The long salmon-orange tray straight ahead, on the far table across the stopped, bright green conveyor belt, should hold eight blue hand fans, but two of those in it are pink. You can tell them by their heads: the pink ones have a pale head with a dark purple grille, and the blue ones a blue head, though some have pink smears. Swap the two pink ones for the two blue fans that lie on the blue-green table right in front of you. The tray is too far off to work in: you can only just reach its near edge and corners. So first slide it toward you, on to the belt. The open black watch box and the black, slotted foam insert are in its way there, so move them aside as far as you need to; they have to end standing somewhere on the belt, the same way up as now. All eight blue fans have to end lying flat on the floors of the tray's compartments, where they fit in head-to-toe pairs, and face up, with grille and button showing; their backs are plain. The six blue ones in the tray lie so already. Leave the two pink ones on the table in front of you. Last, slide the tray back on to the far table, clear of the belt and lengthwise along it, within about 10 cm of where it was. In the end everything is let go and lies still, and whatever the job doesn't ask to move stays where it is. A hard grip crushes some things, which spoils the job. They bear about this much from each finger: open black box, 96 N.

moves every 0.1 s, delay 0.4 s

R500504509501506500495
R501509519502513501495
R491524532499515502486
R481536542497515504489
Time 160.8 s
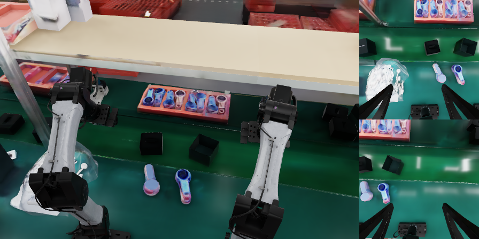C543 R566659391508587548599500484095 L433658415509586551598501482095

R474548549493515505482
R472552551493517505488
R472552551493518504481
R472552549492518504487
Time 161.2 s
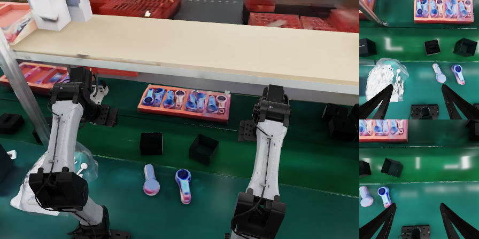C543 R562666398509589545597502477079 L433658415509586551598501482095

R472551549492518504481
R472548551493518503487
R471542558497515502482
R471540562500512502489
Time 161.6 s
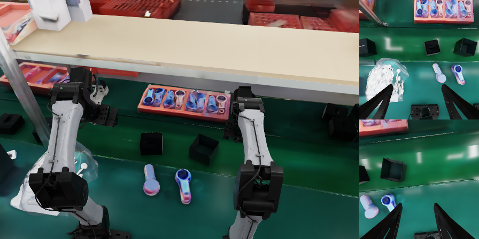C543 R550687415508595529594503465052 L433658415509586551598501482095

R481540541500509501493
R491541518497507499500
R498525502497505499500
R500513499498504498500
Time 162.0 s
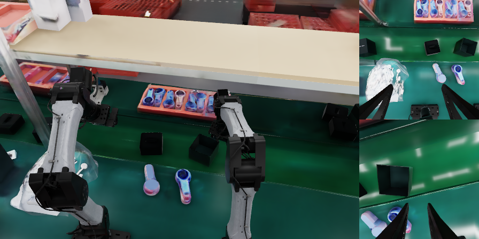C543 R541703430508597521589502455032 L433658415509586551598501482095

R500508499499502498500
R500507498
R500507497
R500505497
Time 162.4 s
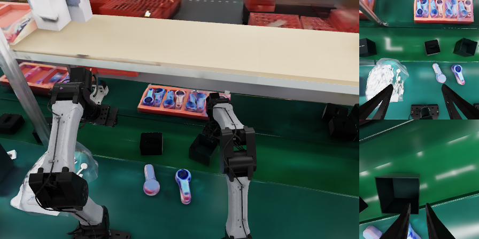C543 R539711435508598519587503451030 L433658415509586551598501482095

R500505497
R500505498
R501505498
R501503498
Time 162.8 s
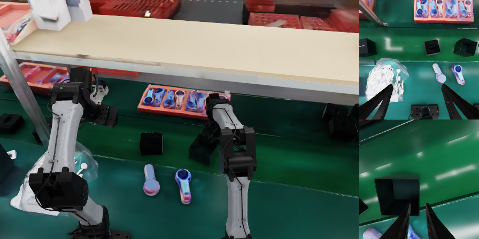C543 R539712435509598520587502450030 L433658415509586551598501482095

hold
hold
hold
R499513501501500501500
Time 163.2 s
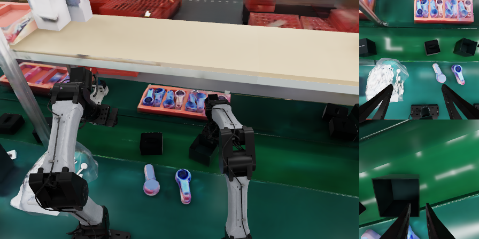C543 R539713435510598519587501450030 L433658415509586551598501482095

R498526503502499501500
R498531503
R498526506503499501500
R497517508503499501500
R497512508
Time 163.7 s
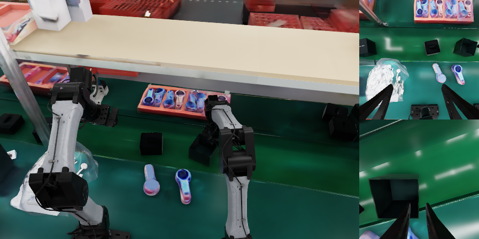C543 R539719433510598516587499450030 L433658415509586551598501482095

R498506507
R498503505
R498500505
R498500504
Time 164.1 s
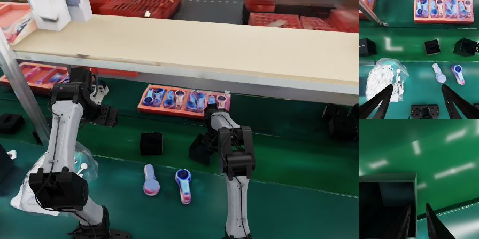C543 R539725433510598516587499450030 L433658415509586551598501482095

R498499504501499501469
R498499503501499501469
R498500503501499501489
R500500502
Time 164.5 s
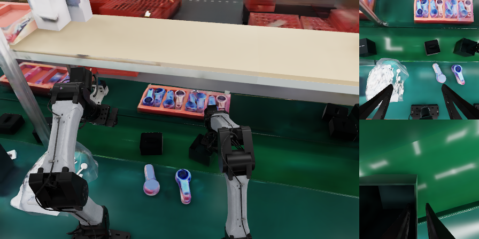C543 R539725433510598517587500450030 L433658415509586551598501482095

R500499502
R500499502
R501493499499500500499
R501486496498500500499
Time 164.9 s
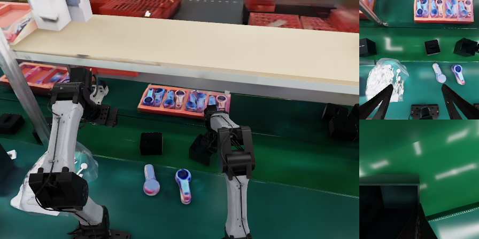C543 R538725433509598518587500450002 L433658415509586551598501482095

R500478499499500500499
R500471504501500500499
R500474505
R500481503
R501488499
R501489499
R500489501
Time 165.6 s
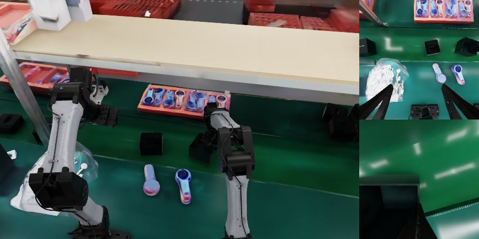C543 R538721434510598517587500450002 L433658415509586551598501482095

R500489502
R500489502
R500491502
R500493501
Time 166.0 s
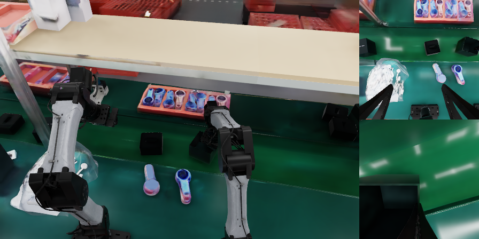C543 R538721433510598516587500450002 L433658415509586551598501482095

R500494501
R500494501
R500494501
R500495501
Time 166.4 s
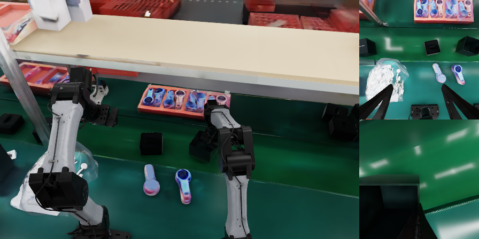C543 R538720434510598516587500450002 L433658415509586551598501482095

R500496501
R500498501
hold
hold
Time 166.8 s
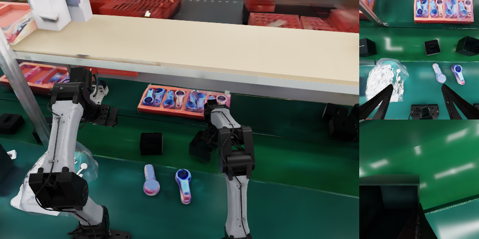C543 R538719434510598517587500450002 L433658415509586551598501482095

hold
R509500500501498500499 L500502508502488498500
R518500501501495500499 L500504517505477496500
R536501497501495500499 L512515522505470494494
R553503492500496500499 L523521523505466493494
R564507487498497500499 L532527524505464492492
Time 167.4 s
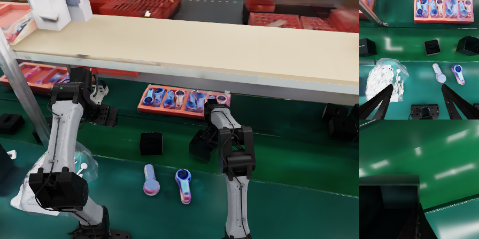C543 R538718434509598517587500451002 L432658415508586551599500484095

R566508486498497501499 L533529526505461491495
R565508487498496501499 L533535528504458491492
R563508487498496502499 L534539528503457491495
R562508491500498501499 L536540527502456492492
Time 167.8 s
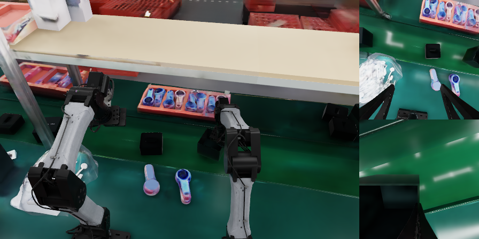C543 R554716433511598519587500452002 L442667419501586551600495507088

R561508496502500501499 L536541526502455493494
R541517501 L536541525502454494491
R521527504501498502499 L538537525503454494494
R503536502498496503499 L539535525503455495492
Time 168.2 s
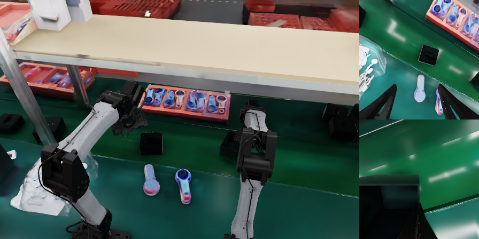C543 R580716427513598518586498449002 L458684427489589545589489544077

R492541499495496505499 L539536524502456496494
R491538496494497505499 L541538528503462496492
R492531496495498505499 L542539532504467496495
R493526497496498504499 L524538517502477500500
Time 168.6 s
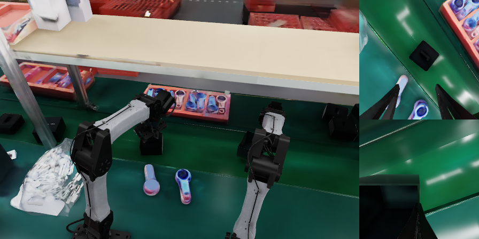C543 R591716427515596522585499448002 L475699437479590537564485575067

R493525497496498504499 L505537502499485504500
R493524497496499504525 L490522490497491506500
R492525496496499504525 L489509493499495506500
R493522496496499504517 L491504496500497505500
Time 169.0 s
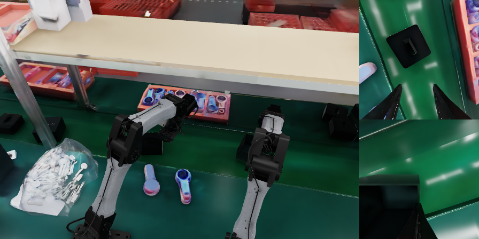C543 R590719427514597521586499448002 L490712448476591533541479589061

R494515497497499503500 L492503496499498506500
R497506499 L492502496499499506500
L492501496499499506500
R498496496498500501500 L493502496498499505500
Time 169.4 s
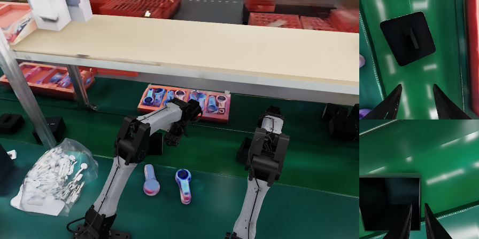C543 R589723427512598519586500449025 L489717446474592530535480591061

R497492492497500501500 L495502496498500504500
R497482491496500501500 L497502497
R498472493
R504455506505503497500
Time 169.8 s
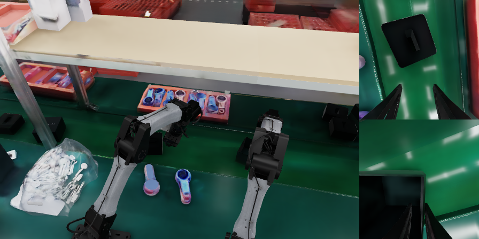C543 R588725427510598518586500449025 L488717446471591530535481592061

R509442516512505494500 L501498501
R496445494514508492500 L501499501
R482449470514511491500
R467460443513513490500
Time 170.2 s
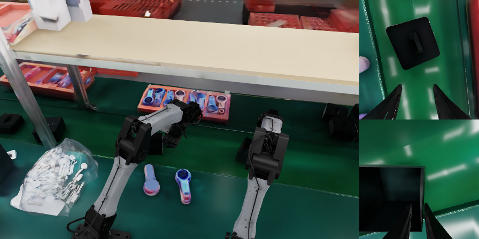C543 R587723425508599514586500450025 L487718445468590528535483592061

R464469436513514489500
R466476439514514489500
R469479444514513490500
R476481459514510491500
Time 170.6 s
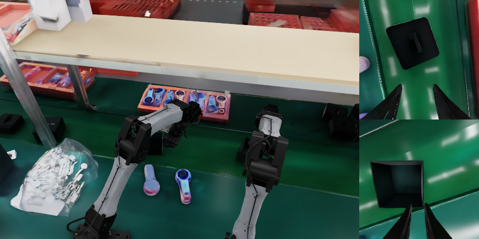C543 R580712416514596522584500446025 L487718445468590529535483592061

R482483471513507493500
R494487486509507495500
R503490495506507496500
R508492500504507497500
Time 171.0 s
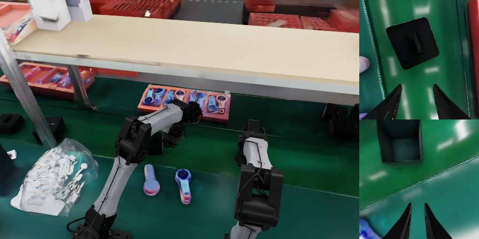C543 R564708394523592532581500441025 L487718445468590529535483592061

R507493500503505497500
R507493501503504497500
R506493501503504497500
R505494501503503498500
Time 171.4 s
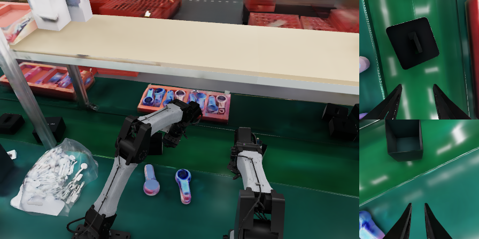C543 R562706392526590535579501439025 L487718445468590529535483592061

R504494501503502498500
R502495501
R501497500
hold
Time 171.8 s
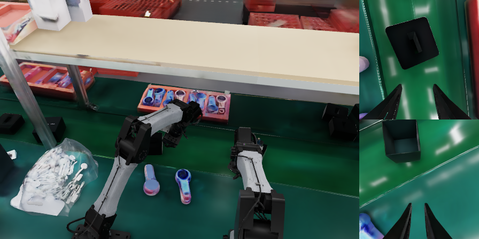C543 R563706392528589535578500437025 L487718445469590529535483592061

hold
hold
R494500512504504506500 L503511503502500499500
R489500523508509511500 L506523507503500497500
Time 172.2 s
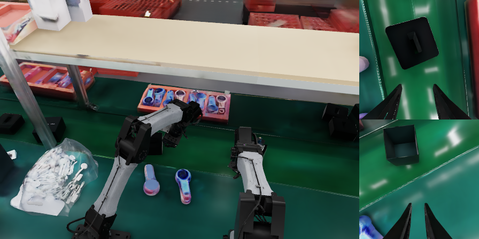C543 R564704392530588536577500436025 L487718445469590529535483592061

R480501543512513518505 L504534505502501499500
R472500559514515522505 L502538503501502500500
R467496575518516525506 L493530505
R464494582519518528500 L485522508500502500500
R463494584520519529506 L479510515501503499500
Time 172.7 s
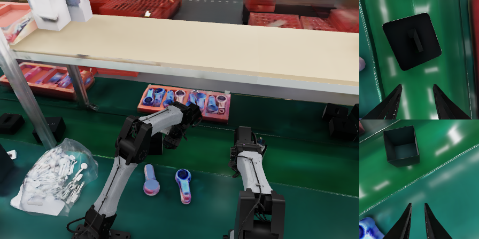C543 R562706395527589537572507431027 L487723445469590529535482592061

R463495585520519530500 L474501520502502499500
R462495584519519530506 L464495523503502498500
R463495584519519530500 L459490524503502498500
R463494584519519530506 L455486525503502497500
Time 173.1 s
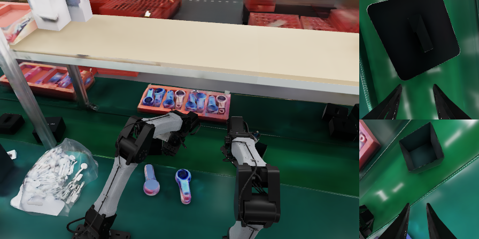C543 R553707417514587547556532423035 L484732445468590528538485591061

R464494583519519530500 L454485527503502497500
R464497580517518530506 L454485526504502497500
R465499578516518529500 L456484525504503497500
R465506573512515524505 L456486524503503497500
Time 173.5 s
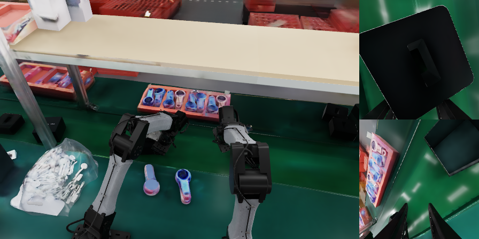C543 R543709441503581559529556422042 L471735450467590527538487592061

R465512569508512520500 L456486525503503498500
R466507571508507514500 L455485525504503498500
R468502573508503510500 L455485524504503498500
R479509561507502506500 L455485525504503498500
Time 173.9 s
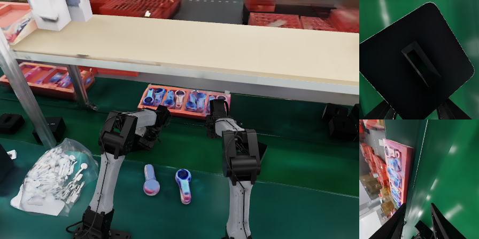C543 R534711464496571570499570429049 L454735456467591526537487592061

R488523545503501503500 L454485525504503498500
R498537525 L455485527504503498500
R502543517496500499500 L455486529504503498500
R503536511496500499500 L455490529504503498500
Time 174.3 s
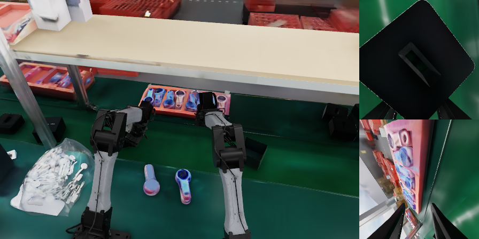C543 R523711488491562578487577438050 L438735462467591525537488592061

R504526510 L455497526502503499500
R503515508 L454501524501502499500
R503509506 L454500525501501499500
R502508504 L460498520501500499500
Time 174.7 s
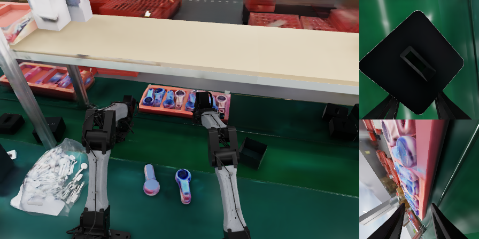C543 R522721494491563577486576436050 L422731468468591528537485592061

R503510503 L467498515501499499500
R503510503 L489491503499500498500
R502510502 L508484496
R502508500 L516474498501501497500
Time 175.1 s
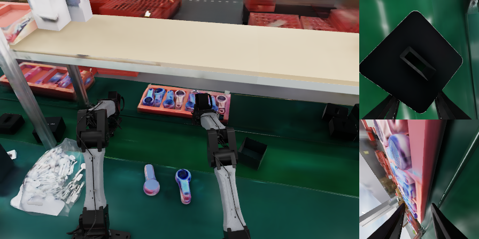C543 R522722496491563577485576437050 L406731475467590527536485592061

R502504500 L517462503504500496500
R502500500 L528447519514499492500
L536434534524498487500
L554437544531499480495
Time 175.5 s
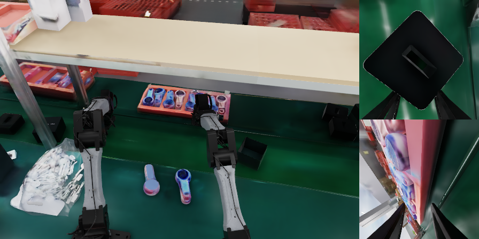C543 R522725496491564577486575436050 L404732474468592523535489593061

L568444551536500474495
L576453552538501470495
R499499500 L579462549536501468500
L574474541530500470500
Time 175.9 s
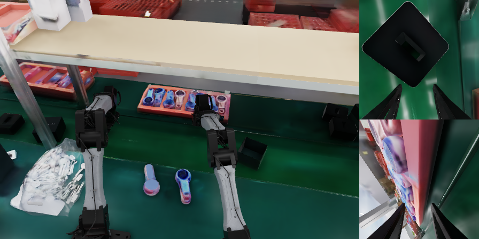C543 R523725496492564577486575436050 L413723478475592531534478591059

L570479535524499473500
L571474539521500479500
L575469546519502485500
L561483549516502489500
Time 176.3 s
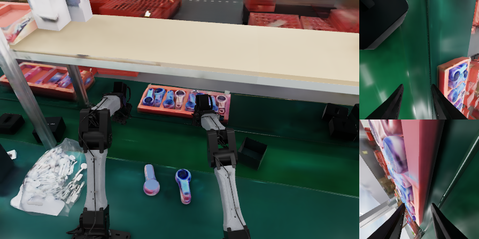C543 R522725496491564577486575436050 L436720488498584554525448581055

L545503545511501492500
L520520532506499495500
L504524526503498497500
L499515521504498497500
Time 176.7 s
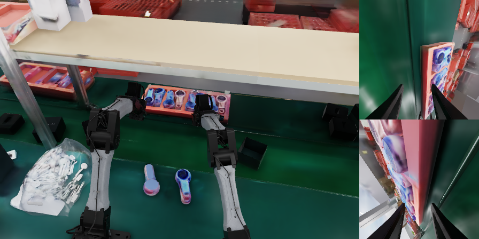C543 R522725496491564577486575436050 L459715498512574567518432571055

L499503521506498497500
L498492518507498497500
L498487517507498497500
L497487515507498497500
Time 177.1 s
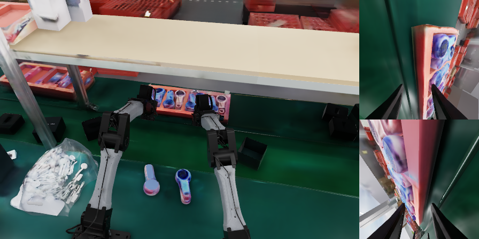C543 R522725496491564577486575436050 L465728504514574565518433572055

L498488514506498498500
L497491512505499498500
L497491512505499498500
L497492509504499498500
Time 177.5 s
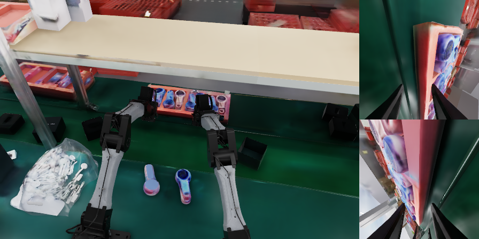C543 R522725496491564577486575436050 L465727505514573566517432571055

L497495507503499498500
L499497504
L502498502
L503500500
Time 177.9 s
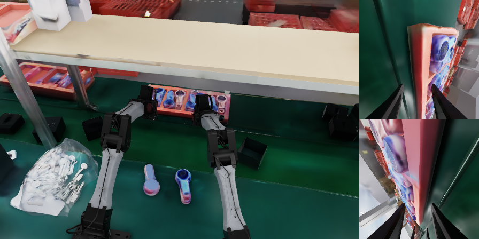C543 R522725496491564577486576436050 L465726507514571569516430570055

L503500499
L503500499
L502501499
L502501499
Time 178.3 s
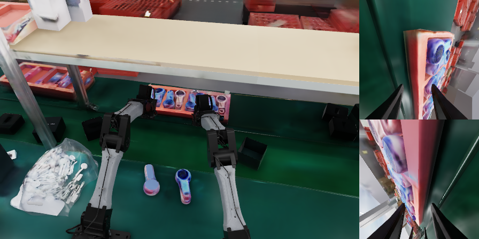C543 R522725496491564577486575436050 L464725509514570570514429568055

L502501499
hold
hold
hold
R500504502 L501505501
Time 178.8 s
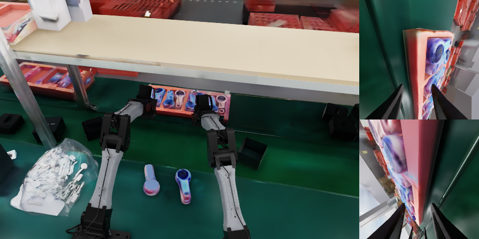C543 R522725496491564577486575436050 L464725509515570570514428568055

R500508504 L501510503
R500513506501500500500 L501514505
R501518508 L501515506
R501523509 L501514507
R501524510 L501511508
R502519510502500500500 L502508509
R502514511 L502509507
R502511511 L501510505
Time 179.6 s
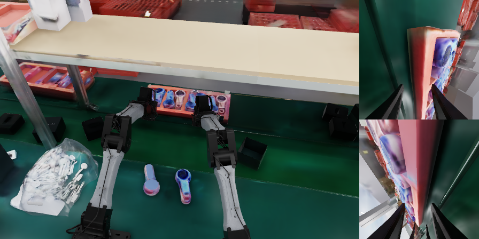C543 R522729497491564577486575436050 L465731510515571569514429569055

R501512510 L501512503
R501514508 L500514502
R502516506 L501515500497500501500
R501517504498499499494 L500516498496500501491
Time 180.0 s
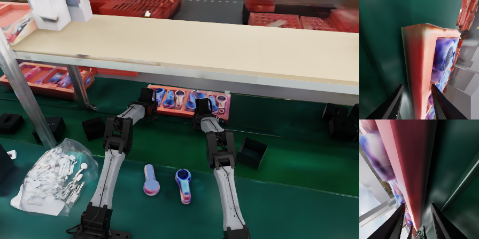C543 R523731499491562578486577437050 L465731513515568571514427567055

R502519501497499499494 L499518495495500502491
R502519499497500499490 L498517496496500501489
R502519500497500499494 L499516497497500501493
R502518501 L499515498
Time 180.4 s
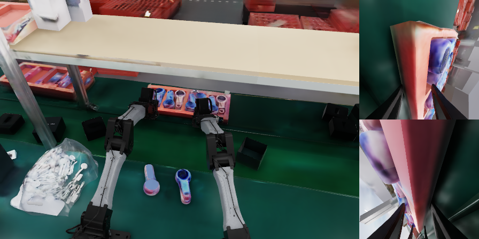C543 R523732502491560579486578439047 L466732515515568572514426566049

R502517501 L500514499
R503517501 L500514499
R503517501 L500514499
R502517501 L499514499
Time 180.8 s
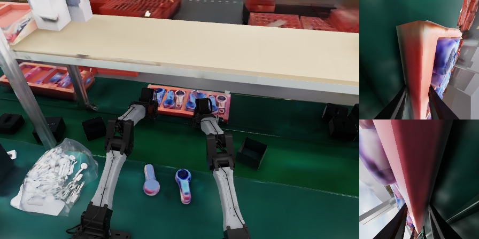C543 R523732502491561578486577438041 L466733515515569571514428568041

R502517501 L499514499
R502517501 L499514499
R502517501 L500513499
R502517501 L500513499
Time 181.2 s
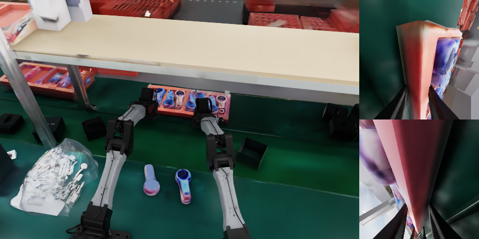C543 R523732502491562578486577438041 L466733515515569571514428568041

R502517501 L500513499
R502517501 L499513499
R502517501 L499513499
R502517501 L499513499
R502517501499500499460 L500513499499500501460
R502517501499500499460 L500513499499500501460
R503506501499500499460 L499503499499500501460
R503494502500500499460 L499492500
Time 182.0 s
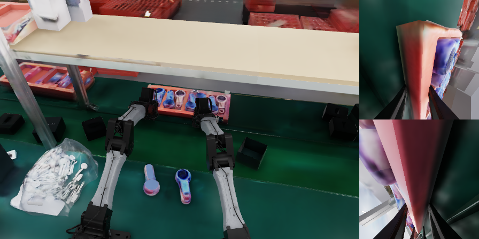C543 R523732502491562578486577438041 L466733515515569571514428568041

R503491502500500499460 L499488500
R503487502 L499485500
R503487502 L499486500
R503488503 L499486500
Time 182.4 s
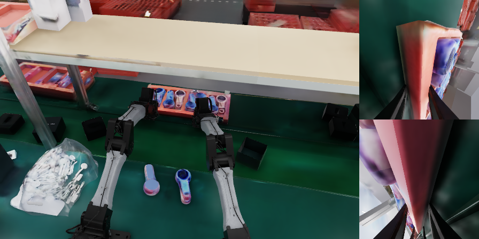C543 R523732502491562578486577437040 L466733515515570570514428568040

R503488503 L499486501
R503488504 L499487501
R503488504 L499486501
R502489504 L499486501
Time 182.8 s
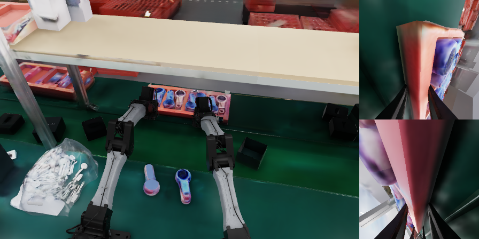C543 R523732501490563577486575436039 L466732515515571569515430569039

R503489504 L499487501
R503489504 L499487501
R502489504503500499490 L499488501
R502490505503500499490 L499488502
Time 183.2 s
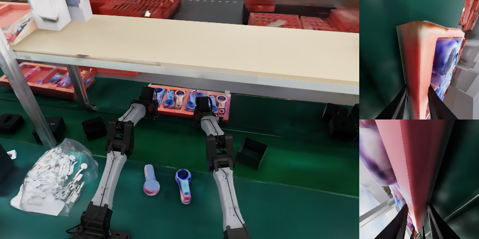C543 R523732501490564576486575435038 L466732514515571569515430570039

R502489505503500499490 L499488502
R502490504503500499490 L499488501
R502490505504500499490 L500489502
R502490505504500499490 L500489502
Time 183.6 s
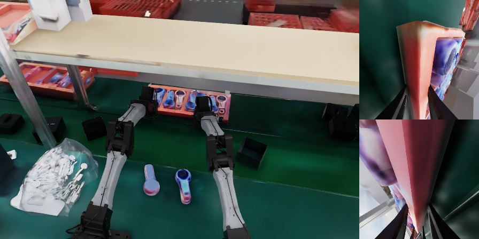C543 R523732501490565576486574435038 L466732514515571568515430570038

R502491505504500499490 L499489502
R502490505504500499490 L499490502
R502491505504500499490 L500490502
R502491505504500499490 L500490502
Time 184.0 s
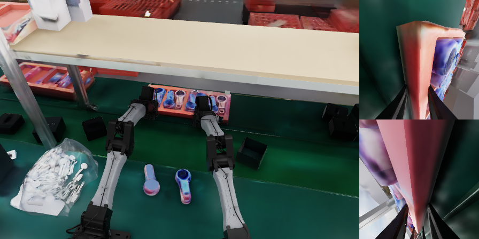C543 R523732501490565575486574434037 L466732514515572568515430570038

R502491504504500499490 L500490502
R502491504504500499490 L499490502
R502492504503500499490 L500491502
R502492503 L500491502
R502492503 L501492503
R501492503 L501492504503501500490
R501492503 L501492504503501500490
R501492503 L502492504503501500490
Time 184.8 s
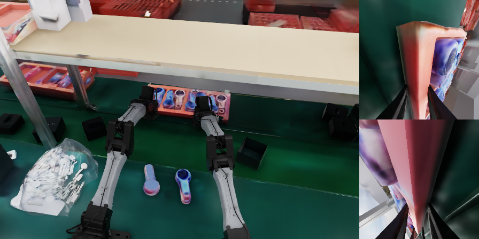C543 R523732501490564576487575435037 L465732514514572568514431571037

R501492503 L501493504503501500490
R501493503 L501493504503501500490
R501492503 L501493504503501500490
R501493503 L501493504503501500490
R501493503 L501494504503501500490
R501494502 L501495504
R500497501 L501498503
hold
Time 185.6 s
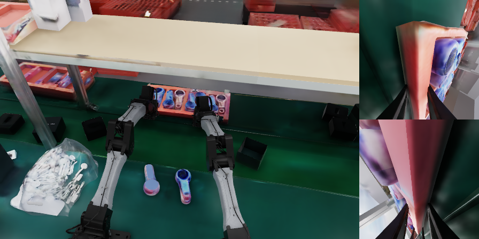C543 R523731501491564576487575435037 L465732513514572568514431571037

hold
hold
hold
hold
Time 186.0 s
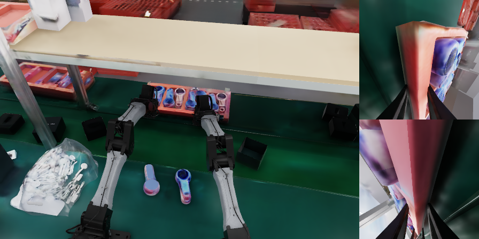C543 R523730502491563577487576436036 L466730514514571569514430570037

hold
L499502500
L499502500
L499502499
L499502499
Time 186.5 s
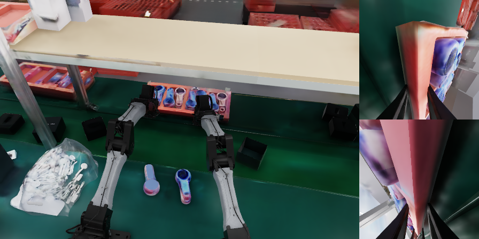C543 R523730502492563577487576436036 L466730514515570569514429569037

L499502499
hold
R499498500
R499498500
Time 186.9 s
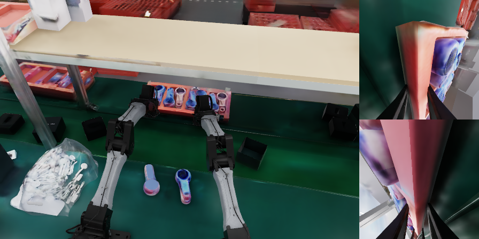C543 R523730502492563577487576436036 L466730514515570569515429569037

R497497496 L498499496
R496496492 L497498492
R494495482 L494498482
R492494475 L492494477
R488494465 L489494468
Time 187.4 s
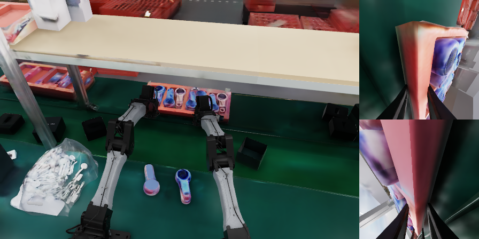C543 R523731502492563577487576436036 L466731514515571569515429569037

R485494461 L486493465503499500490
R483495455 L484495459503499500490
R481495453502501502490 L482494458504499500490
R481494452502501502490 L482494458505499500490
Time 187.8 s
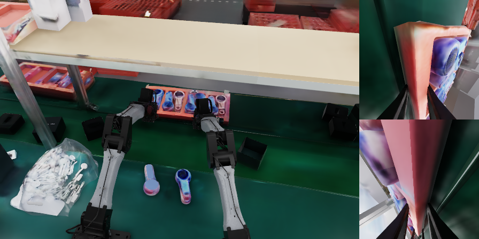C543 R522731494491564576488575435036 L464731505515573567515431571036

R482494452502501502490 L482493458505499500490
R482494453 L483494459505498500490
R482495452 L483495459504498500490
R482495452501502501490 L483496458504498499490
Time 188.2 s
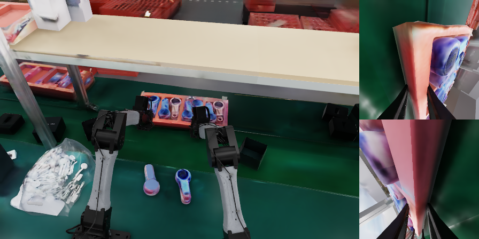C543 R517731478490565576489575435035 L459731488514574566515433572035

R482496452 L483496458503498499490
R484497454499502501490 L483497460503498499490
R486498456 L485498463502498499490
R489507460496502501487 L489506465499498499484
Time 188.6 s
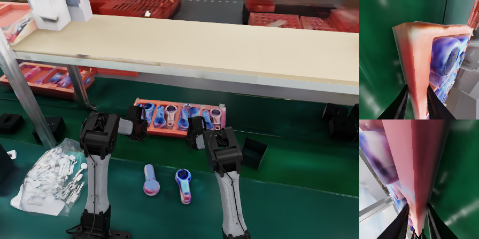C543 R512730459488564576490575435035 L453730468513574566515432572035

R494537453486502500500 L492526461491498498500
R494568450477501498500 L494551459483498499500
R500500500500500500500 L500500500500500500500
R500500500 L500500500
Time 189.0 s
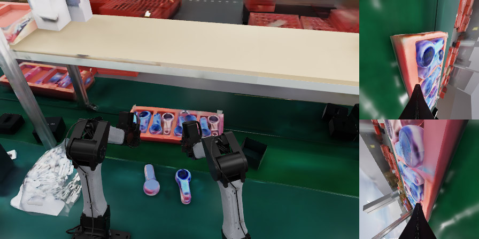C543 R508713454488548587487586450000 L449717462513561578515421560000

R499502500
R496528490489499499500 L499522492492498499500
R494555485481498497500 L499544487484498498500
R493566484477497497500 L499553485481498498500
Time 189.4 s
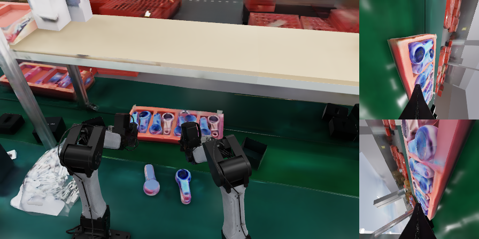C543 R508702454489534593485592464000 L448707462514551585518414548000

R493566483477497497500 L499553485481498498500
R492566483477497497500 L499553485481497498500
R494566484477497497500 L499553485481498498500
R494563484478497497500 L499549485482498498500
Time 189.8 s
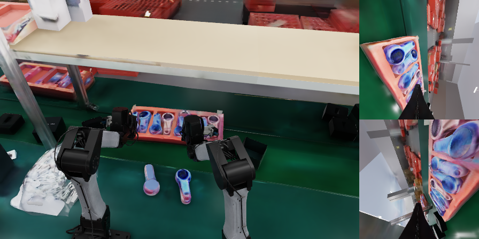C543 R509695455490527596484594471000 L448702464514545588518412543000

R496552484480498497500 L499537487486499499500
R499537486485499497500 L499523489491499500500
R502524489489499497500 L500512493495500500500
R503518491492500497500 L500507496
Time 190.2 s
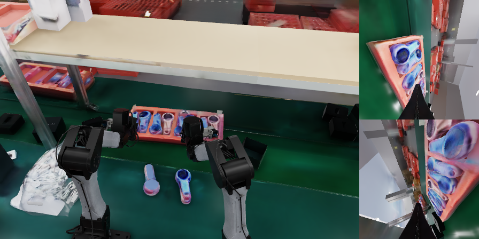C543 R507703455488534593484592465000 L448710462514553584516415550000

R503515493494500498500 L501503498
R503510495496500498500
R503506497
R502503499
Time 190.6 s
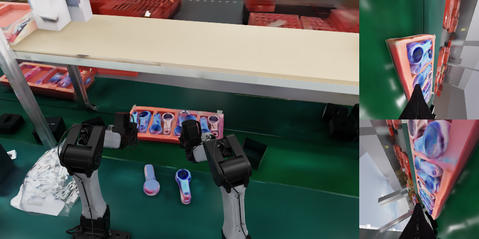C543 R506709452487543590485588456000 L448715460513559580515419557000

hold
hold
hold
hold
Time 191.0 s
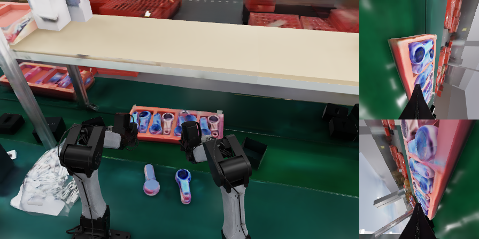C543 R507712451488546588486587452000 L448716459513559579516420557000

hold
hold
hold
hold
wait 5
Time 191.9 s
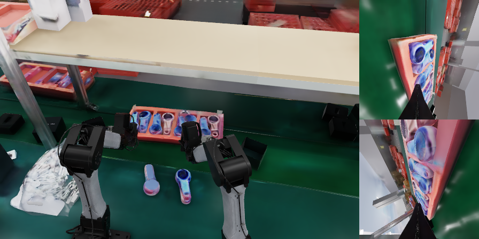C543 R507712451488546588487587452000 L448716459513559579516420557000

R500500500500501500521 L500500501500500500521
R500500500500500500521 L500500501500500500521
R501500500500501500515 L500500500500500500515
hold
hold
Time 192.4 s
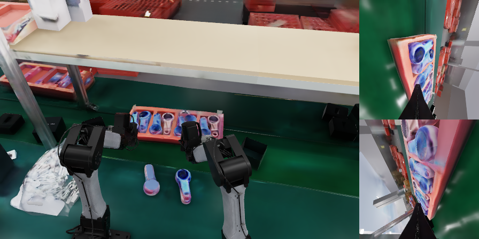C543 R507712451488546588487587453006 L448716460513559580516419557005

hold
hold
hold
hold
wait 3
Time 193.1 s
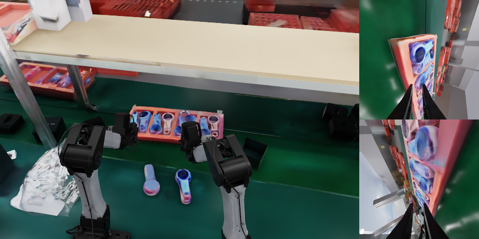C543 R507712451488546588487587453020 L448716460513559579516420557020

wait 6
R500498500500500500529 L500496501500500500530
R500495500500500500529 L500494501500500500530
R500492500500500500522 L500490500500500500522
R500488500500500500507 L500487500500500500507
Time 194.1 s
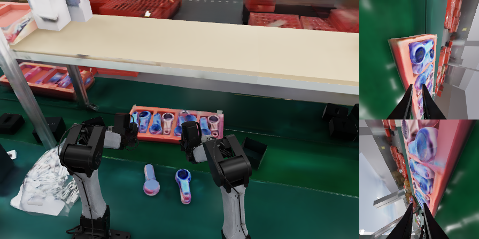C543 R507712451489546588486587453020 L448716460513559579516420557020

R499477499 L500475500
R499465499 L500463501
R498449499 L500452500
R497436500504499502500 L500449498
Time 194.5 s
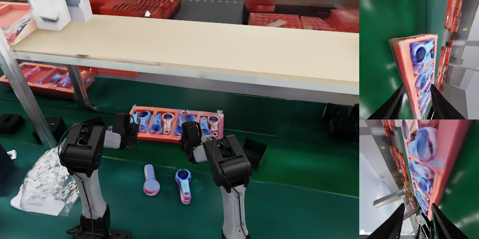C543 R507712451489547588487587452055 L448716459513560579516421559055

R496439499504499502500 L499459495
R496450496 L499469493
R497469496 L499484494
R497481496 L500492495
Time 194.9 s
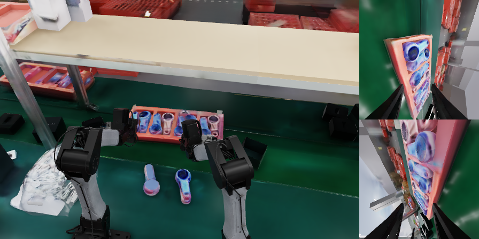C543 R507706450489548587487586451055 L448705459513558580516419556055

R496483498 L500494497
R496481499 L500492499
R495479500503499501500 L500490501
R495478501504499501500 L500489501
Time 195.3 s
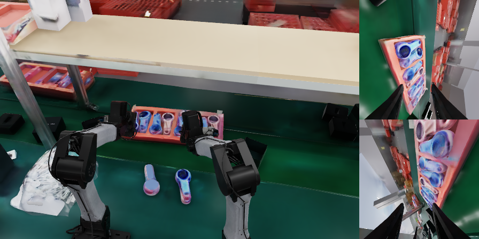C543 R508698449489548587487586451055 L447700458513560579516420558055

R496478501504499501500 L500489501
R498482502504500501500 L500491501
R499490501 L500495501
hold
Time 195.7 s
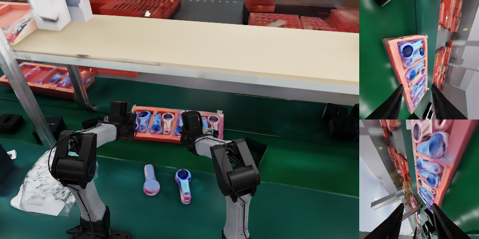C543 R507697449489548587487586450055 L447699457513560579516420558055

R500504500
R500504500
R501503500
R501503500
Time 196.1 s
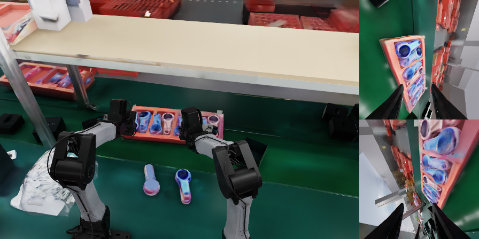C543 R506692449488545588486587453055 L447697458513559580516420557055

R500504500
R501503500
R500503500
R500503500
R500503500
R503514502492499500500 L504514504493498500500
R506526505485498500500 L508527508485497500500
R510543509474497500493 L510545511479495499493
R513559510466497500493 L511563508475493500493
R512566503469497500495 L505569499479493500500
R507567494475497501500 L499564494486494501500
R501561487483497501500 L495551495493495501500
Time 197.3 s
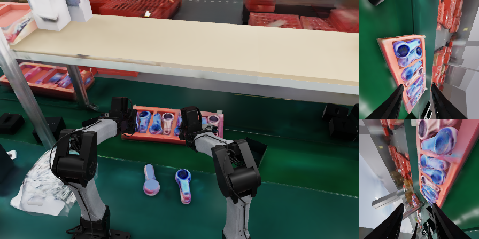C543 R507695452488552584487583446053 L450699462513564576515423562053

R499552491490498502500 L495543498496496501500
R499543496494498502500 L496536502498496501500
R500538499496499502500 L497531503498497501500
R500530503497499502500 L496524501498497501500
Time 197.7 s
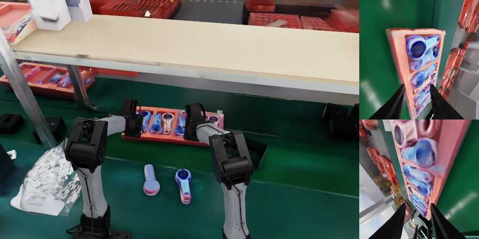C543 R511712454487571569488568428048 L452716463512575565513434574049

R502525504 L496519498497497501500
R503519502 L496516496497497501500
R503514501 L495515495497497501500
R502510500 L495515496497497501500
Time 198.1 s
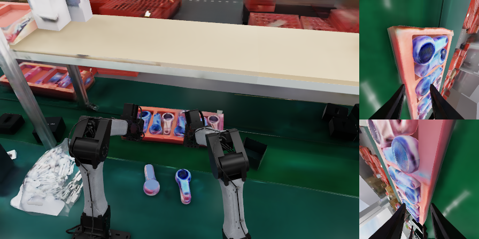C543 R510721454486573567489566425048 L452722465511575565513434574049

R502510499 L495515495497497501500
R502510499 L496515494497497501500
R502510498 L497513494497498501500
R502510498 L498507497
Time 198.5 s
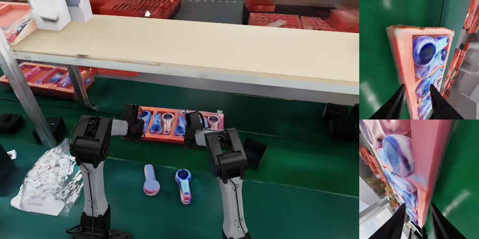C543 R510723455486573566489565425048 L452722465511575565513434574049

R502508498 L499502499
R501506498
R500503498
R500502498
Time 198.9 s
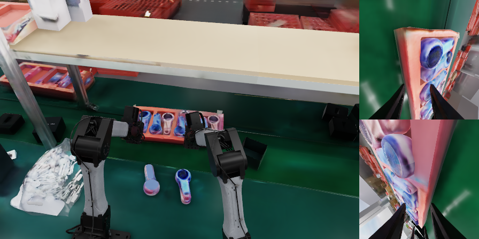C543 R510725455485574566488565425048 L451726464509577563511436576049

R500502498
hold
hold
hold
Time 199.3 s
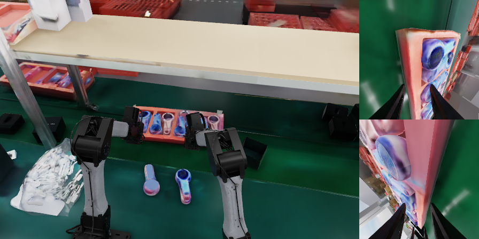C543 R510726455485574565488564424048 L451726464509577563511436576049

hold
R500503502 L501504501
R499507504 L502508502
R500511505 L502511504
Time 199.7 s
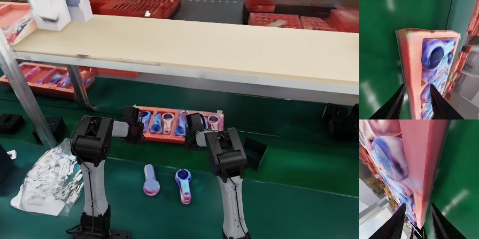C543 R511726455485574565488564424048 L451726464509577563511436576049

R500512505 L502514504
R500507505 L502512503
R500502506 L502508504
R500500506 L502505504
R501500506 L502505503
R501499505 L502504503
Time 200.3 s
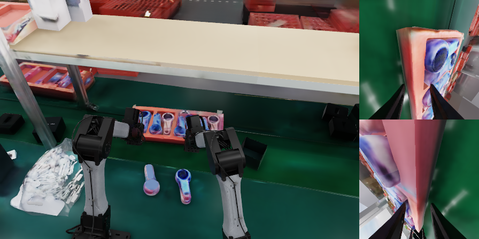C543 R511731455485575564489563423048 L451729464509577563511436576049

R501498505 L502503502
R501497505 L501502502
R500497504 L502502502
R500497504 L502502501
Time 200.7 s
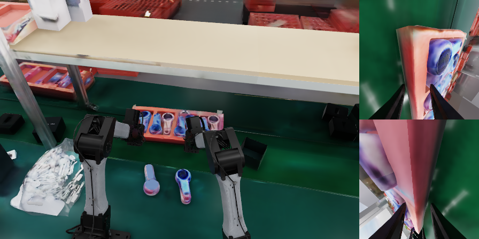C543 R511732455485575564488563423048 L451730465509577563511436576049

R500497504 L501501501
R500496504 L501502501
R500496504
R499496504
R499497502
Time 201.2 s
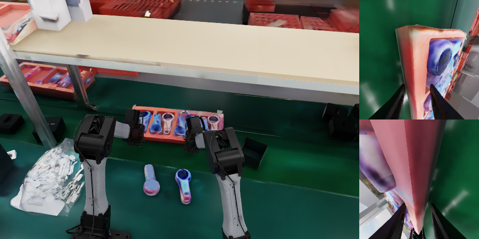C543 R511732455485575564488563423048 L452730465509577564511436576049

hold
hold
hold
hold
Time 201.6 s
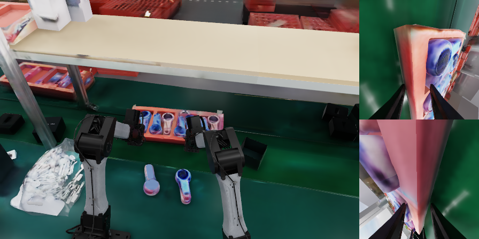C543 R511731457485574565488564424048 L452730466509576564511435575049

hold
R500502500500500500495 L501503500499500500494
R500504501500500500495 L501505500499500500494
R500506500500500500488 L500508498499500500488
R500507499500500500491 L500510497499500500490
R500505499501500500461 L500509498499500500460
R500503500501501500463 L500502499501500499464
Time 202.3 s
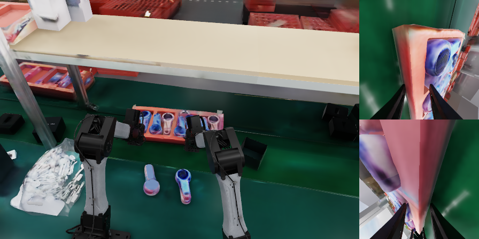C543 R511732457485574565488564424041 L452730466509576564511435575043

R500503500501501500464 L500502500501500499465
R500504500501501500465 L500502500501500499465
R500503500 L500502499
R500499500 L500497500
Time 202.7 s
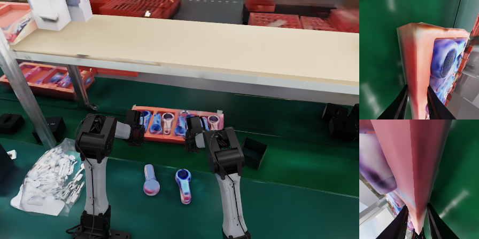C543 R511732456485575564489563424036 L452732465508577563512437576035

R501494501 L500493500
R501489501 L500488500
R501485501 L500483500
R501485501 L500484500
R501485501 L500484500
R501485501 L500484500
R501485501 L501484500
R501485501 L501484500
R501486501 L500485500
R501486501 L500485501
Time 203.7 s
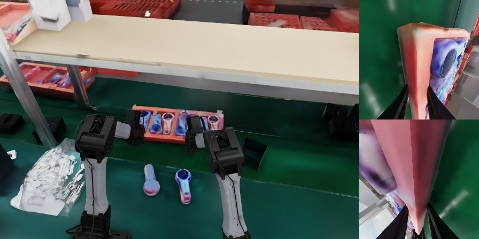C543 R511732456485575564489563424036 L452732465508578563512437577035

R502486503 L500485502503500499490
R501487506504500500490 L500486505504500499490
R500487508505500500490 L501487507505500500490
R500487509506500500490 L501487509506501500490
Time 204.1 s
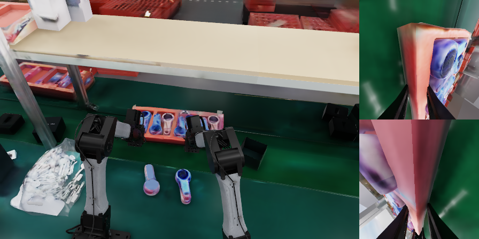C543 R511732455485577562488561422035 L452732464508579560512439578034

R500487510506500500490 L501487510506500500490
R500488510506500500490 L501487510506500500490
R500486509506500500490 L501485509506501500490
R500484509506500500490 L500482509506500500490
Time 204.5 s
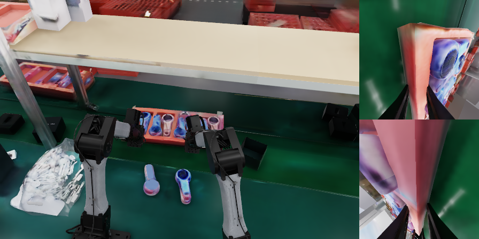C543 R511732454485578561488560421034 L452732463508580559511441580033

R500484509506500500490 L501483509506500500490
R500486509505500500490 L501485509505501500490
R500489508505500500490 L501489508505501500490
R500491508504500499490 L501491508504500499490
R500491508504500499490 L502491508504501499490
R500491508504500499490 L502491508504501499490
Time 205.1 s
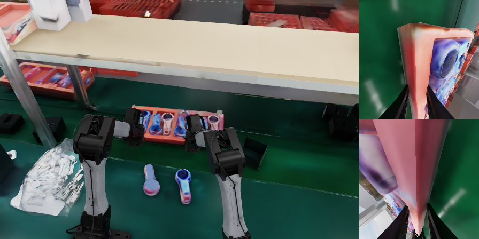C543 R511730454485577562488561421034 L451730463508580560511440579033

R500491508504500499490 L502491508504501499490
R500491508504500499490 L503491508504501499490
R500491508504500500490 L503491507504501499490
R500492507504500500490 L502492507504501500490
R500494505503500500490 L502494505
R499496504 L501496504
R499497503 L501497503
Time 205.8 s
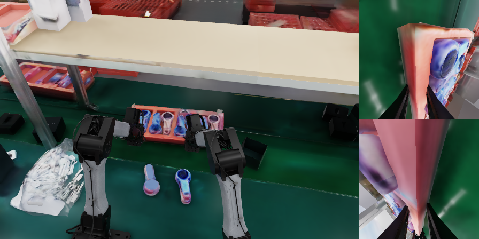C543 R511729455485577563488561422034 L452729464508579561511438578033

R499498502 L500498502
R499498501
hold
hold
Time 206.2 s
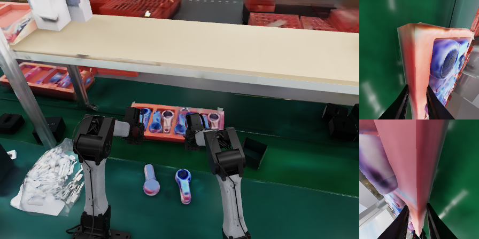C543 R511728456486576564488563423034 L452728465509577563511437577033

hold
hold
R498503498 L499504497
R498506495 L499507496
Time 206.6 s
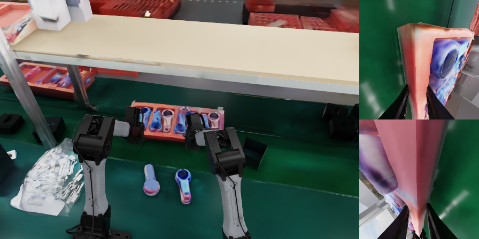C543 R511728456486575565488564424034 L452727465509577563512436576033

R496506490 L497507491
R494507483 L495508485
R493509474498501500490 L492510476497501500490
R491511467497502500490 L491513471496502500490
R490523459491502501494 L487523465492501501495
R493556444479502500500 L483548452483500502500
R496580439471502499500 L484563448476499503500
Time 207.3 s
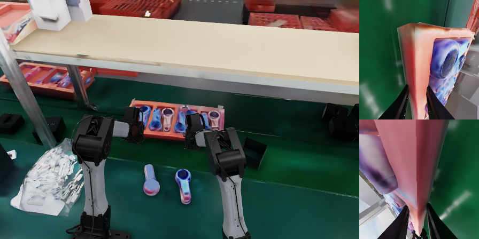C543 R509719458486566573488572432003 L452720466511570571513429569002

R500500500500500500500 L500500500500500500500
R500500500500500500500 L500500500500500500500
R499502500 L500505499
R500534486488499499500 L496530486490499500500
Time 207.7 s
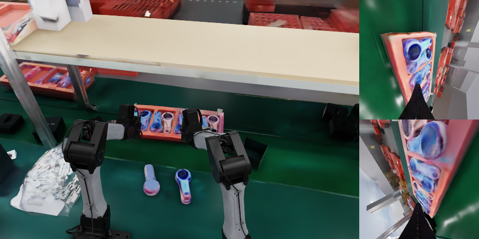C543 R506709456486556581486580442000 L450713464513564576514423562000

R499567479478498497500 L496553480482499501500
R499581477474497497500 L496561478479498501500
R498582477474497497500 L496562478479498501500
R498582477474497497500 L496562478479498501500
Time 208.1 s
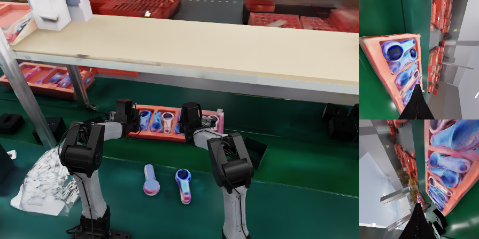C543 R506689462486536592482591462000 L451699469514549586514413548000

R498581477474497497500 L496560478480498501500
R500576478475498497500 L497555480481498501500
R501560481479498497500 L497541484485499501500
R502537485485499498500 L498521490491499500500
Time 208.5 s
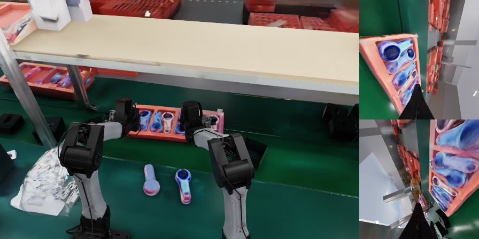C543 R506690461486537592483590461000 L451700469514550585514414549000

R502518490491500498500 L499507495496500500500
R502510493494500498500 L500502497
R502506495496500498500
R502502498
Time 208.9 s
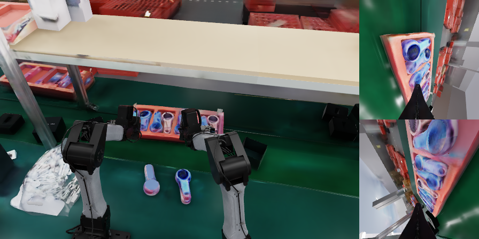C543 R505707458485552584485583446000 L450713464513563577514422561000

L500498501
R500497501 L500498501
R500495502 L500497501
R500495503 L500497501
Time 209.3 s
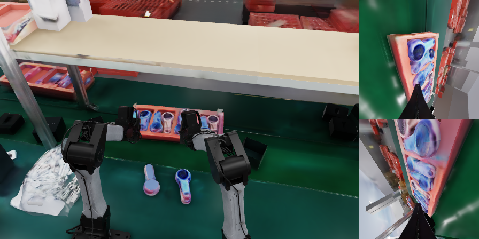C543 R505710456485557581486579441000 L450714464513565575514424563000

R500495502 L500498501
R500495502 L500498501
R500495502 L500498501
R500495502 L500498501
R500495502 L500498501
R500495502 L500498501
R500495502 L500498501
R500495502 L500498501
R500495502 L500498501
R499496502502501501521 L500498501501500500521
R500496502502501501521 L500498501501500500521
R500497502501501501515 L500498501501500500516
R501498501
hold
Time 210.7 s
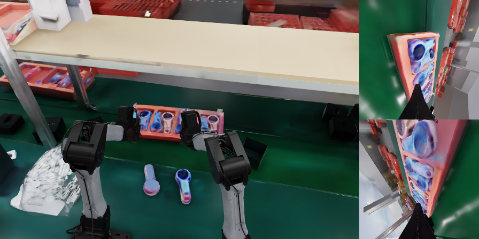C543 R505710456485557581486580441013 L450714464513564575514424563012

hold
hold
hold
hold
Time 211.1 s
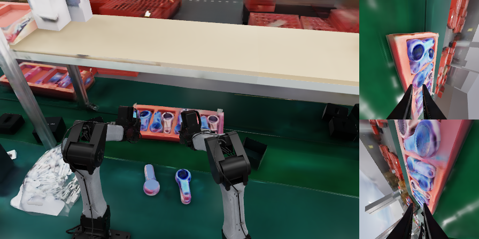C543 R505709456485557581486580442020 L450714464513564576514423562020

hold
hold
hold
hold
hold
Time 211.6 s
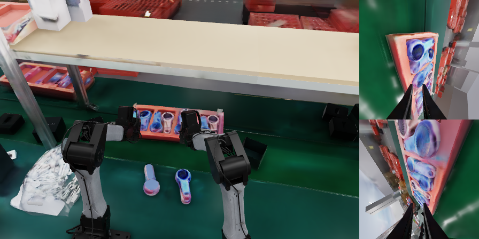C543 R506709456486557581485580442020 L450714464513564576514423562020

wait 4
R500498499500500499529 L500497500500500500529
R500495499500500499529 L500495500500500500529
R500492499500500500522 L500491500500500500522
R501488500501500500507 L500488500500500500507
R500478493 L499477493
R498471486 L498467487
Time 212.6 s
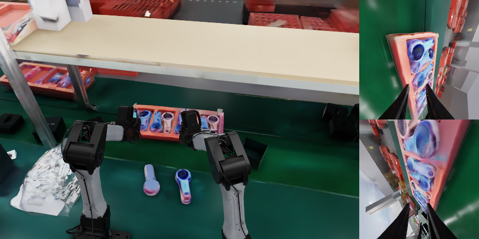C543 R506709456486557581485580441050 L450714464513564576514423562050

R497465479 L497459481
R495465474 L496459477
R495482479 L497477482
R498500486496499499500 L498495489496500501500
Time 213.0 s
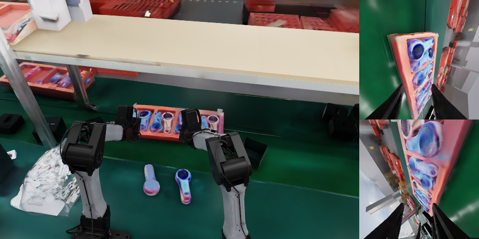C543 R506704455486556582485580442055 L450710462513564576514423563055

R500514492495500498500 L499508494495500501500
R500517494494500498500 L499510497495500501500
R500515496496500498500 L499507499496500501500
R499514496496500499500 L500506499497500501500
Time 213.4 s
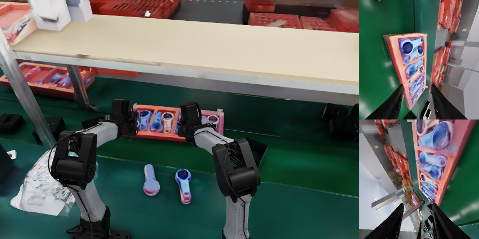C543 R505691450485552584484583446055 L449697457514560579514420559055

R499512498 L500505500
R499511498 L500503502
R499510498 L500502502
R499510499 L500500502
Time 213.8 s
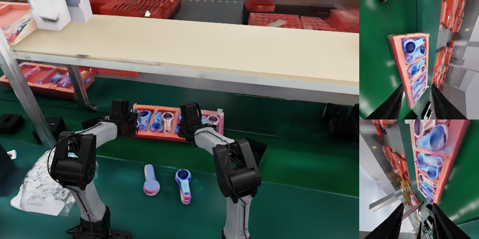C543 R505692449486554583485581444055 L449699456513563576514422561055

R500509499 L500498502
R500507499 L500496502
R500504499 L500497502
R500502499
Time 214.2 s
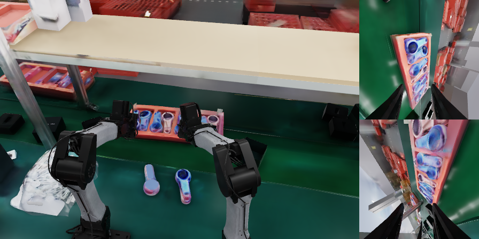C543 R505693449486555582485581443055 L449700456513564575515424563055

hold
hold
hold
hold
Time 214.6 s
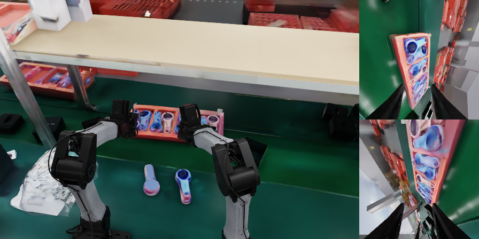C543 R505695449486557581485580442055 L449699456513564576515423562055

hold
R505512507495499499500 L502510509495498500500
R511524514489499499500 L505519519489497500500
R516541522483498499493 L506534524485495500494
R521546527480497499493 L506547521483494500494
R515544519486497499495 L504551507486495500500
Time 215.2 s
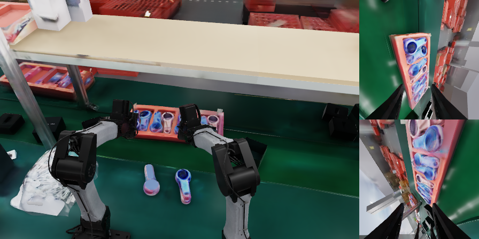C543 R505697449486559580486578439055 L449700458513565575515424563055

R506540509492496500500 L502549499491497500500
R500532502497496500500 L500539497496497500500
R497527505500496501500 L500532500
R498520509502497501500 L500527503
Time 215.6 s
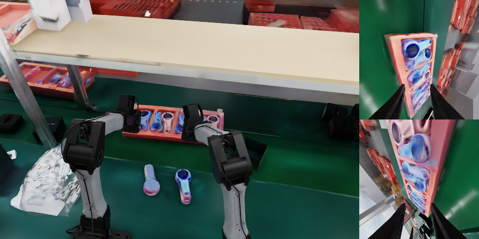C543 R511712456488572569485567427049 L451711466510574567513433573050

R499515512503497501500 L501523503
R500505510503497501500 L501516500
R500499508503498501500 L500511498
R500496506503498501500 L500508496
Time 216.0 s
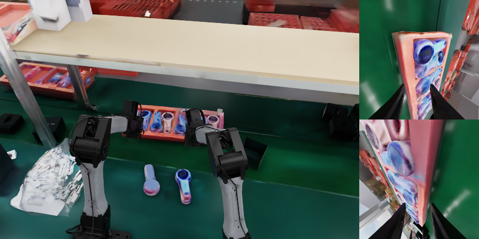C543 R511724456487575565487563424048 L451721467509576564513435575050

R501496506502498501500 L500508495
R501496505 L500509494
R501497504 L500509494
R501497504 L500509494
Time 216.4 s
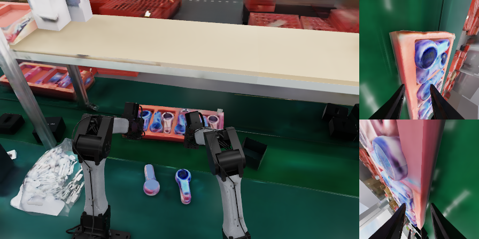C543 R510726457486575565487564424048 L451723469509575565512434574050

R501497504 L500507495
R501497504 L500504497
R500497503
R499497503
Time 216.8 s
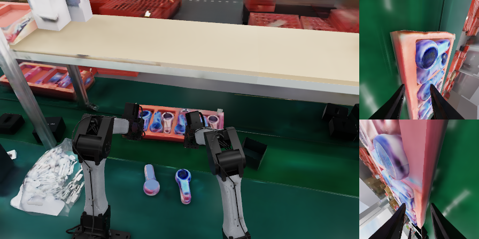C543 R510726457485574565488564424048 L452724468509576565512435575050

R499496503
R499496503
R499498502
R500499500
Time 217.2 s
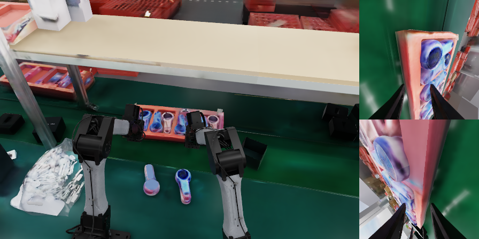C543 R511726457485574565488564424048 L451725467508576564511435575050

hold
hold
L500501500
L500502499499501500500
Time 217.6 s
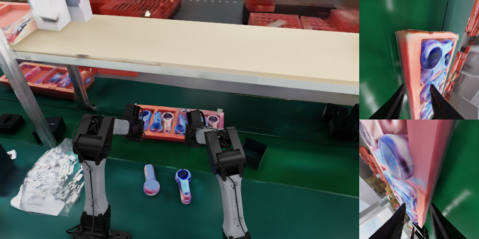C543 R511725458484574566488565425048 L451725467508576564511435575050

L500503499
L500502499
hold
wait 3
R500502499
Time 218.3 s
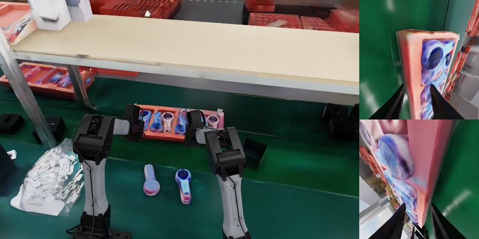C543 R511725458484573566488565425048 L451726467508576564511436576050

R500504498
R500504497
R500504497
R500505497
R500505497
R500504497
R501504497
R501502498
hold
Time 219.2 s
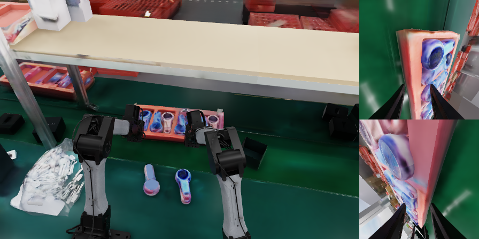C543 R511725458484573566488565425048 L452726467509577564512436576050

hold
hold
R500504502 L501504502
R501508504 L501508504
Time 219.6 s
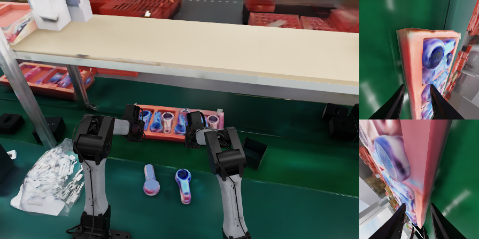C543 R511726458485574566488565425048 L452726467509577563512436576050

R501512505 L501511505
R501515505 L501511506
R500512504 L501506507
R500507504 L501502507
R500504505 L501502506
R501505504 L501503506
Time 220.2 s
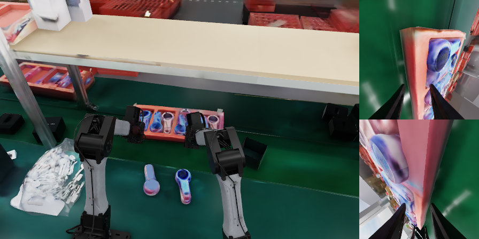C543 R511729458485574566488565425048 L452730466509578561512438577050

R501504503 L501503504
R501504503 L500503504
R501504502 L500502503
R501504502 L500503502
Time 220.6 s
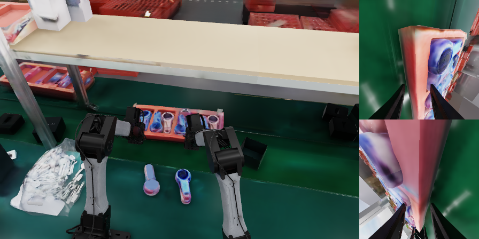C543 R510730459484573566488565425048 L452730468509577563512436576050

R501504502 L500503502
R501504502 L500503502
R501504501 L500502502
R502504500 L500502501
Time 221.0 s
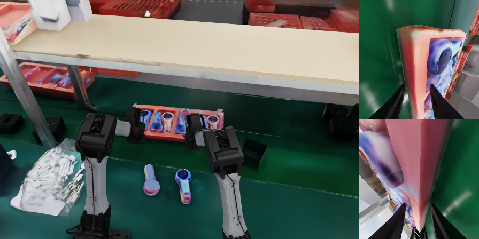C543 R510730459484573566488565425048 L452730468509577563512436576050

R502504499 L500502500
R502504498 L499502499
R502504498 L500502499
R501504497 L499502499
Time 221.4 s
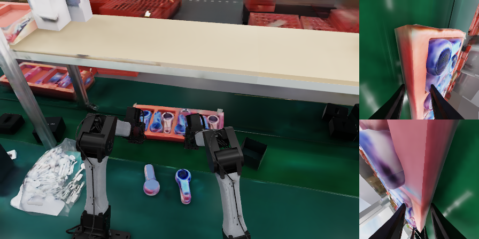C543 R510730460484573567488566426048 L452730469509576564512435575050

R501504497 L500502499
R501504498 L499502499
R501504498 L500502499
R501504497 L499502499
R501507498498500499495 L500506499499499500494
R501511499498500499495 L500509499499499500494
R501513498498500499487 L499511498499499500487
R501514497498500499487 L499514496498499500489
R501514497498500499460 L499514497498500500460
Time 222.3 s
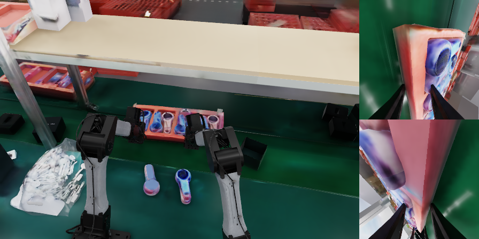C543 R510730460484573567488566426047 L452730469509576565512435575046

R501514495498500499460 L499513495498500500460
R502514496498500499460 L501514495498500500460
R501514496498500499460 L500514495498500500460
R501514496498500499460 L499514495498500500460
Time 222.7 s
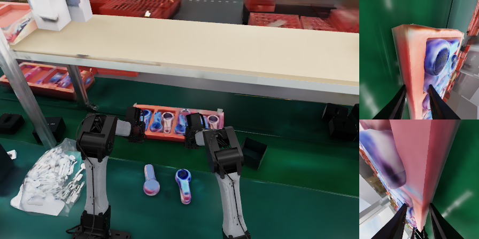C543 R510729460484573567488566426043 L452730469509576565511435575042

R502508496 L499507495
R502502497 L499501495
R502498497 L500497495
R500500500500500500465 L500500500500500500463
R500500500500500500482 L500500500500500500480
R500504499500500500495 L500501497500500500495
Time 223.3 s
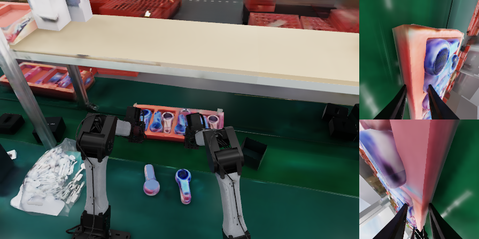C543 R510729460484573566488565425036 L452729469509576565511435575038

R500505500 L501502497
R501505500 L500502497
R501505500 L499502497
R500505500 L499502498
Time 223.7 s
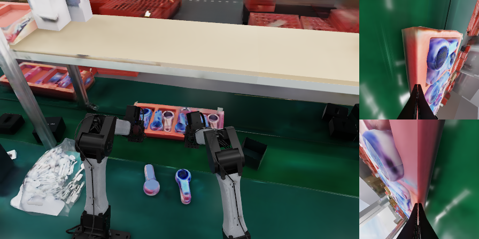C543 R510728459483574565488564424003 L452728469509576564511435575002

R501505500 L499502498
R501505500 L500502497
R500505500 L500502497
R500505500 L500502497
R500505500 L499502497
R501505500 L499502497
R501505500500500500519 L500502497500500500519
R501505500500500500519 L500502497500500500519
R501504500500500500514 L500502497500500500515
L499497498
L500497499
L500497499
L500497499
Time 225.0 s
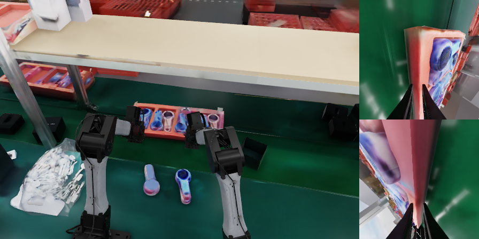C543 R510729459483575564488563424020 L452729469509577564511436576020

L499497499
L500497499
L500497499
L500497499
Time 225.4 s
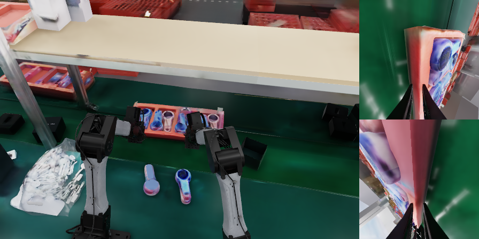C543 R510729459483575564488563424020 L452729469509576564511435575020

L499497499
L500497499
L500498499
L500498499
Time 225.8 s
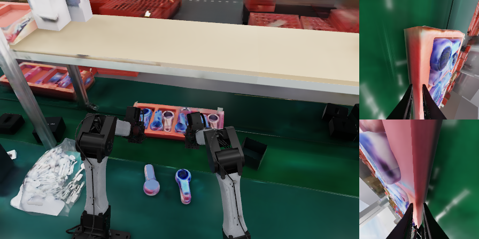C543 R510729459483574565488564424020 L452729469509576564511435575020

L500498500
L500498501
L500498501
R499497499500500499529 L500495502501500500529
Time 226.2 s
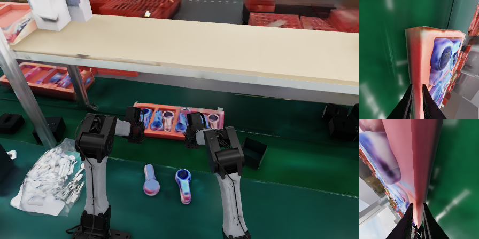C543 R510729459483574565488564424020 L452729468509577564511436576020

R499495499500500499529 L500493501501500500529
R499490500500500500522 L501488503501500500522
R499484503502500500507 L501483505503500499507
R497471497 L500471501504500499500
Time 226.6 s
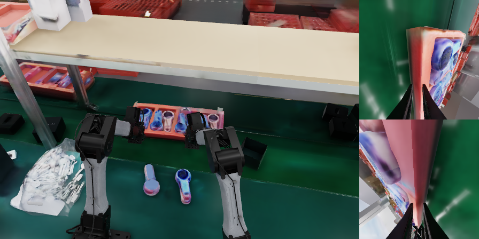C543 R510729459483574565488564424034 L452730467509577563512437576033

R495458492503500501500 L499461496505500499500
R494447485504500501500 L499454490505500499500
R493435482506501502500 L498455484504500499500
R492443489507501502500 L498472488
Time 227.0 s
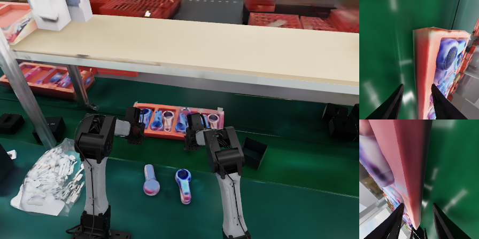C543 R511731457484577562489561422056 L451729465508579560512439578055

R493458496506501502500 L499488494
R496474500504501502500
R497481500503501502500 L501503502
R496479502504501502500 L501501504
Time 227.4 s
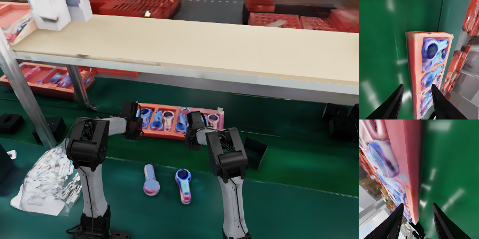C543 R511721452484577562490561422056 L451714461509576564511435575055

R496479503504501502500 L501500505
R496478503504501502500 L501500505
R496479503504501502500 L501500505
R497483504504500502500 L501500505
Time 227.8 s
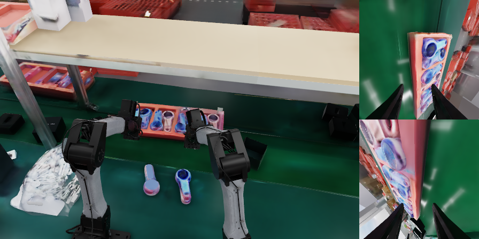C543 R510720451485577562490561422056 L450714460509577563512437576055

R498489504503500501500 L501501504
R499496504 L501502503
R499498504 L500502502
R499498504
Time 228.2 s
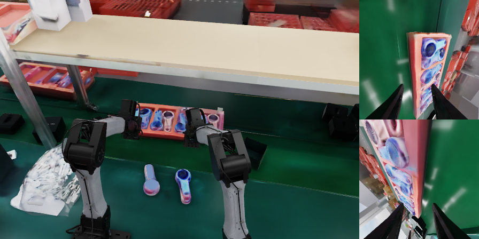C543 R510716451484575564488563423056 L451714460509576564511435576055

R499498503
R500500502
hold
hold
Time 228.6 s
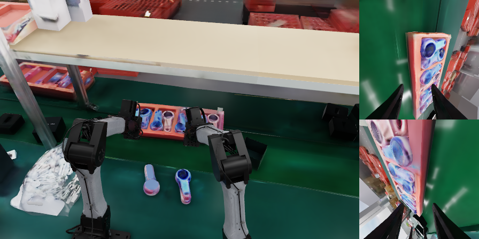C543 R510715451484574565488564424056 L451715461509576564511436576055

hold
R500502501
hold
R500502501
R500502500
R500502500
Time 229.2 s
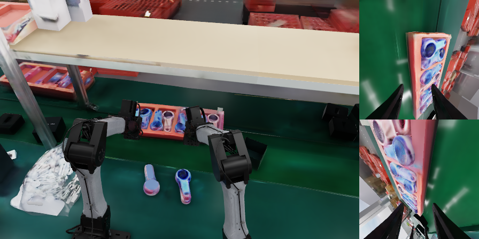C543 R509714452484574565488564424056 L451715461509576564511436576055

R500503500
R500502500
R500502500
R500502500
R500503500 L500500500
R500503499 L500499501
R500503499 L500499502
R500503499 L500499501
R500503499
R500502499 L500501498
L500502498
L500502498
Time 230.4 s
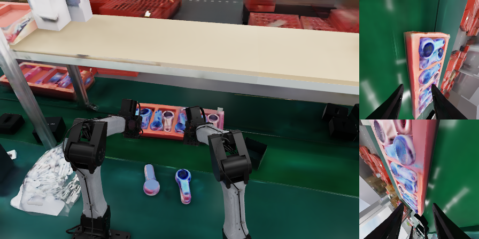C543 R509714452484574566488564424056 L451713462509576565511435575055

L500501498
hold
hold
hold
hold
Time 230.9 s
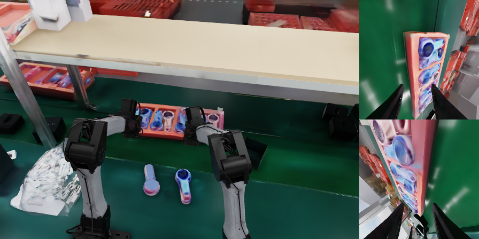C543 R509715452484574565488564424056 L451714462509576564511435575055

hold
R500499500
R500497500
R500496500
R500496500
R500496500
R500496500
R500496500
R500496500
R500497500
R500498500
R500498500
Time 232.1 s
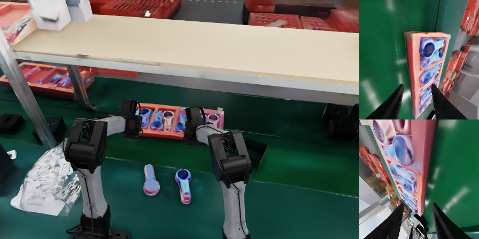C543 R509714452484574565488564424056 L451714461509576564511435576055

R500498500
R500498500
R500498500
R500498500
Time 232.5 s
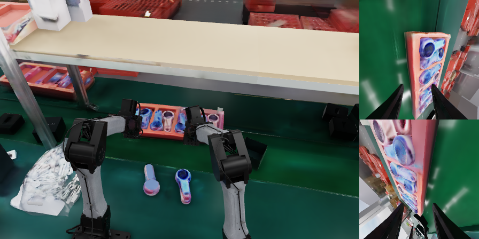C543 R509714452484574565488564424056 L451714461509576564511435576055

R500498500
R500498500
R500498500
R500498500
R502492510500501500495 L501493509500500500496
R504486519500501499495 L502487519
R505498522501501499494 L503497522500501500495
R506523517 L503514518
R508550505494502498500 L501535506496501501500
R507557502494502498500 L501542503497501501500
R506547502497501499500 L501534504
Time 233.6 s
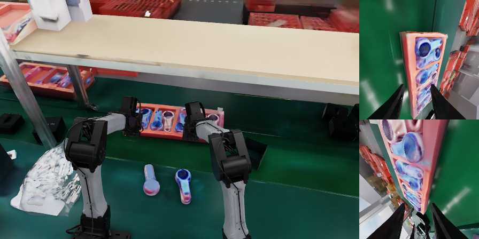C543 R508706457483570569488568428050 L452709467510574566511433574051

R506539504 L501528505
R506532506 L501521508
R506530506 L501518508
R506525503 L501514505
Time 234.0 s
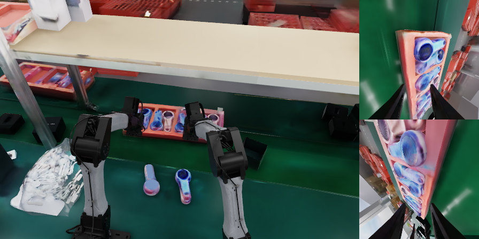C543 R509717459484574566488565425048 L452719468509577563511437576050

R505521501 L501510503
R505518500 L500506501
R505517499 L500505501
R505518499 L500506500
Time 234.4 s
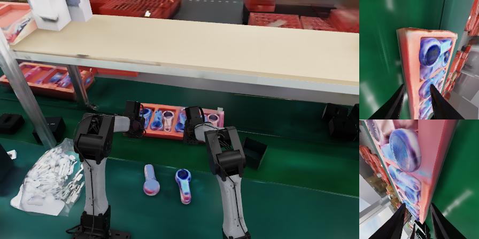C543 R509721461484573567488566426048 L452724470509577563511436576050

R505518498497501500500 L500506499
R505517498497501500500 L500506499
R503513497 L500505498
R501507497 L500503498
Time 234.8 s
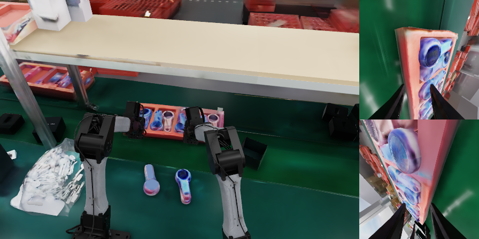C543 R509721461484572567488566426048 L452724470509576564511435575050

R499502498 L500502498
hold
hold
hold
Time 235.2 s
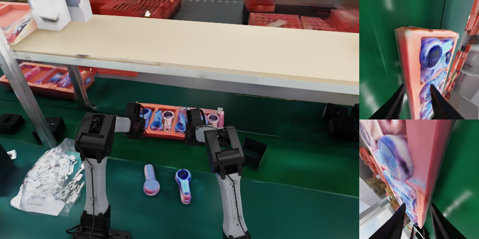C543 R511726461485574566488564424048 L452725470509576564512435575050

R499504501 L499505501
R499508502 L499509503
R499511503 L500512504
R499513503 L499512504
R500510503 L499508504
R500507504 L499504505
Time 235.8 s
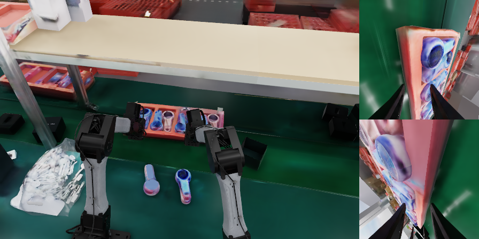C543 R511727461485574566488565425048 L453727470510577563512436576050

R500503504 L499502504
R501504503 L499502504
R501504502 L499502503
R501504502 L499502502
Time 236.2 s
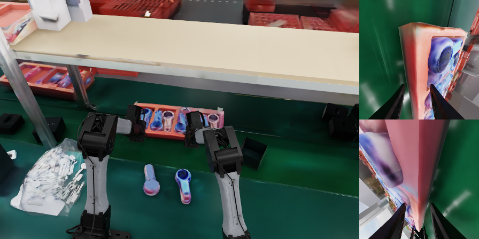C543 R511730462485574565488564424048 L453730471510577563512436576050

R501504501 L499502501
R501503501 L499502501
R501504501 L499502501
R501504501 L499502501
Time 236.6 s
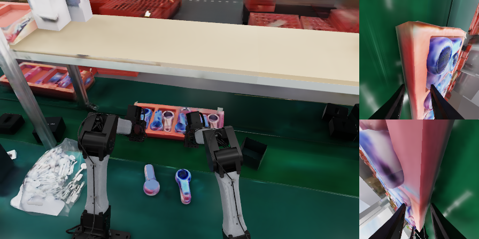C543 R510730462485573566488565425048 L453730472510576564512435575050

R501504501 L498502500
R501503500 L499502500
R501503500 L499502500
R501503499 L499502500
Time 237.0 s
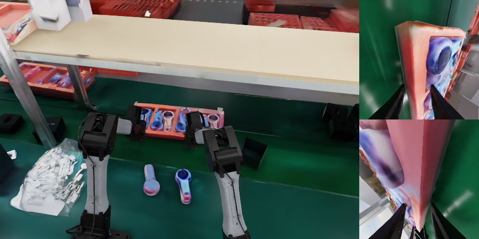C543 R510730462485573566488565425048 L453730472510576564512435575050

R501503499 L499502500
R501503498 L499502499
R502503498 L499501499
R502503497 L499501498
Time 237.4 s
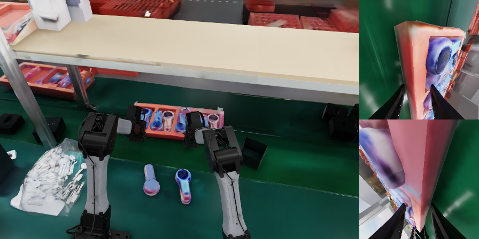C543 R510730463485573567488565425048 L453730472510576564512435575050

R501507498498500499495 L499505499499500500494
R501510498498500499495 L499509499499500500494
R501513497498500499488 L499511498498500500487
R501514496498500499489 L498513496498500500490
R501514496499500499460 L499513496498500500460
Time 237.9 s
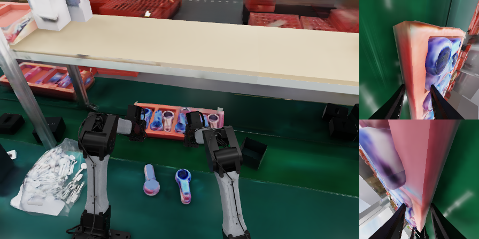C543 R510730463485573567487565425046 L453730473510576565512435575048

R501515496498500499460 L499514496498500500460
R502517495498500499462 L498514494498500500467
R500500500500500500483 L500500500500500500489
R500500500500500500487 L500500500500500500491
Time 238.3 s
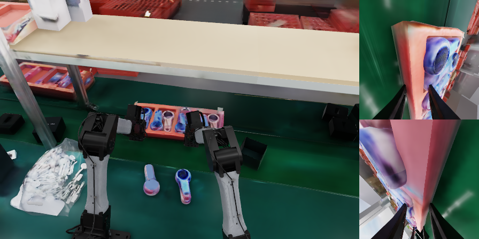C543 R510729463484573567487566426039 L453729473510575565513434574034

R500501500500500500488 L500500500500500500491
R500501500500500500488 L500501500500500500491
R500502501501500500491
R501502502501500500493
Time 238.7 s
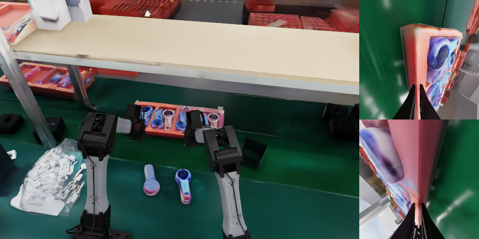C543 R510728463483573566487565425012 L453728473510575565513434574009

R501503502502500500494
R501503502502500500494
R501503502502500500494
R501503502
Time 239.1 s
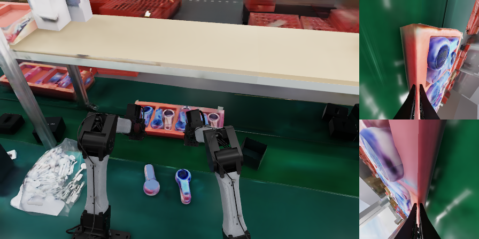C543 R510728462483574565487564424006 L453728473510575565513434574009

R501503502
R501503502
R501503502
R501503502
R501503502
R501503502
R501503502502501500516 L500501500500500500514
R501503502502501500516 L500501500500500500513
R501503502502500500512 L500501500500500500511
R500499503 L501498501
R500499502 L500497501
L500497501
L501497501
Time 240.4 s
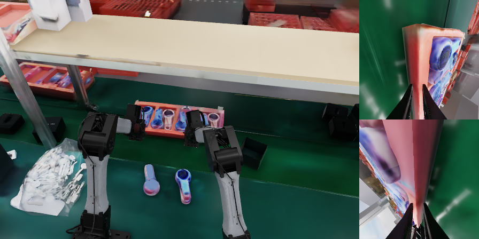C543 R510729462483574565487564424021 L453729473510576564513435575020

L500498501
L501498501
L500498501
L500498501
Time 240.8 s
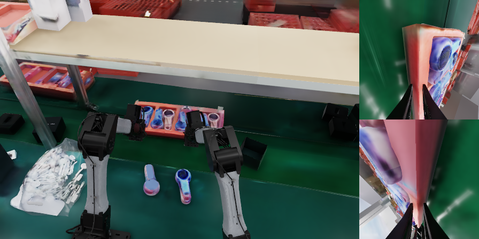C543 R510729463483573566487565425021 L453729473510576564513435575020

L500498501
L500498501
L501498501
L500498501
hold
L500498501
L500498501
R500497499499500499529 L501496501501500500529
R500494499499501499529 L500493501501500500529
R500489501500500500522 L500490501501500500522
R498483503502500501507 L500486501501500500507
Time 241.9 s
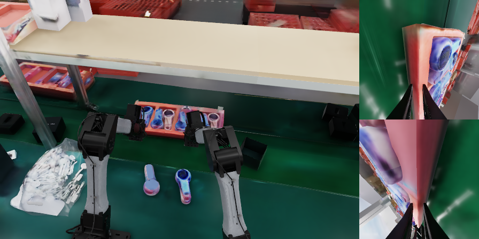C543 R510729463483573567487565425021 L453729473510576564513435575020

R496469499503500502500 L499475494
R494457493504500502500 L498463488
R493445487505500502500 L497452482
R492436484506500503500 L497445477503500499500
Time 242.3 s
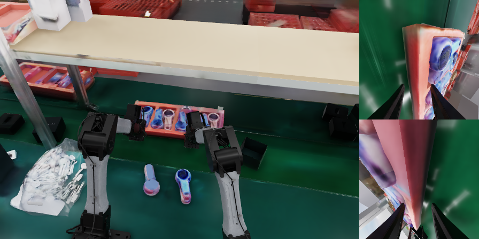C543 R511731461485576563488562422056 L453730472510577564513436576055

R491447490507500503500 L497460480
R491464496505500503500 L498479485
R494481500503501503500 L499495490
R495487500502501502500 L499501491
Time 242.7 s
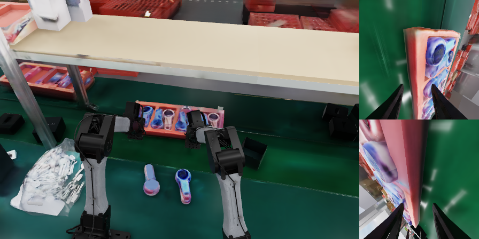C543 R511722456485576563489562423056 L452718469510575565512434574055

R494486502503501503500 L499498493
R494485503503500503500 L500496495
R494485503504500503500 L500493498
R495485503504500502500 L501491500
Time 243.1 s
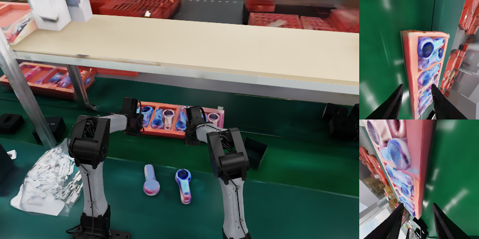C543 R511718455486576564489563423056 L452716466510576564513435575055

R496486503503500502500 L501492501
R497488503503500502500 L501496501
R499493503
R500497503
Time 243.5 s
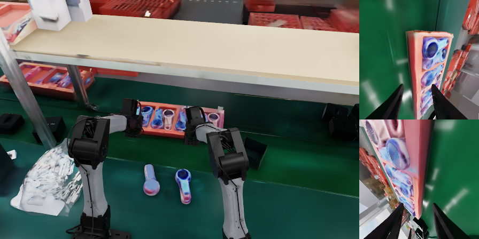C543 R510717455485575565487563424056 L451715465510576564513435575055

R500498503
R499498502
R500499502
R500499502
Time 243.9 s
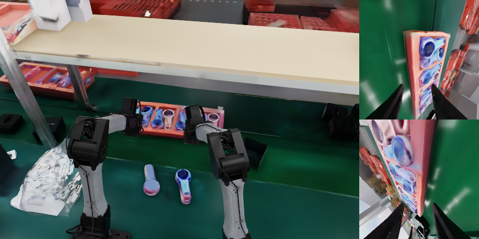C543 R509715455485574566487564425056 L451715465511576565512434575055

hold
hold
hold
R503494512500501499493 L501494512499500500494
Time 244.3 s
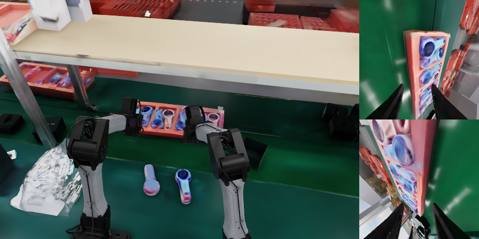C543 R509715455484573566487565425056 L451715465511576565512434575055

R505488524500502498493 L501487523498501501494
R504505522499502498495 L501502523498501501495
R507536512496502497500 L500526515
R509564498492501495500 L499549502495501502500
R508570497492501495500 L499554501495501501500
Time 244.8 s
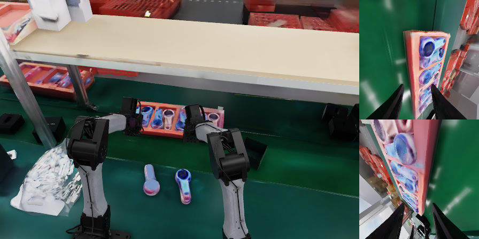C543 R508710458483571568486567427049 L452712468511575565512434574050

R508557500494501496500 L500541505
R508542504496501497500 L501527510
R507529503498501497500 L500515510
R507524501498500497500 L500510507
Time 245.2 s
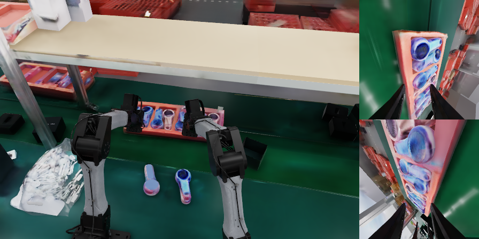C543 R508716462484571568485567427049 L452719471511577563512436576049

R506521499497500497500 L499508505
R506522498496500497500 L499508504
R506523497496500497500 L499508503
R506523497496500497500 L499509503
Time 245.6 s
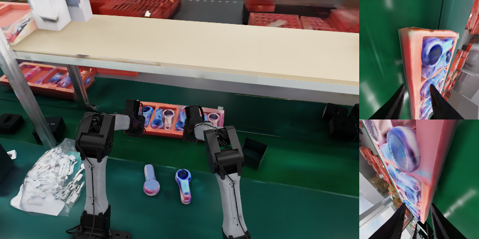C543 R509721464484571569485567427049 L452724473511576563512436575049

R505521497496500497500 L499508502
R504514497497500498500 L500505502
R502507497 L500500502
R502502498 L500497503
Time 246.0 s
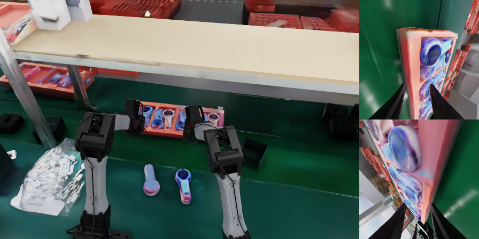C543 R510723464485572568486566426049 L452725473511577563512436576049

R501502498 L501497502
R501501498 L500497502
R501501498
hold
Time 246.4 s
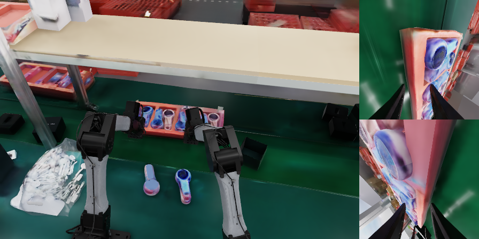C543 R510726464485573567487565425049 L452726473511577563513436576049

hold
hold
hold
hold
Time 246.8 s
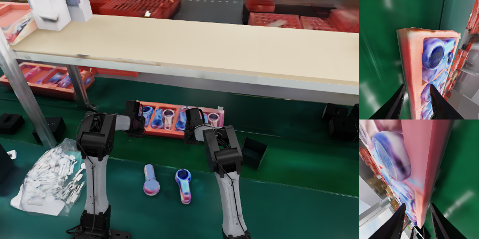C543 R510726463486574566487565425049 L452726474511577563513436575049

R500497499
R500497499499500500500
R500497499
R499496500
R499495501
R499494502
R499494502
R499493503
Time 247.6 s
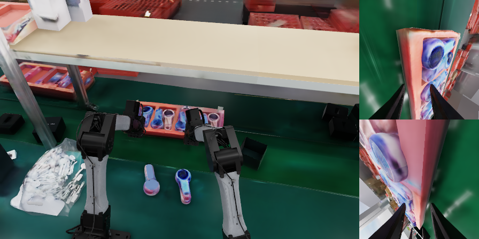C543 R511727463486575565487564424049 L452726474511577563513436575049

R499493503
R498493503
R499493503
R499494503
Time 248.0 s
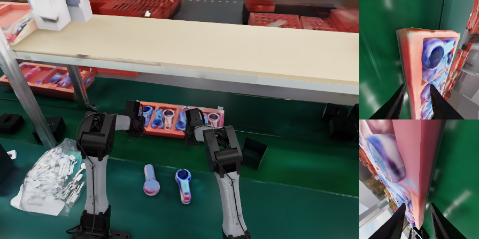C543 R511728462486575564487563423049 L452726474511577563513436575049

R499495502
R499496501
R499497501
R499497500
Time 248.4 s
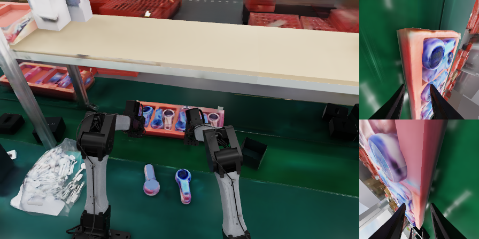C543 R510727463486575565487564424049 L452726473511577563513436576049

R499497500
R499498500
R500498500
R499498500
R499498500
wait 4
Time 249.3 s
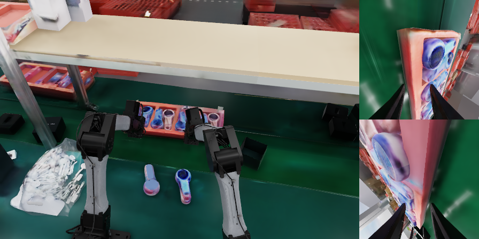C543 R510726463486574565487564424049 L452726473511577563513436576049

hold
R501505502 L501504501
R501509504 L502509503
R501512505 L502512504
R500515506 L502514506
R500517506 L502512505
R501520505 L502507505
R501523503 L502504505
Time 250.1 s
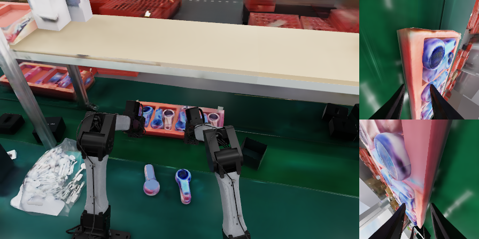C543 R510726463486574566487564425049 L452727474511577563513436576049

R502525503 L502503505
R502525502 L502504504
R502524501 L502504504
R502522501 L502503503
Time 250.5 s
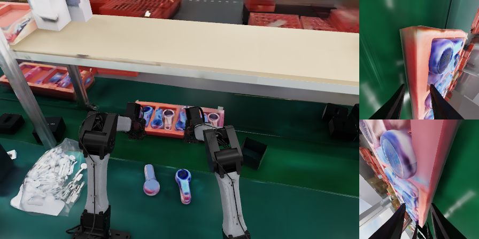C543 R510725465486572567486566426049 L452730474511577562513437576049

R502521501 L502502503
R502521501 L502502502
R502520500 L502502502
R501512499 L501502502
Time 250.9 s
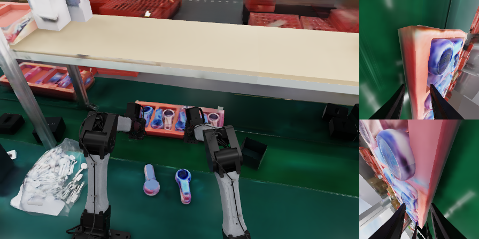C543 R510725465486572567486566426049 L452730475511577563513436576049

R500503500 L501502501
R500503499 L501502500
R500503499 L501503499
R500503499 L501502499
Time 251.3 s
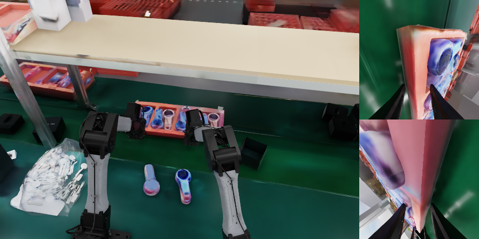C543 R511730465486574566486565425049 L452730475511577563513436576049

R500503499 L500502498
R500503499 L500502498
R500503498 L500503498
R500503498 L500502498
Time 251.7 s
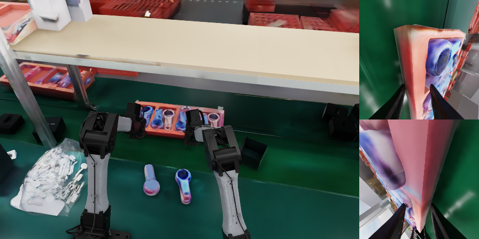C543 R511730465486574566486565425049 L453730476511576564513435575049

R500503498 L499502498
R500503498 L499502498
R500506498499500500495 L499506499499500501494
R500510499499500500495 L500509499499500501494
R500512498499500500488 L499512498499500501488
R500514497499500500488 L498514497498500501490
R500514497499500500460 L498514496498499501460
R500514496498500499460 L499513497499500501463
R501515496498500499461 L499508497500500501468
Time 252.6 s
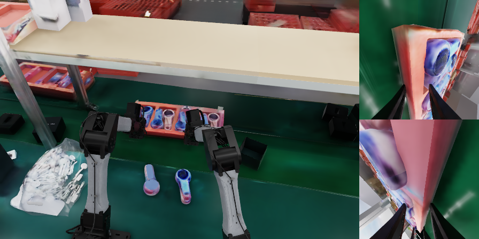C543 R511730466486573567487565425046 L453730476511575565513434574044

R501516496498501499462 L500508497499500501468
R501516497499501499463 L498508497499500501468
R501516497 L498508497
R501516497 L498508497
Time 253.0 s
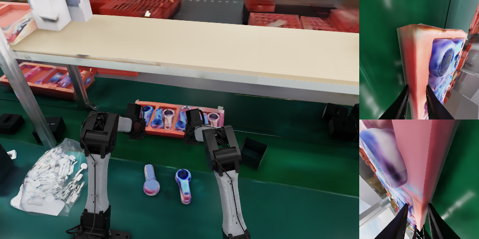C543 R510729466485573566487565425037 L453731476511576564513435575033

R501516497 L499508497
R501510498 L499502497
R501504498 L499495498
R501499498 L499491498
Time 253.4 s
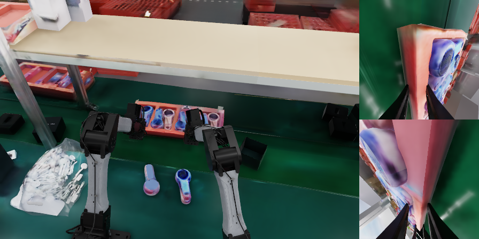C543 R510729465485573566487565425035 L453731476511576564513435575033

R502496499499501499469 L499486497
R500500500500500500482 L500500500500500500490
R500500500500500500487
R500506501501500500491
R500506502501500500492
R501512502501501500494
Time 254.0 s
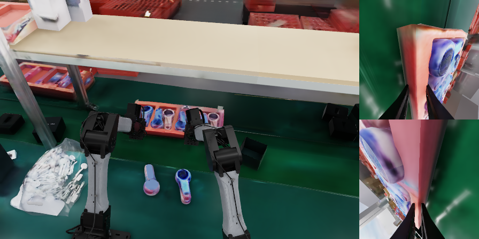C543 R510728464484576564488562423010 L453731476511576564512435575033

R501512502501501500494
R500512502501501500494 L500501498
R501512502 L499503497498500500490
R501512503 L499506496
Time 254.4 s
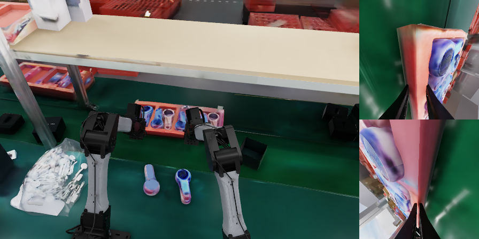C543 R510728463484576563488562423007 L453731476511576564512435575033

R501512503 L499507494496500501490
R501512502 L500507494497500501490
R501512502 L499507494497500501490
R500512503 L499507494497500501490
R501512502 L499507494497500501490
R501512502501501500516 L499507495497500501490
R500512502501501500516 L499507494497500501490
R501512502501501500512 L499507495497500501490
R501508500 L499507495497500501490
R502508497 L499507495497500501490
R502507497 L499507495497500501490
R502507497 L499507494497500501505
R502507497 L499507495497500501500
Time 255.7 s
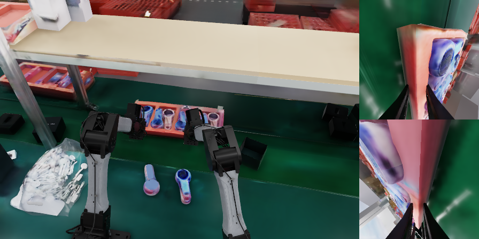C543 R509729465483574565488563424021 L453731476511576564512435575033

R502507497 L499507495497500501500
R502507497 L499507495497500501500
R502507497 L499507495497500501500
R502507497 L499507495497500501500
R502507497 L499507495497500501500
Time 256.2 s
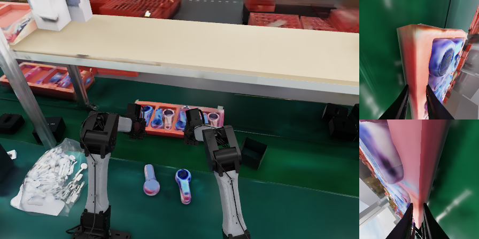C543 R509729465483574565488564424021 L453731476511576564512435575033

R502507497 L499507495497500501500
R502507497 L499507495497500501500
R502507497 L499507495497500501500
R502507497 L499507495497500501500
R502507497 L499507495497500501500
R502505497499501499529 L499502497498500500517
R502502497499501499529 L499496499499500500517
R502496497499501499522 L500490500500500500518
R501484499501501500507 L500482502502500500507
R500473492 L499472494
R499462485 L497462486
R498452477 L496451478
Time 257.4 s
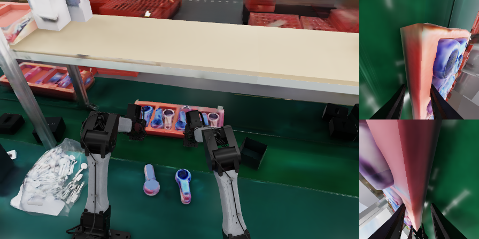C543 R510732464484576563488562423052 L452732476511577563513436576051

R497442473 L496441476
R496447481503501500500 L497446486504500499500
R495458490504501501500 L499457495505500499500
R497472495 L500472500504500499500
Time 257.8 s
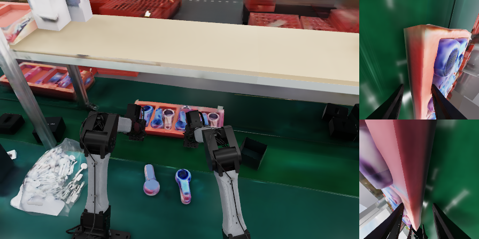C543 R510729460485577562488561421056 L452729471510579560513439578054

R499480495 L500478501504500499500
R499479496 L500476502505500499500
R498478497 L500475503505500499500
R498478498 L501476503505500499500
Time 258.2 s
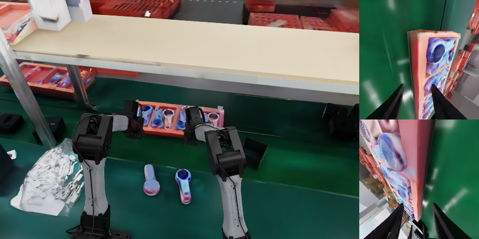C543 R510722458484576563488562422056 L451723468510579561513438578054

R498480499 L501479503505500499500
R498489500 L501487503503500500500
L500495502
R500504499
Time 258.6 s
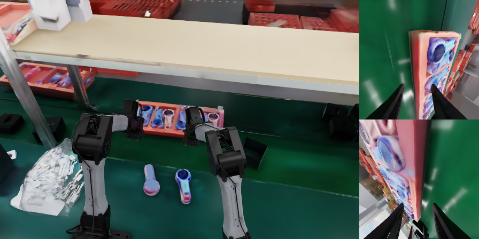C543 R510719457485576564487562423056 L451719468511578562513437577054

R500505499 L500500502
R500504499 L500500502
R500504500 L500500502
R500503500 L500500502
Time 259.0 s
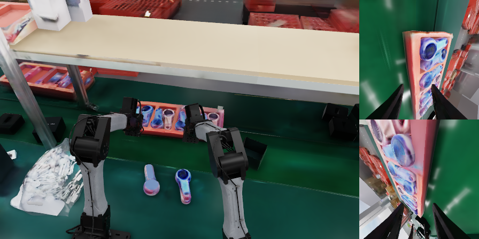C543 R509716457485574565487564424056 L451717468511577563512436576054

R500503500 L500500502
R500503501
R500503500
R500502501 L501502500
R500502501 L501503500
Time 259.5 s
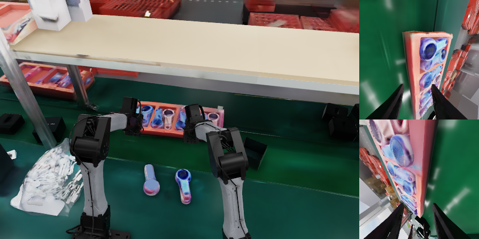C543 R509716456485575565487563424056 L451717468511576564512435575054

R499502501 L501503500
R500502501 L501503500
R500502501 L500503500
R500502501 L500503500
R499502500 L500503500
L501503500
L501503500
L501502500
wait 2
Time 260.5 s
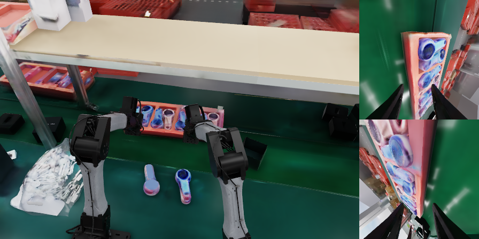C543 R509717456485575564487563424056 L451716469510576564512435575054

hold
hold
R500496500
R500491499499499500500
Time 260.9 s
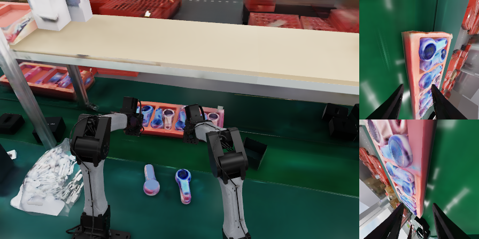C543 R509717456485575564487563423056 L451717469510576564513435575054

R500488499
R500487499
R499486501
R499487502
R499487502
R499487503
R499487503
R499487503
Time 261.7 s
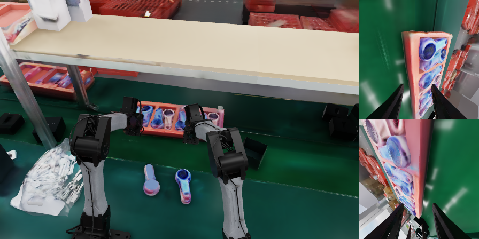C543 R509717455485577562487561422056 L451717469510576564513435575054

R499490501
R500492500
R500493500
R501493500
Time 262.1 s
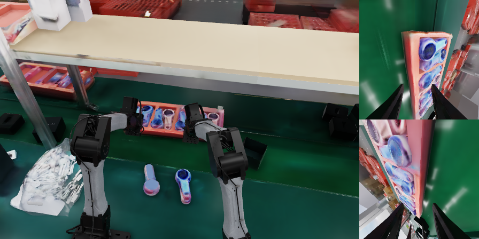C543 R509716456485576563488562422056 L451717469510576564513435575054

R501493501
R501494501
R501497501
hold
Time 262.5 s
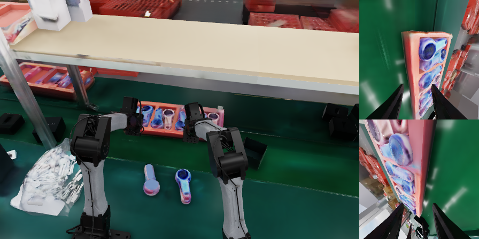C543 R509716456484577562488561422056 L451717469510576564513435575054

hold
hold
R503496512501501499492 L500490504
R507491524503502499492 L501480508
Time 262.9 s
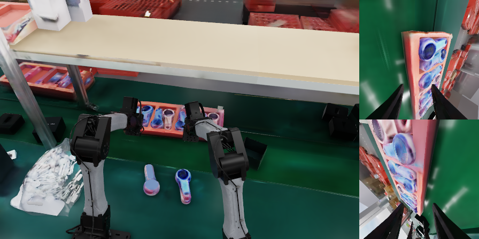C543 R509714456484576563488562423056 L451717469510576564513435575054

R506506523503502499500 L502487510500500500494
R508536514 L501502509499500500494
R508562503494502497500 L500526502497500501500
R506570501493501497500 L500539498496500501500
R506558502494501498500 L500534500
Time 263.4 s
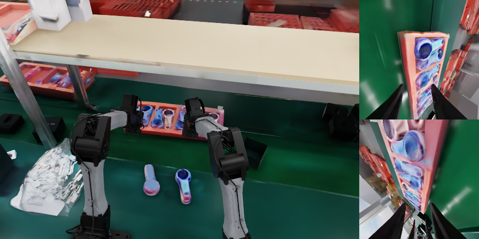C543 R509705462483570569487568428048 L452711472511575566512434574053

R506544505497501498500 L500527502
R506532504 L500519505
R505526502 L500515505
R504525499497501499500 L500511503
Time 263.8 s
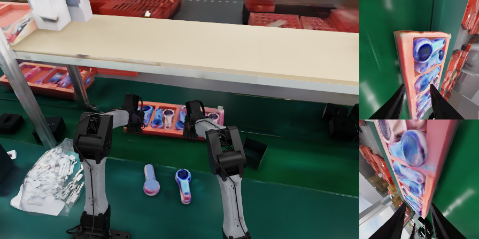C543 R509718463484573567487566426048 L452721473510578562513437576049

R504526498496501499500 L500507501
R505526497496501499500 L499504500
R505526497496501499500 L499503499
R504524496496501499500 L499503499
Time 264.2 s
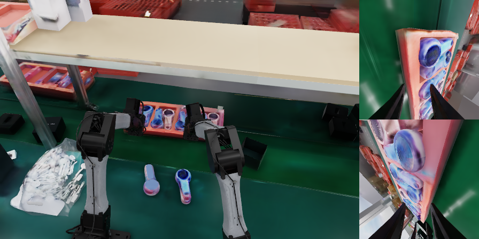C543 R510719465484571568487567427048 L452724474510577563513436576049

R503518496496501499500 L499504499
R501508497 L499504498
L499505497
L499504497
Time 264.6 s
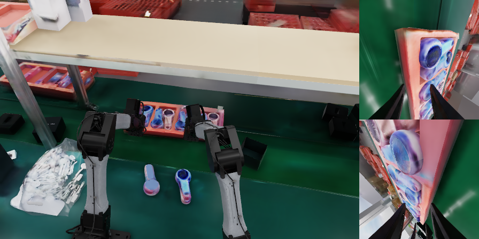C543 R511724464485573566487565425048 L452724475510576564513436575049

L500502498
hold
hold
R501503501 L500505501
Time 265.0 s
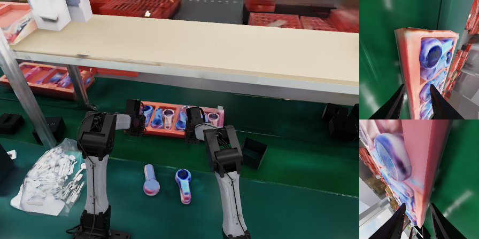C543 R511726464485574565487564424048 L452725474510577563513436576049

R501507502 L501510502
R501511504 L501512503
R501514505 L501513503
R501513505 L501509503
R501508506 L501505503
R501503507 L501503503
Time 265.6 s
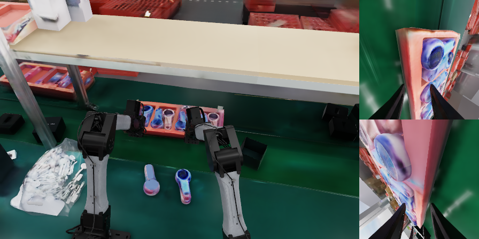C543 R511726464485574565487564424048 L452727475510577563513436576049

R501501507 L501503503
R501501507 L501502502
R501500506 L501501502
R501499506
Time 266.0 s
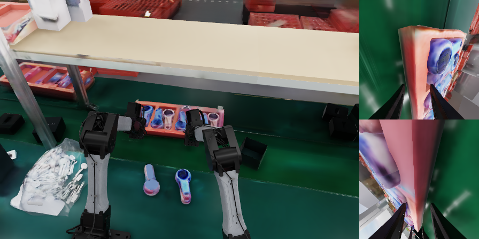C543 R511730464486575564488563423048 L452730475510577563513436576049

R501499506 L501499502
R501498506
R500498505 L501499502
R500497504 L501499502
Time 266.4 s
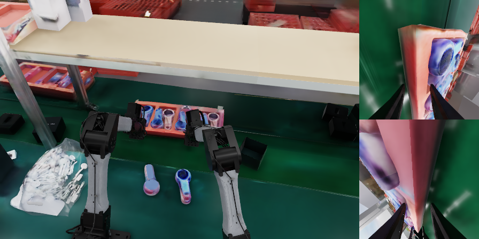C543 R511731464486575564487563423048 L452731476510577563513436576049

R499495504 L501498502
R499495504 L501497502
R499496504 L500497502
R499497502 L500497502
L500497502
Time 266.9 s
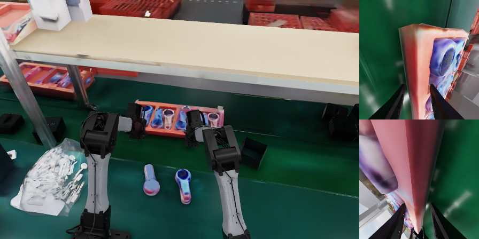C543 R511732465486575564487563423048 L453731475510577563513436576049

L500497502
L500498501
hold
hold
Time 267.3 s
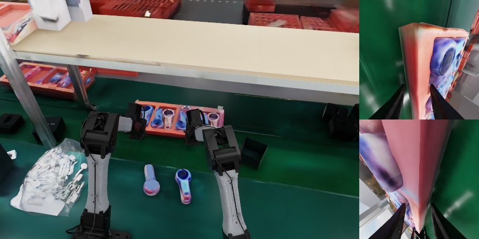C543 R511731466486574565487564424048 L453731476510577563513436576049

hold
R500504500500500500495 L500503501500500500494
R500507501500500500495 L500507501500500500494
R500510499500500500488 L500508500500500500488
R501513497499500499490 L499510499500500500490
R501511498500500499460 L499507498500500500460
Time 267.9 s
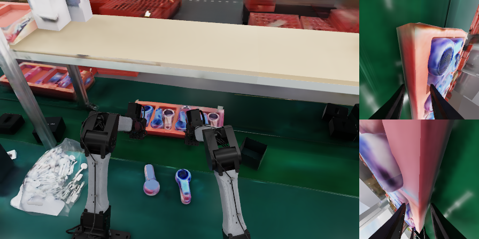C543 R511730466486574566487564425046 L453731476510577563513436576047

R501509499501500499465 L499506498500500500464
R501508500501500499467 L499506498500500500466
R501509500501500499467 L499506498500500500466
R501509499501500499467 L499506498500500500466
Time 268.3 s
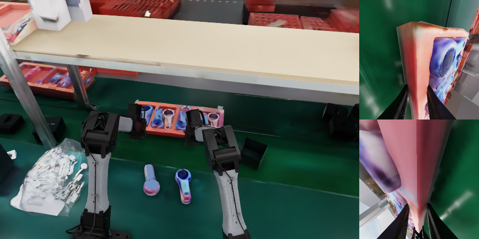C543 R511731466485575565487564424033 L453732476510577563513436576035

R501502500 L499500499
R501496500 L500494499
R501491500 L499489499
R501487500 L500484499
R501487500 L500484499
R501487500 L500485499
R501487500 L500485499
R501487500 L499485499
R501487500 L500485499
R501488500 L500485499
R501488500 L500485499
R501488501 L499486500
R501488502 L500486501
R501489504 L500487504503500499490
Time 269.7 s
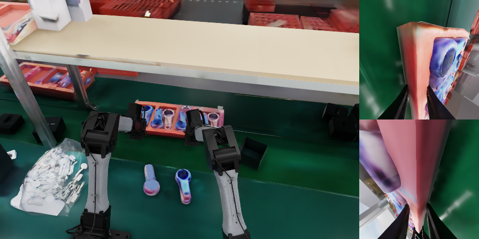C543 R511731466485575564487563424033 L453732476510578562513437576034

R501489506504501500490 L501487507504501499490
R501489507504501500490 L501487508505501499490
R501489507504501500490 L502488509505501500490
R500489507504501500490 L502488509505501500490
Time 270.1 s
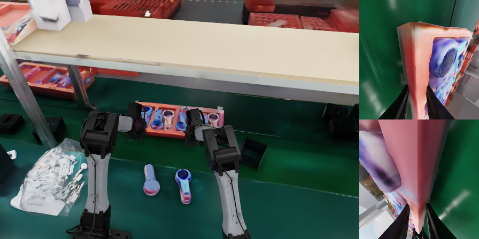C543 R511731464486577562488561422032 L453732474510580559513440579033

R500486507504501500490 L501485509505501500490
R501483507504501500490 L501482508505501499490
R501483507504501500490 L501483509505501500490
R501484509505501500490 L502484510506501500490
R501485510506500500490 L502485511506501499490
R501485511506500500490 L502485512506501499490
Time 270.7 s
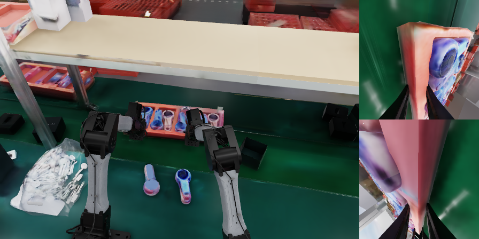C543 R511731463486577562488560421032 L453731473510580559513441579033

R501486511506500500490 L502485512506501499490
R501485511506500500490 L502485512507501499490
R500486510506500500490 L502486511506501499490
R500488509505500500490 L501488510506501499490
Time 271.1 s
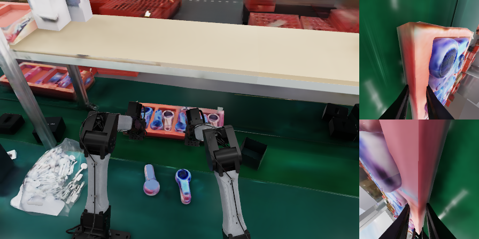C543 R511730463486578561488560421032 L453731473510581558513441580033

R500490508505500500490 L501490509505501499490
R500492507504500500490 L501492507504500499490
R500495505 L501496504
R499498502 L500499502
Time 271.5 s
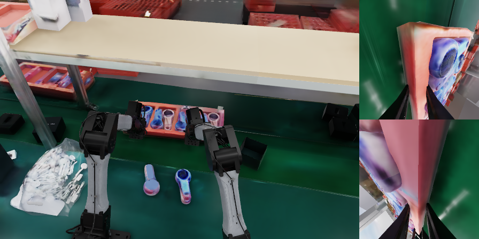C543 R511729464486577562487561422032 L453729474510580559513440579033

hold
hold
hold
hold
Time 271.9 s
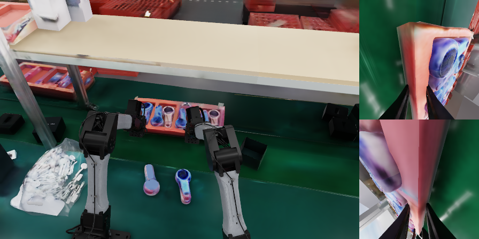C543 R511727465487575565487564424032 L453727476510577562513437576033

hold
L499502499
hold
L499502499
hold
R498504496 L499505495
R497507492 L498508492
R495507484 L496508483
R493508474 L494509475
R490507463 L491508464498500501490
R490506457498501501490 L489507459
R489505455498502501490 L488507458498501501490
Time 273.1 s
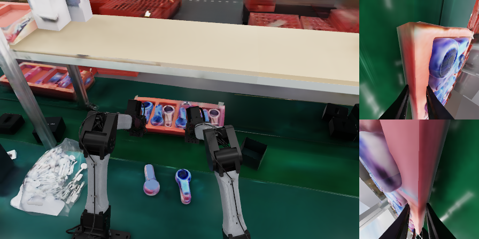C543 R511727465487574566487565425032 L453727475511576564513435575033

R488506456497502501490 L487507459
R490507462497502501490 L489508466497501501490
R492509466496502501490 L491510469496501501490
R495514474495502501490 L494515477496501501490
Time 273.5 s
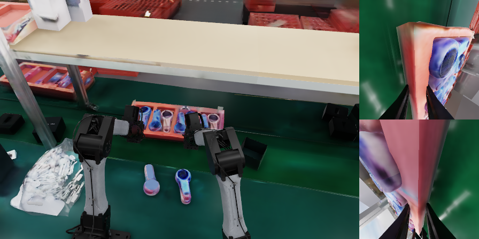C543 R509727453486574565488564424032 L451727463511577563513436576033

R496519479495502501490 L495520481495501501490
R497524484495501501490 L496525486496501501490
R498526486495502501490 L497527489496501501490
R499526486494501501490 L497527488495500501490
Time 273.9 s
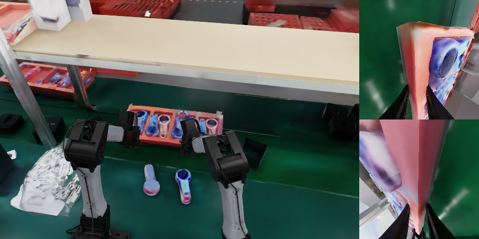C543 R506725445487574566487564425032 L448725455511577563513436576033

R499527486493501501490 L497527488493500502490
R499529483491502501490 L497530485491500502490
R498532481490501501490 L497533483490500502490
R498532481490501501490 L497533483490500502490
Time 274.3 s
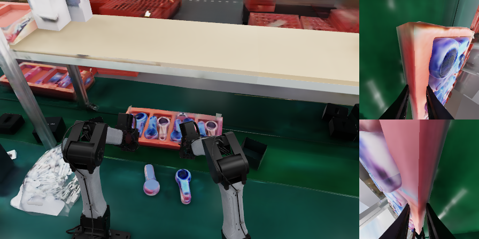C543 R506727443486574565487564424032 L448727454511577563513436576033

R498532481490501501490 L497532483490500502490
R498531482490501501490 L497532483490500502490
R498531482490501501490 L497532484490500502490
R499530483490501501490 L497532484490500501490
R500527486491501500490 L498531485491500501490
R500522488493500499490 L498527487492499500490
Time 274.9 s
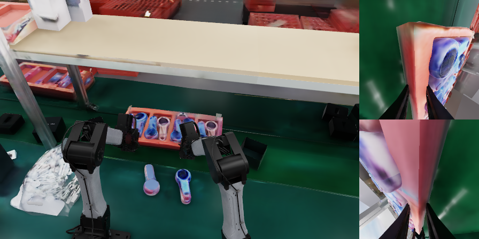C543 R506727443486574565486564424032 L447727454511577563514436576033

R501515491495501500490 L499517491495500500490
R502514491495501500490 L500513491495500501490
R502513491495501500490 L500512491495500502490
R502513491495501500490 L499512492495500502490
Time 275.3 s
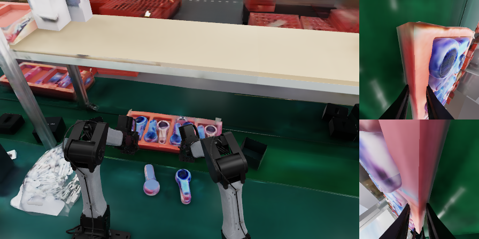C543 R505731441485576563486561422031 L447731452511579560514439578032

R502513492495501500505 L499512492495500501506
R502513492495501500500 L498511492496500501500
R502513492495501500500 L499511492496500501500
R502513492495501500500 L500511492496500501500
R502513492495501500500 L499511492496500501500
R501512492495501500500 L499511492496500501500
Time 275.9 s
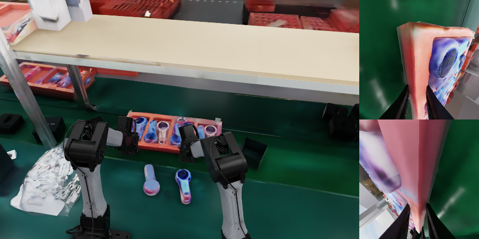C543 R505731441485576563486561422031 L447731452511579560514439578032

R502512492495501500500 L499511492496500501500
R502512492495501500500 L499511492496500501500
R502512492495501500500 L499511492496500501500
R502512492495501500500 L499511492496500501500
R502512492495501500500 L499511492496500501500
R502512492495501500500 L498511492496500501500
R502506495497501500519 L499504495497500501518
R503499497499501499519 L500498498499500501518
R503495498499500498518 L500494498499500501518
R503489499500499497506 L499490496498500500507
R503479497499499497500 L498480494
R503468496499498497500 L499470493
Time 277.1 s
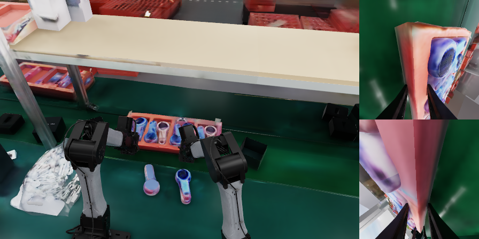C543 R505731441485576564483561423051 L447731453511578561514437577050

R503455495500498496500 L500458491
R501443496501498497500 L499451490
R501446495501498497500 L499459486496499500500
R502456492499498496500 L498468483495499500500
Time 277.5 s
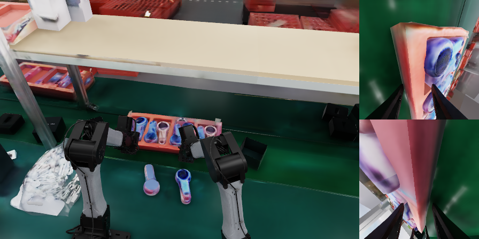C543 R505729440486577563483560422055 L447727453512578562515437576055

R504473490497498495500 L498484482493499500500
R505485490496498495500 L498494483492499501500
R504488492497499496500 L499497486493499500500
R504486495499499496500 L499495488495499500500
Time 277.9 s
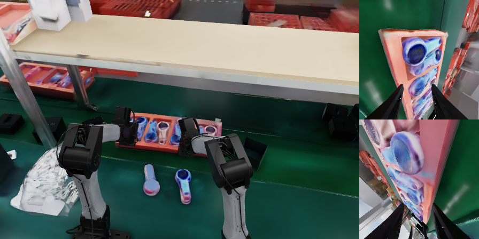C543 R504717441485574566482563425055 L447715454512575565515434573055

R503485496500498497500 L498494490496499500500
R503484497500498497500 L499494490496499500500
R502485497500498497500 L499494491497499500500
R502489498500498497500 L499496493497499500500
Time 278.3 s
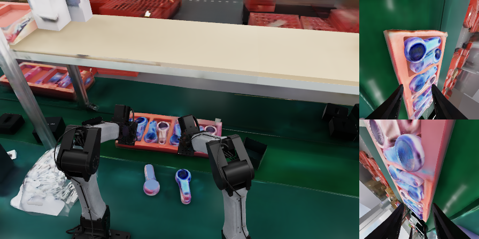C543 R505717440486576563482561423055 L447715452512577563515436576055

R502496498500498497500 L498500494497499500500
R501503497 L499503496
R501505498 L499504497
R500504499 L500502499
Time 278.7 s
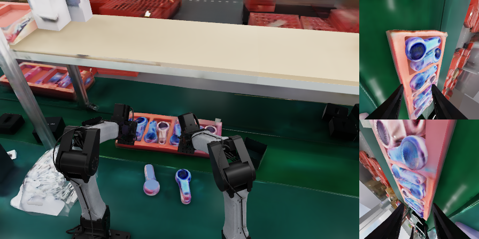C543 R505712440486575564483562423055 L447712451511578562515437576055

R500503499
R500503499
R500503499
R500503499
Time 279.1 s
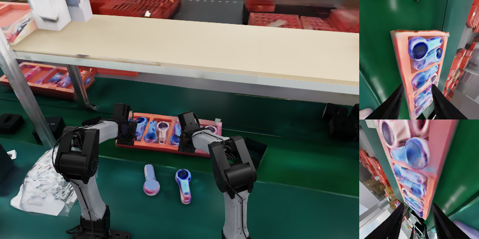C543 R505712439487576563486562423055 L447713450511579560514439578055

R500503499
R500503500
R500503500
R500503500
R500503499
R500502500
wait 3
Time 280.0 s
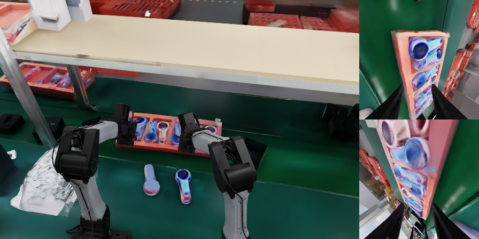C543 R505712439487576563486562423055 L446713450511579560514439578055

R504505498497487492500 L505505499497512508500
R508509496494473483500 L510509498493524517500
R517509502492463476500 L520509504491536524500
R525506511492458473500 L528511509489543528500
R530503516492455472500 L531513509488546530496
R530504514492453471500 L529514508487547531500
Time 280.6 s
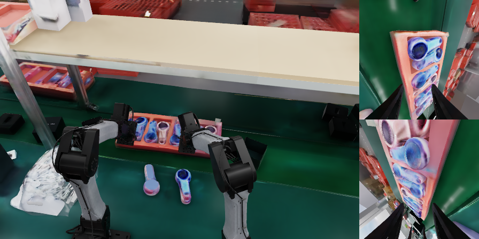C543 R505713438486578561496562421055 L447712451511580560522440577055

R528505511490451471496 L527514505486548532495
R528506510489451471500 L525514504485548532500
R529506510489451471500 L526514506486547532500
R531506508489451471500 L526513508487546531500
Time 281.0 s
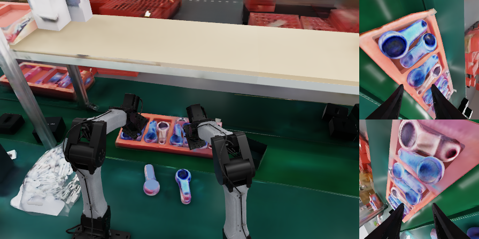C543 R514713445487584553541553426055 L458711458513585551565454561052

R531504511490452471500 L531516514491539527500
R531503516492453471500 L536518519495533522500
R531506522495461475495 L527530504493523516500
R532511524497468479495 L517540489491515512500
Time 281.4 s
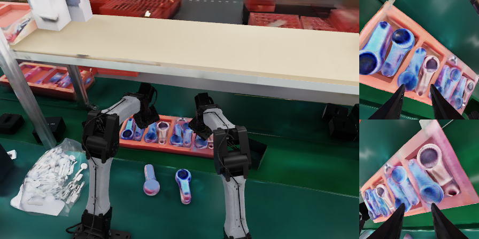C543 R523712453491590543581532451051 L469709467508590542594479526050

R530523510495480486500 L503536482490508509500
R527531497493488492500 L497526487492504506500
R518525491493494496500 L495520491494502504500
R510517494495496498500 L495519492494501504500
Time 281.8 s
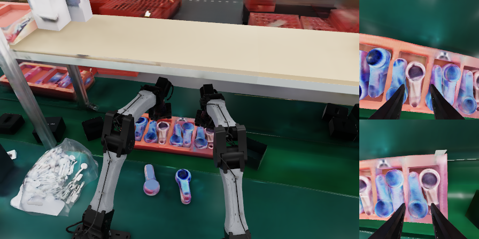C543 R531711462498592540599508486047 L481712473506591540600494499050

R504507499498498499500 L495519492494501504500
R502506499 L495519492494501504500
R502506499 L496518493495501503500
R503506500 L497513494496501502500
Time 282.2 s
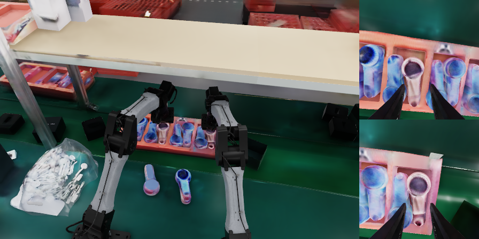C543 R537718462501594535600500495047 L482714472504592539600497496050

R502506499 L498507497
R501506499
R501503500
L500498501
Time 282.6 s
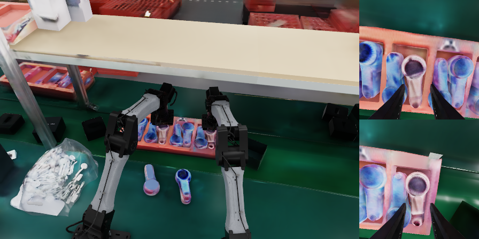C543 R537718462502594535600499496047 L481719470502594534600500495050

L500498501
R500498500 L501498501
R499497500 L500498501
R499497500 L500498501
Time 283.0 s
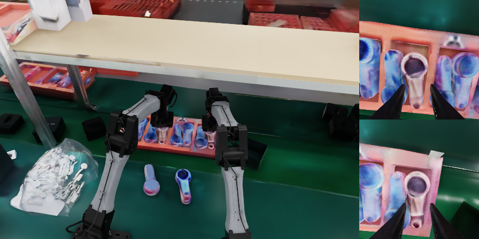C543 R538720462502594534600499496047 L480719469501594533600500495050

R499497500 L501498501
R499497501 L500498501
R499497501 L500498501
R499498500 L501498501
L501498501
L501498501
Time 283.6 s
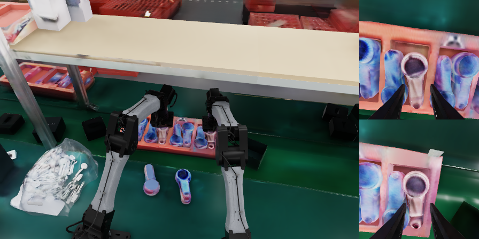C543 R538720461502594534600499496047 L480719469501594533600500495050

L501498501
R495507497500502501500 L496505503497497499500
R491513496500504501500 L492511504494495500500
R492511496500504501500 L492511503494496500500
R494502500501503500500 L493512498494497500500
R494494504503502500500 L496508493495498500500
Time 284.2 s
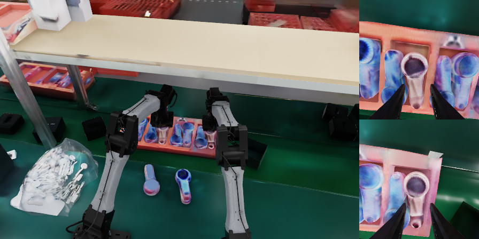C543 R538719462502594534600499496047 L480719469502594533600500495050

R495494504503502500500 L501504494497499499500
R496494503503501500500 L502503496
R497494503503501500500 L502504496
R497494502 L502503496
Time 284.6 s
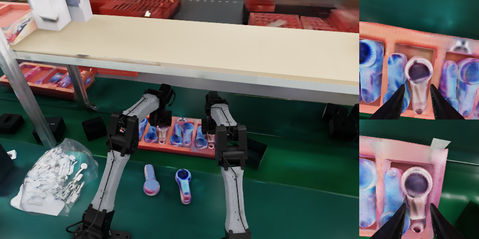C543 R537724460502595531600500493047 L478721471500595531600501499050

R499495501 L501503496
R500496500 L501503497
R501496499 L501503498
R502496499 L500503498
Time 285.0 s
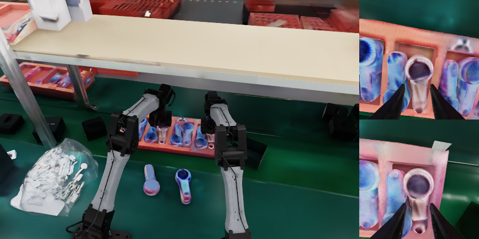C543 R536723461502594533600501493047 L478721471501595530600500499050

R501495500 L500502498
R501495501 L500502499
R500497500
R500499500
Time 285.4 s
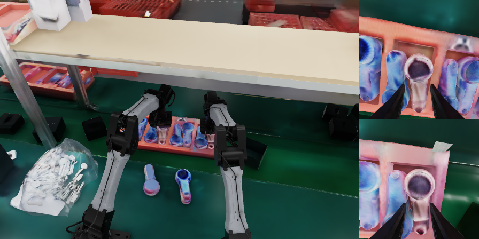C543 R536723461502594533600501492047 L478722470501596529600499500050

hold
hold
hold
L503502500
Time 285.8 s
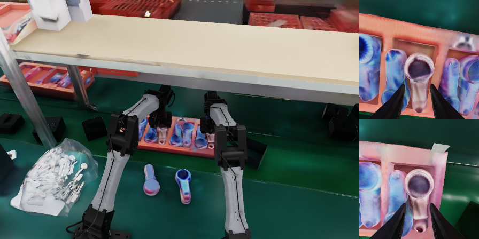C543 R536722461502594534600501492047 L478722470501596529600500500050

L506505498
L505505499
L504503499
L504500501
L503499501
L502500501
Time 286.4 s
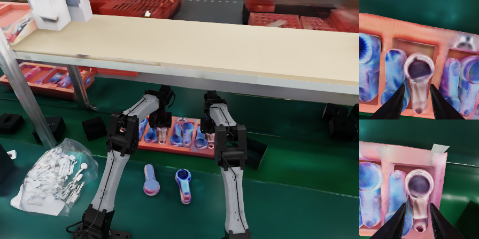C543 R536722461502594534600501492047 L478724470500596528600500500050

L502500501
hold
hold
hold
hold
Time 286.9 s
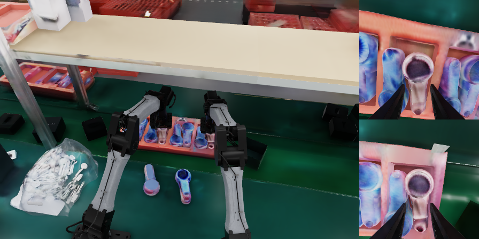C543 R536722461502594534600501492047 L479724470501596529600499500050

hold
hold
R500501502 L499502502
R500502503501500500500 L500505503501500500500
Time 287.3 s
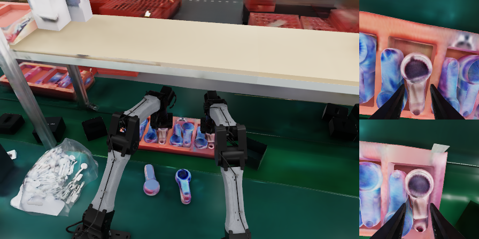C543 R536722461502594534600501492047 L479724470501596529600499500050

R500506503 L500508503
R500511503 L499512502
R500514501 L499512502
R500514501 L500510502
R500513501 L500509502500500500492
R500512502 L499509501500500501492
R500511501 L498509501500499501489
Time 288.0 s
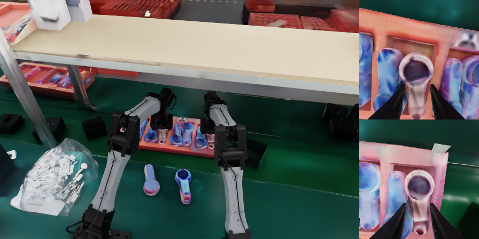C543 R536724461502594534600501492047 L479727470501596529600499500050

R500511501499500500500 L497509500499500501492
R500509500499500500489 L496509500499500501491
R500507501499500500489 L498506501499500500495
R500507501499500500494 L500505501
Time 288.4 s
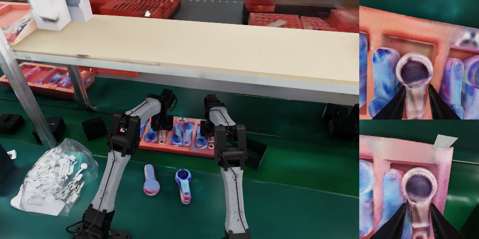C543 R536727461502594535600501492047 L480727470501595530600499499041

R500507501 L501505501
R499507500 L501505501
R499507500 L502504500
R499507500499500500495 L501502500
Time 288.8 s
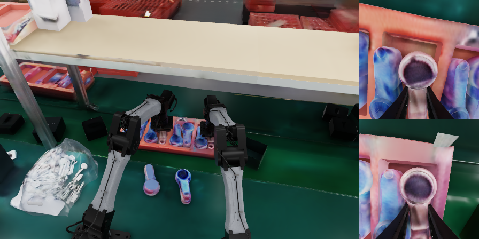C543 R536728461503594535600500492036 L479728470499596529600501500033

R499506500499500500495
R499506500 L501498500
R499506500 L501499500
R499506500 L502499500
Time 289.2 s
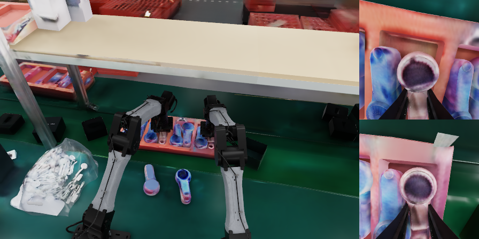C543 R536728461503594535600499492034 L479730470499596529600501500032

R499506500 L501498500
R499506500 L501499500500500499487
R499506500 L501499500500500499487
R499506500 L501498500500500499488
R499506500 L501499500500500499489
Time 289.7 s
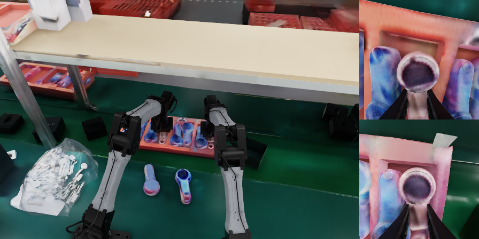C543 R536728461504594535600499492033 L479730470499596529600501500032

R499506500 L501499500500500499489
R499505500499500501487 L499495496498500500490
R499505500499500501487 L498491491496500501490
R500502496497500500488 L497481490496500501490
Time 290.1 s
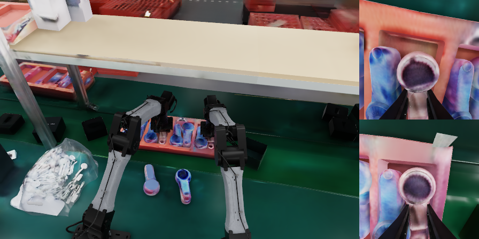C543 R536728461504594534600499492033 L479730470499596529600501500032

R500499492496500500489 L497470491497500501490
R500488491495500500489 L499459497500499501490
R500478490496500500490 L500452503502499500490
R500465495498500500490 L499463503
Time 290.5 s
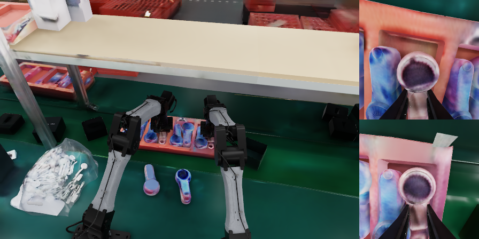C543 R536728461504594534600499492032 L479729469500596528600500499032

R499453501502500501490 L497480500
R500456504504500501490 L493498494498498504490
R500467500503500500490 L492502494498498505490
R501480495 L493501497499498504490
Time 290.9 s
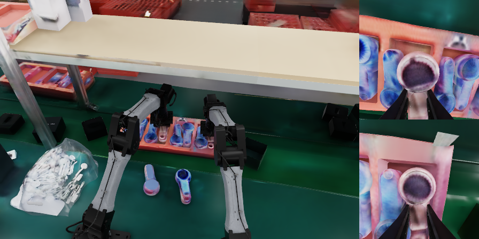C543 R536727460503595530600499492032 L481716472504595531600496498032

R501482495 L493500498500498504490
R501481498 L493500498500498504490
R501481499 L494500500500499504490
R501481500503500500490 L495499500501499503490
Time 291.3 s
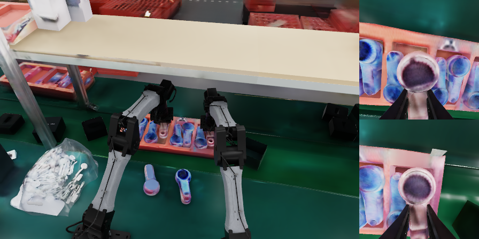C543 R536720461503595532600500492032 L481716470504596529600496498032

R501483500503500500490 L497498501
R501484500503500500490 L499498502
R501484501504500500490 L501497502
R501485502504500500490 L501497502
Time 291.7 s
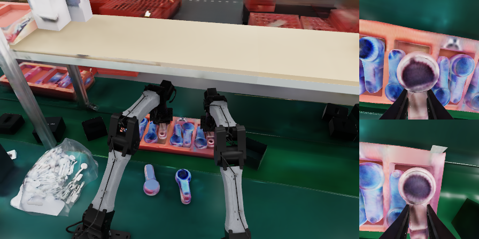C543 R536720461503595531600500492032 L479716469501596528600499500032

R500490501 L502497501
L502498501
R500506500 L501497500
R500509499 L501496500
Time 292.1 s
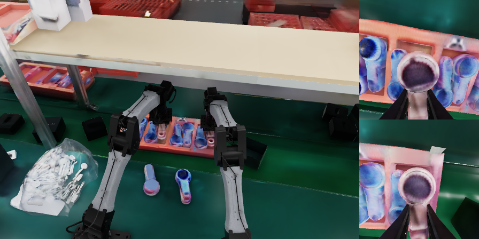C543 R536715461502594534600500492032 L479717470500596528600500500032

R500508499 L501496500
R500507500 L501496500
R500506500 L501496500
R500504501 L501496500
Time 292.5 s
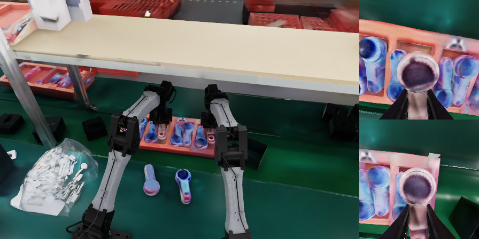C543 R536714461502594535600500492032 L479717470500596528600500500032

R500504500 L501496500
R500504500 L501496500
R500504500 L501496500
R502494491501500500490 L495486493502500499490
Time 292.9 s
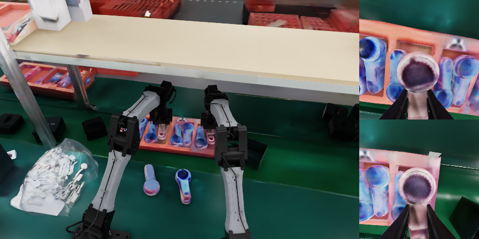C543 R536715461502594535600500492032 L479717470500596528600500500032

R503485482503501500490 L490477486505499498490
R506477459503502500490 L479471468505498498490
R508461447506503501490 L472466458506496497490
R510459437508504501490 L467473449505495497490
R511467434507505501490 L462485444504493498490
R512482431505506500490 L458497441501492499490
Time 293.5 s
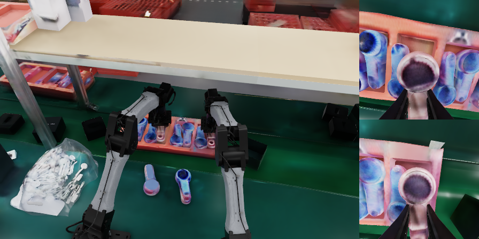C543 R537719453503596530600500492032 L476716463499596527600501500032

R513493428502507500490 L456503439500491500490
R514496429502507499490 L458502441501492500490
R514493431503507499490 L459500441502493500490
R513494439507506499490 L461502448505493499490
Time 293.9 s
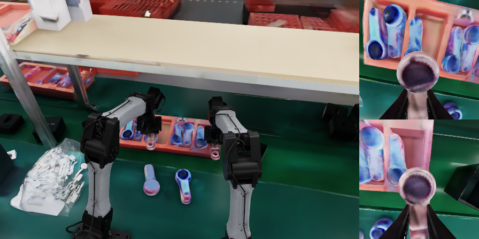C543 R539710425503595532599501489032 L463709438499596528600500505032

R513499445509505500490 L463505454507494499490
R512517456507504499490 L468523463505495499490
R511533465505504499490 L473538470503496500490
R508540480502503499490 L483547482500498501490
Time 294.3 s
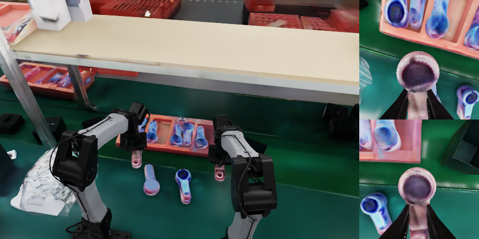C543 R541710403504595532599501486032 L451709418498596529599499511032

R507540490500503499490 L491547491498500501490
R506526501501503499490 L497534501499501501490
R505519504501503499490 L498526504499501501490
R505510504501502499490 L499516504
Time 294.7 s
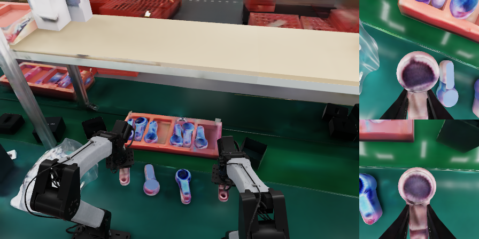C543 R543720387504594533599501485032 L442719404496595531598498517032

R505506503502502499490 L498510503
R505506503502503499490 L498506502
R505505503502503499490 L498506500
R505505503501503499521 L497507499497501501521
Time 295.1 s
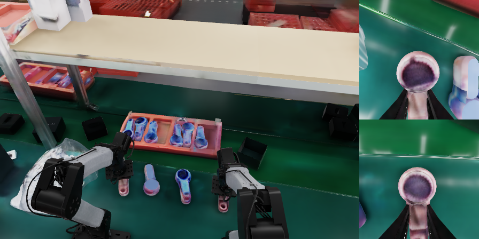C543 R543727385504595532599501484032 L441727403496595530599499517032

R505505503501503499521 L497507499497500501521
R506505503501503499515 L497506498497500501515
R505503499 L498505498
R503501498 L499502498
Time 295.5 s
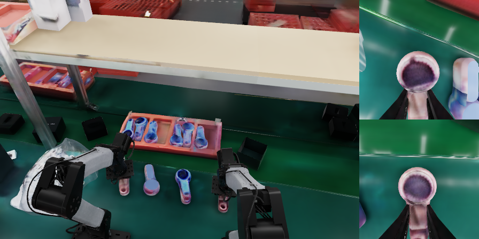C543 R543727385504594533599501484036 L442727404496595531599498516036

R501501497 L499501498
R501499491496500499500 L498498493497500501500
R501496486493500499500 L497495488495500501500
R501487485493500499500 L497485489495500501500
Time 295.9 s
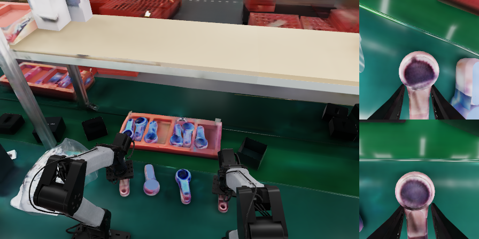C543 R544728387505594535598501482051 L441728404496596529599499516051

R500475489494500500500 L498475492496500501500
R498458503501503500500 L497461501501498501500
R495448512505505501500 L496454506504497501500
R470459516502500501500 L477454508507487502500
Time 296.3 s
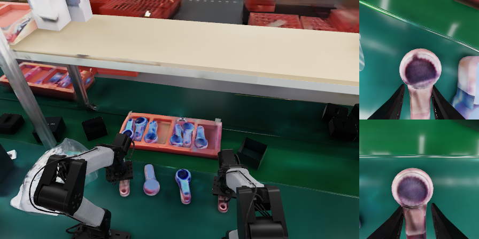C543 R544729383506595529598499481051 L440729401495597525599501516051

R445473517498493501500 L458456509508478503500
R427489516493488500500 L442460509509470505500
R427496515492489500500 L436463509510467505500
R430495516493491499500 L438465509510468505500
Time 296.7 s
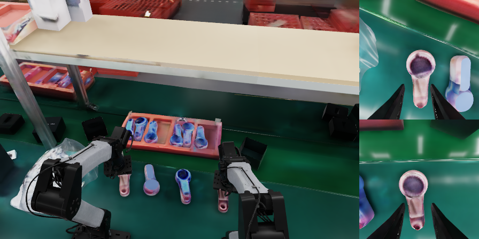C543 R543716388507594533598500478051 L439717404494596529598500519051

R430492517494491499500 L440466509511469505500
R429492517493491499500 L452470509509475505500
R430493516492490498500 L463476508507481504500
R432495514492490498505 L479485505504488502500
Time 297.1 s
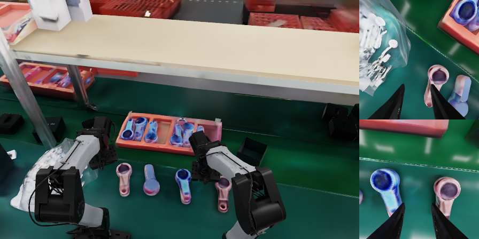C543 R518715394502596526600499495051 L419707407480593532587502550051

R432495512491489497505 L490490503503493501500
R425494518495489501500 L496492503503496501500
R418494526498489504500 L498493503502498501500
R443509514497492502500 L498493503502498501500
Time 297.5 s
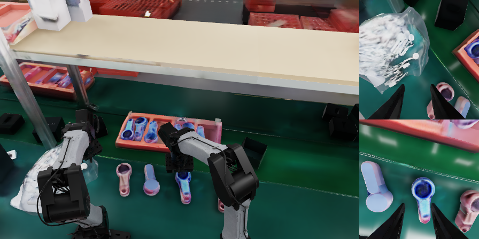C543 R494714403500598522600499507053 L406700409469590532573500568051

R470525500494495499500 L498493503502498501500
R495524488493497496500 L498493502
R500515490494498497500 L499496501
R499507492496499499500
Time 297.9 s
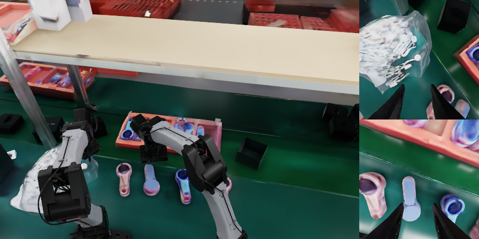C543 R468713414493597524598502518056 L406700409469589532572500569051

R499505492496499499500
R499505492496499499500
R499505492496498499500
R499504493497499499500
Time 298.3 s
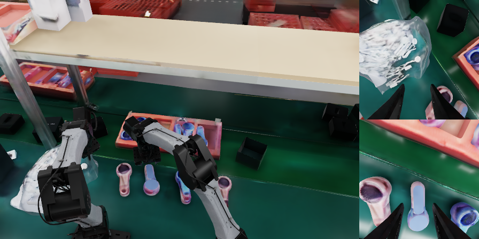C543 R467718413496598520598500519056 L405699410468589533571500570051

R499503494
R498501496
R499500498
hold
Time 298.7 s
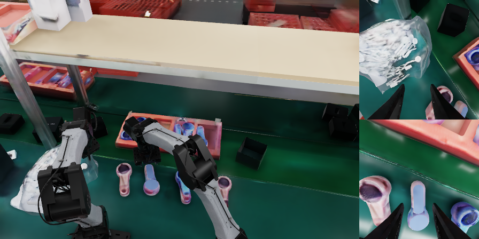C543 R467719412496598518598500519056 L405699410468589533571500570051

hold
hold
R499508504501500501500
R497517507502500502500
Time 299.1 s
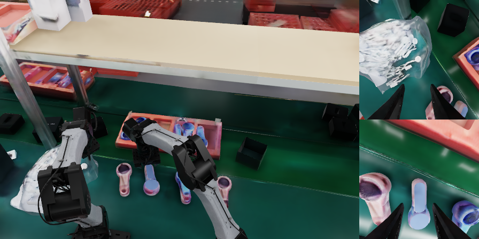C543 R467719411496599516598500520056 L405699410468589533571500570051

R499524506
R501528504500500500500
R501523503
R500516503
R500509503
R500504503
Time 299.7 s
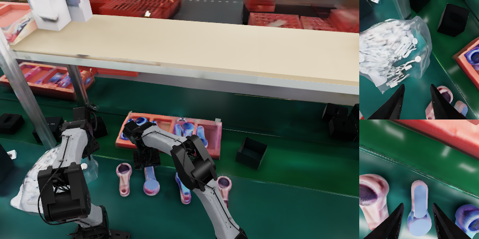C543 R467725411497599516598500520056 L405699410468589533571500570051

R499501504
R500500503
R501501502500500500464
R502500502500500500464
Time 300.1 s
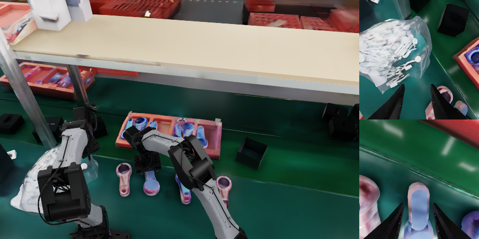C543 R467729411497599516598500520056 L405699410468589533571500570051

R501500502500500500481
R500500501500499501489
R500500501500500501489
R500500501500500501489
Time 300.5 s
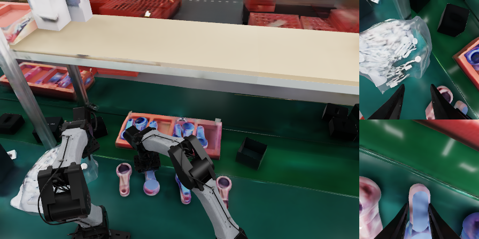C543 R467729411497599516598500520032 L405699410468589533571500570051

R503487497499499499490
R507473492497498497490
R503451498500495503490
R498431506505491510490
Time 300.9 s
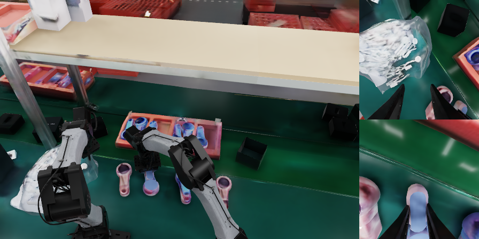C543 R467729411496599516598500520032 L405699410468589533571500570051

R498413521514487524490
R499398534521485534490
R499399542529481540490 L525501496494504486500
R493408546534478541490 L551501492488509472500
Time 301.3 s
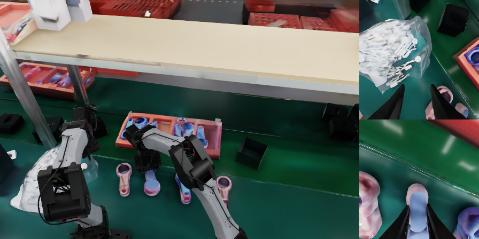C543 R467723410493599513597503525032 L405699410468589533571500570051

R491424538539474538490 L572495498485513460500
R491429531543472535490 L584493500482514454500
R498430519549471532490 L589491500480513451506
R503422513555471530490 L591488497479512450506
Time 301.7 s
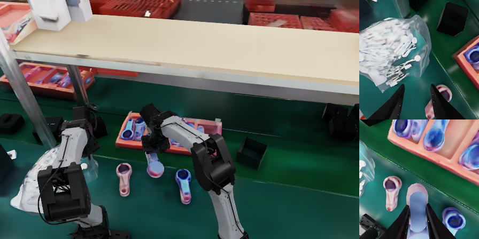C543 R472700421463588530590525537032 L409697410475591532573496568051

R509420503560472526490 L590487494478509449506
R512420494564473522490 L589485492476507449500
R515427478566474517490 L586483493474504449500
R518432466567475513490 L583481496473502449500
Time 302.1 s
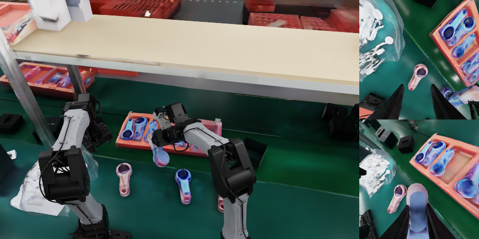C543 R478693426432559544568530566032 L434692416523596518576471558057

R521439457566477510490 L578481500471499450505
R523444452566478507490 L573481505470496451505
R523458456555483504490 L567488509470494457505
R523471460545488502490 L562494512470493463500
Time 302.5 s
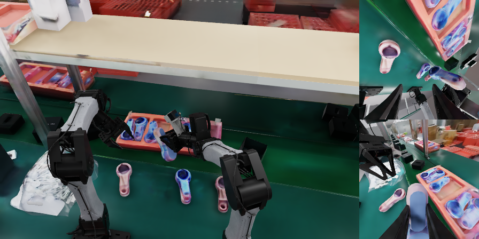C543 R485687421418530548552507585032 L454690417558581499565454560058

R513473473533492501490 L553492498477495473500
R505473483524494501490 L547488486484498481500
R499470492519496501490 L530486484489498487500
R499474494514497501490 L517486488492498490500
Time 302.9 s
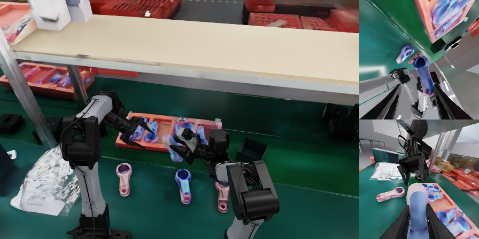C543 R495684408410506543539470587032 L476690420585549481545451575065

R499478496511499501490 L506486495495497492500
R499480497509499501490 L502489496494497494500
R500483498508500501490 L502491494494497494500
R500489499505500501490 L501491494494498494500
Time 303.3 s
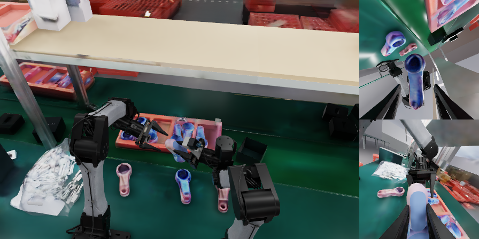C543 R495682406408501540536461585032 L486689417589540477542453578065

R500494501 L501492495495498495500
R500498501 L500494497497499497500
L500496497498499498500
L499499497
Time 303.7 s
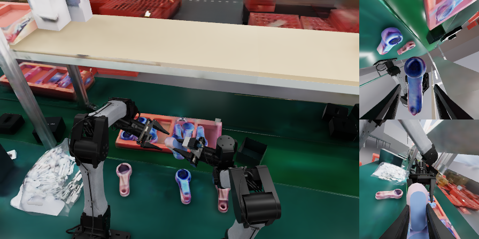C543 R495677405408497539536454582032 L486688417590536477539454580065

L499500498
hold
hold
hold
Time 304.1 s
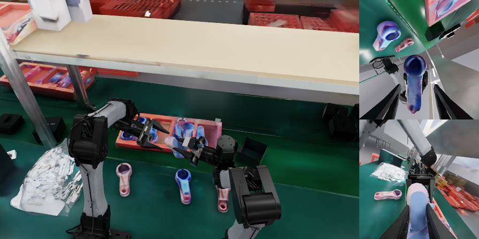C543 R495677405408497539536454581032 L487687416592533478537454581065

hold
L510501497501499500500
L519501494501499499500
L525498490
L528494490503500498500
L524494491503501498500
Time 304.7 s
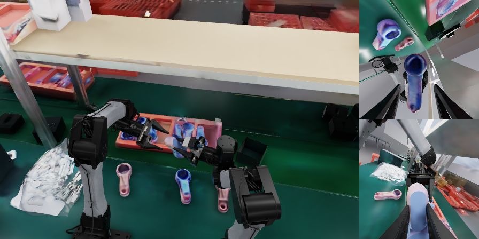C543 R495677405408497539536454581032 L487687415592533478536456582065

L520495492503501498500
L514497497503501498500
L509499500
L506498503503500498500
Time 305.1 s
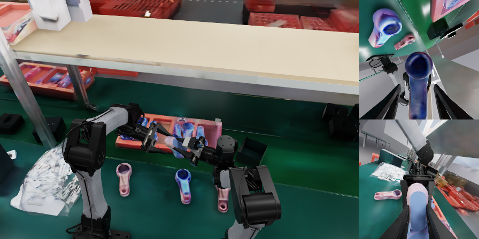C543 R495677405408497539536454581032 L493686410592533478536456582065

L504499503
L504499502
L504498502503501499500
L504498501
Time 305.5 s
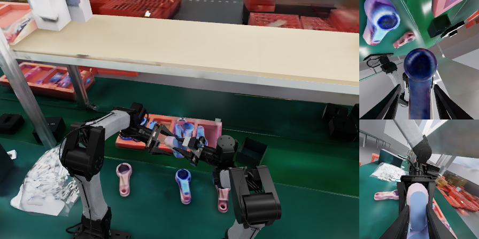C543 R495677405408497539536454581032 L495686408592533478536455582065

L503499500
L502499501501501500460
L500499501501500500460
L500499501500500500473
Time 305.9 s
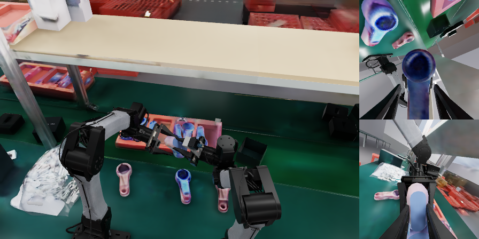C543 R495677405408497539536454581032 L496686409592532478536454581065

R500500502 L500500500499500500488
L500500500500500500489
R500500502 L500500500500500500489
R501500502
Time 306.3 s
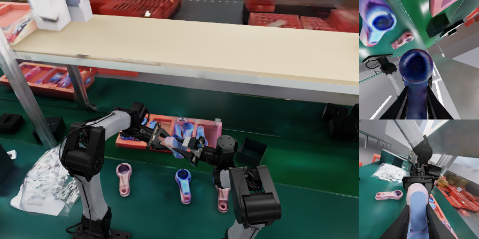C543 R495677404407497538535455582032 L496686409592532478536453581032

R501500502
R501500502
hold
R501500502
R501500502
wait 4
R500500501500501500523
R500500501500501500523
R505499498500500500516
R509502491
R518501484499497499500
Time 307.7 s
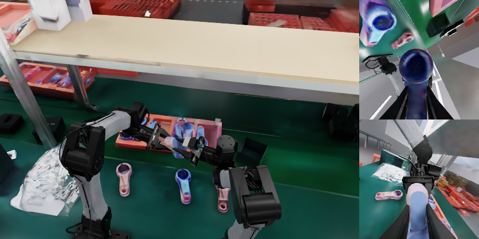C543 R495677405408497538536454582037 L496686409592532478536453581032

R526500478499496499500
R533500474498497499500 L495509513512502511490
R534501474497497500500 L491519526524504523490
R529513487479503504500 L489521542534505530490
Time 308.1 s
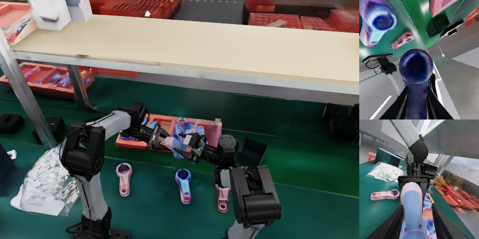C543 R497676406409496541538453580053 L496685409592532477536453581032

R520527497461507509500 L488524551538506533490
R504533510449511511500 L486526555538508534490
R492536520443514512500 L486527558538509535490
R484535523442517509500 L483528562538509536490
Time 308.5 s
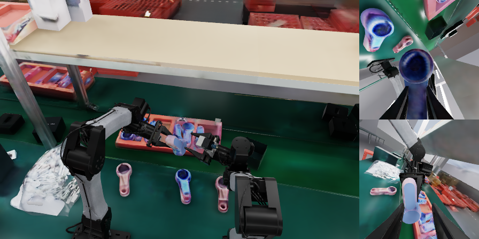C543 R510672403412495546543451576054 L496685415587546483544444570032

R481537519442519506500 L480529565538509538490
R484542511442522501500 L477529569538509539490
R488547503442524497500 L475528573539509540490
R492550492445525492500 L474528575538508541490
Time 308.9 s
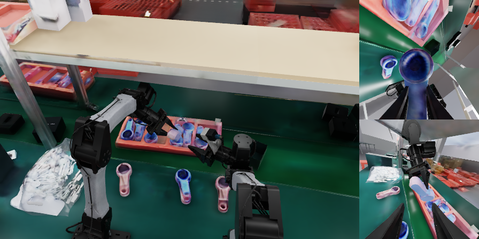C543 R510677409418508557556490582054 L494688431569572500565438543032

R496554484446526488500 L473526578539508542490
R502556473450527482500 L477526576537507540490
R507556466454528477500 L480526574535506538490
R514556458460527472500 L481530563528505531490
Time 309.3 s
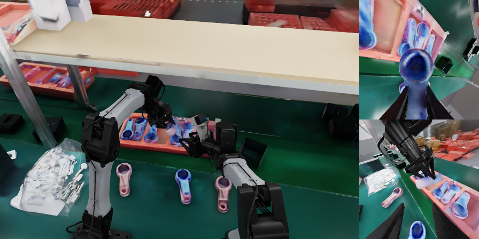C543 R503682415432537563573524564054 L490695448542588521587454516032

R519556454465526469500 L482533553522503525490
R516558454472520470500 L478532537515500518490
R510557457478515472500 L476534525509498514490
R512557462482510478500 L481524518506498509490
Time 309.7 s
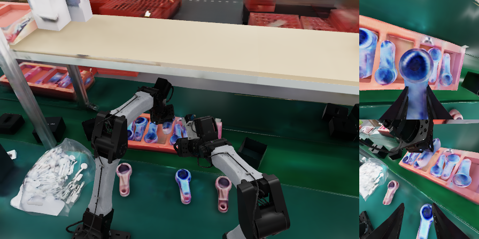C543 R500693411457571556590528533054 L486705464517589542598483497032

R515555467485507484500 L485515517506497507490
R516541475489505491500 L487508517506497505490
R513529480491503495500 L488507515506497505490
R506516487494502498500 L489508513505497505490
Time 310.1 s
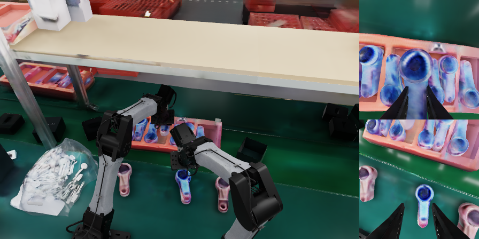C543 R500708400487590542598507517054 L483714468508587548600495493032

R504511488495501499500 L488508513504496505490
R504512487494501499500 L489507511504496504490
R503512487494500499500 L492505508503497503490
R503512487494500499500 L496502504
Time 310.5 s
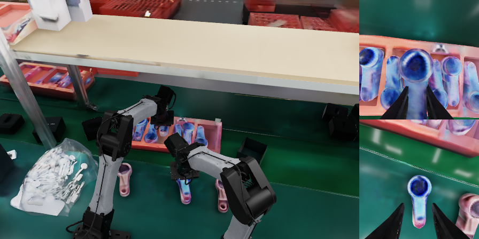C543 R503715397495592538599500512054 L482714470508586550600496492032

R502509489495500500500 L500499502
R500506491496499500500
R499503494 L502500499
R499501497 L502501498
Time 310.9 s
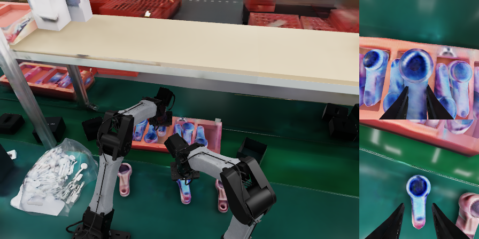C543 R504717396497593536599500511054 L479716473503585553600499496032

L502501498
L502501498
L502501498
L502501498
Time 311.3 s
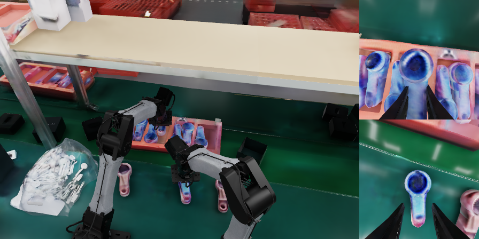C543 R504718394496594534599500511054 L479716473502584553600500496032

hold
R498507504502500501500
R496514508503500502500
R497521507502500501500
R497522506
R498517505502500501500
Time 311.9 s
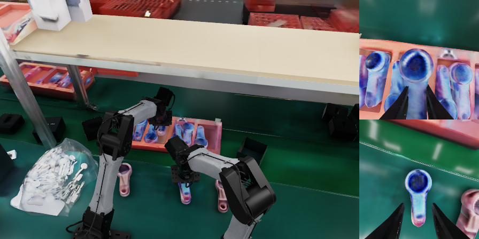C543 R504720394496594533599500511054 L479716473502584553600500496032

R498512505
R497505506
R497501507503500502500
R497498506
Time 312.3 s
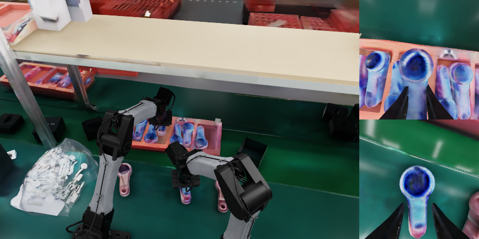C543 R505727393497595531599499511054 L479716473502585553600500496032

R497498506
R498498505501500501466
R498498505501500501466
R499498505501500501482
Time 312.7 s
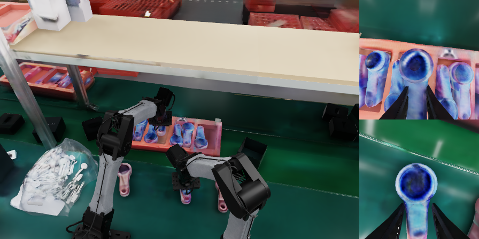C543 R505728393497595532599500511054 L479716473502585553600500496032

R499498504501500500489
R498498504501500500489
R498498504501500500489
R502487497498498498490
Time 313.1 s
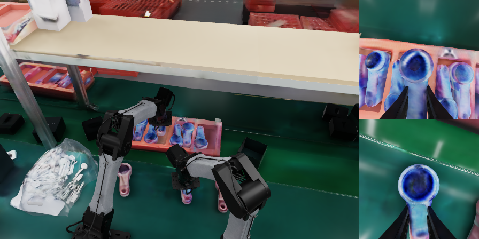C543 R504728393496595532599500511032 L479716473502585553600500496032

R506475490495496496490
R506455505497496498490
R506440520501496501490
R515443544504499502490
R524456556503502502490
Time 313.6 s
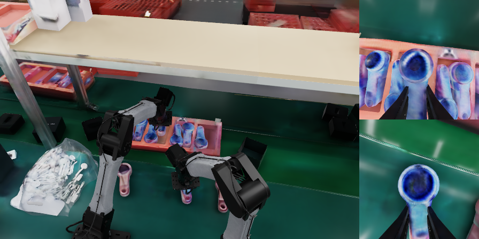C543 R504727393497595530599499513032 L479716473502585553600500496032

R532478559499503499490
R534496558495503498490
R532502555494502498490
R530499556495503499490
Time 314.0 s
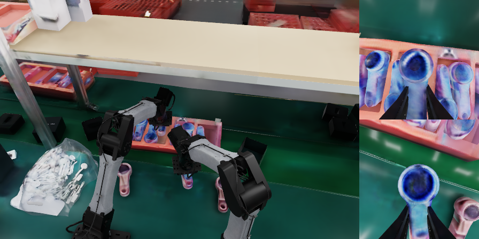C543 R507710407495593535599501512032 L479716473502585553600500496032

R529495558497503500490
R528494558497504500490
R526494557498503500490
R524494555499503500490
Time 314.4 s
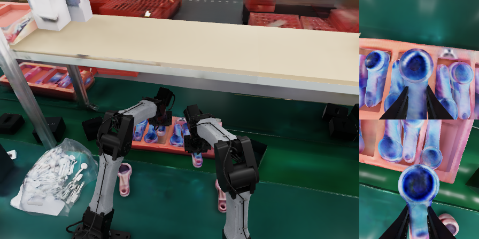C543 R519711429499595531600500504032 L479716473502585553600500496032

R522498550502502501490
R521501546505501501490
R520512521500501501490
R518520503496501500490
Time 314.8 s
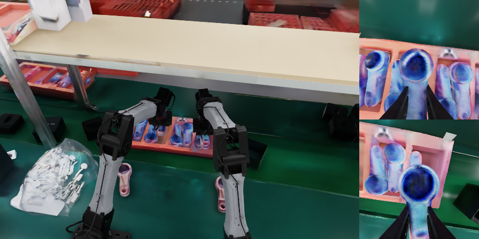C543 R530710455501594535600499498032 L479716473502585553600500496032

R510515493495500500490
R503508493497499500490
R499504495
R499502496
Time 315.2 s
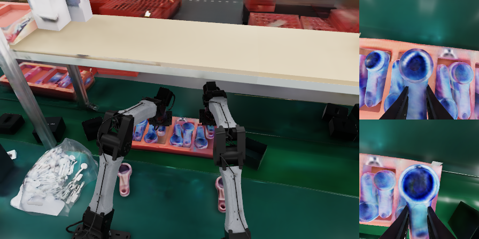C543 R536714464502593536600500495032 L479716473502585553600500496032

R499499498
R499497499
R499498499
R499497499
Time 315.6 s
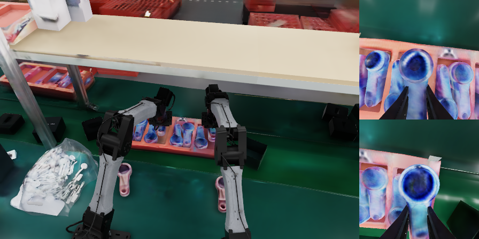C543 R537716463502594534600499496032 L479716473502585553600500496032

R500497499
R500496500
R500495500
R500494500
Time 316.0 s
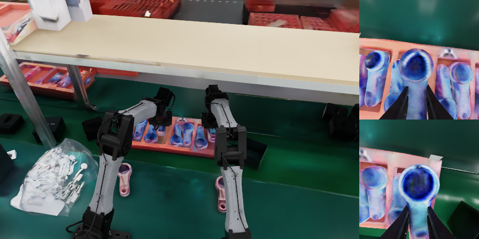C543 R537717463502594533600499496032 L479716473502585553600500496032

R500494500
R497500499 L502506499
R495506498 L504512496
R495505498 L504511497
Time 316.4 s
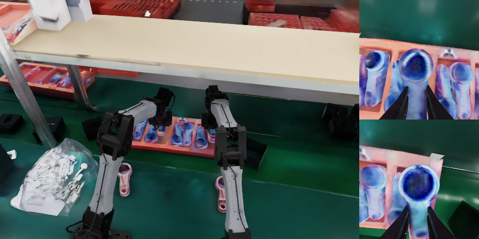C543 R537717462502595533600499496032 L479716473502585553600500496032

R497499501 L505505500
R497492504503501501490 L505497504
R497490504504501501490 L504495505
R497491503503501500490 L503496504
R497491502 L503496504
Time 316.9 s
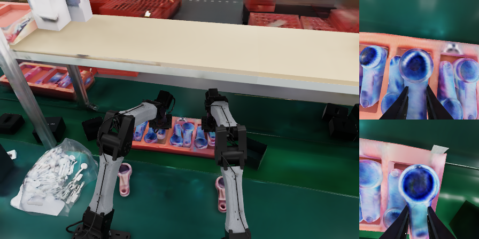C543 R537721461502595531600499496032 L479720471502586551600500496032

R497495501 L502497503
R498499501 L502497503
L501498502
L500498501
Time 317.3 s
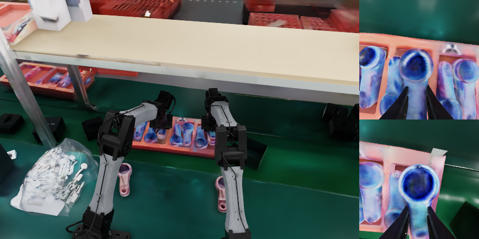C543 R536719462502594533600500496032 L480720471502586552600500496032

hold
hold
hold
hold
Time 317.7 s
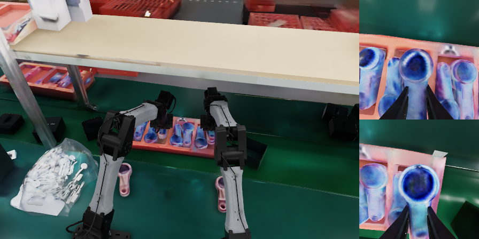C543 R536719462501594534600500496032 L480719472503585553600499496032

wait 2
R501502499
R501503499
R501503498
R501504498 L501502502
R501504498500500500490 L501505503501499499490
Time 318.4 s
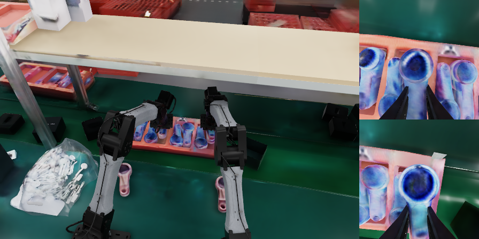C543 R535718462501594535600500496032 L480719472502585553600500496032

R501507498 L501509503
R501509499 L501512503
R501510500 L500518500
R501510502 L499523498
R501514501 L498525496
R501517499 L498525496
R501520499 L498528495497500502490
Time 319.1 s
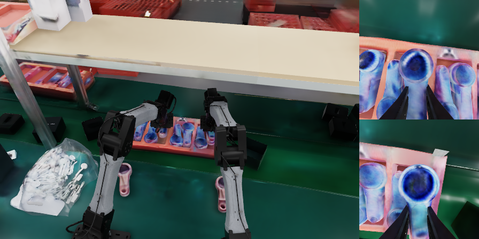C543 R536720462501594534600500496032 L481720473503583555600498497032

R501524499 L497531494496500502490
R501528498 L497530494496500502490
R501531496497500500490 L497530494496500502490
R501531497497500500490 L498530494496500502490
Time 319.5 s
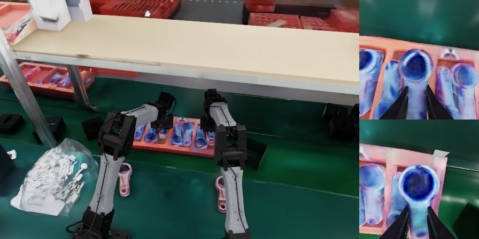C543 R536720462501593536600500496032 L481721473503583555600498497032

R501531497496500500490 L497530494496500502490
R501531497496499500490 L497530494496500502490
R501531497496499500490 L497530494496500502490
R500531497496499500490 L497530494496500502490
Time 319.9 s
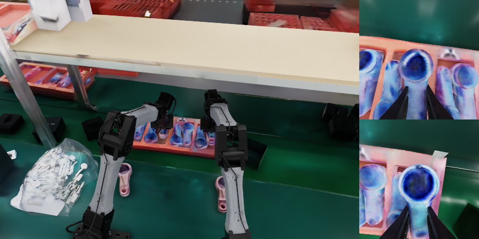C543 R536720462501593537600500496032 L481721473503583555600498497032

R500531497496500500490 L497530494496500502490
R500531497496500500490 L497530494496500502490
R501531497496500500490 L497530494496500502490
R501531497496499500490 L497530494496500502490
R501531497496500500490 L497530494496500502490
R500531497496499500490 L497530494496500502490
R500531497496499500490 L497530494496500502490
R501531497496500500490 L497530494496500502490
R500500500500500500490 L500500500500500500490
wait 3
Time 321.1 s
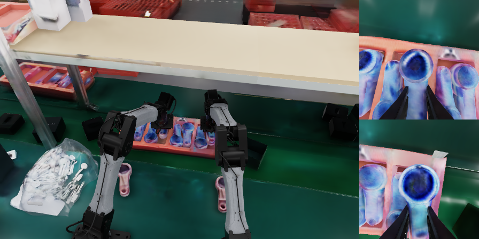C543 R536720462501593537600500496032 L481721474503583556600498497032

R500498500 L500498500
R500494500 L500494500
R503494498498501500490 L497495496498501501490
R505495497496502500490 L493496492495502502490
R505501497496502500490 L493499492495502502490
R503511496496502500490 L495499494497502502490
R503521495495501500490 L498498496
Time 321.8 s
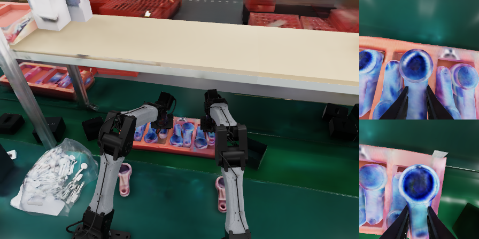C543 R536719462501593537600500496032 L481720474503583556600498497032

R503524495495501500490 L499499498
R503524495495501500490 L498499498
R503523495495501500490 L498499498
R502521497496501500490 L497499498
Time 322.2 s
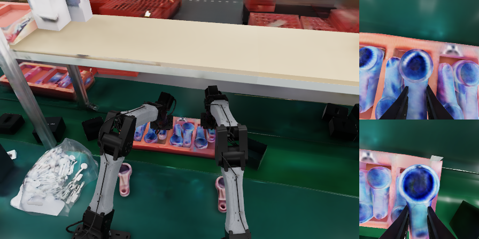C543 R536715462501593538600501495032 L480721472502585553600500496032

R502519497496501500490 L498499498
R503518497497501500490 L498499498
R502518497497501500490 L499499498
R502516497497501500490 L499499498
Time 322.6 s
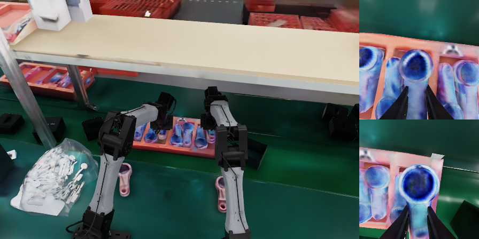C543 R536717462501593536600501495032 L480721472502585553600500496032

R502510499 L499498498
R502504500 L499498499
R502502500 L500497500
R502502500 L500495501
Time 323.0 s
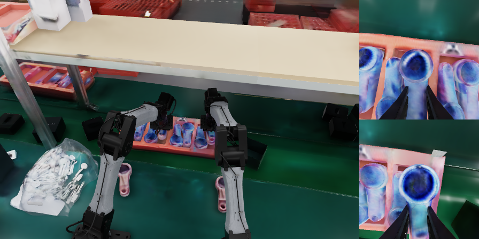C543 R536720461501594534600500495032 L480722472502585553600501495032

R501502500 L500495501
R501502500 L500495501
R501502500 L500495501
R501502500 L499495501
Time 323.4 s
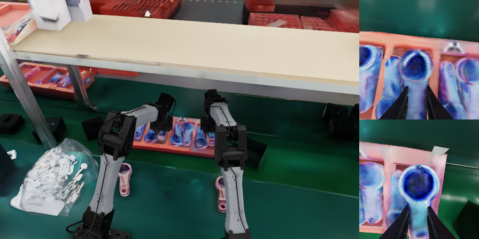C543 R536721461502594534600501494032 L480723471502586552600501495032

R501502500 L499495501
L499496501
L500497501
L500500500
hold
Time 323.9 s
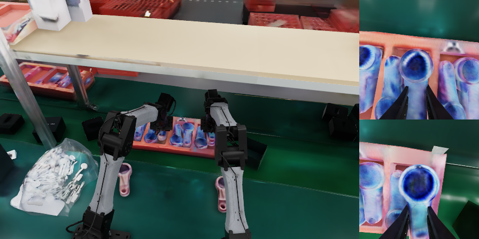C543 R536721461501594534600501494032 L480722471503585552600500495032

hold
R501503500 L500504500
R501505500 L500506500
R501507500 L500509500
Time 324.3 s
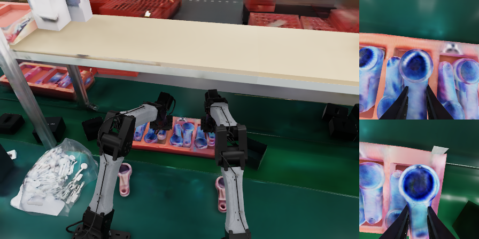C543 R536721461501594534600501494032 L480721471503585553600500495032

R501508500 L500510500
R501511500 L500512500
R500513500 L500513500
R500516500 L499515500
R499519500 L499517500
R499521500 L500518501
R499524500 L500519501
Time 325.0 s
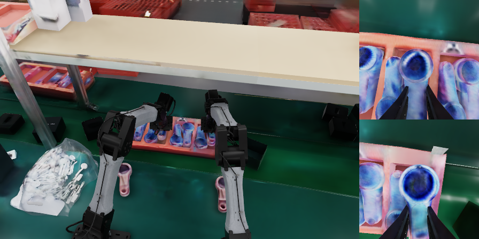C543 R536721461501594535600501494032 L480722471503585553600500495032

R499526500 L500520501
R499528500 L499522499
R499528500 L499521499
R499527500497500499490 L499520499
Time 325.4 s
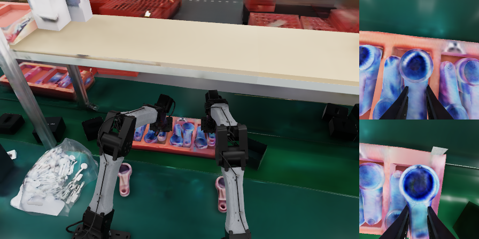C543 R536721461501593536600501494032 L480723472503584554600499495032

R499527499497500499490 L499519499497500501490
R499526499497500499490 L499519499497500501490
R499526499496499499490 L499519499497500501490
R499526498496499499490 L499519498497500501490
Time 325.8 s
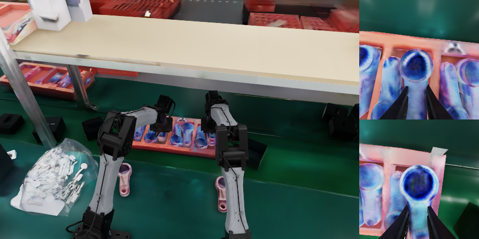C543 R536721461501593537600501494032 L480724472504584555600499495032

R499525498496500499490 L499518498497500501490
R499525498496500499490 L499512497
R499525498496500499490 L500505499
R499525498496500499490 L500503499
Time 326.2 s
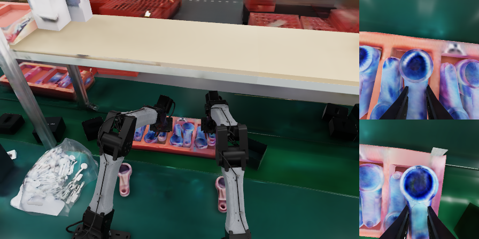C543 R536722461501593537600502494032 L480726472504584554600499495032

R499525498496500499490 L500503499
R499525498496499499490 L500502499
R499525498496499499490 L500503499
R499525498496500499490 L500502499
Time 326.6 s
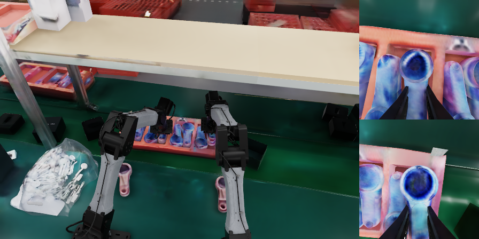C543 R536722461501593537600502494032 L480728472503585553600500495032

R499525498496500499490 L500502499
R499525498496500499490 L500502499
R499525498496500499490 L500502499
R499525498496500499490 L500502499
R499525498496499499490 L500502499
R500500500500500500490 L500500500
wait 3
R500500500500499499490
R500498500
R502498500500495498490
R504499499500492498490
R504499498502493498490
R503501497503495499490
R498494498506496500490
R497483502510496499490
R497480503510497499490
R497480503510497499490
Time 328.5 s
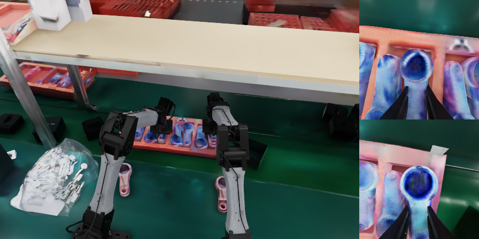C543 R538727460500593536600501497032 L480728472503585553600500495032

R497478503508498499490
R498477503506498499490
R498477503504498499490
R497476503504498499490
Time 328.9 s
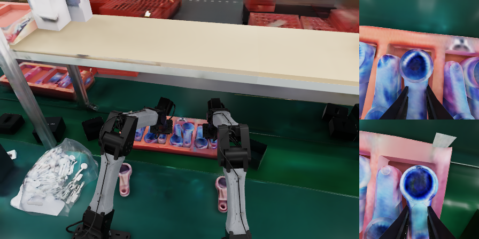C543 R538729460500591541600501498032 L480728472503585553600500495032

R498476503504498499490
R498477503504498499490
R498477503504498499490
R498479503504499499490
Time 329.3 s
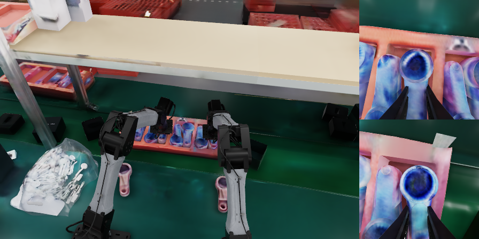C543 R538729460500590543600501499032 L480728472503585553600500495032

R499485502
R499493501
hold
R500503500
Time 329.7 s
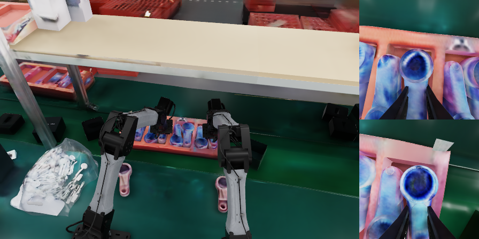C543 R538724460500589546600500500032 L480728472503585553600500495032

R500503500
R500503500
R500503500
R500503500
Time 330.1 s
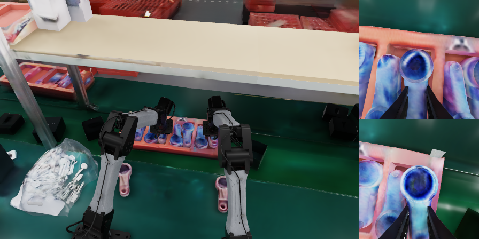C543 R538723460500588547600500500032 L480728472503585553600500495032

R500503500
R500503500
R501502500
R500503500
R498502500499502500490
R496501500499504500490
R494501500499505501490
R492503501499505502490
R489505501499503502490
R488506501500503502490
R489507501
R491509501
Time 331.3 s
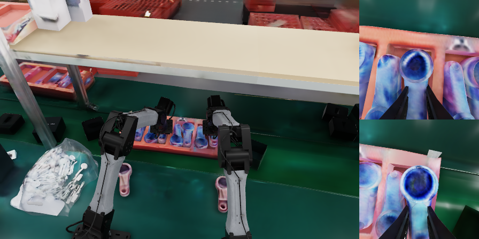C543 R538721460504589546600498495032 L480728472503585553600500495032

R493509501499500503490
R494509501499500503490
R494511501499499503490
R494512501499499503490
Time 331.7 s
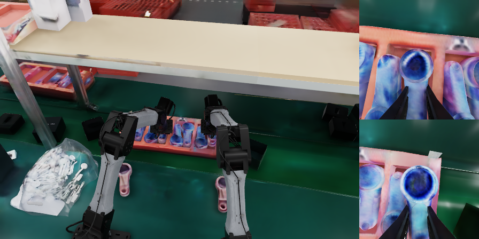C543 R537721461505588547600498493032 L480728472503585553600500495032

R495514501499499503490
R495517501499499503490
R495519501499499503490
R496521500499499503490
R496524499499499503490
R497527498498499503490
R497527497498498502490
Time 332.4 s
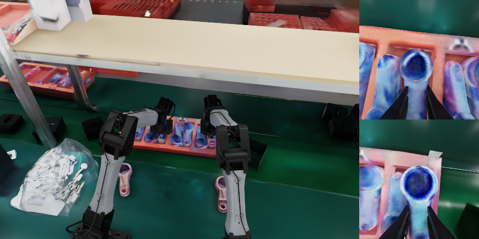C543 R537721461505588547600498493032 L480728472503585553600500495032

R496527498498498502490
R496523497498498503490
R496519498498498503490
R496517497498498503490
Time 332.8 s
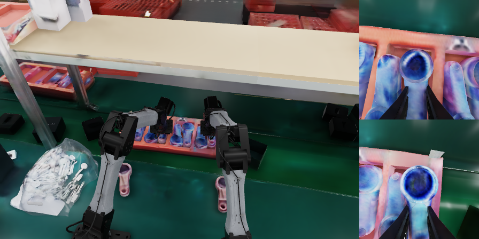C543 R537724461505588547600498493032 L480728472503585553600500495032

R496516497498498502490
R496516497498498502490
R496516497498498502490
R497515496498498502490
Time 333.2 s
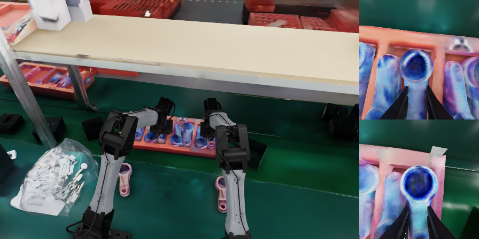C543 R537725461505588547600498493032 L480728472503585553600500495032

R497511497
R497505499
R498502500
R499502500
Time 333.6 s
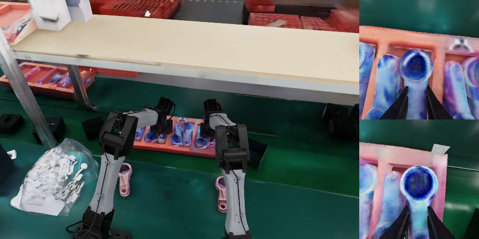C543 R536729461504588547600498494032 L480728472503585553600500495032

R499502500
R499502500
hold
hold
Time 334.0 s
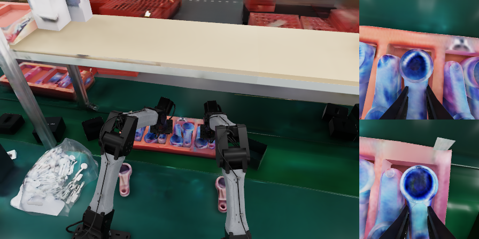C543 R536729461503589546600499494032 L480728472503585553600500495032

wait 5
R500502500499500500514 L500500500500500500514
R500502500499500500509 L500500500500500500509
R501498496498500500506 L499498497499500501506
R499496488494500500500 L498493494498500501500
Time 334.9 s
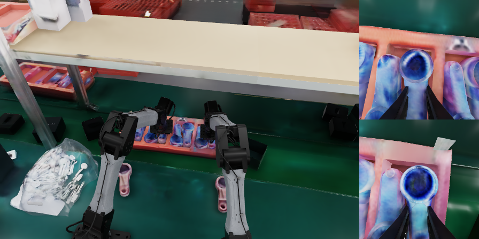C543 R536729461503589546600499495032 L480728472503585553600500495032

R500485489494501499500 L499482495
R501475489495501499500 L500470497
R500451504505505499500 L504449507507501498500
R499429520517508499500 L509429518516502496500
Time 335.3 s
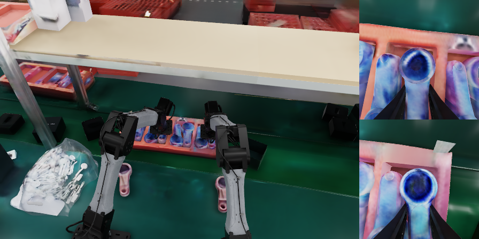C543 R536729462503588548600500494040 L479729471503586551600500495041

R482427508526511498500 L504428506522503494500
R466428490532512497500 L499429492527505494500
R449437469536513497500 L492440475529506495500
R441443466539514498500 L492449472530506495500
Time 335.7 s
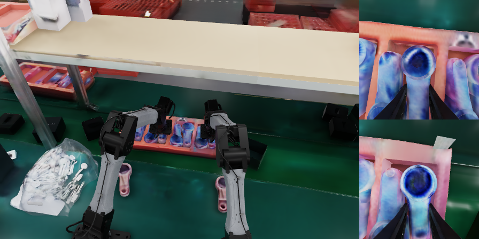C543 R535726462503588548600501492040 L479725471503586551600500494041

R441453464540512501500 L492454471533506495500
R444459463540510503500 L491454470536505494500
R468477468534509503500 L492461467536504494500
R488492476528508503500 L497466466535503493500
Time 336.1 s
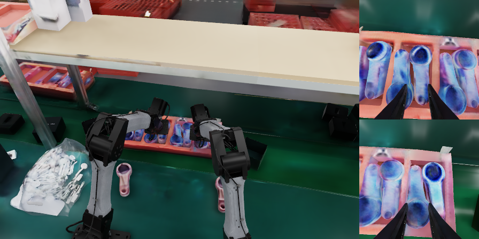C543 R518719450508577564599498489040 L474718460508578563599498490041

R506503491521509502500 L503482479530503494500
R512510501515509501500 L505496491524502495500
R508507510512508501500 L506503504518500497500
R506503511509506501500 L505511507513500498500
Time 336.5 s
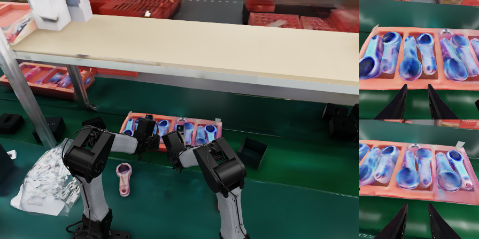C543 R501725432508559580600499491040 L467721441513562577599498484041

R506497512508506501500 L507504510511500498500
R507495512507505501500 L507496512511500498500
R508493510506505500500 L507491513510500498500
R507492507504505499500 L506493513508500499500
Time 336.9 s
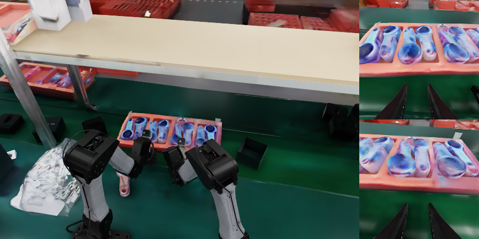C543 R503734431511555583599498488040 L467730438515557581599499483041

R508492505503505498500 L505491510507499499500
R508492504502505498500 L505490508506500499500
R508492504502504498500 L504490506504500499500
R508492504502504498500 L504490505504500500500
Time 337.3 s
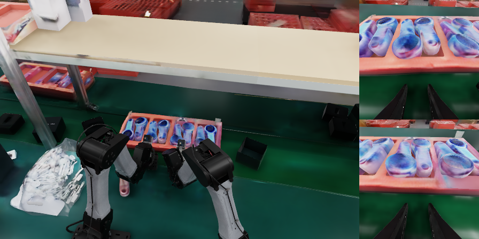C543 R502735433510552585599501487040 L467734439515554583598499482041

R507492504502504498500 L505490504504500500500
R506492504502503499500 L504490504504500500500
R503492504 L503490505504499500500
R500493504 L503491505503500500500
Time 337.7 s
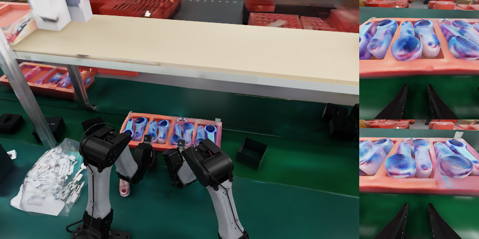C543 R503734433511552585599501486040 L468734440515553584598499483041

R498493503 L503491505503500499500
R498494502 L502492504
R498495501 L501494502
R498496501 L501495501
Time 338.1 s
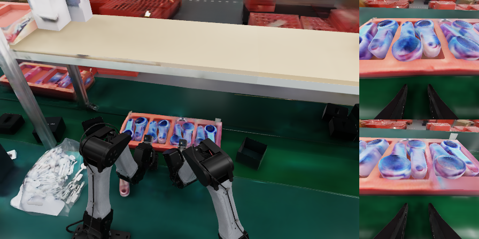C543 R505734434515551585599499483040 L468734440515552584599500483041

R498495501 L501496501
R498496501 L501496501
R498496501 L501496501
R498496501 L501497500
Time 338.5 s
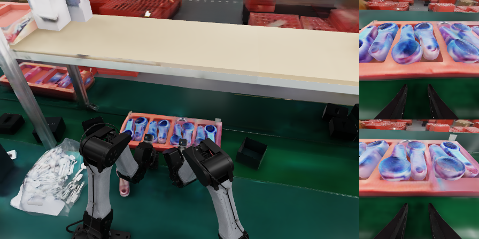C543 R505734434515551585599499483040 L468733441515551585599500483041

R499498500 L501497500
R499499500
hold
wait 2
R500501502501500500500 L501501502501500500500
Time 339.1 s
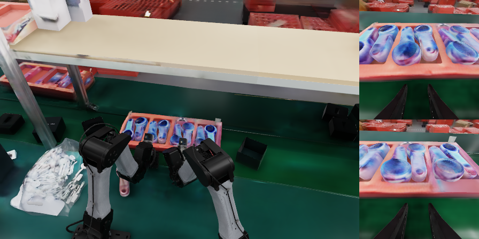C543 R504733434515550585599500483040 L468732441515550585599499483041

R501501505503500499500 L501501505503500500500
R501501507504500499500 L502502507504500499500
R502503509504500499500 L502505508504500500500
R504507509503501498500 L501509508503500501500
R505511509502501498500 L500509507
R505512508502501498500 L500508508502500501500
R505511509 L500508510
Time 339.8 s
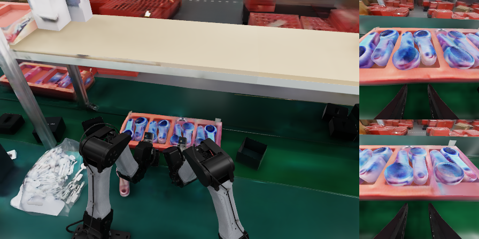C543 R504730436513546588599501484040 L469730443516545588598498483041

R506511511502501498500 L502507513502500500500
R506511514 L502507515502501500500
R507512517502501498500 L503508518503501500500
R508512518502501498500 L502509520
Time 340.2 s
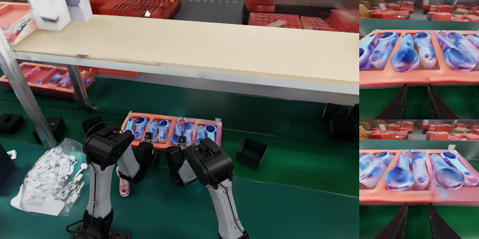C543 R504730438514543589599501484040 L470730444516543589599499483041

R509513521502501499500 L502509523503501500500
R509513523502500499500 L502511524
R509514526 L502512527
R509515528 L501515529
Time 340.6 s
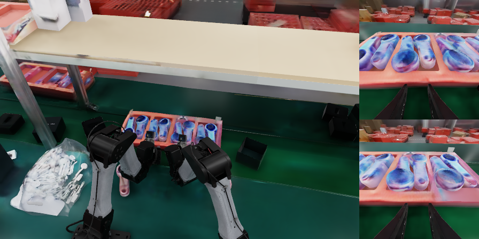C543 R505730442515540591599501484040 L471730449516539591599499483041

R510518531498500498500 L501518532496501502500
R511520533496500498500 L501522534495502502500
R512523534495500497500 L502524535494502502500
R500500500500500500500 L500500500500500500500
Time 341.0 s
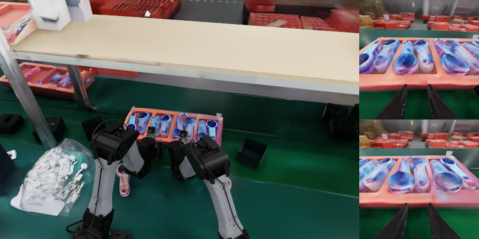C543 R506728450515535593599502483040 L473727457516533593599498484040

R500500500500500500500 L500500500500500500500
R499498503 L495506483
R499498503 L497504494
R499499502 L498502497
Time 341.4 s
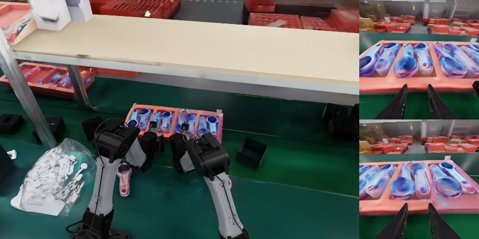C543 R507726457516532593598503482040 L475725467516530594599498484040

R498500501 L498502497
R498500501 L498502497
R501500494498500499500 L495502490497500501500
R502500486495499498500 L492501483495501502500
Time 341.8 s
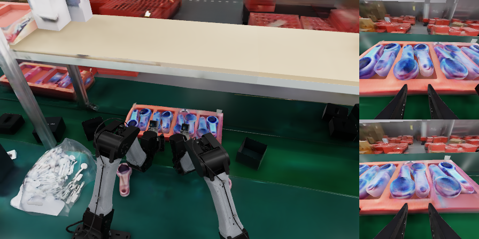C543 R507725457516532593598504482040 L474725463516531594599498484040

R503506481493499498500 L492505481492501502500
R503513479491499498500 L493512484491501502500
R502523484491499498500 L496522490491501502500
R501530488491499499500 L498531494491502502500
R501531492493499500500 L500531497492502502500
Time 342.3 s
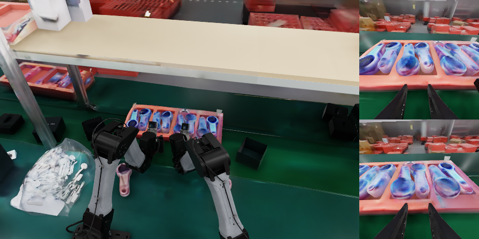C543 R508724456516533593598503482040 L473724459515533593599499484040

R501534495493499500500 L500534499493502501500
R501533495494500499500 L500530500494501501500
R501529495494500500500 L501522501496501500500
R500520496496500500500 L501513502
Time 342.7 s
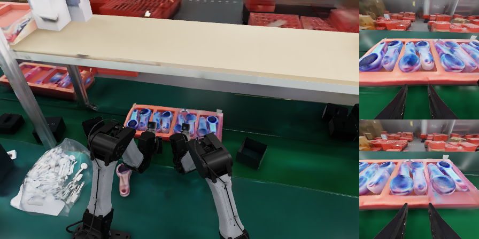C543 R508724454516536592598501483040 L472725458515536592599500484040

R500516497 L502509503
R500516497 L502511502
R500516497 L501512502497501499500
R501514497 L500511500
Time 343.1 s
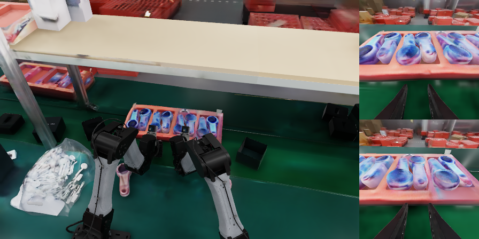C543 R508729454516538591599500483040 L472730458515539591599501484040

R500510498 L500508500
R500505499 L499504500
R500502499 L498503500
L498503499
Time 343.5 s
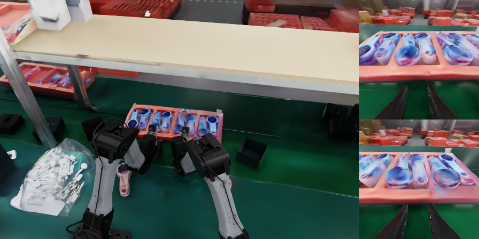C543 R508731453516540590599500483040 L472732458515540590599500483040

L499503499
L499503499
L499502499
hold
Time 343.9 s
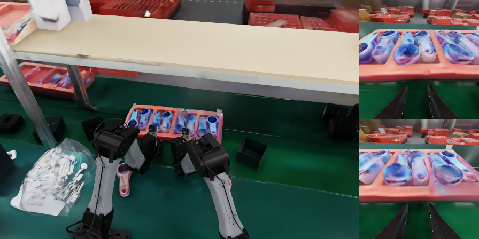C543 R508732453516540590599500483040 L472732458516540590599499483040

hold
hold
hold
R502503501 L502499504501501501500
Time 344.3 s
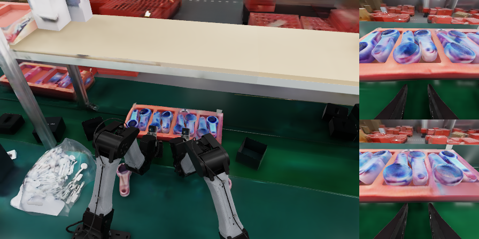C543 R508732453516540590599500483040 L472733458516541590599499483040

R503505503 L503499508
R503505505 L504499511
R502501507 L503499510
R502496510 L502500508
R502493511 L501501506
R502495511 L502502508
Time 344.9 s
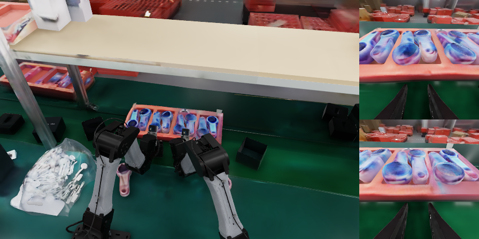C543 R508735453515542590599499483040 L473733460516541590599499483040

R502498510 L502502510
R503498512 L503502513
R504498513 L503502513
R500500500500500500500 L500500500500500500500
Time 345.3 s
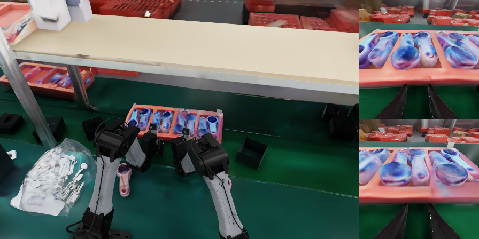C543 R508734455515541590599501483040 L473732462516540590599499483040

L500500500
L499500494
L499500494
L499500494
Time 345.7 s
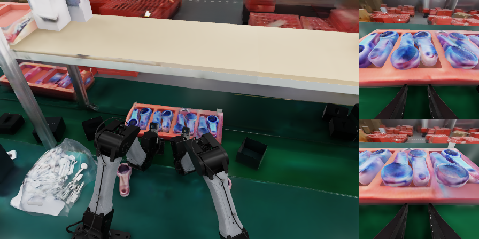C543 R508734457515541590599501483040 L473733463516541590599499483040

L500497496
L501496497
L500496497
R501498501 L501496498
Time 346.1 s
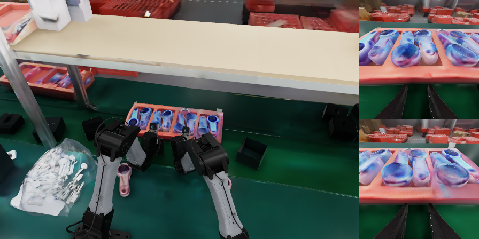C543 R508734457515541590599501483040 L473734462515542590599499483040

R500497501 L501496498
R500497501 L502495500
R499497501 L502495500
R500497501 L501496500
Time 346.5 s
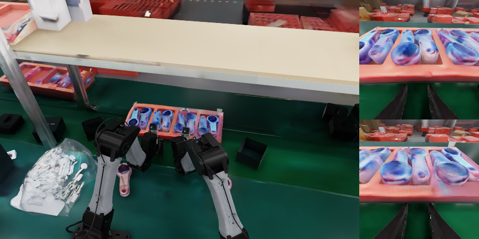C543 R508735456515541590599501483040 L473734461515542589599499483040

R500498501 L501496500
R500498501 L500497500
L500497501
L500496501
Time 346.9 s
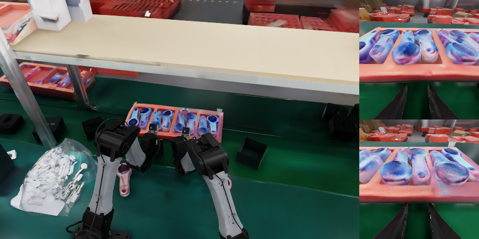C543 R508734456515541590599501483040 L473734461516541590599499483040

R500499500499501500500 L491497498498501501500
R501499499497501499500 L482497496497502501500
R501498499497501499500 L474498499497501501500
R501496500 L469502503497501502500
R500492501 L477505504497501502500
R500490501 L486507503497502502500
R501490504 L496505503498503502500
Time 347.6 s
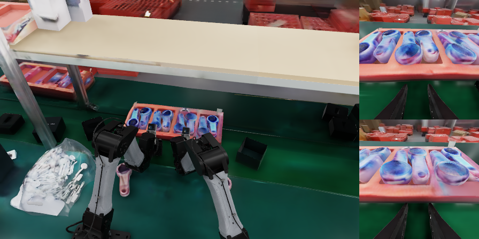C543 R509735455515543589599500483040 L467731461516541590599498484040

R501489506 L500503505499503502500
R501489508 L500502507
R500488510 L500501510
R501488513502501500500 L500502513500500501500
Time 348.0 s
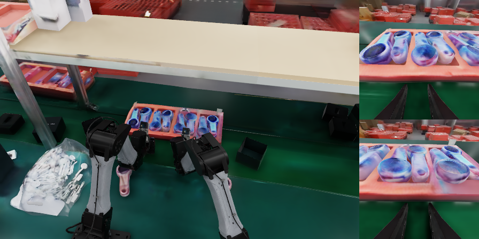C543 R509736455515543589599499483040 L463732462515542589599498484040

R502489516 L500504514
R503492519503500500500 L500508516500500501500
R504492523504500500500 L500512518
R505493528505500501500 L501512523500500501500
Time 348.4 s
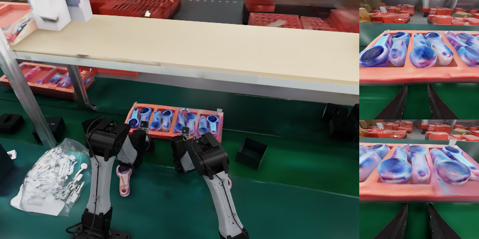C543 R508735456516544589599499483040 L463730464517541590598499482040

R506496530505500501500 L501513524500501501500
R507498533504500501500 L501516526
R509500535 L502518527
R510503536 L502521528496501502500
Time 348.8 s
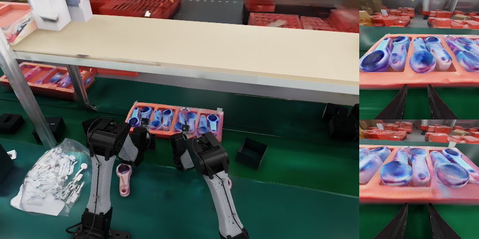C543 R509733461516542589598499483040 L465728470517537591598499483040

R512505534 L502524526495501502500
R513508533 L501527525493500503500
R500500500500500500500 L500500500500500500500
R500500500500500500500 L500500500
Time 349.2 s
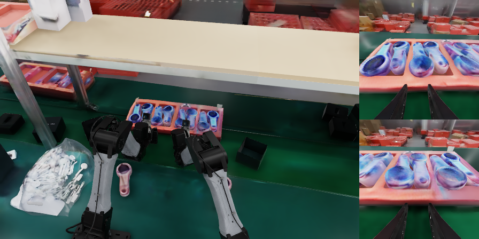C543 R509731469516538591598501483040 L466726478517533593598498482040

R500503486 L499501497
R499499489 L500500503
R499490496 L500500503
R497487500 L501500503
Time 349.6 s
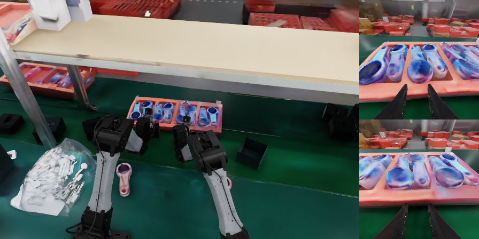C543 R510732472516538591598501483040 L467726482518532593598498482040

R497487500 L500500503
R498486500 L499500497498499501500
R498486501 L497499490496498501500
R498486502501499501500 L496502484494498502500
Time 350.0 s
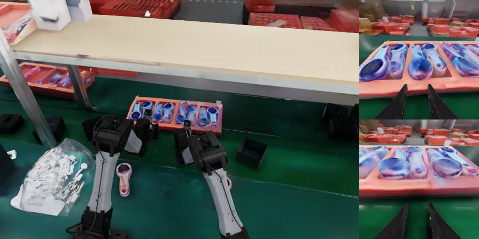C543 R511736469517540590598499482040 L467726482518532593598498482040

R499488502 L494506480492497502500
R499488502 L495513486492497502500
R500490502 L497521491492497502500
R500491502499498501500 L498522497493498502500
R500492502 L498522500495498501500
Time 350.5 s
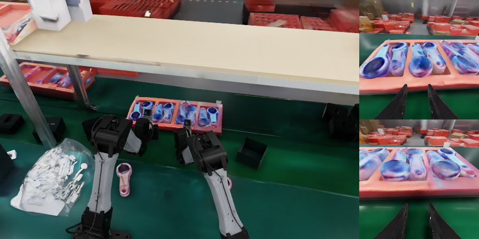C543 R511734469517539590598500482040 L466725478517536592598499483040

R500491503498497501500 L499522503496498501500
R500491503498498501500 L500523506497498501500
R501492503 L499522504497498501500
R501492503 L498519502497498501500
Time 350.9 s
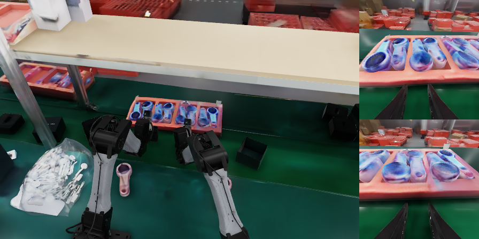C543 R511733469516539590598500483040 L466727477516540590599499483040

R500491504 L498516500497498501500
R500491504 L498514500498498501500
R500490504 L498515500498499501500
R500490504 L498515500497499501500
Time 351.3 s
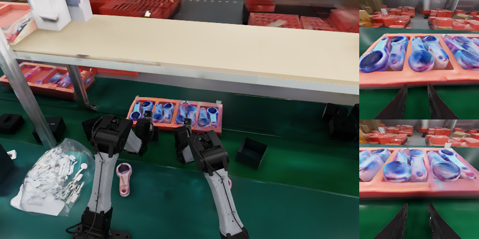C543 R511733469515541590599500483040 L466729479516540590599499483040

R499491504 L498513500
R499494504 L498507500
R499498502 L499503500
R499500500
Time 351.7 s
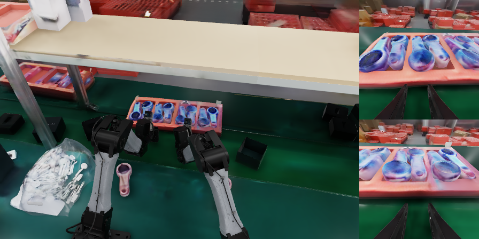C543 R511732469515542590599500484040 L466731479515541590599499483040

hold
hold
hold
R500505501 L500502500
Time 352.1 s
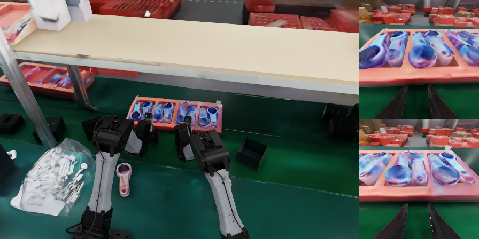C543 R510731470514541590599501484040 L466733479515542589599499484040

R501509501499499499500 L500502501
R501510503 L501502501
R501512504 L501502501
R502512505
R502515504 L500501501
R502518504497499498500 L500499502
R502520503497500498500 L501498504
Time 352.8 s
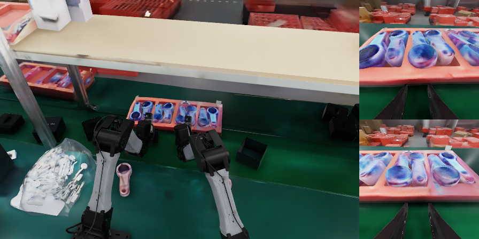C543 R510729471513540591599502485040 L466733479515543589599499484040

R502523503496500498500 L501498505
R502527502496499497500 L501499506501500500500
R503529502495500497500 L502499508
R504529503495500497500 L503499510
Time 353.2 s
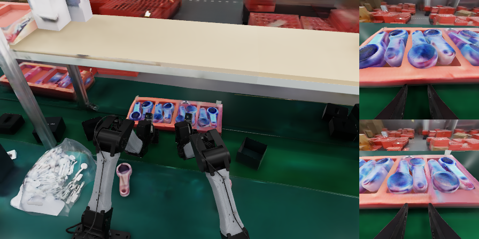C543 R511726473513538592599503485040 L466733480515543589599499484040

R504528505496500497500 L504499512502501500500
R504529505496500496500 L504500513
R504528505496499496500 L503500513502501500500
R503528505496499496500 L503501512502502500500
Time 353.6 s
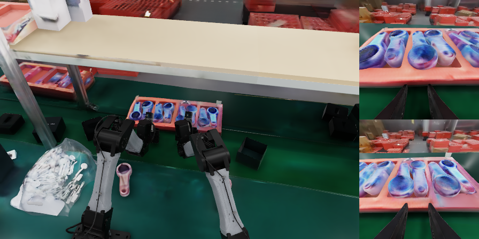C543 R510726475513537592599504485040 L466733481514542590599500485040

R504528505496500497500 L502502512
R503528506496500497500 L502503512502502500500
R503528506496500497500 L501503513
R503528505495499497500 L501504512
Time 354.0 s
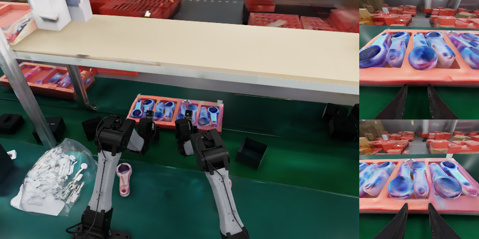C543 R511726478513536592599504484040 L467732484514541590599499485040

R503529505495499497500 L501505512
R503529505495499497500 L501505511
R503529506495500496500 L501506511
R503530505494500496500 L501507511
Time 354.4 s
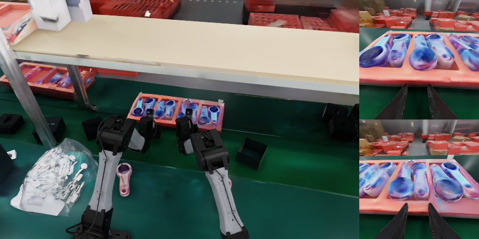C543 R511726481514535593599504484040 L468732487514538591599499485040

R503530505494500496500 L501507511498502501500
R503530505494500497500 L501507510498502501500
R500500500500500500500 L500500500500500500500
R500500500 L500500500
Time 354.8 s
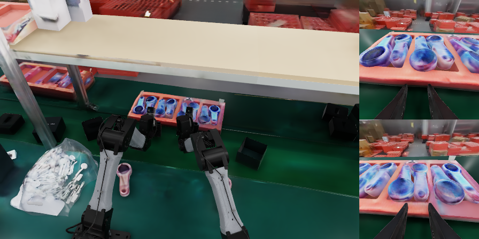C543 R512726485514534593599504484040 L468731491514537592599499486040

R500501499 L499501497
R500502498 L499501497
R499501490499502499500 L499501496499501500500
R498501481497504498500 L499502494499503501500
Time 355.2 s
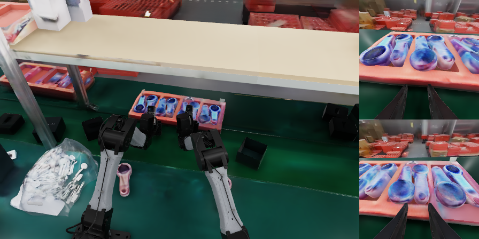C543 R512725486514534593599504483040 L468731492514538592599499486040

R498502473496506497500 L499502493498504501500
R497503469495508497500 L499499493498505501500
R500512473493504498500 L499495496498506501500
R507523477490501499500 L498494497498506501500
R513529485490500500500 L499493498497505501500
R514532490490499500500 L500492499497504501500
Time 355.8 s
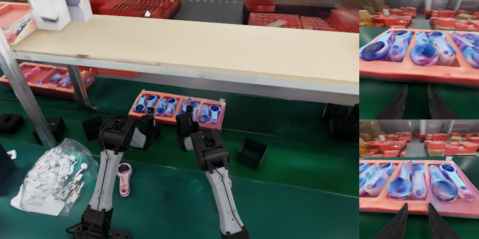C543 R512723482518536592598502480040 L468734490514540591599499485040

R511528495492499500500 L501493500497504501500
R506527497493499500500 L501494501496503501500
R502527498494499500500 L501495501495503501500
R500528500495499500500 L501496501495503501500
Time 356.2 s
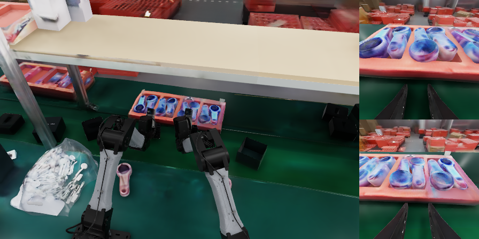C543 R514727478518542589598501479040 L468735490517542589598499482040

R501527501495500500500 L500496500496503501500
R502527500495500500500 L500496499496503501500
R503529497495500499500 L500496499497502501500
R502529496495500499500 L500496498497502501500
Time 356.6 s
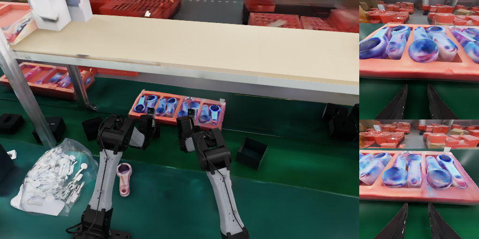C543 R514727478517543588598501480040 L468735490517544588598499482040

R502529496495500499500 L500495498497502501500
R501529496495500499500 L500496498497502500500
R501525496496500499500 L500496499
R501514498 L500496500
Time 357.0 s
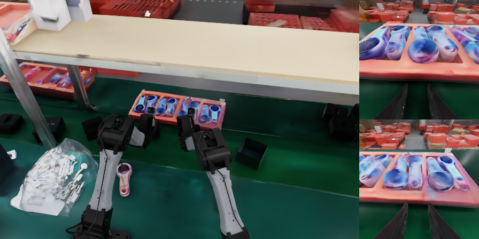C543 R515727479517544588598502480040 L468735491517545588598500481040

R501503500 L500496501
R500497500 L500496502
R500497500 L500496502
R500497500 L500496502
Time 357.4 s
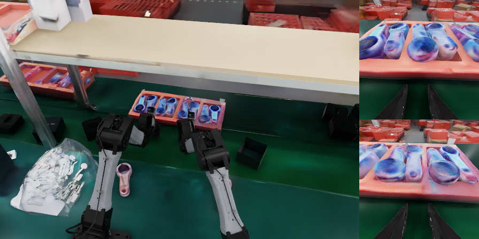C543 R515735478517548586598499480040 L468735490518548586598499480040

R500497500 L500496502
R500497500 L500496502
R500497500 L500496502
R500498500 L500496502
L500496502
L500496502
L500496502
L500496502
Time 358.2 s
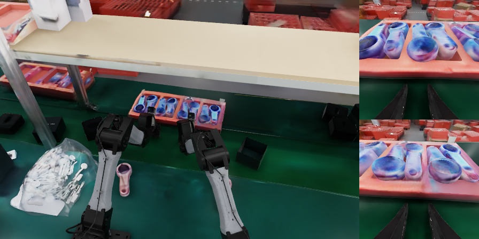C543 R515735478517547586598500480040 L468735490518549585598499479040

R500499500 L500495504503500500500
R499500501 L500494506504500500500
R500499503 L501495508504500500500
R500499505 L501496508503500500500
R501499506 L501499507
R501499508 L501504505
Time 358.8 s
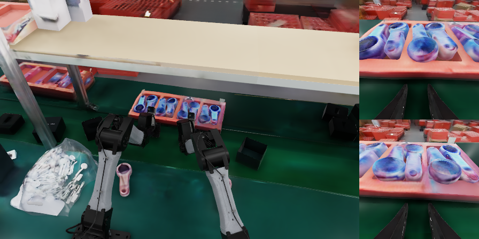C543 R515735478517547587598500480040 L468735490518548586598499480040

R501500509 L501508504
R501503508 L501509505
R502507509 L502509508
R503511511 L503510510
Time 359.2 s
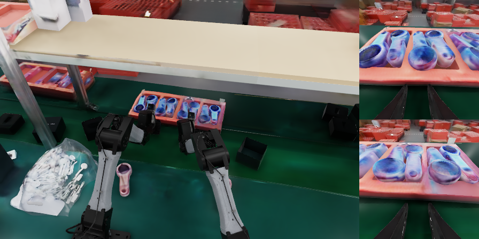C543 R515733479517546587598501480040 L468732492519545587598499479040

R505512516 L505511514
R507513520 L506513517
R509514524497500499500 L507516519
R512517525496500498500 L508520519
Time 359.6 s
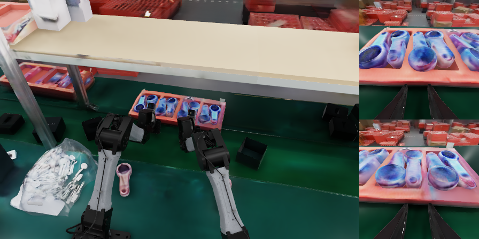C543 R515731482518545588598501479040 L469731494519546587598499479040

R513519525495499498500 L508523518
R500500500500500500500 L500500500500500500500
R500500500500500500500 L500500500
R500505486 L499506496
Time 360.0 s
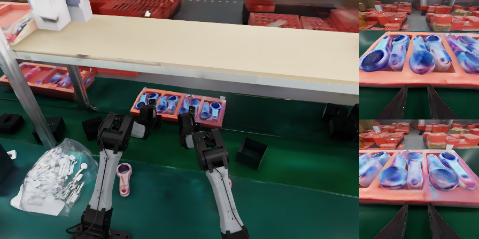C543 R516731486518543588598503479040 L470728500519543588598499479040

R499496497 L500502499
R498490501
R498490501
R498490501
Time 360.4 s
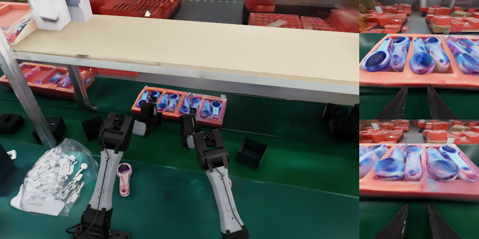C543 R517736486518547587598501479040 L471727502519543588598499479040

R502487500 L499502496
R506484500 L497504492
R511484499 L497508491499499500500
R514485500 L497510491
R519490500 L498511495499499500500
R521494501500499499500 L499512497498499500500
R521495500 L499515498
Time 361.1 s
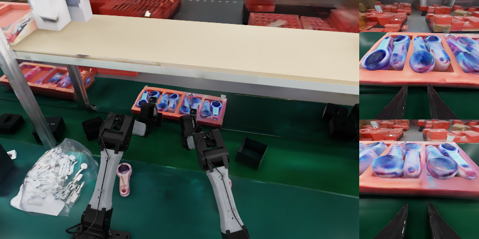C543 R518734485518546587598501479040 L470729501519544588598500479040

R518494500500497498500 L499519498497499500500
R510493503501497499500 L500519500
R504491507502497499500 L501519503
R500491509502497499500 L501519504
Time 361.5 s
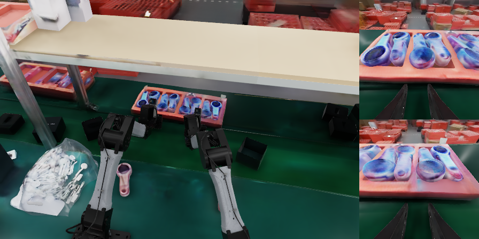C543 R525734485520547586597501477040 L470730500519545587598500479040

R498491511502497499500 L501523504496499501500
R499491512502497499500 L500530501495499501500
R501493513 L500534500494499501500
R503499511 L500534499494499501500
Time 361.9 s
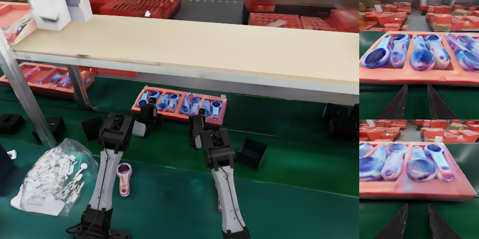C543 R528735484520548586597500477040 L471727502519542588598499479040

R504503511 L501532499494499501500
R505503514 L502531499494499501500
R507503516 L502532499494499501500
R508504518 L503532499494499501500
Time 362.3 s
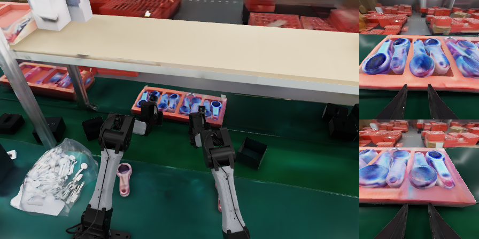C543 R528731487519546587598501478040 L471726503519542589598499479040

R509505518 L504532499494499501500
R509506518 L504532499494499501500
R509508517 L504533498494499501500
R509510515 L504532498495499502500
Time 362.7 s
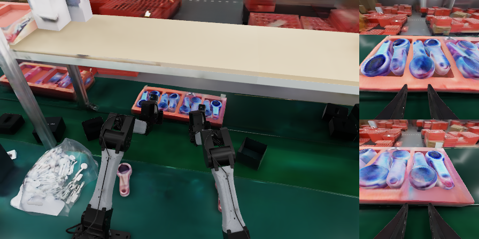C543 R528730489520547586598500478040 L471726505519542589598499479040

R509512514 L504532498495499502500
R509514511 L503532497495499502500
R508515509 L503532497494499502500
R508516507 L503532496494499502500
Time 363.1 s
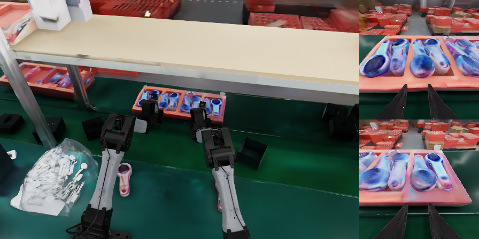C543 R529729492519545587598501479040 L472726506519542589598499479040

R508517506 L503532495494499502500
R508517505 L503533495495499501500
R508517505 L503532495495499501500
R508517505 L503531495495500501500
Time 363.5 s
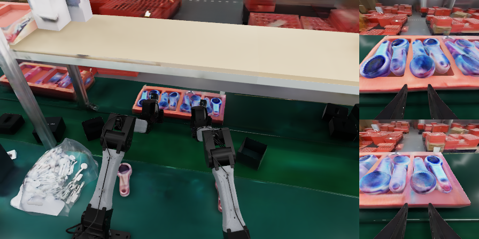C543 R529728494518545588598501479040 L472726507519542589598499479040

R507518503 L502531493494500501500
R506519501 L501530492493501501500
R506519500 L500530492492501501500
R506519500497500499500 L500530492492501501500
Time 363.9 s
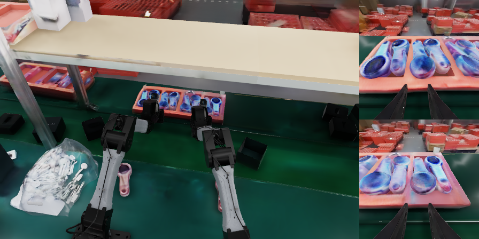C543 R530727495517544588598502480040 L472726508518541590598500481040

R505519499497500499500 L500530491492501501500
R505519497496500499500 L500529490492501502500
R505519496495501499500 L500528490492501502500
R505519495495501499500 L500528490491501502500
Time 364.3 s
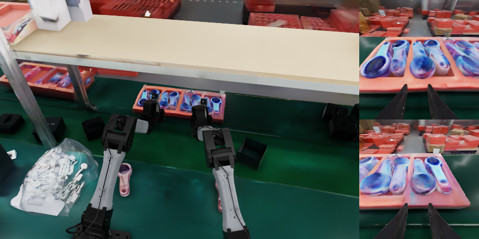C543 R530727496517543589598502480040 L472726508517539590598500481040

R504519495495501499500 L500529490491501502500
R504519495495501499500 L500529490491501502500
R504519495495501499500 L500528490491501502500
R504519495495501499500 L500528490491501502500
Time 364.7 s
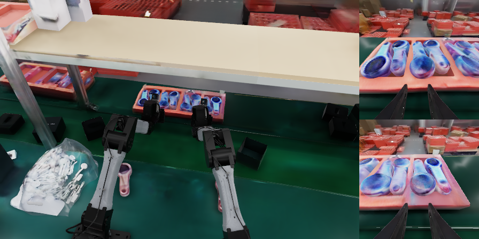C543 R530727497517542589598502480040 L472726509517538591598500482040

R505519495495501499500 L500528490491501502500
R505519495495501499500 L500528490491501502500
R505519495495501499500 L500527490491501501500
R505519495495501499500 L500528490491501501500
R500500500500500500500 L500500500500500500500
hold
L500503499
L500503499
R499498490497500500500 L498502489496500501500
R498496481495500500500 L496501480493500501500
R496489466490499500509 L493494465487499502509
R493475455486498500509 L491484453482499503509
R488440457489497502518 L494440458488499502518
R484418460492496503513 L495421459490498502513
R483419466496497504515 L497413471497498500516
R482434468497497504509 L497416477502498499509
R482463474496497503505 L496439486503498499505
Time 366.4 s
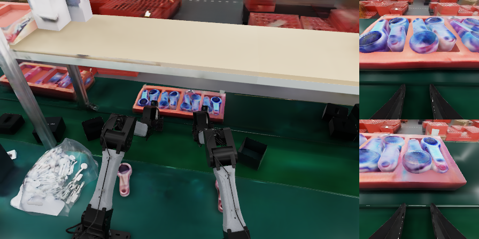C543 R532732485518556581598497480055 L470734495515558580598500482054

R484485479495497502500 L495459491503498500500
R486493484496497501500 L496470495504499500500
R488490486498498502500 L497469498505499499500
R487487489 L498466500507499499500
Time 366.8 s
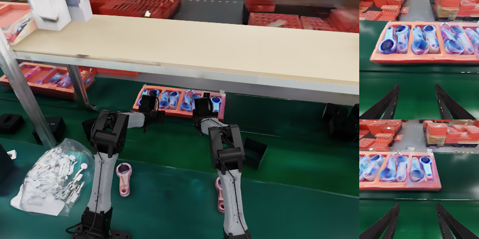C543 R531710480516556581598499481070 L470715488514562577598499482069

R488485490 L498465501508499499500
R489482492 L498464502508499499500
R492480496503499501500 L499466503508499498500
R497484500503500501500 L500473504507500498500
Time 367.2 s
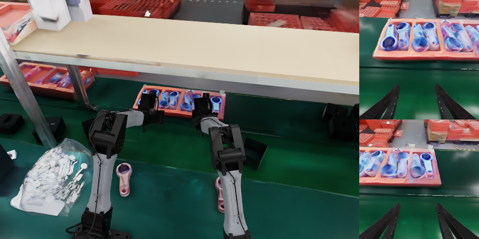C543 R530712477515560579598498482070 L469717487513565575599500483069

R500495501 L501486503504500499500
R502504501 L500499502
R502505501 L500505500
R502505501 L500505500
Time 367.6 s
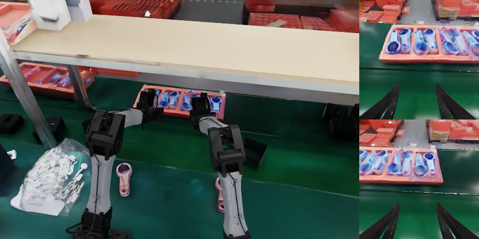C543 R527707475513559580599500484070 L469708487513560579599500484069

R501505501 L500505500
R501505501 L500505500
R502505501 L500505500
R502505501 L500505500
R501504501 L500505500
R500504500 L500505500
R500504500 L500505500
R501504501 L500504500
R501504501 L500504500
R501503500 L500504500
L500504500
R500497500 L500504500
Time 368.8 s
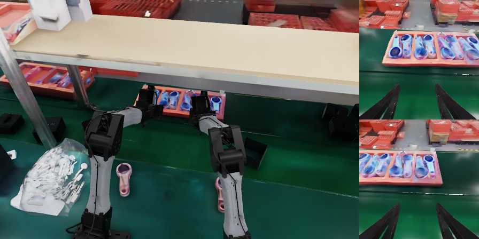C543 R527707475513559580599501484070 L469707487514559580599499484069

R500497500 L500503500
R500498500
R500498500
R500497501
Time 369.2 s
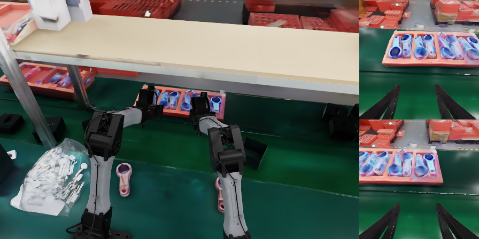C543 R527708475513559579599500484070 L469707487514559580599499484069

R500497501
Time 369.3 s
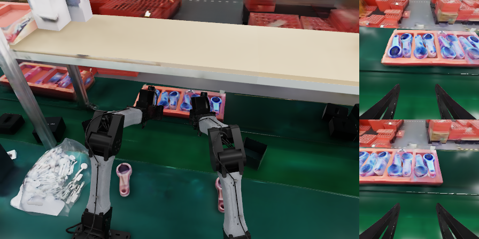C543 R527708475513559579599500483070 L469708487513559579599499484069

done
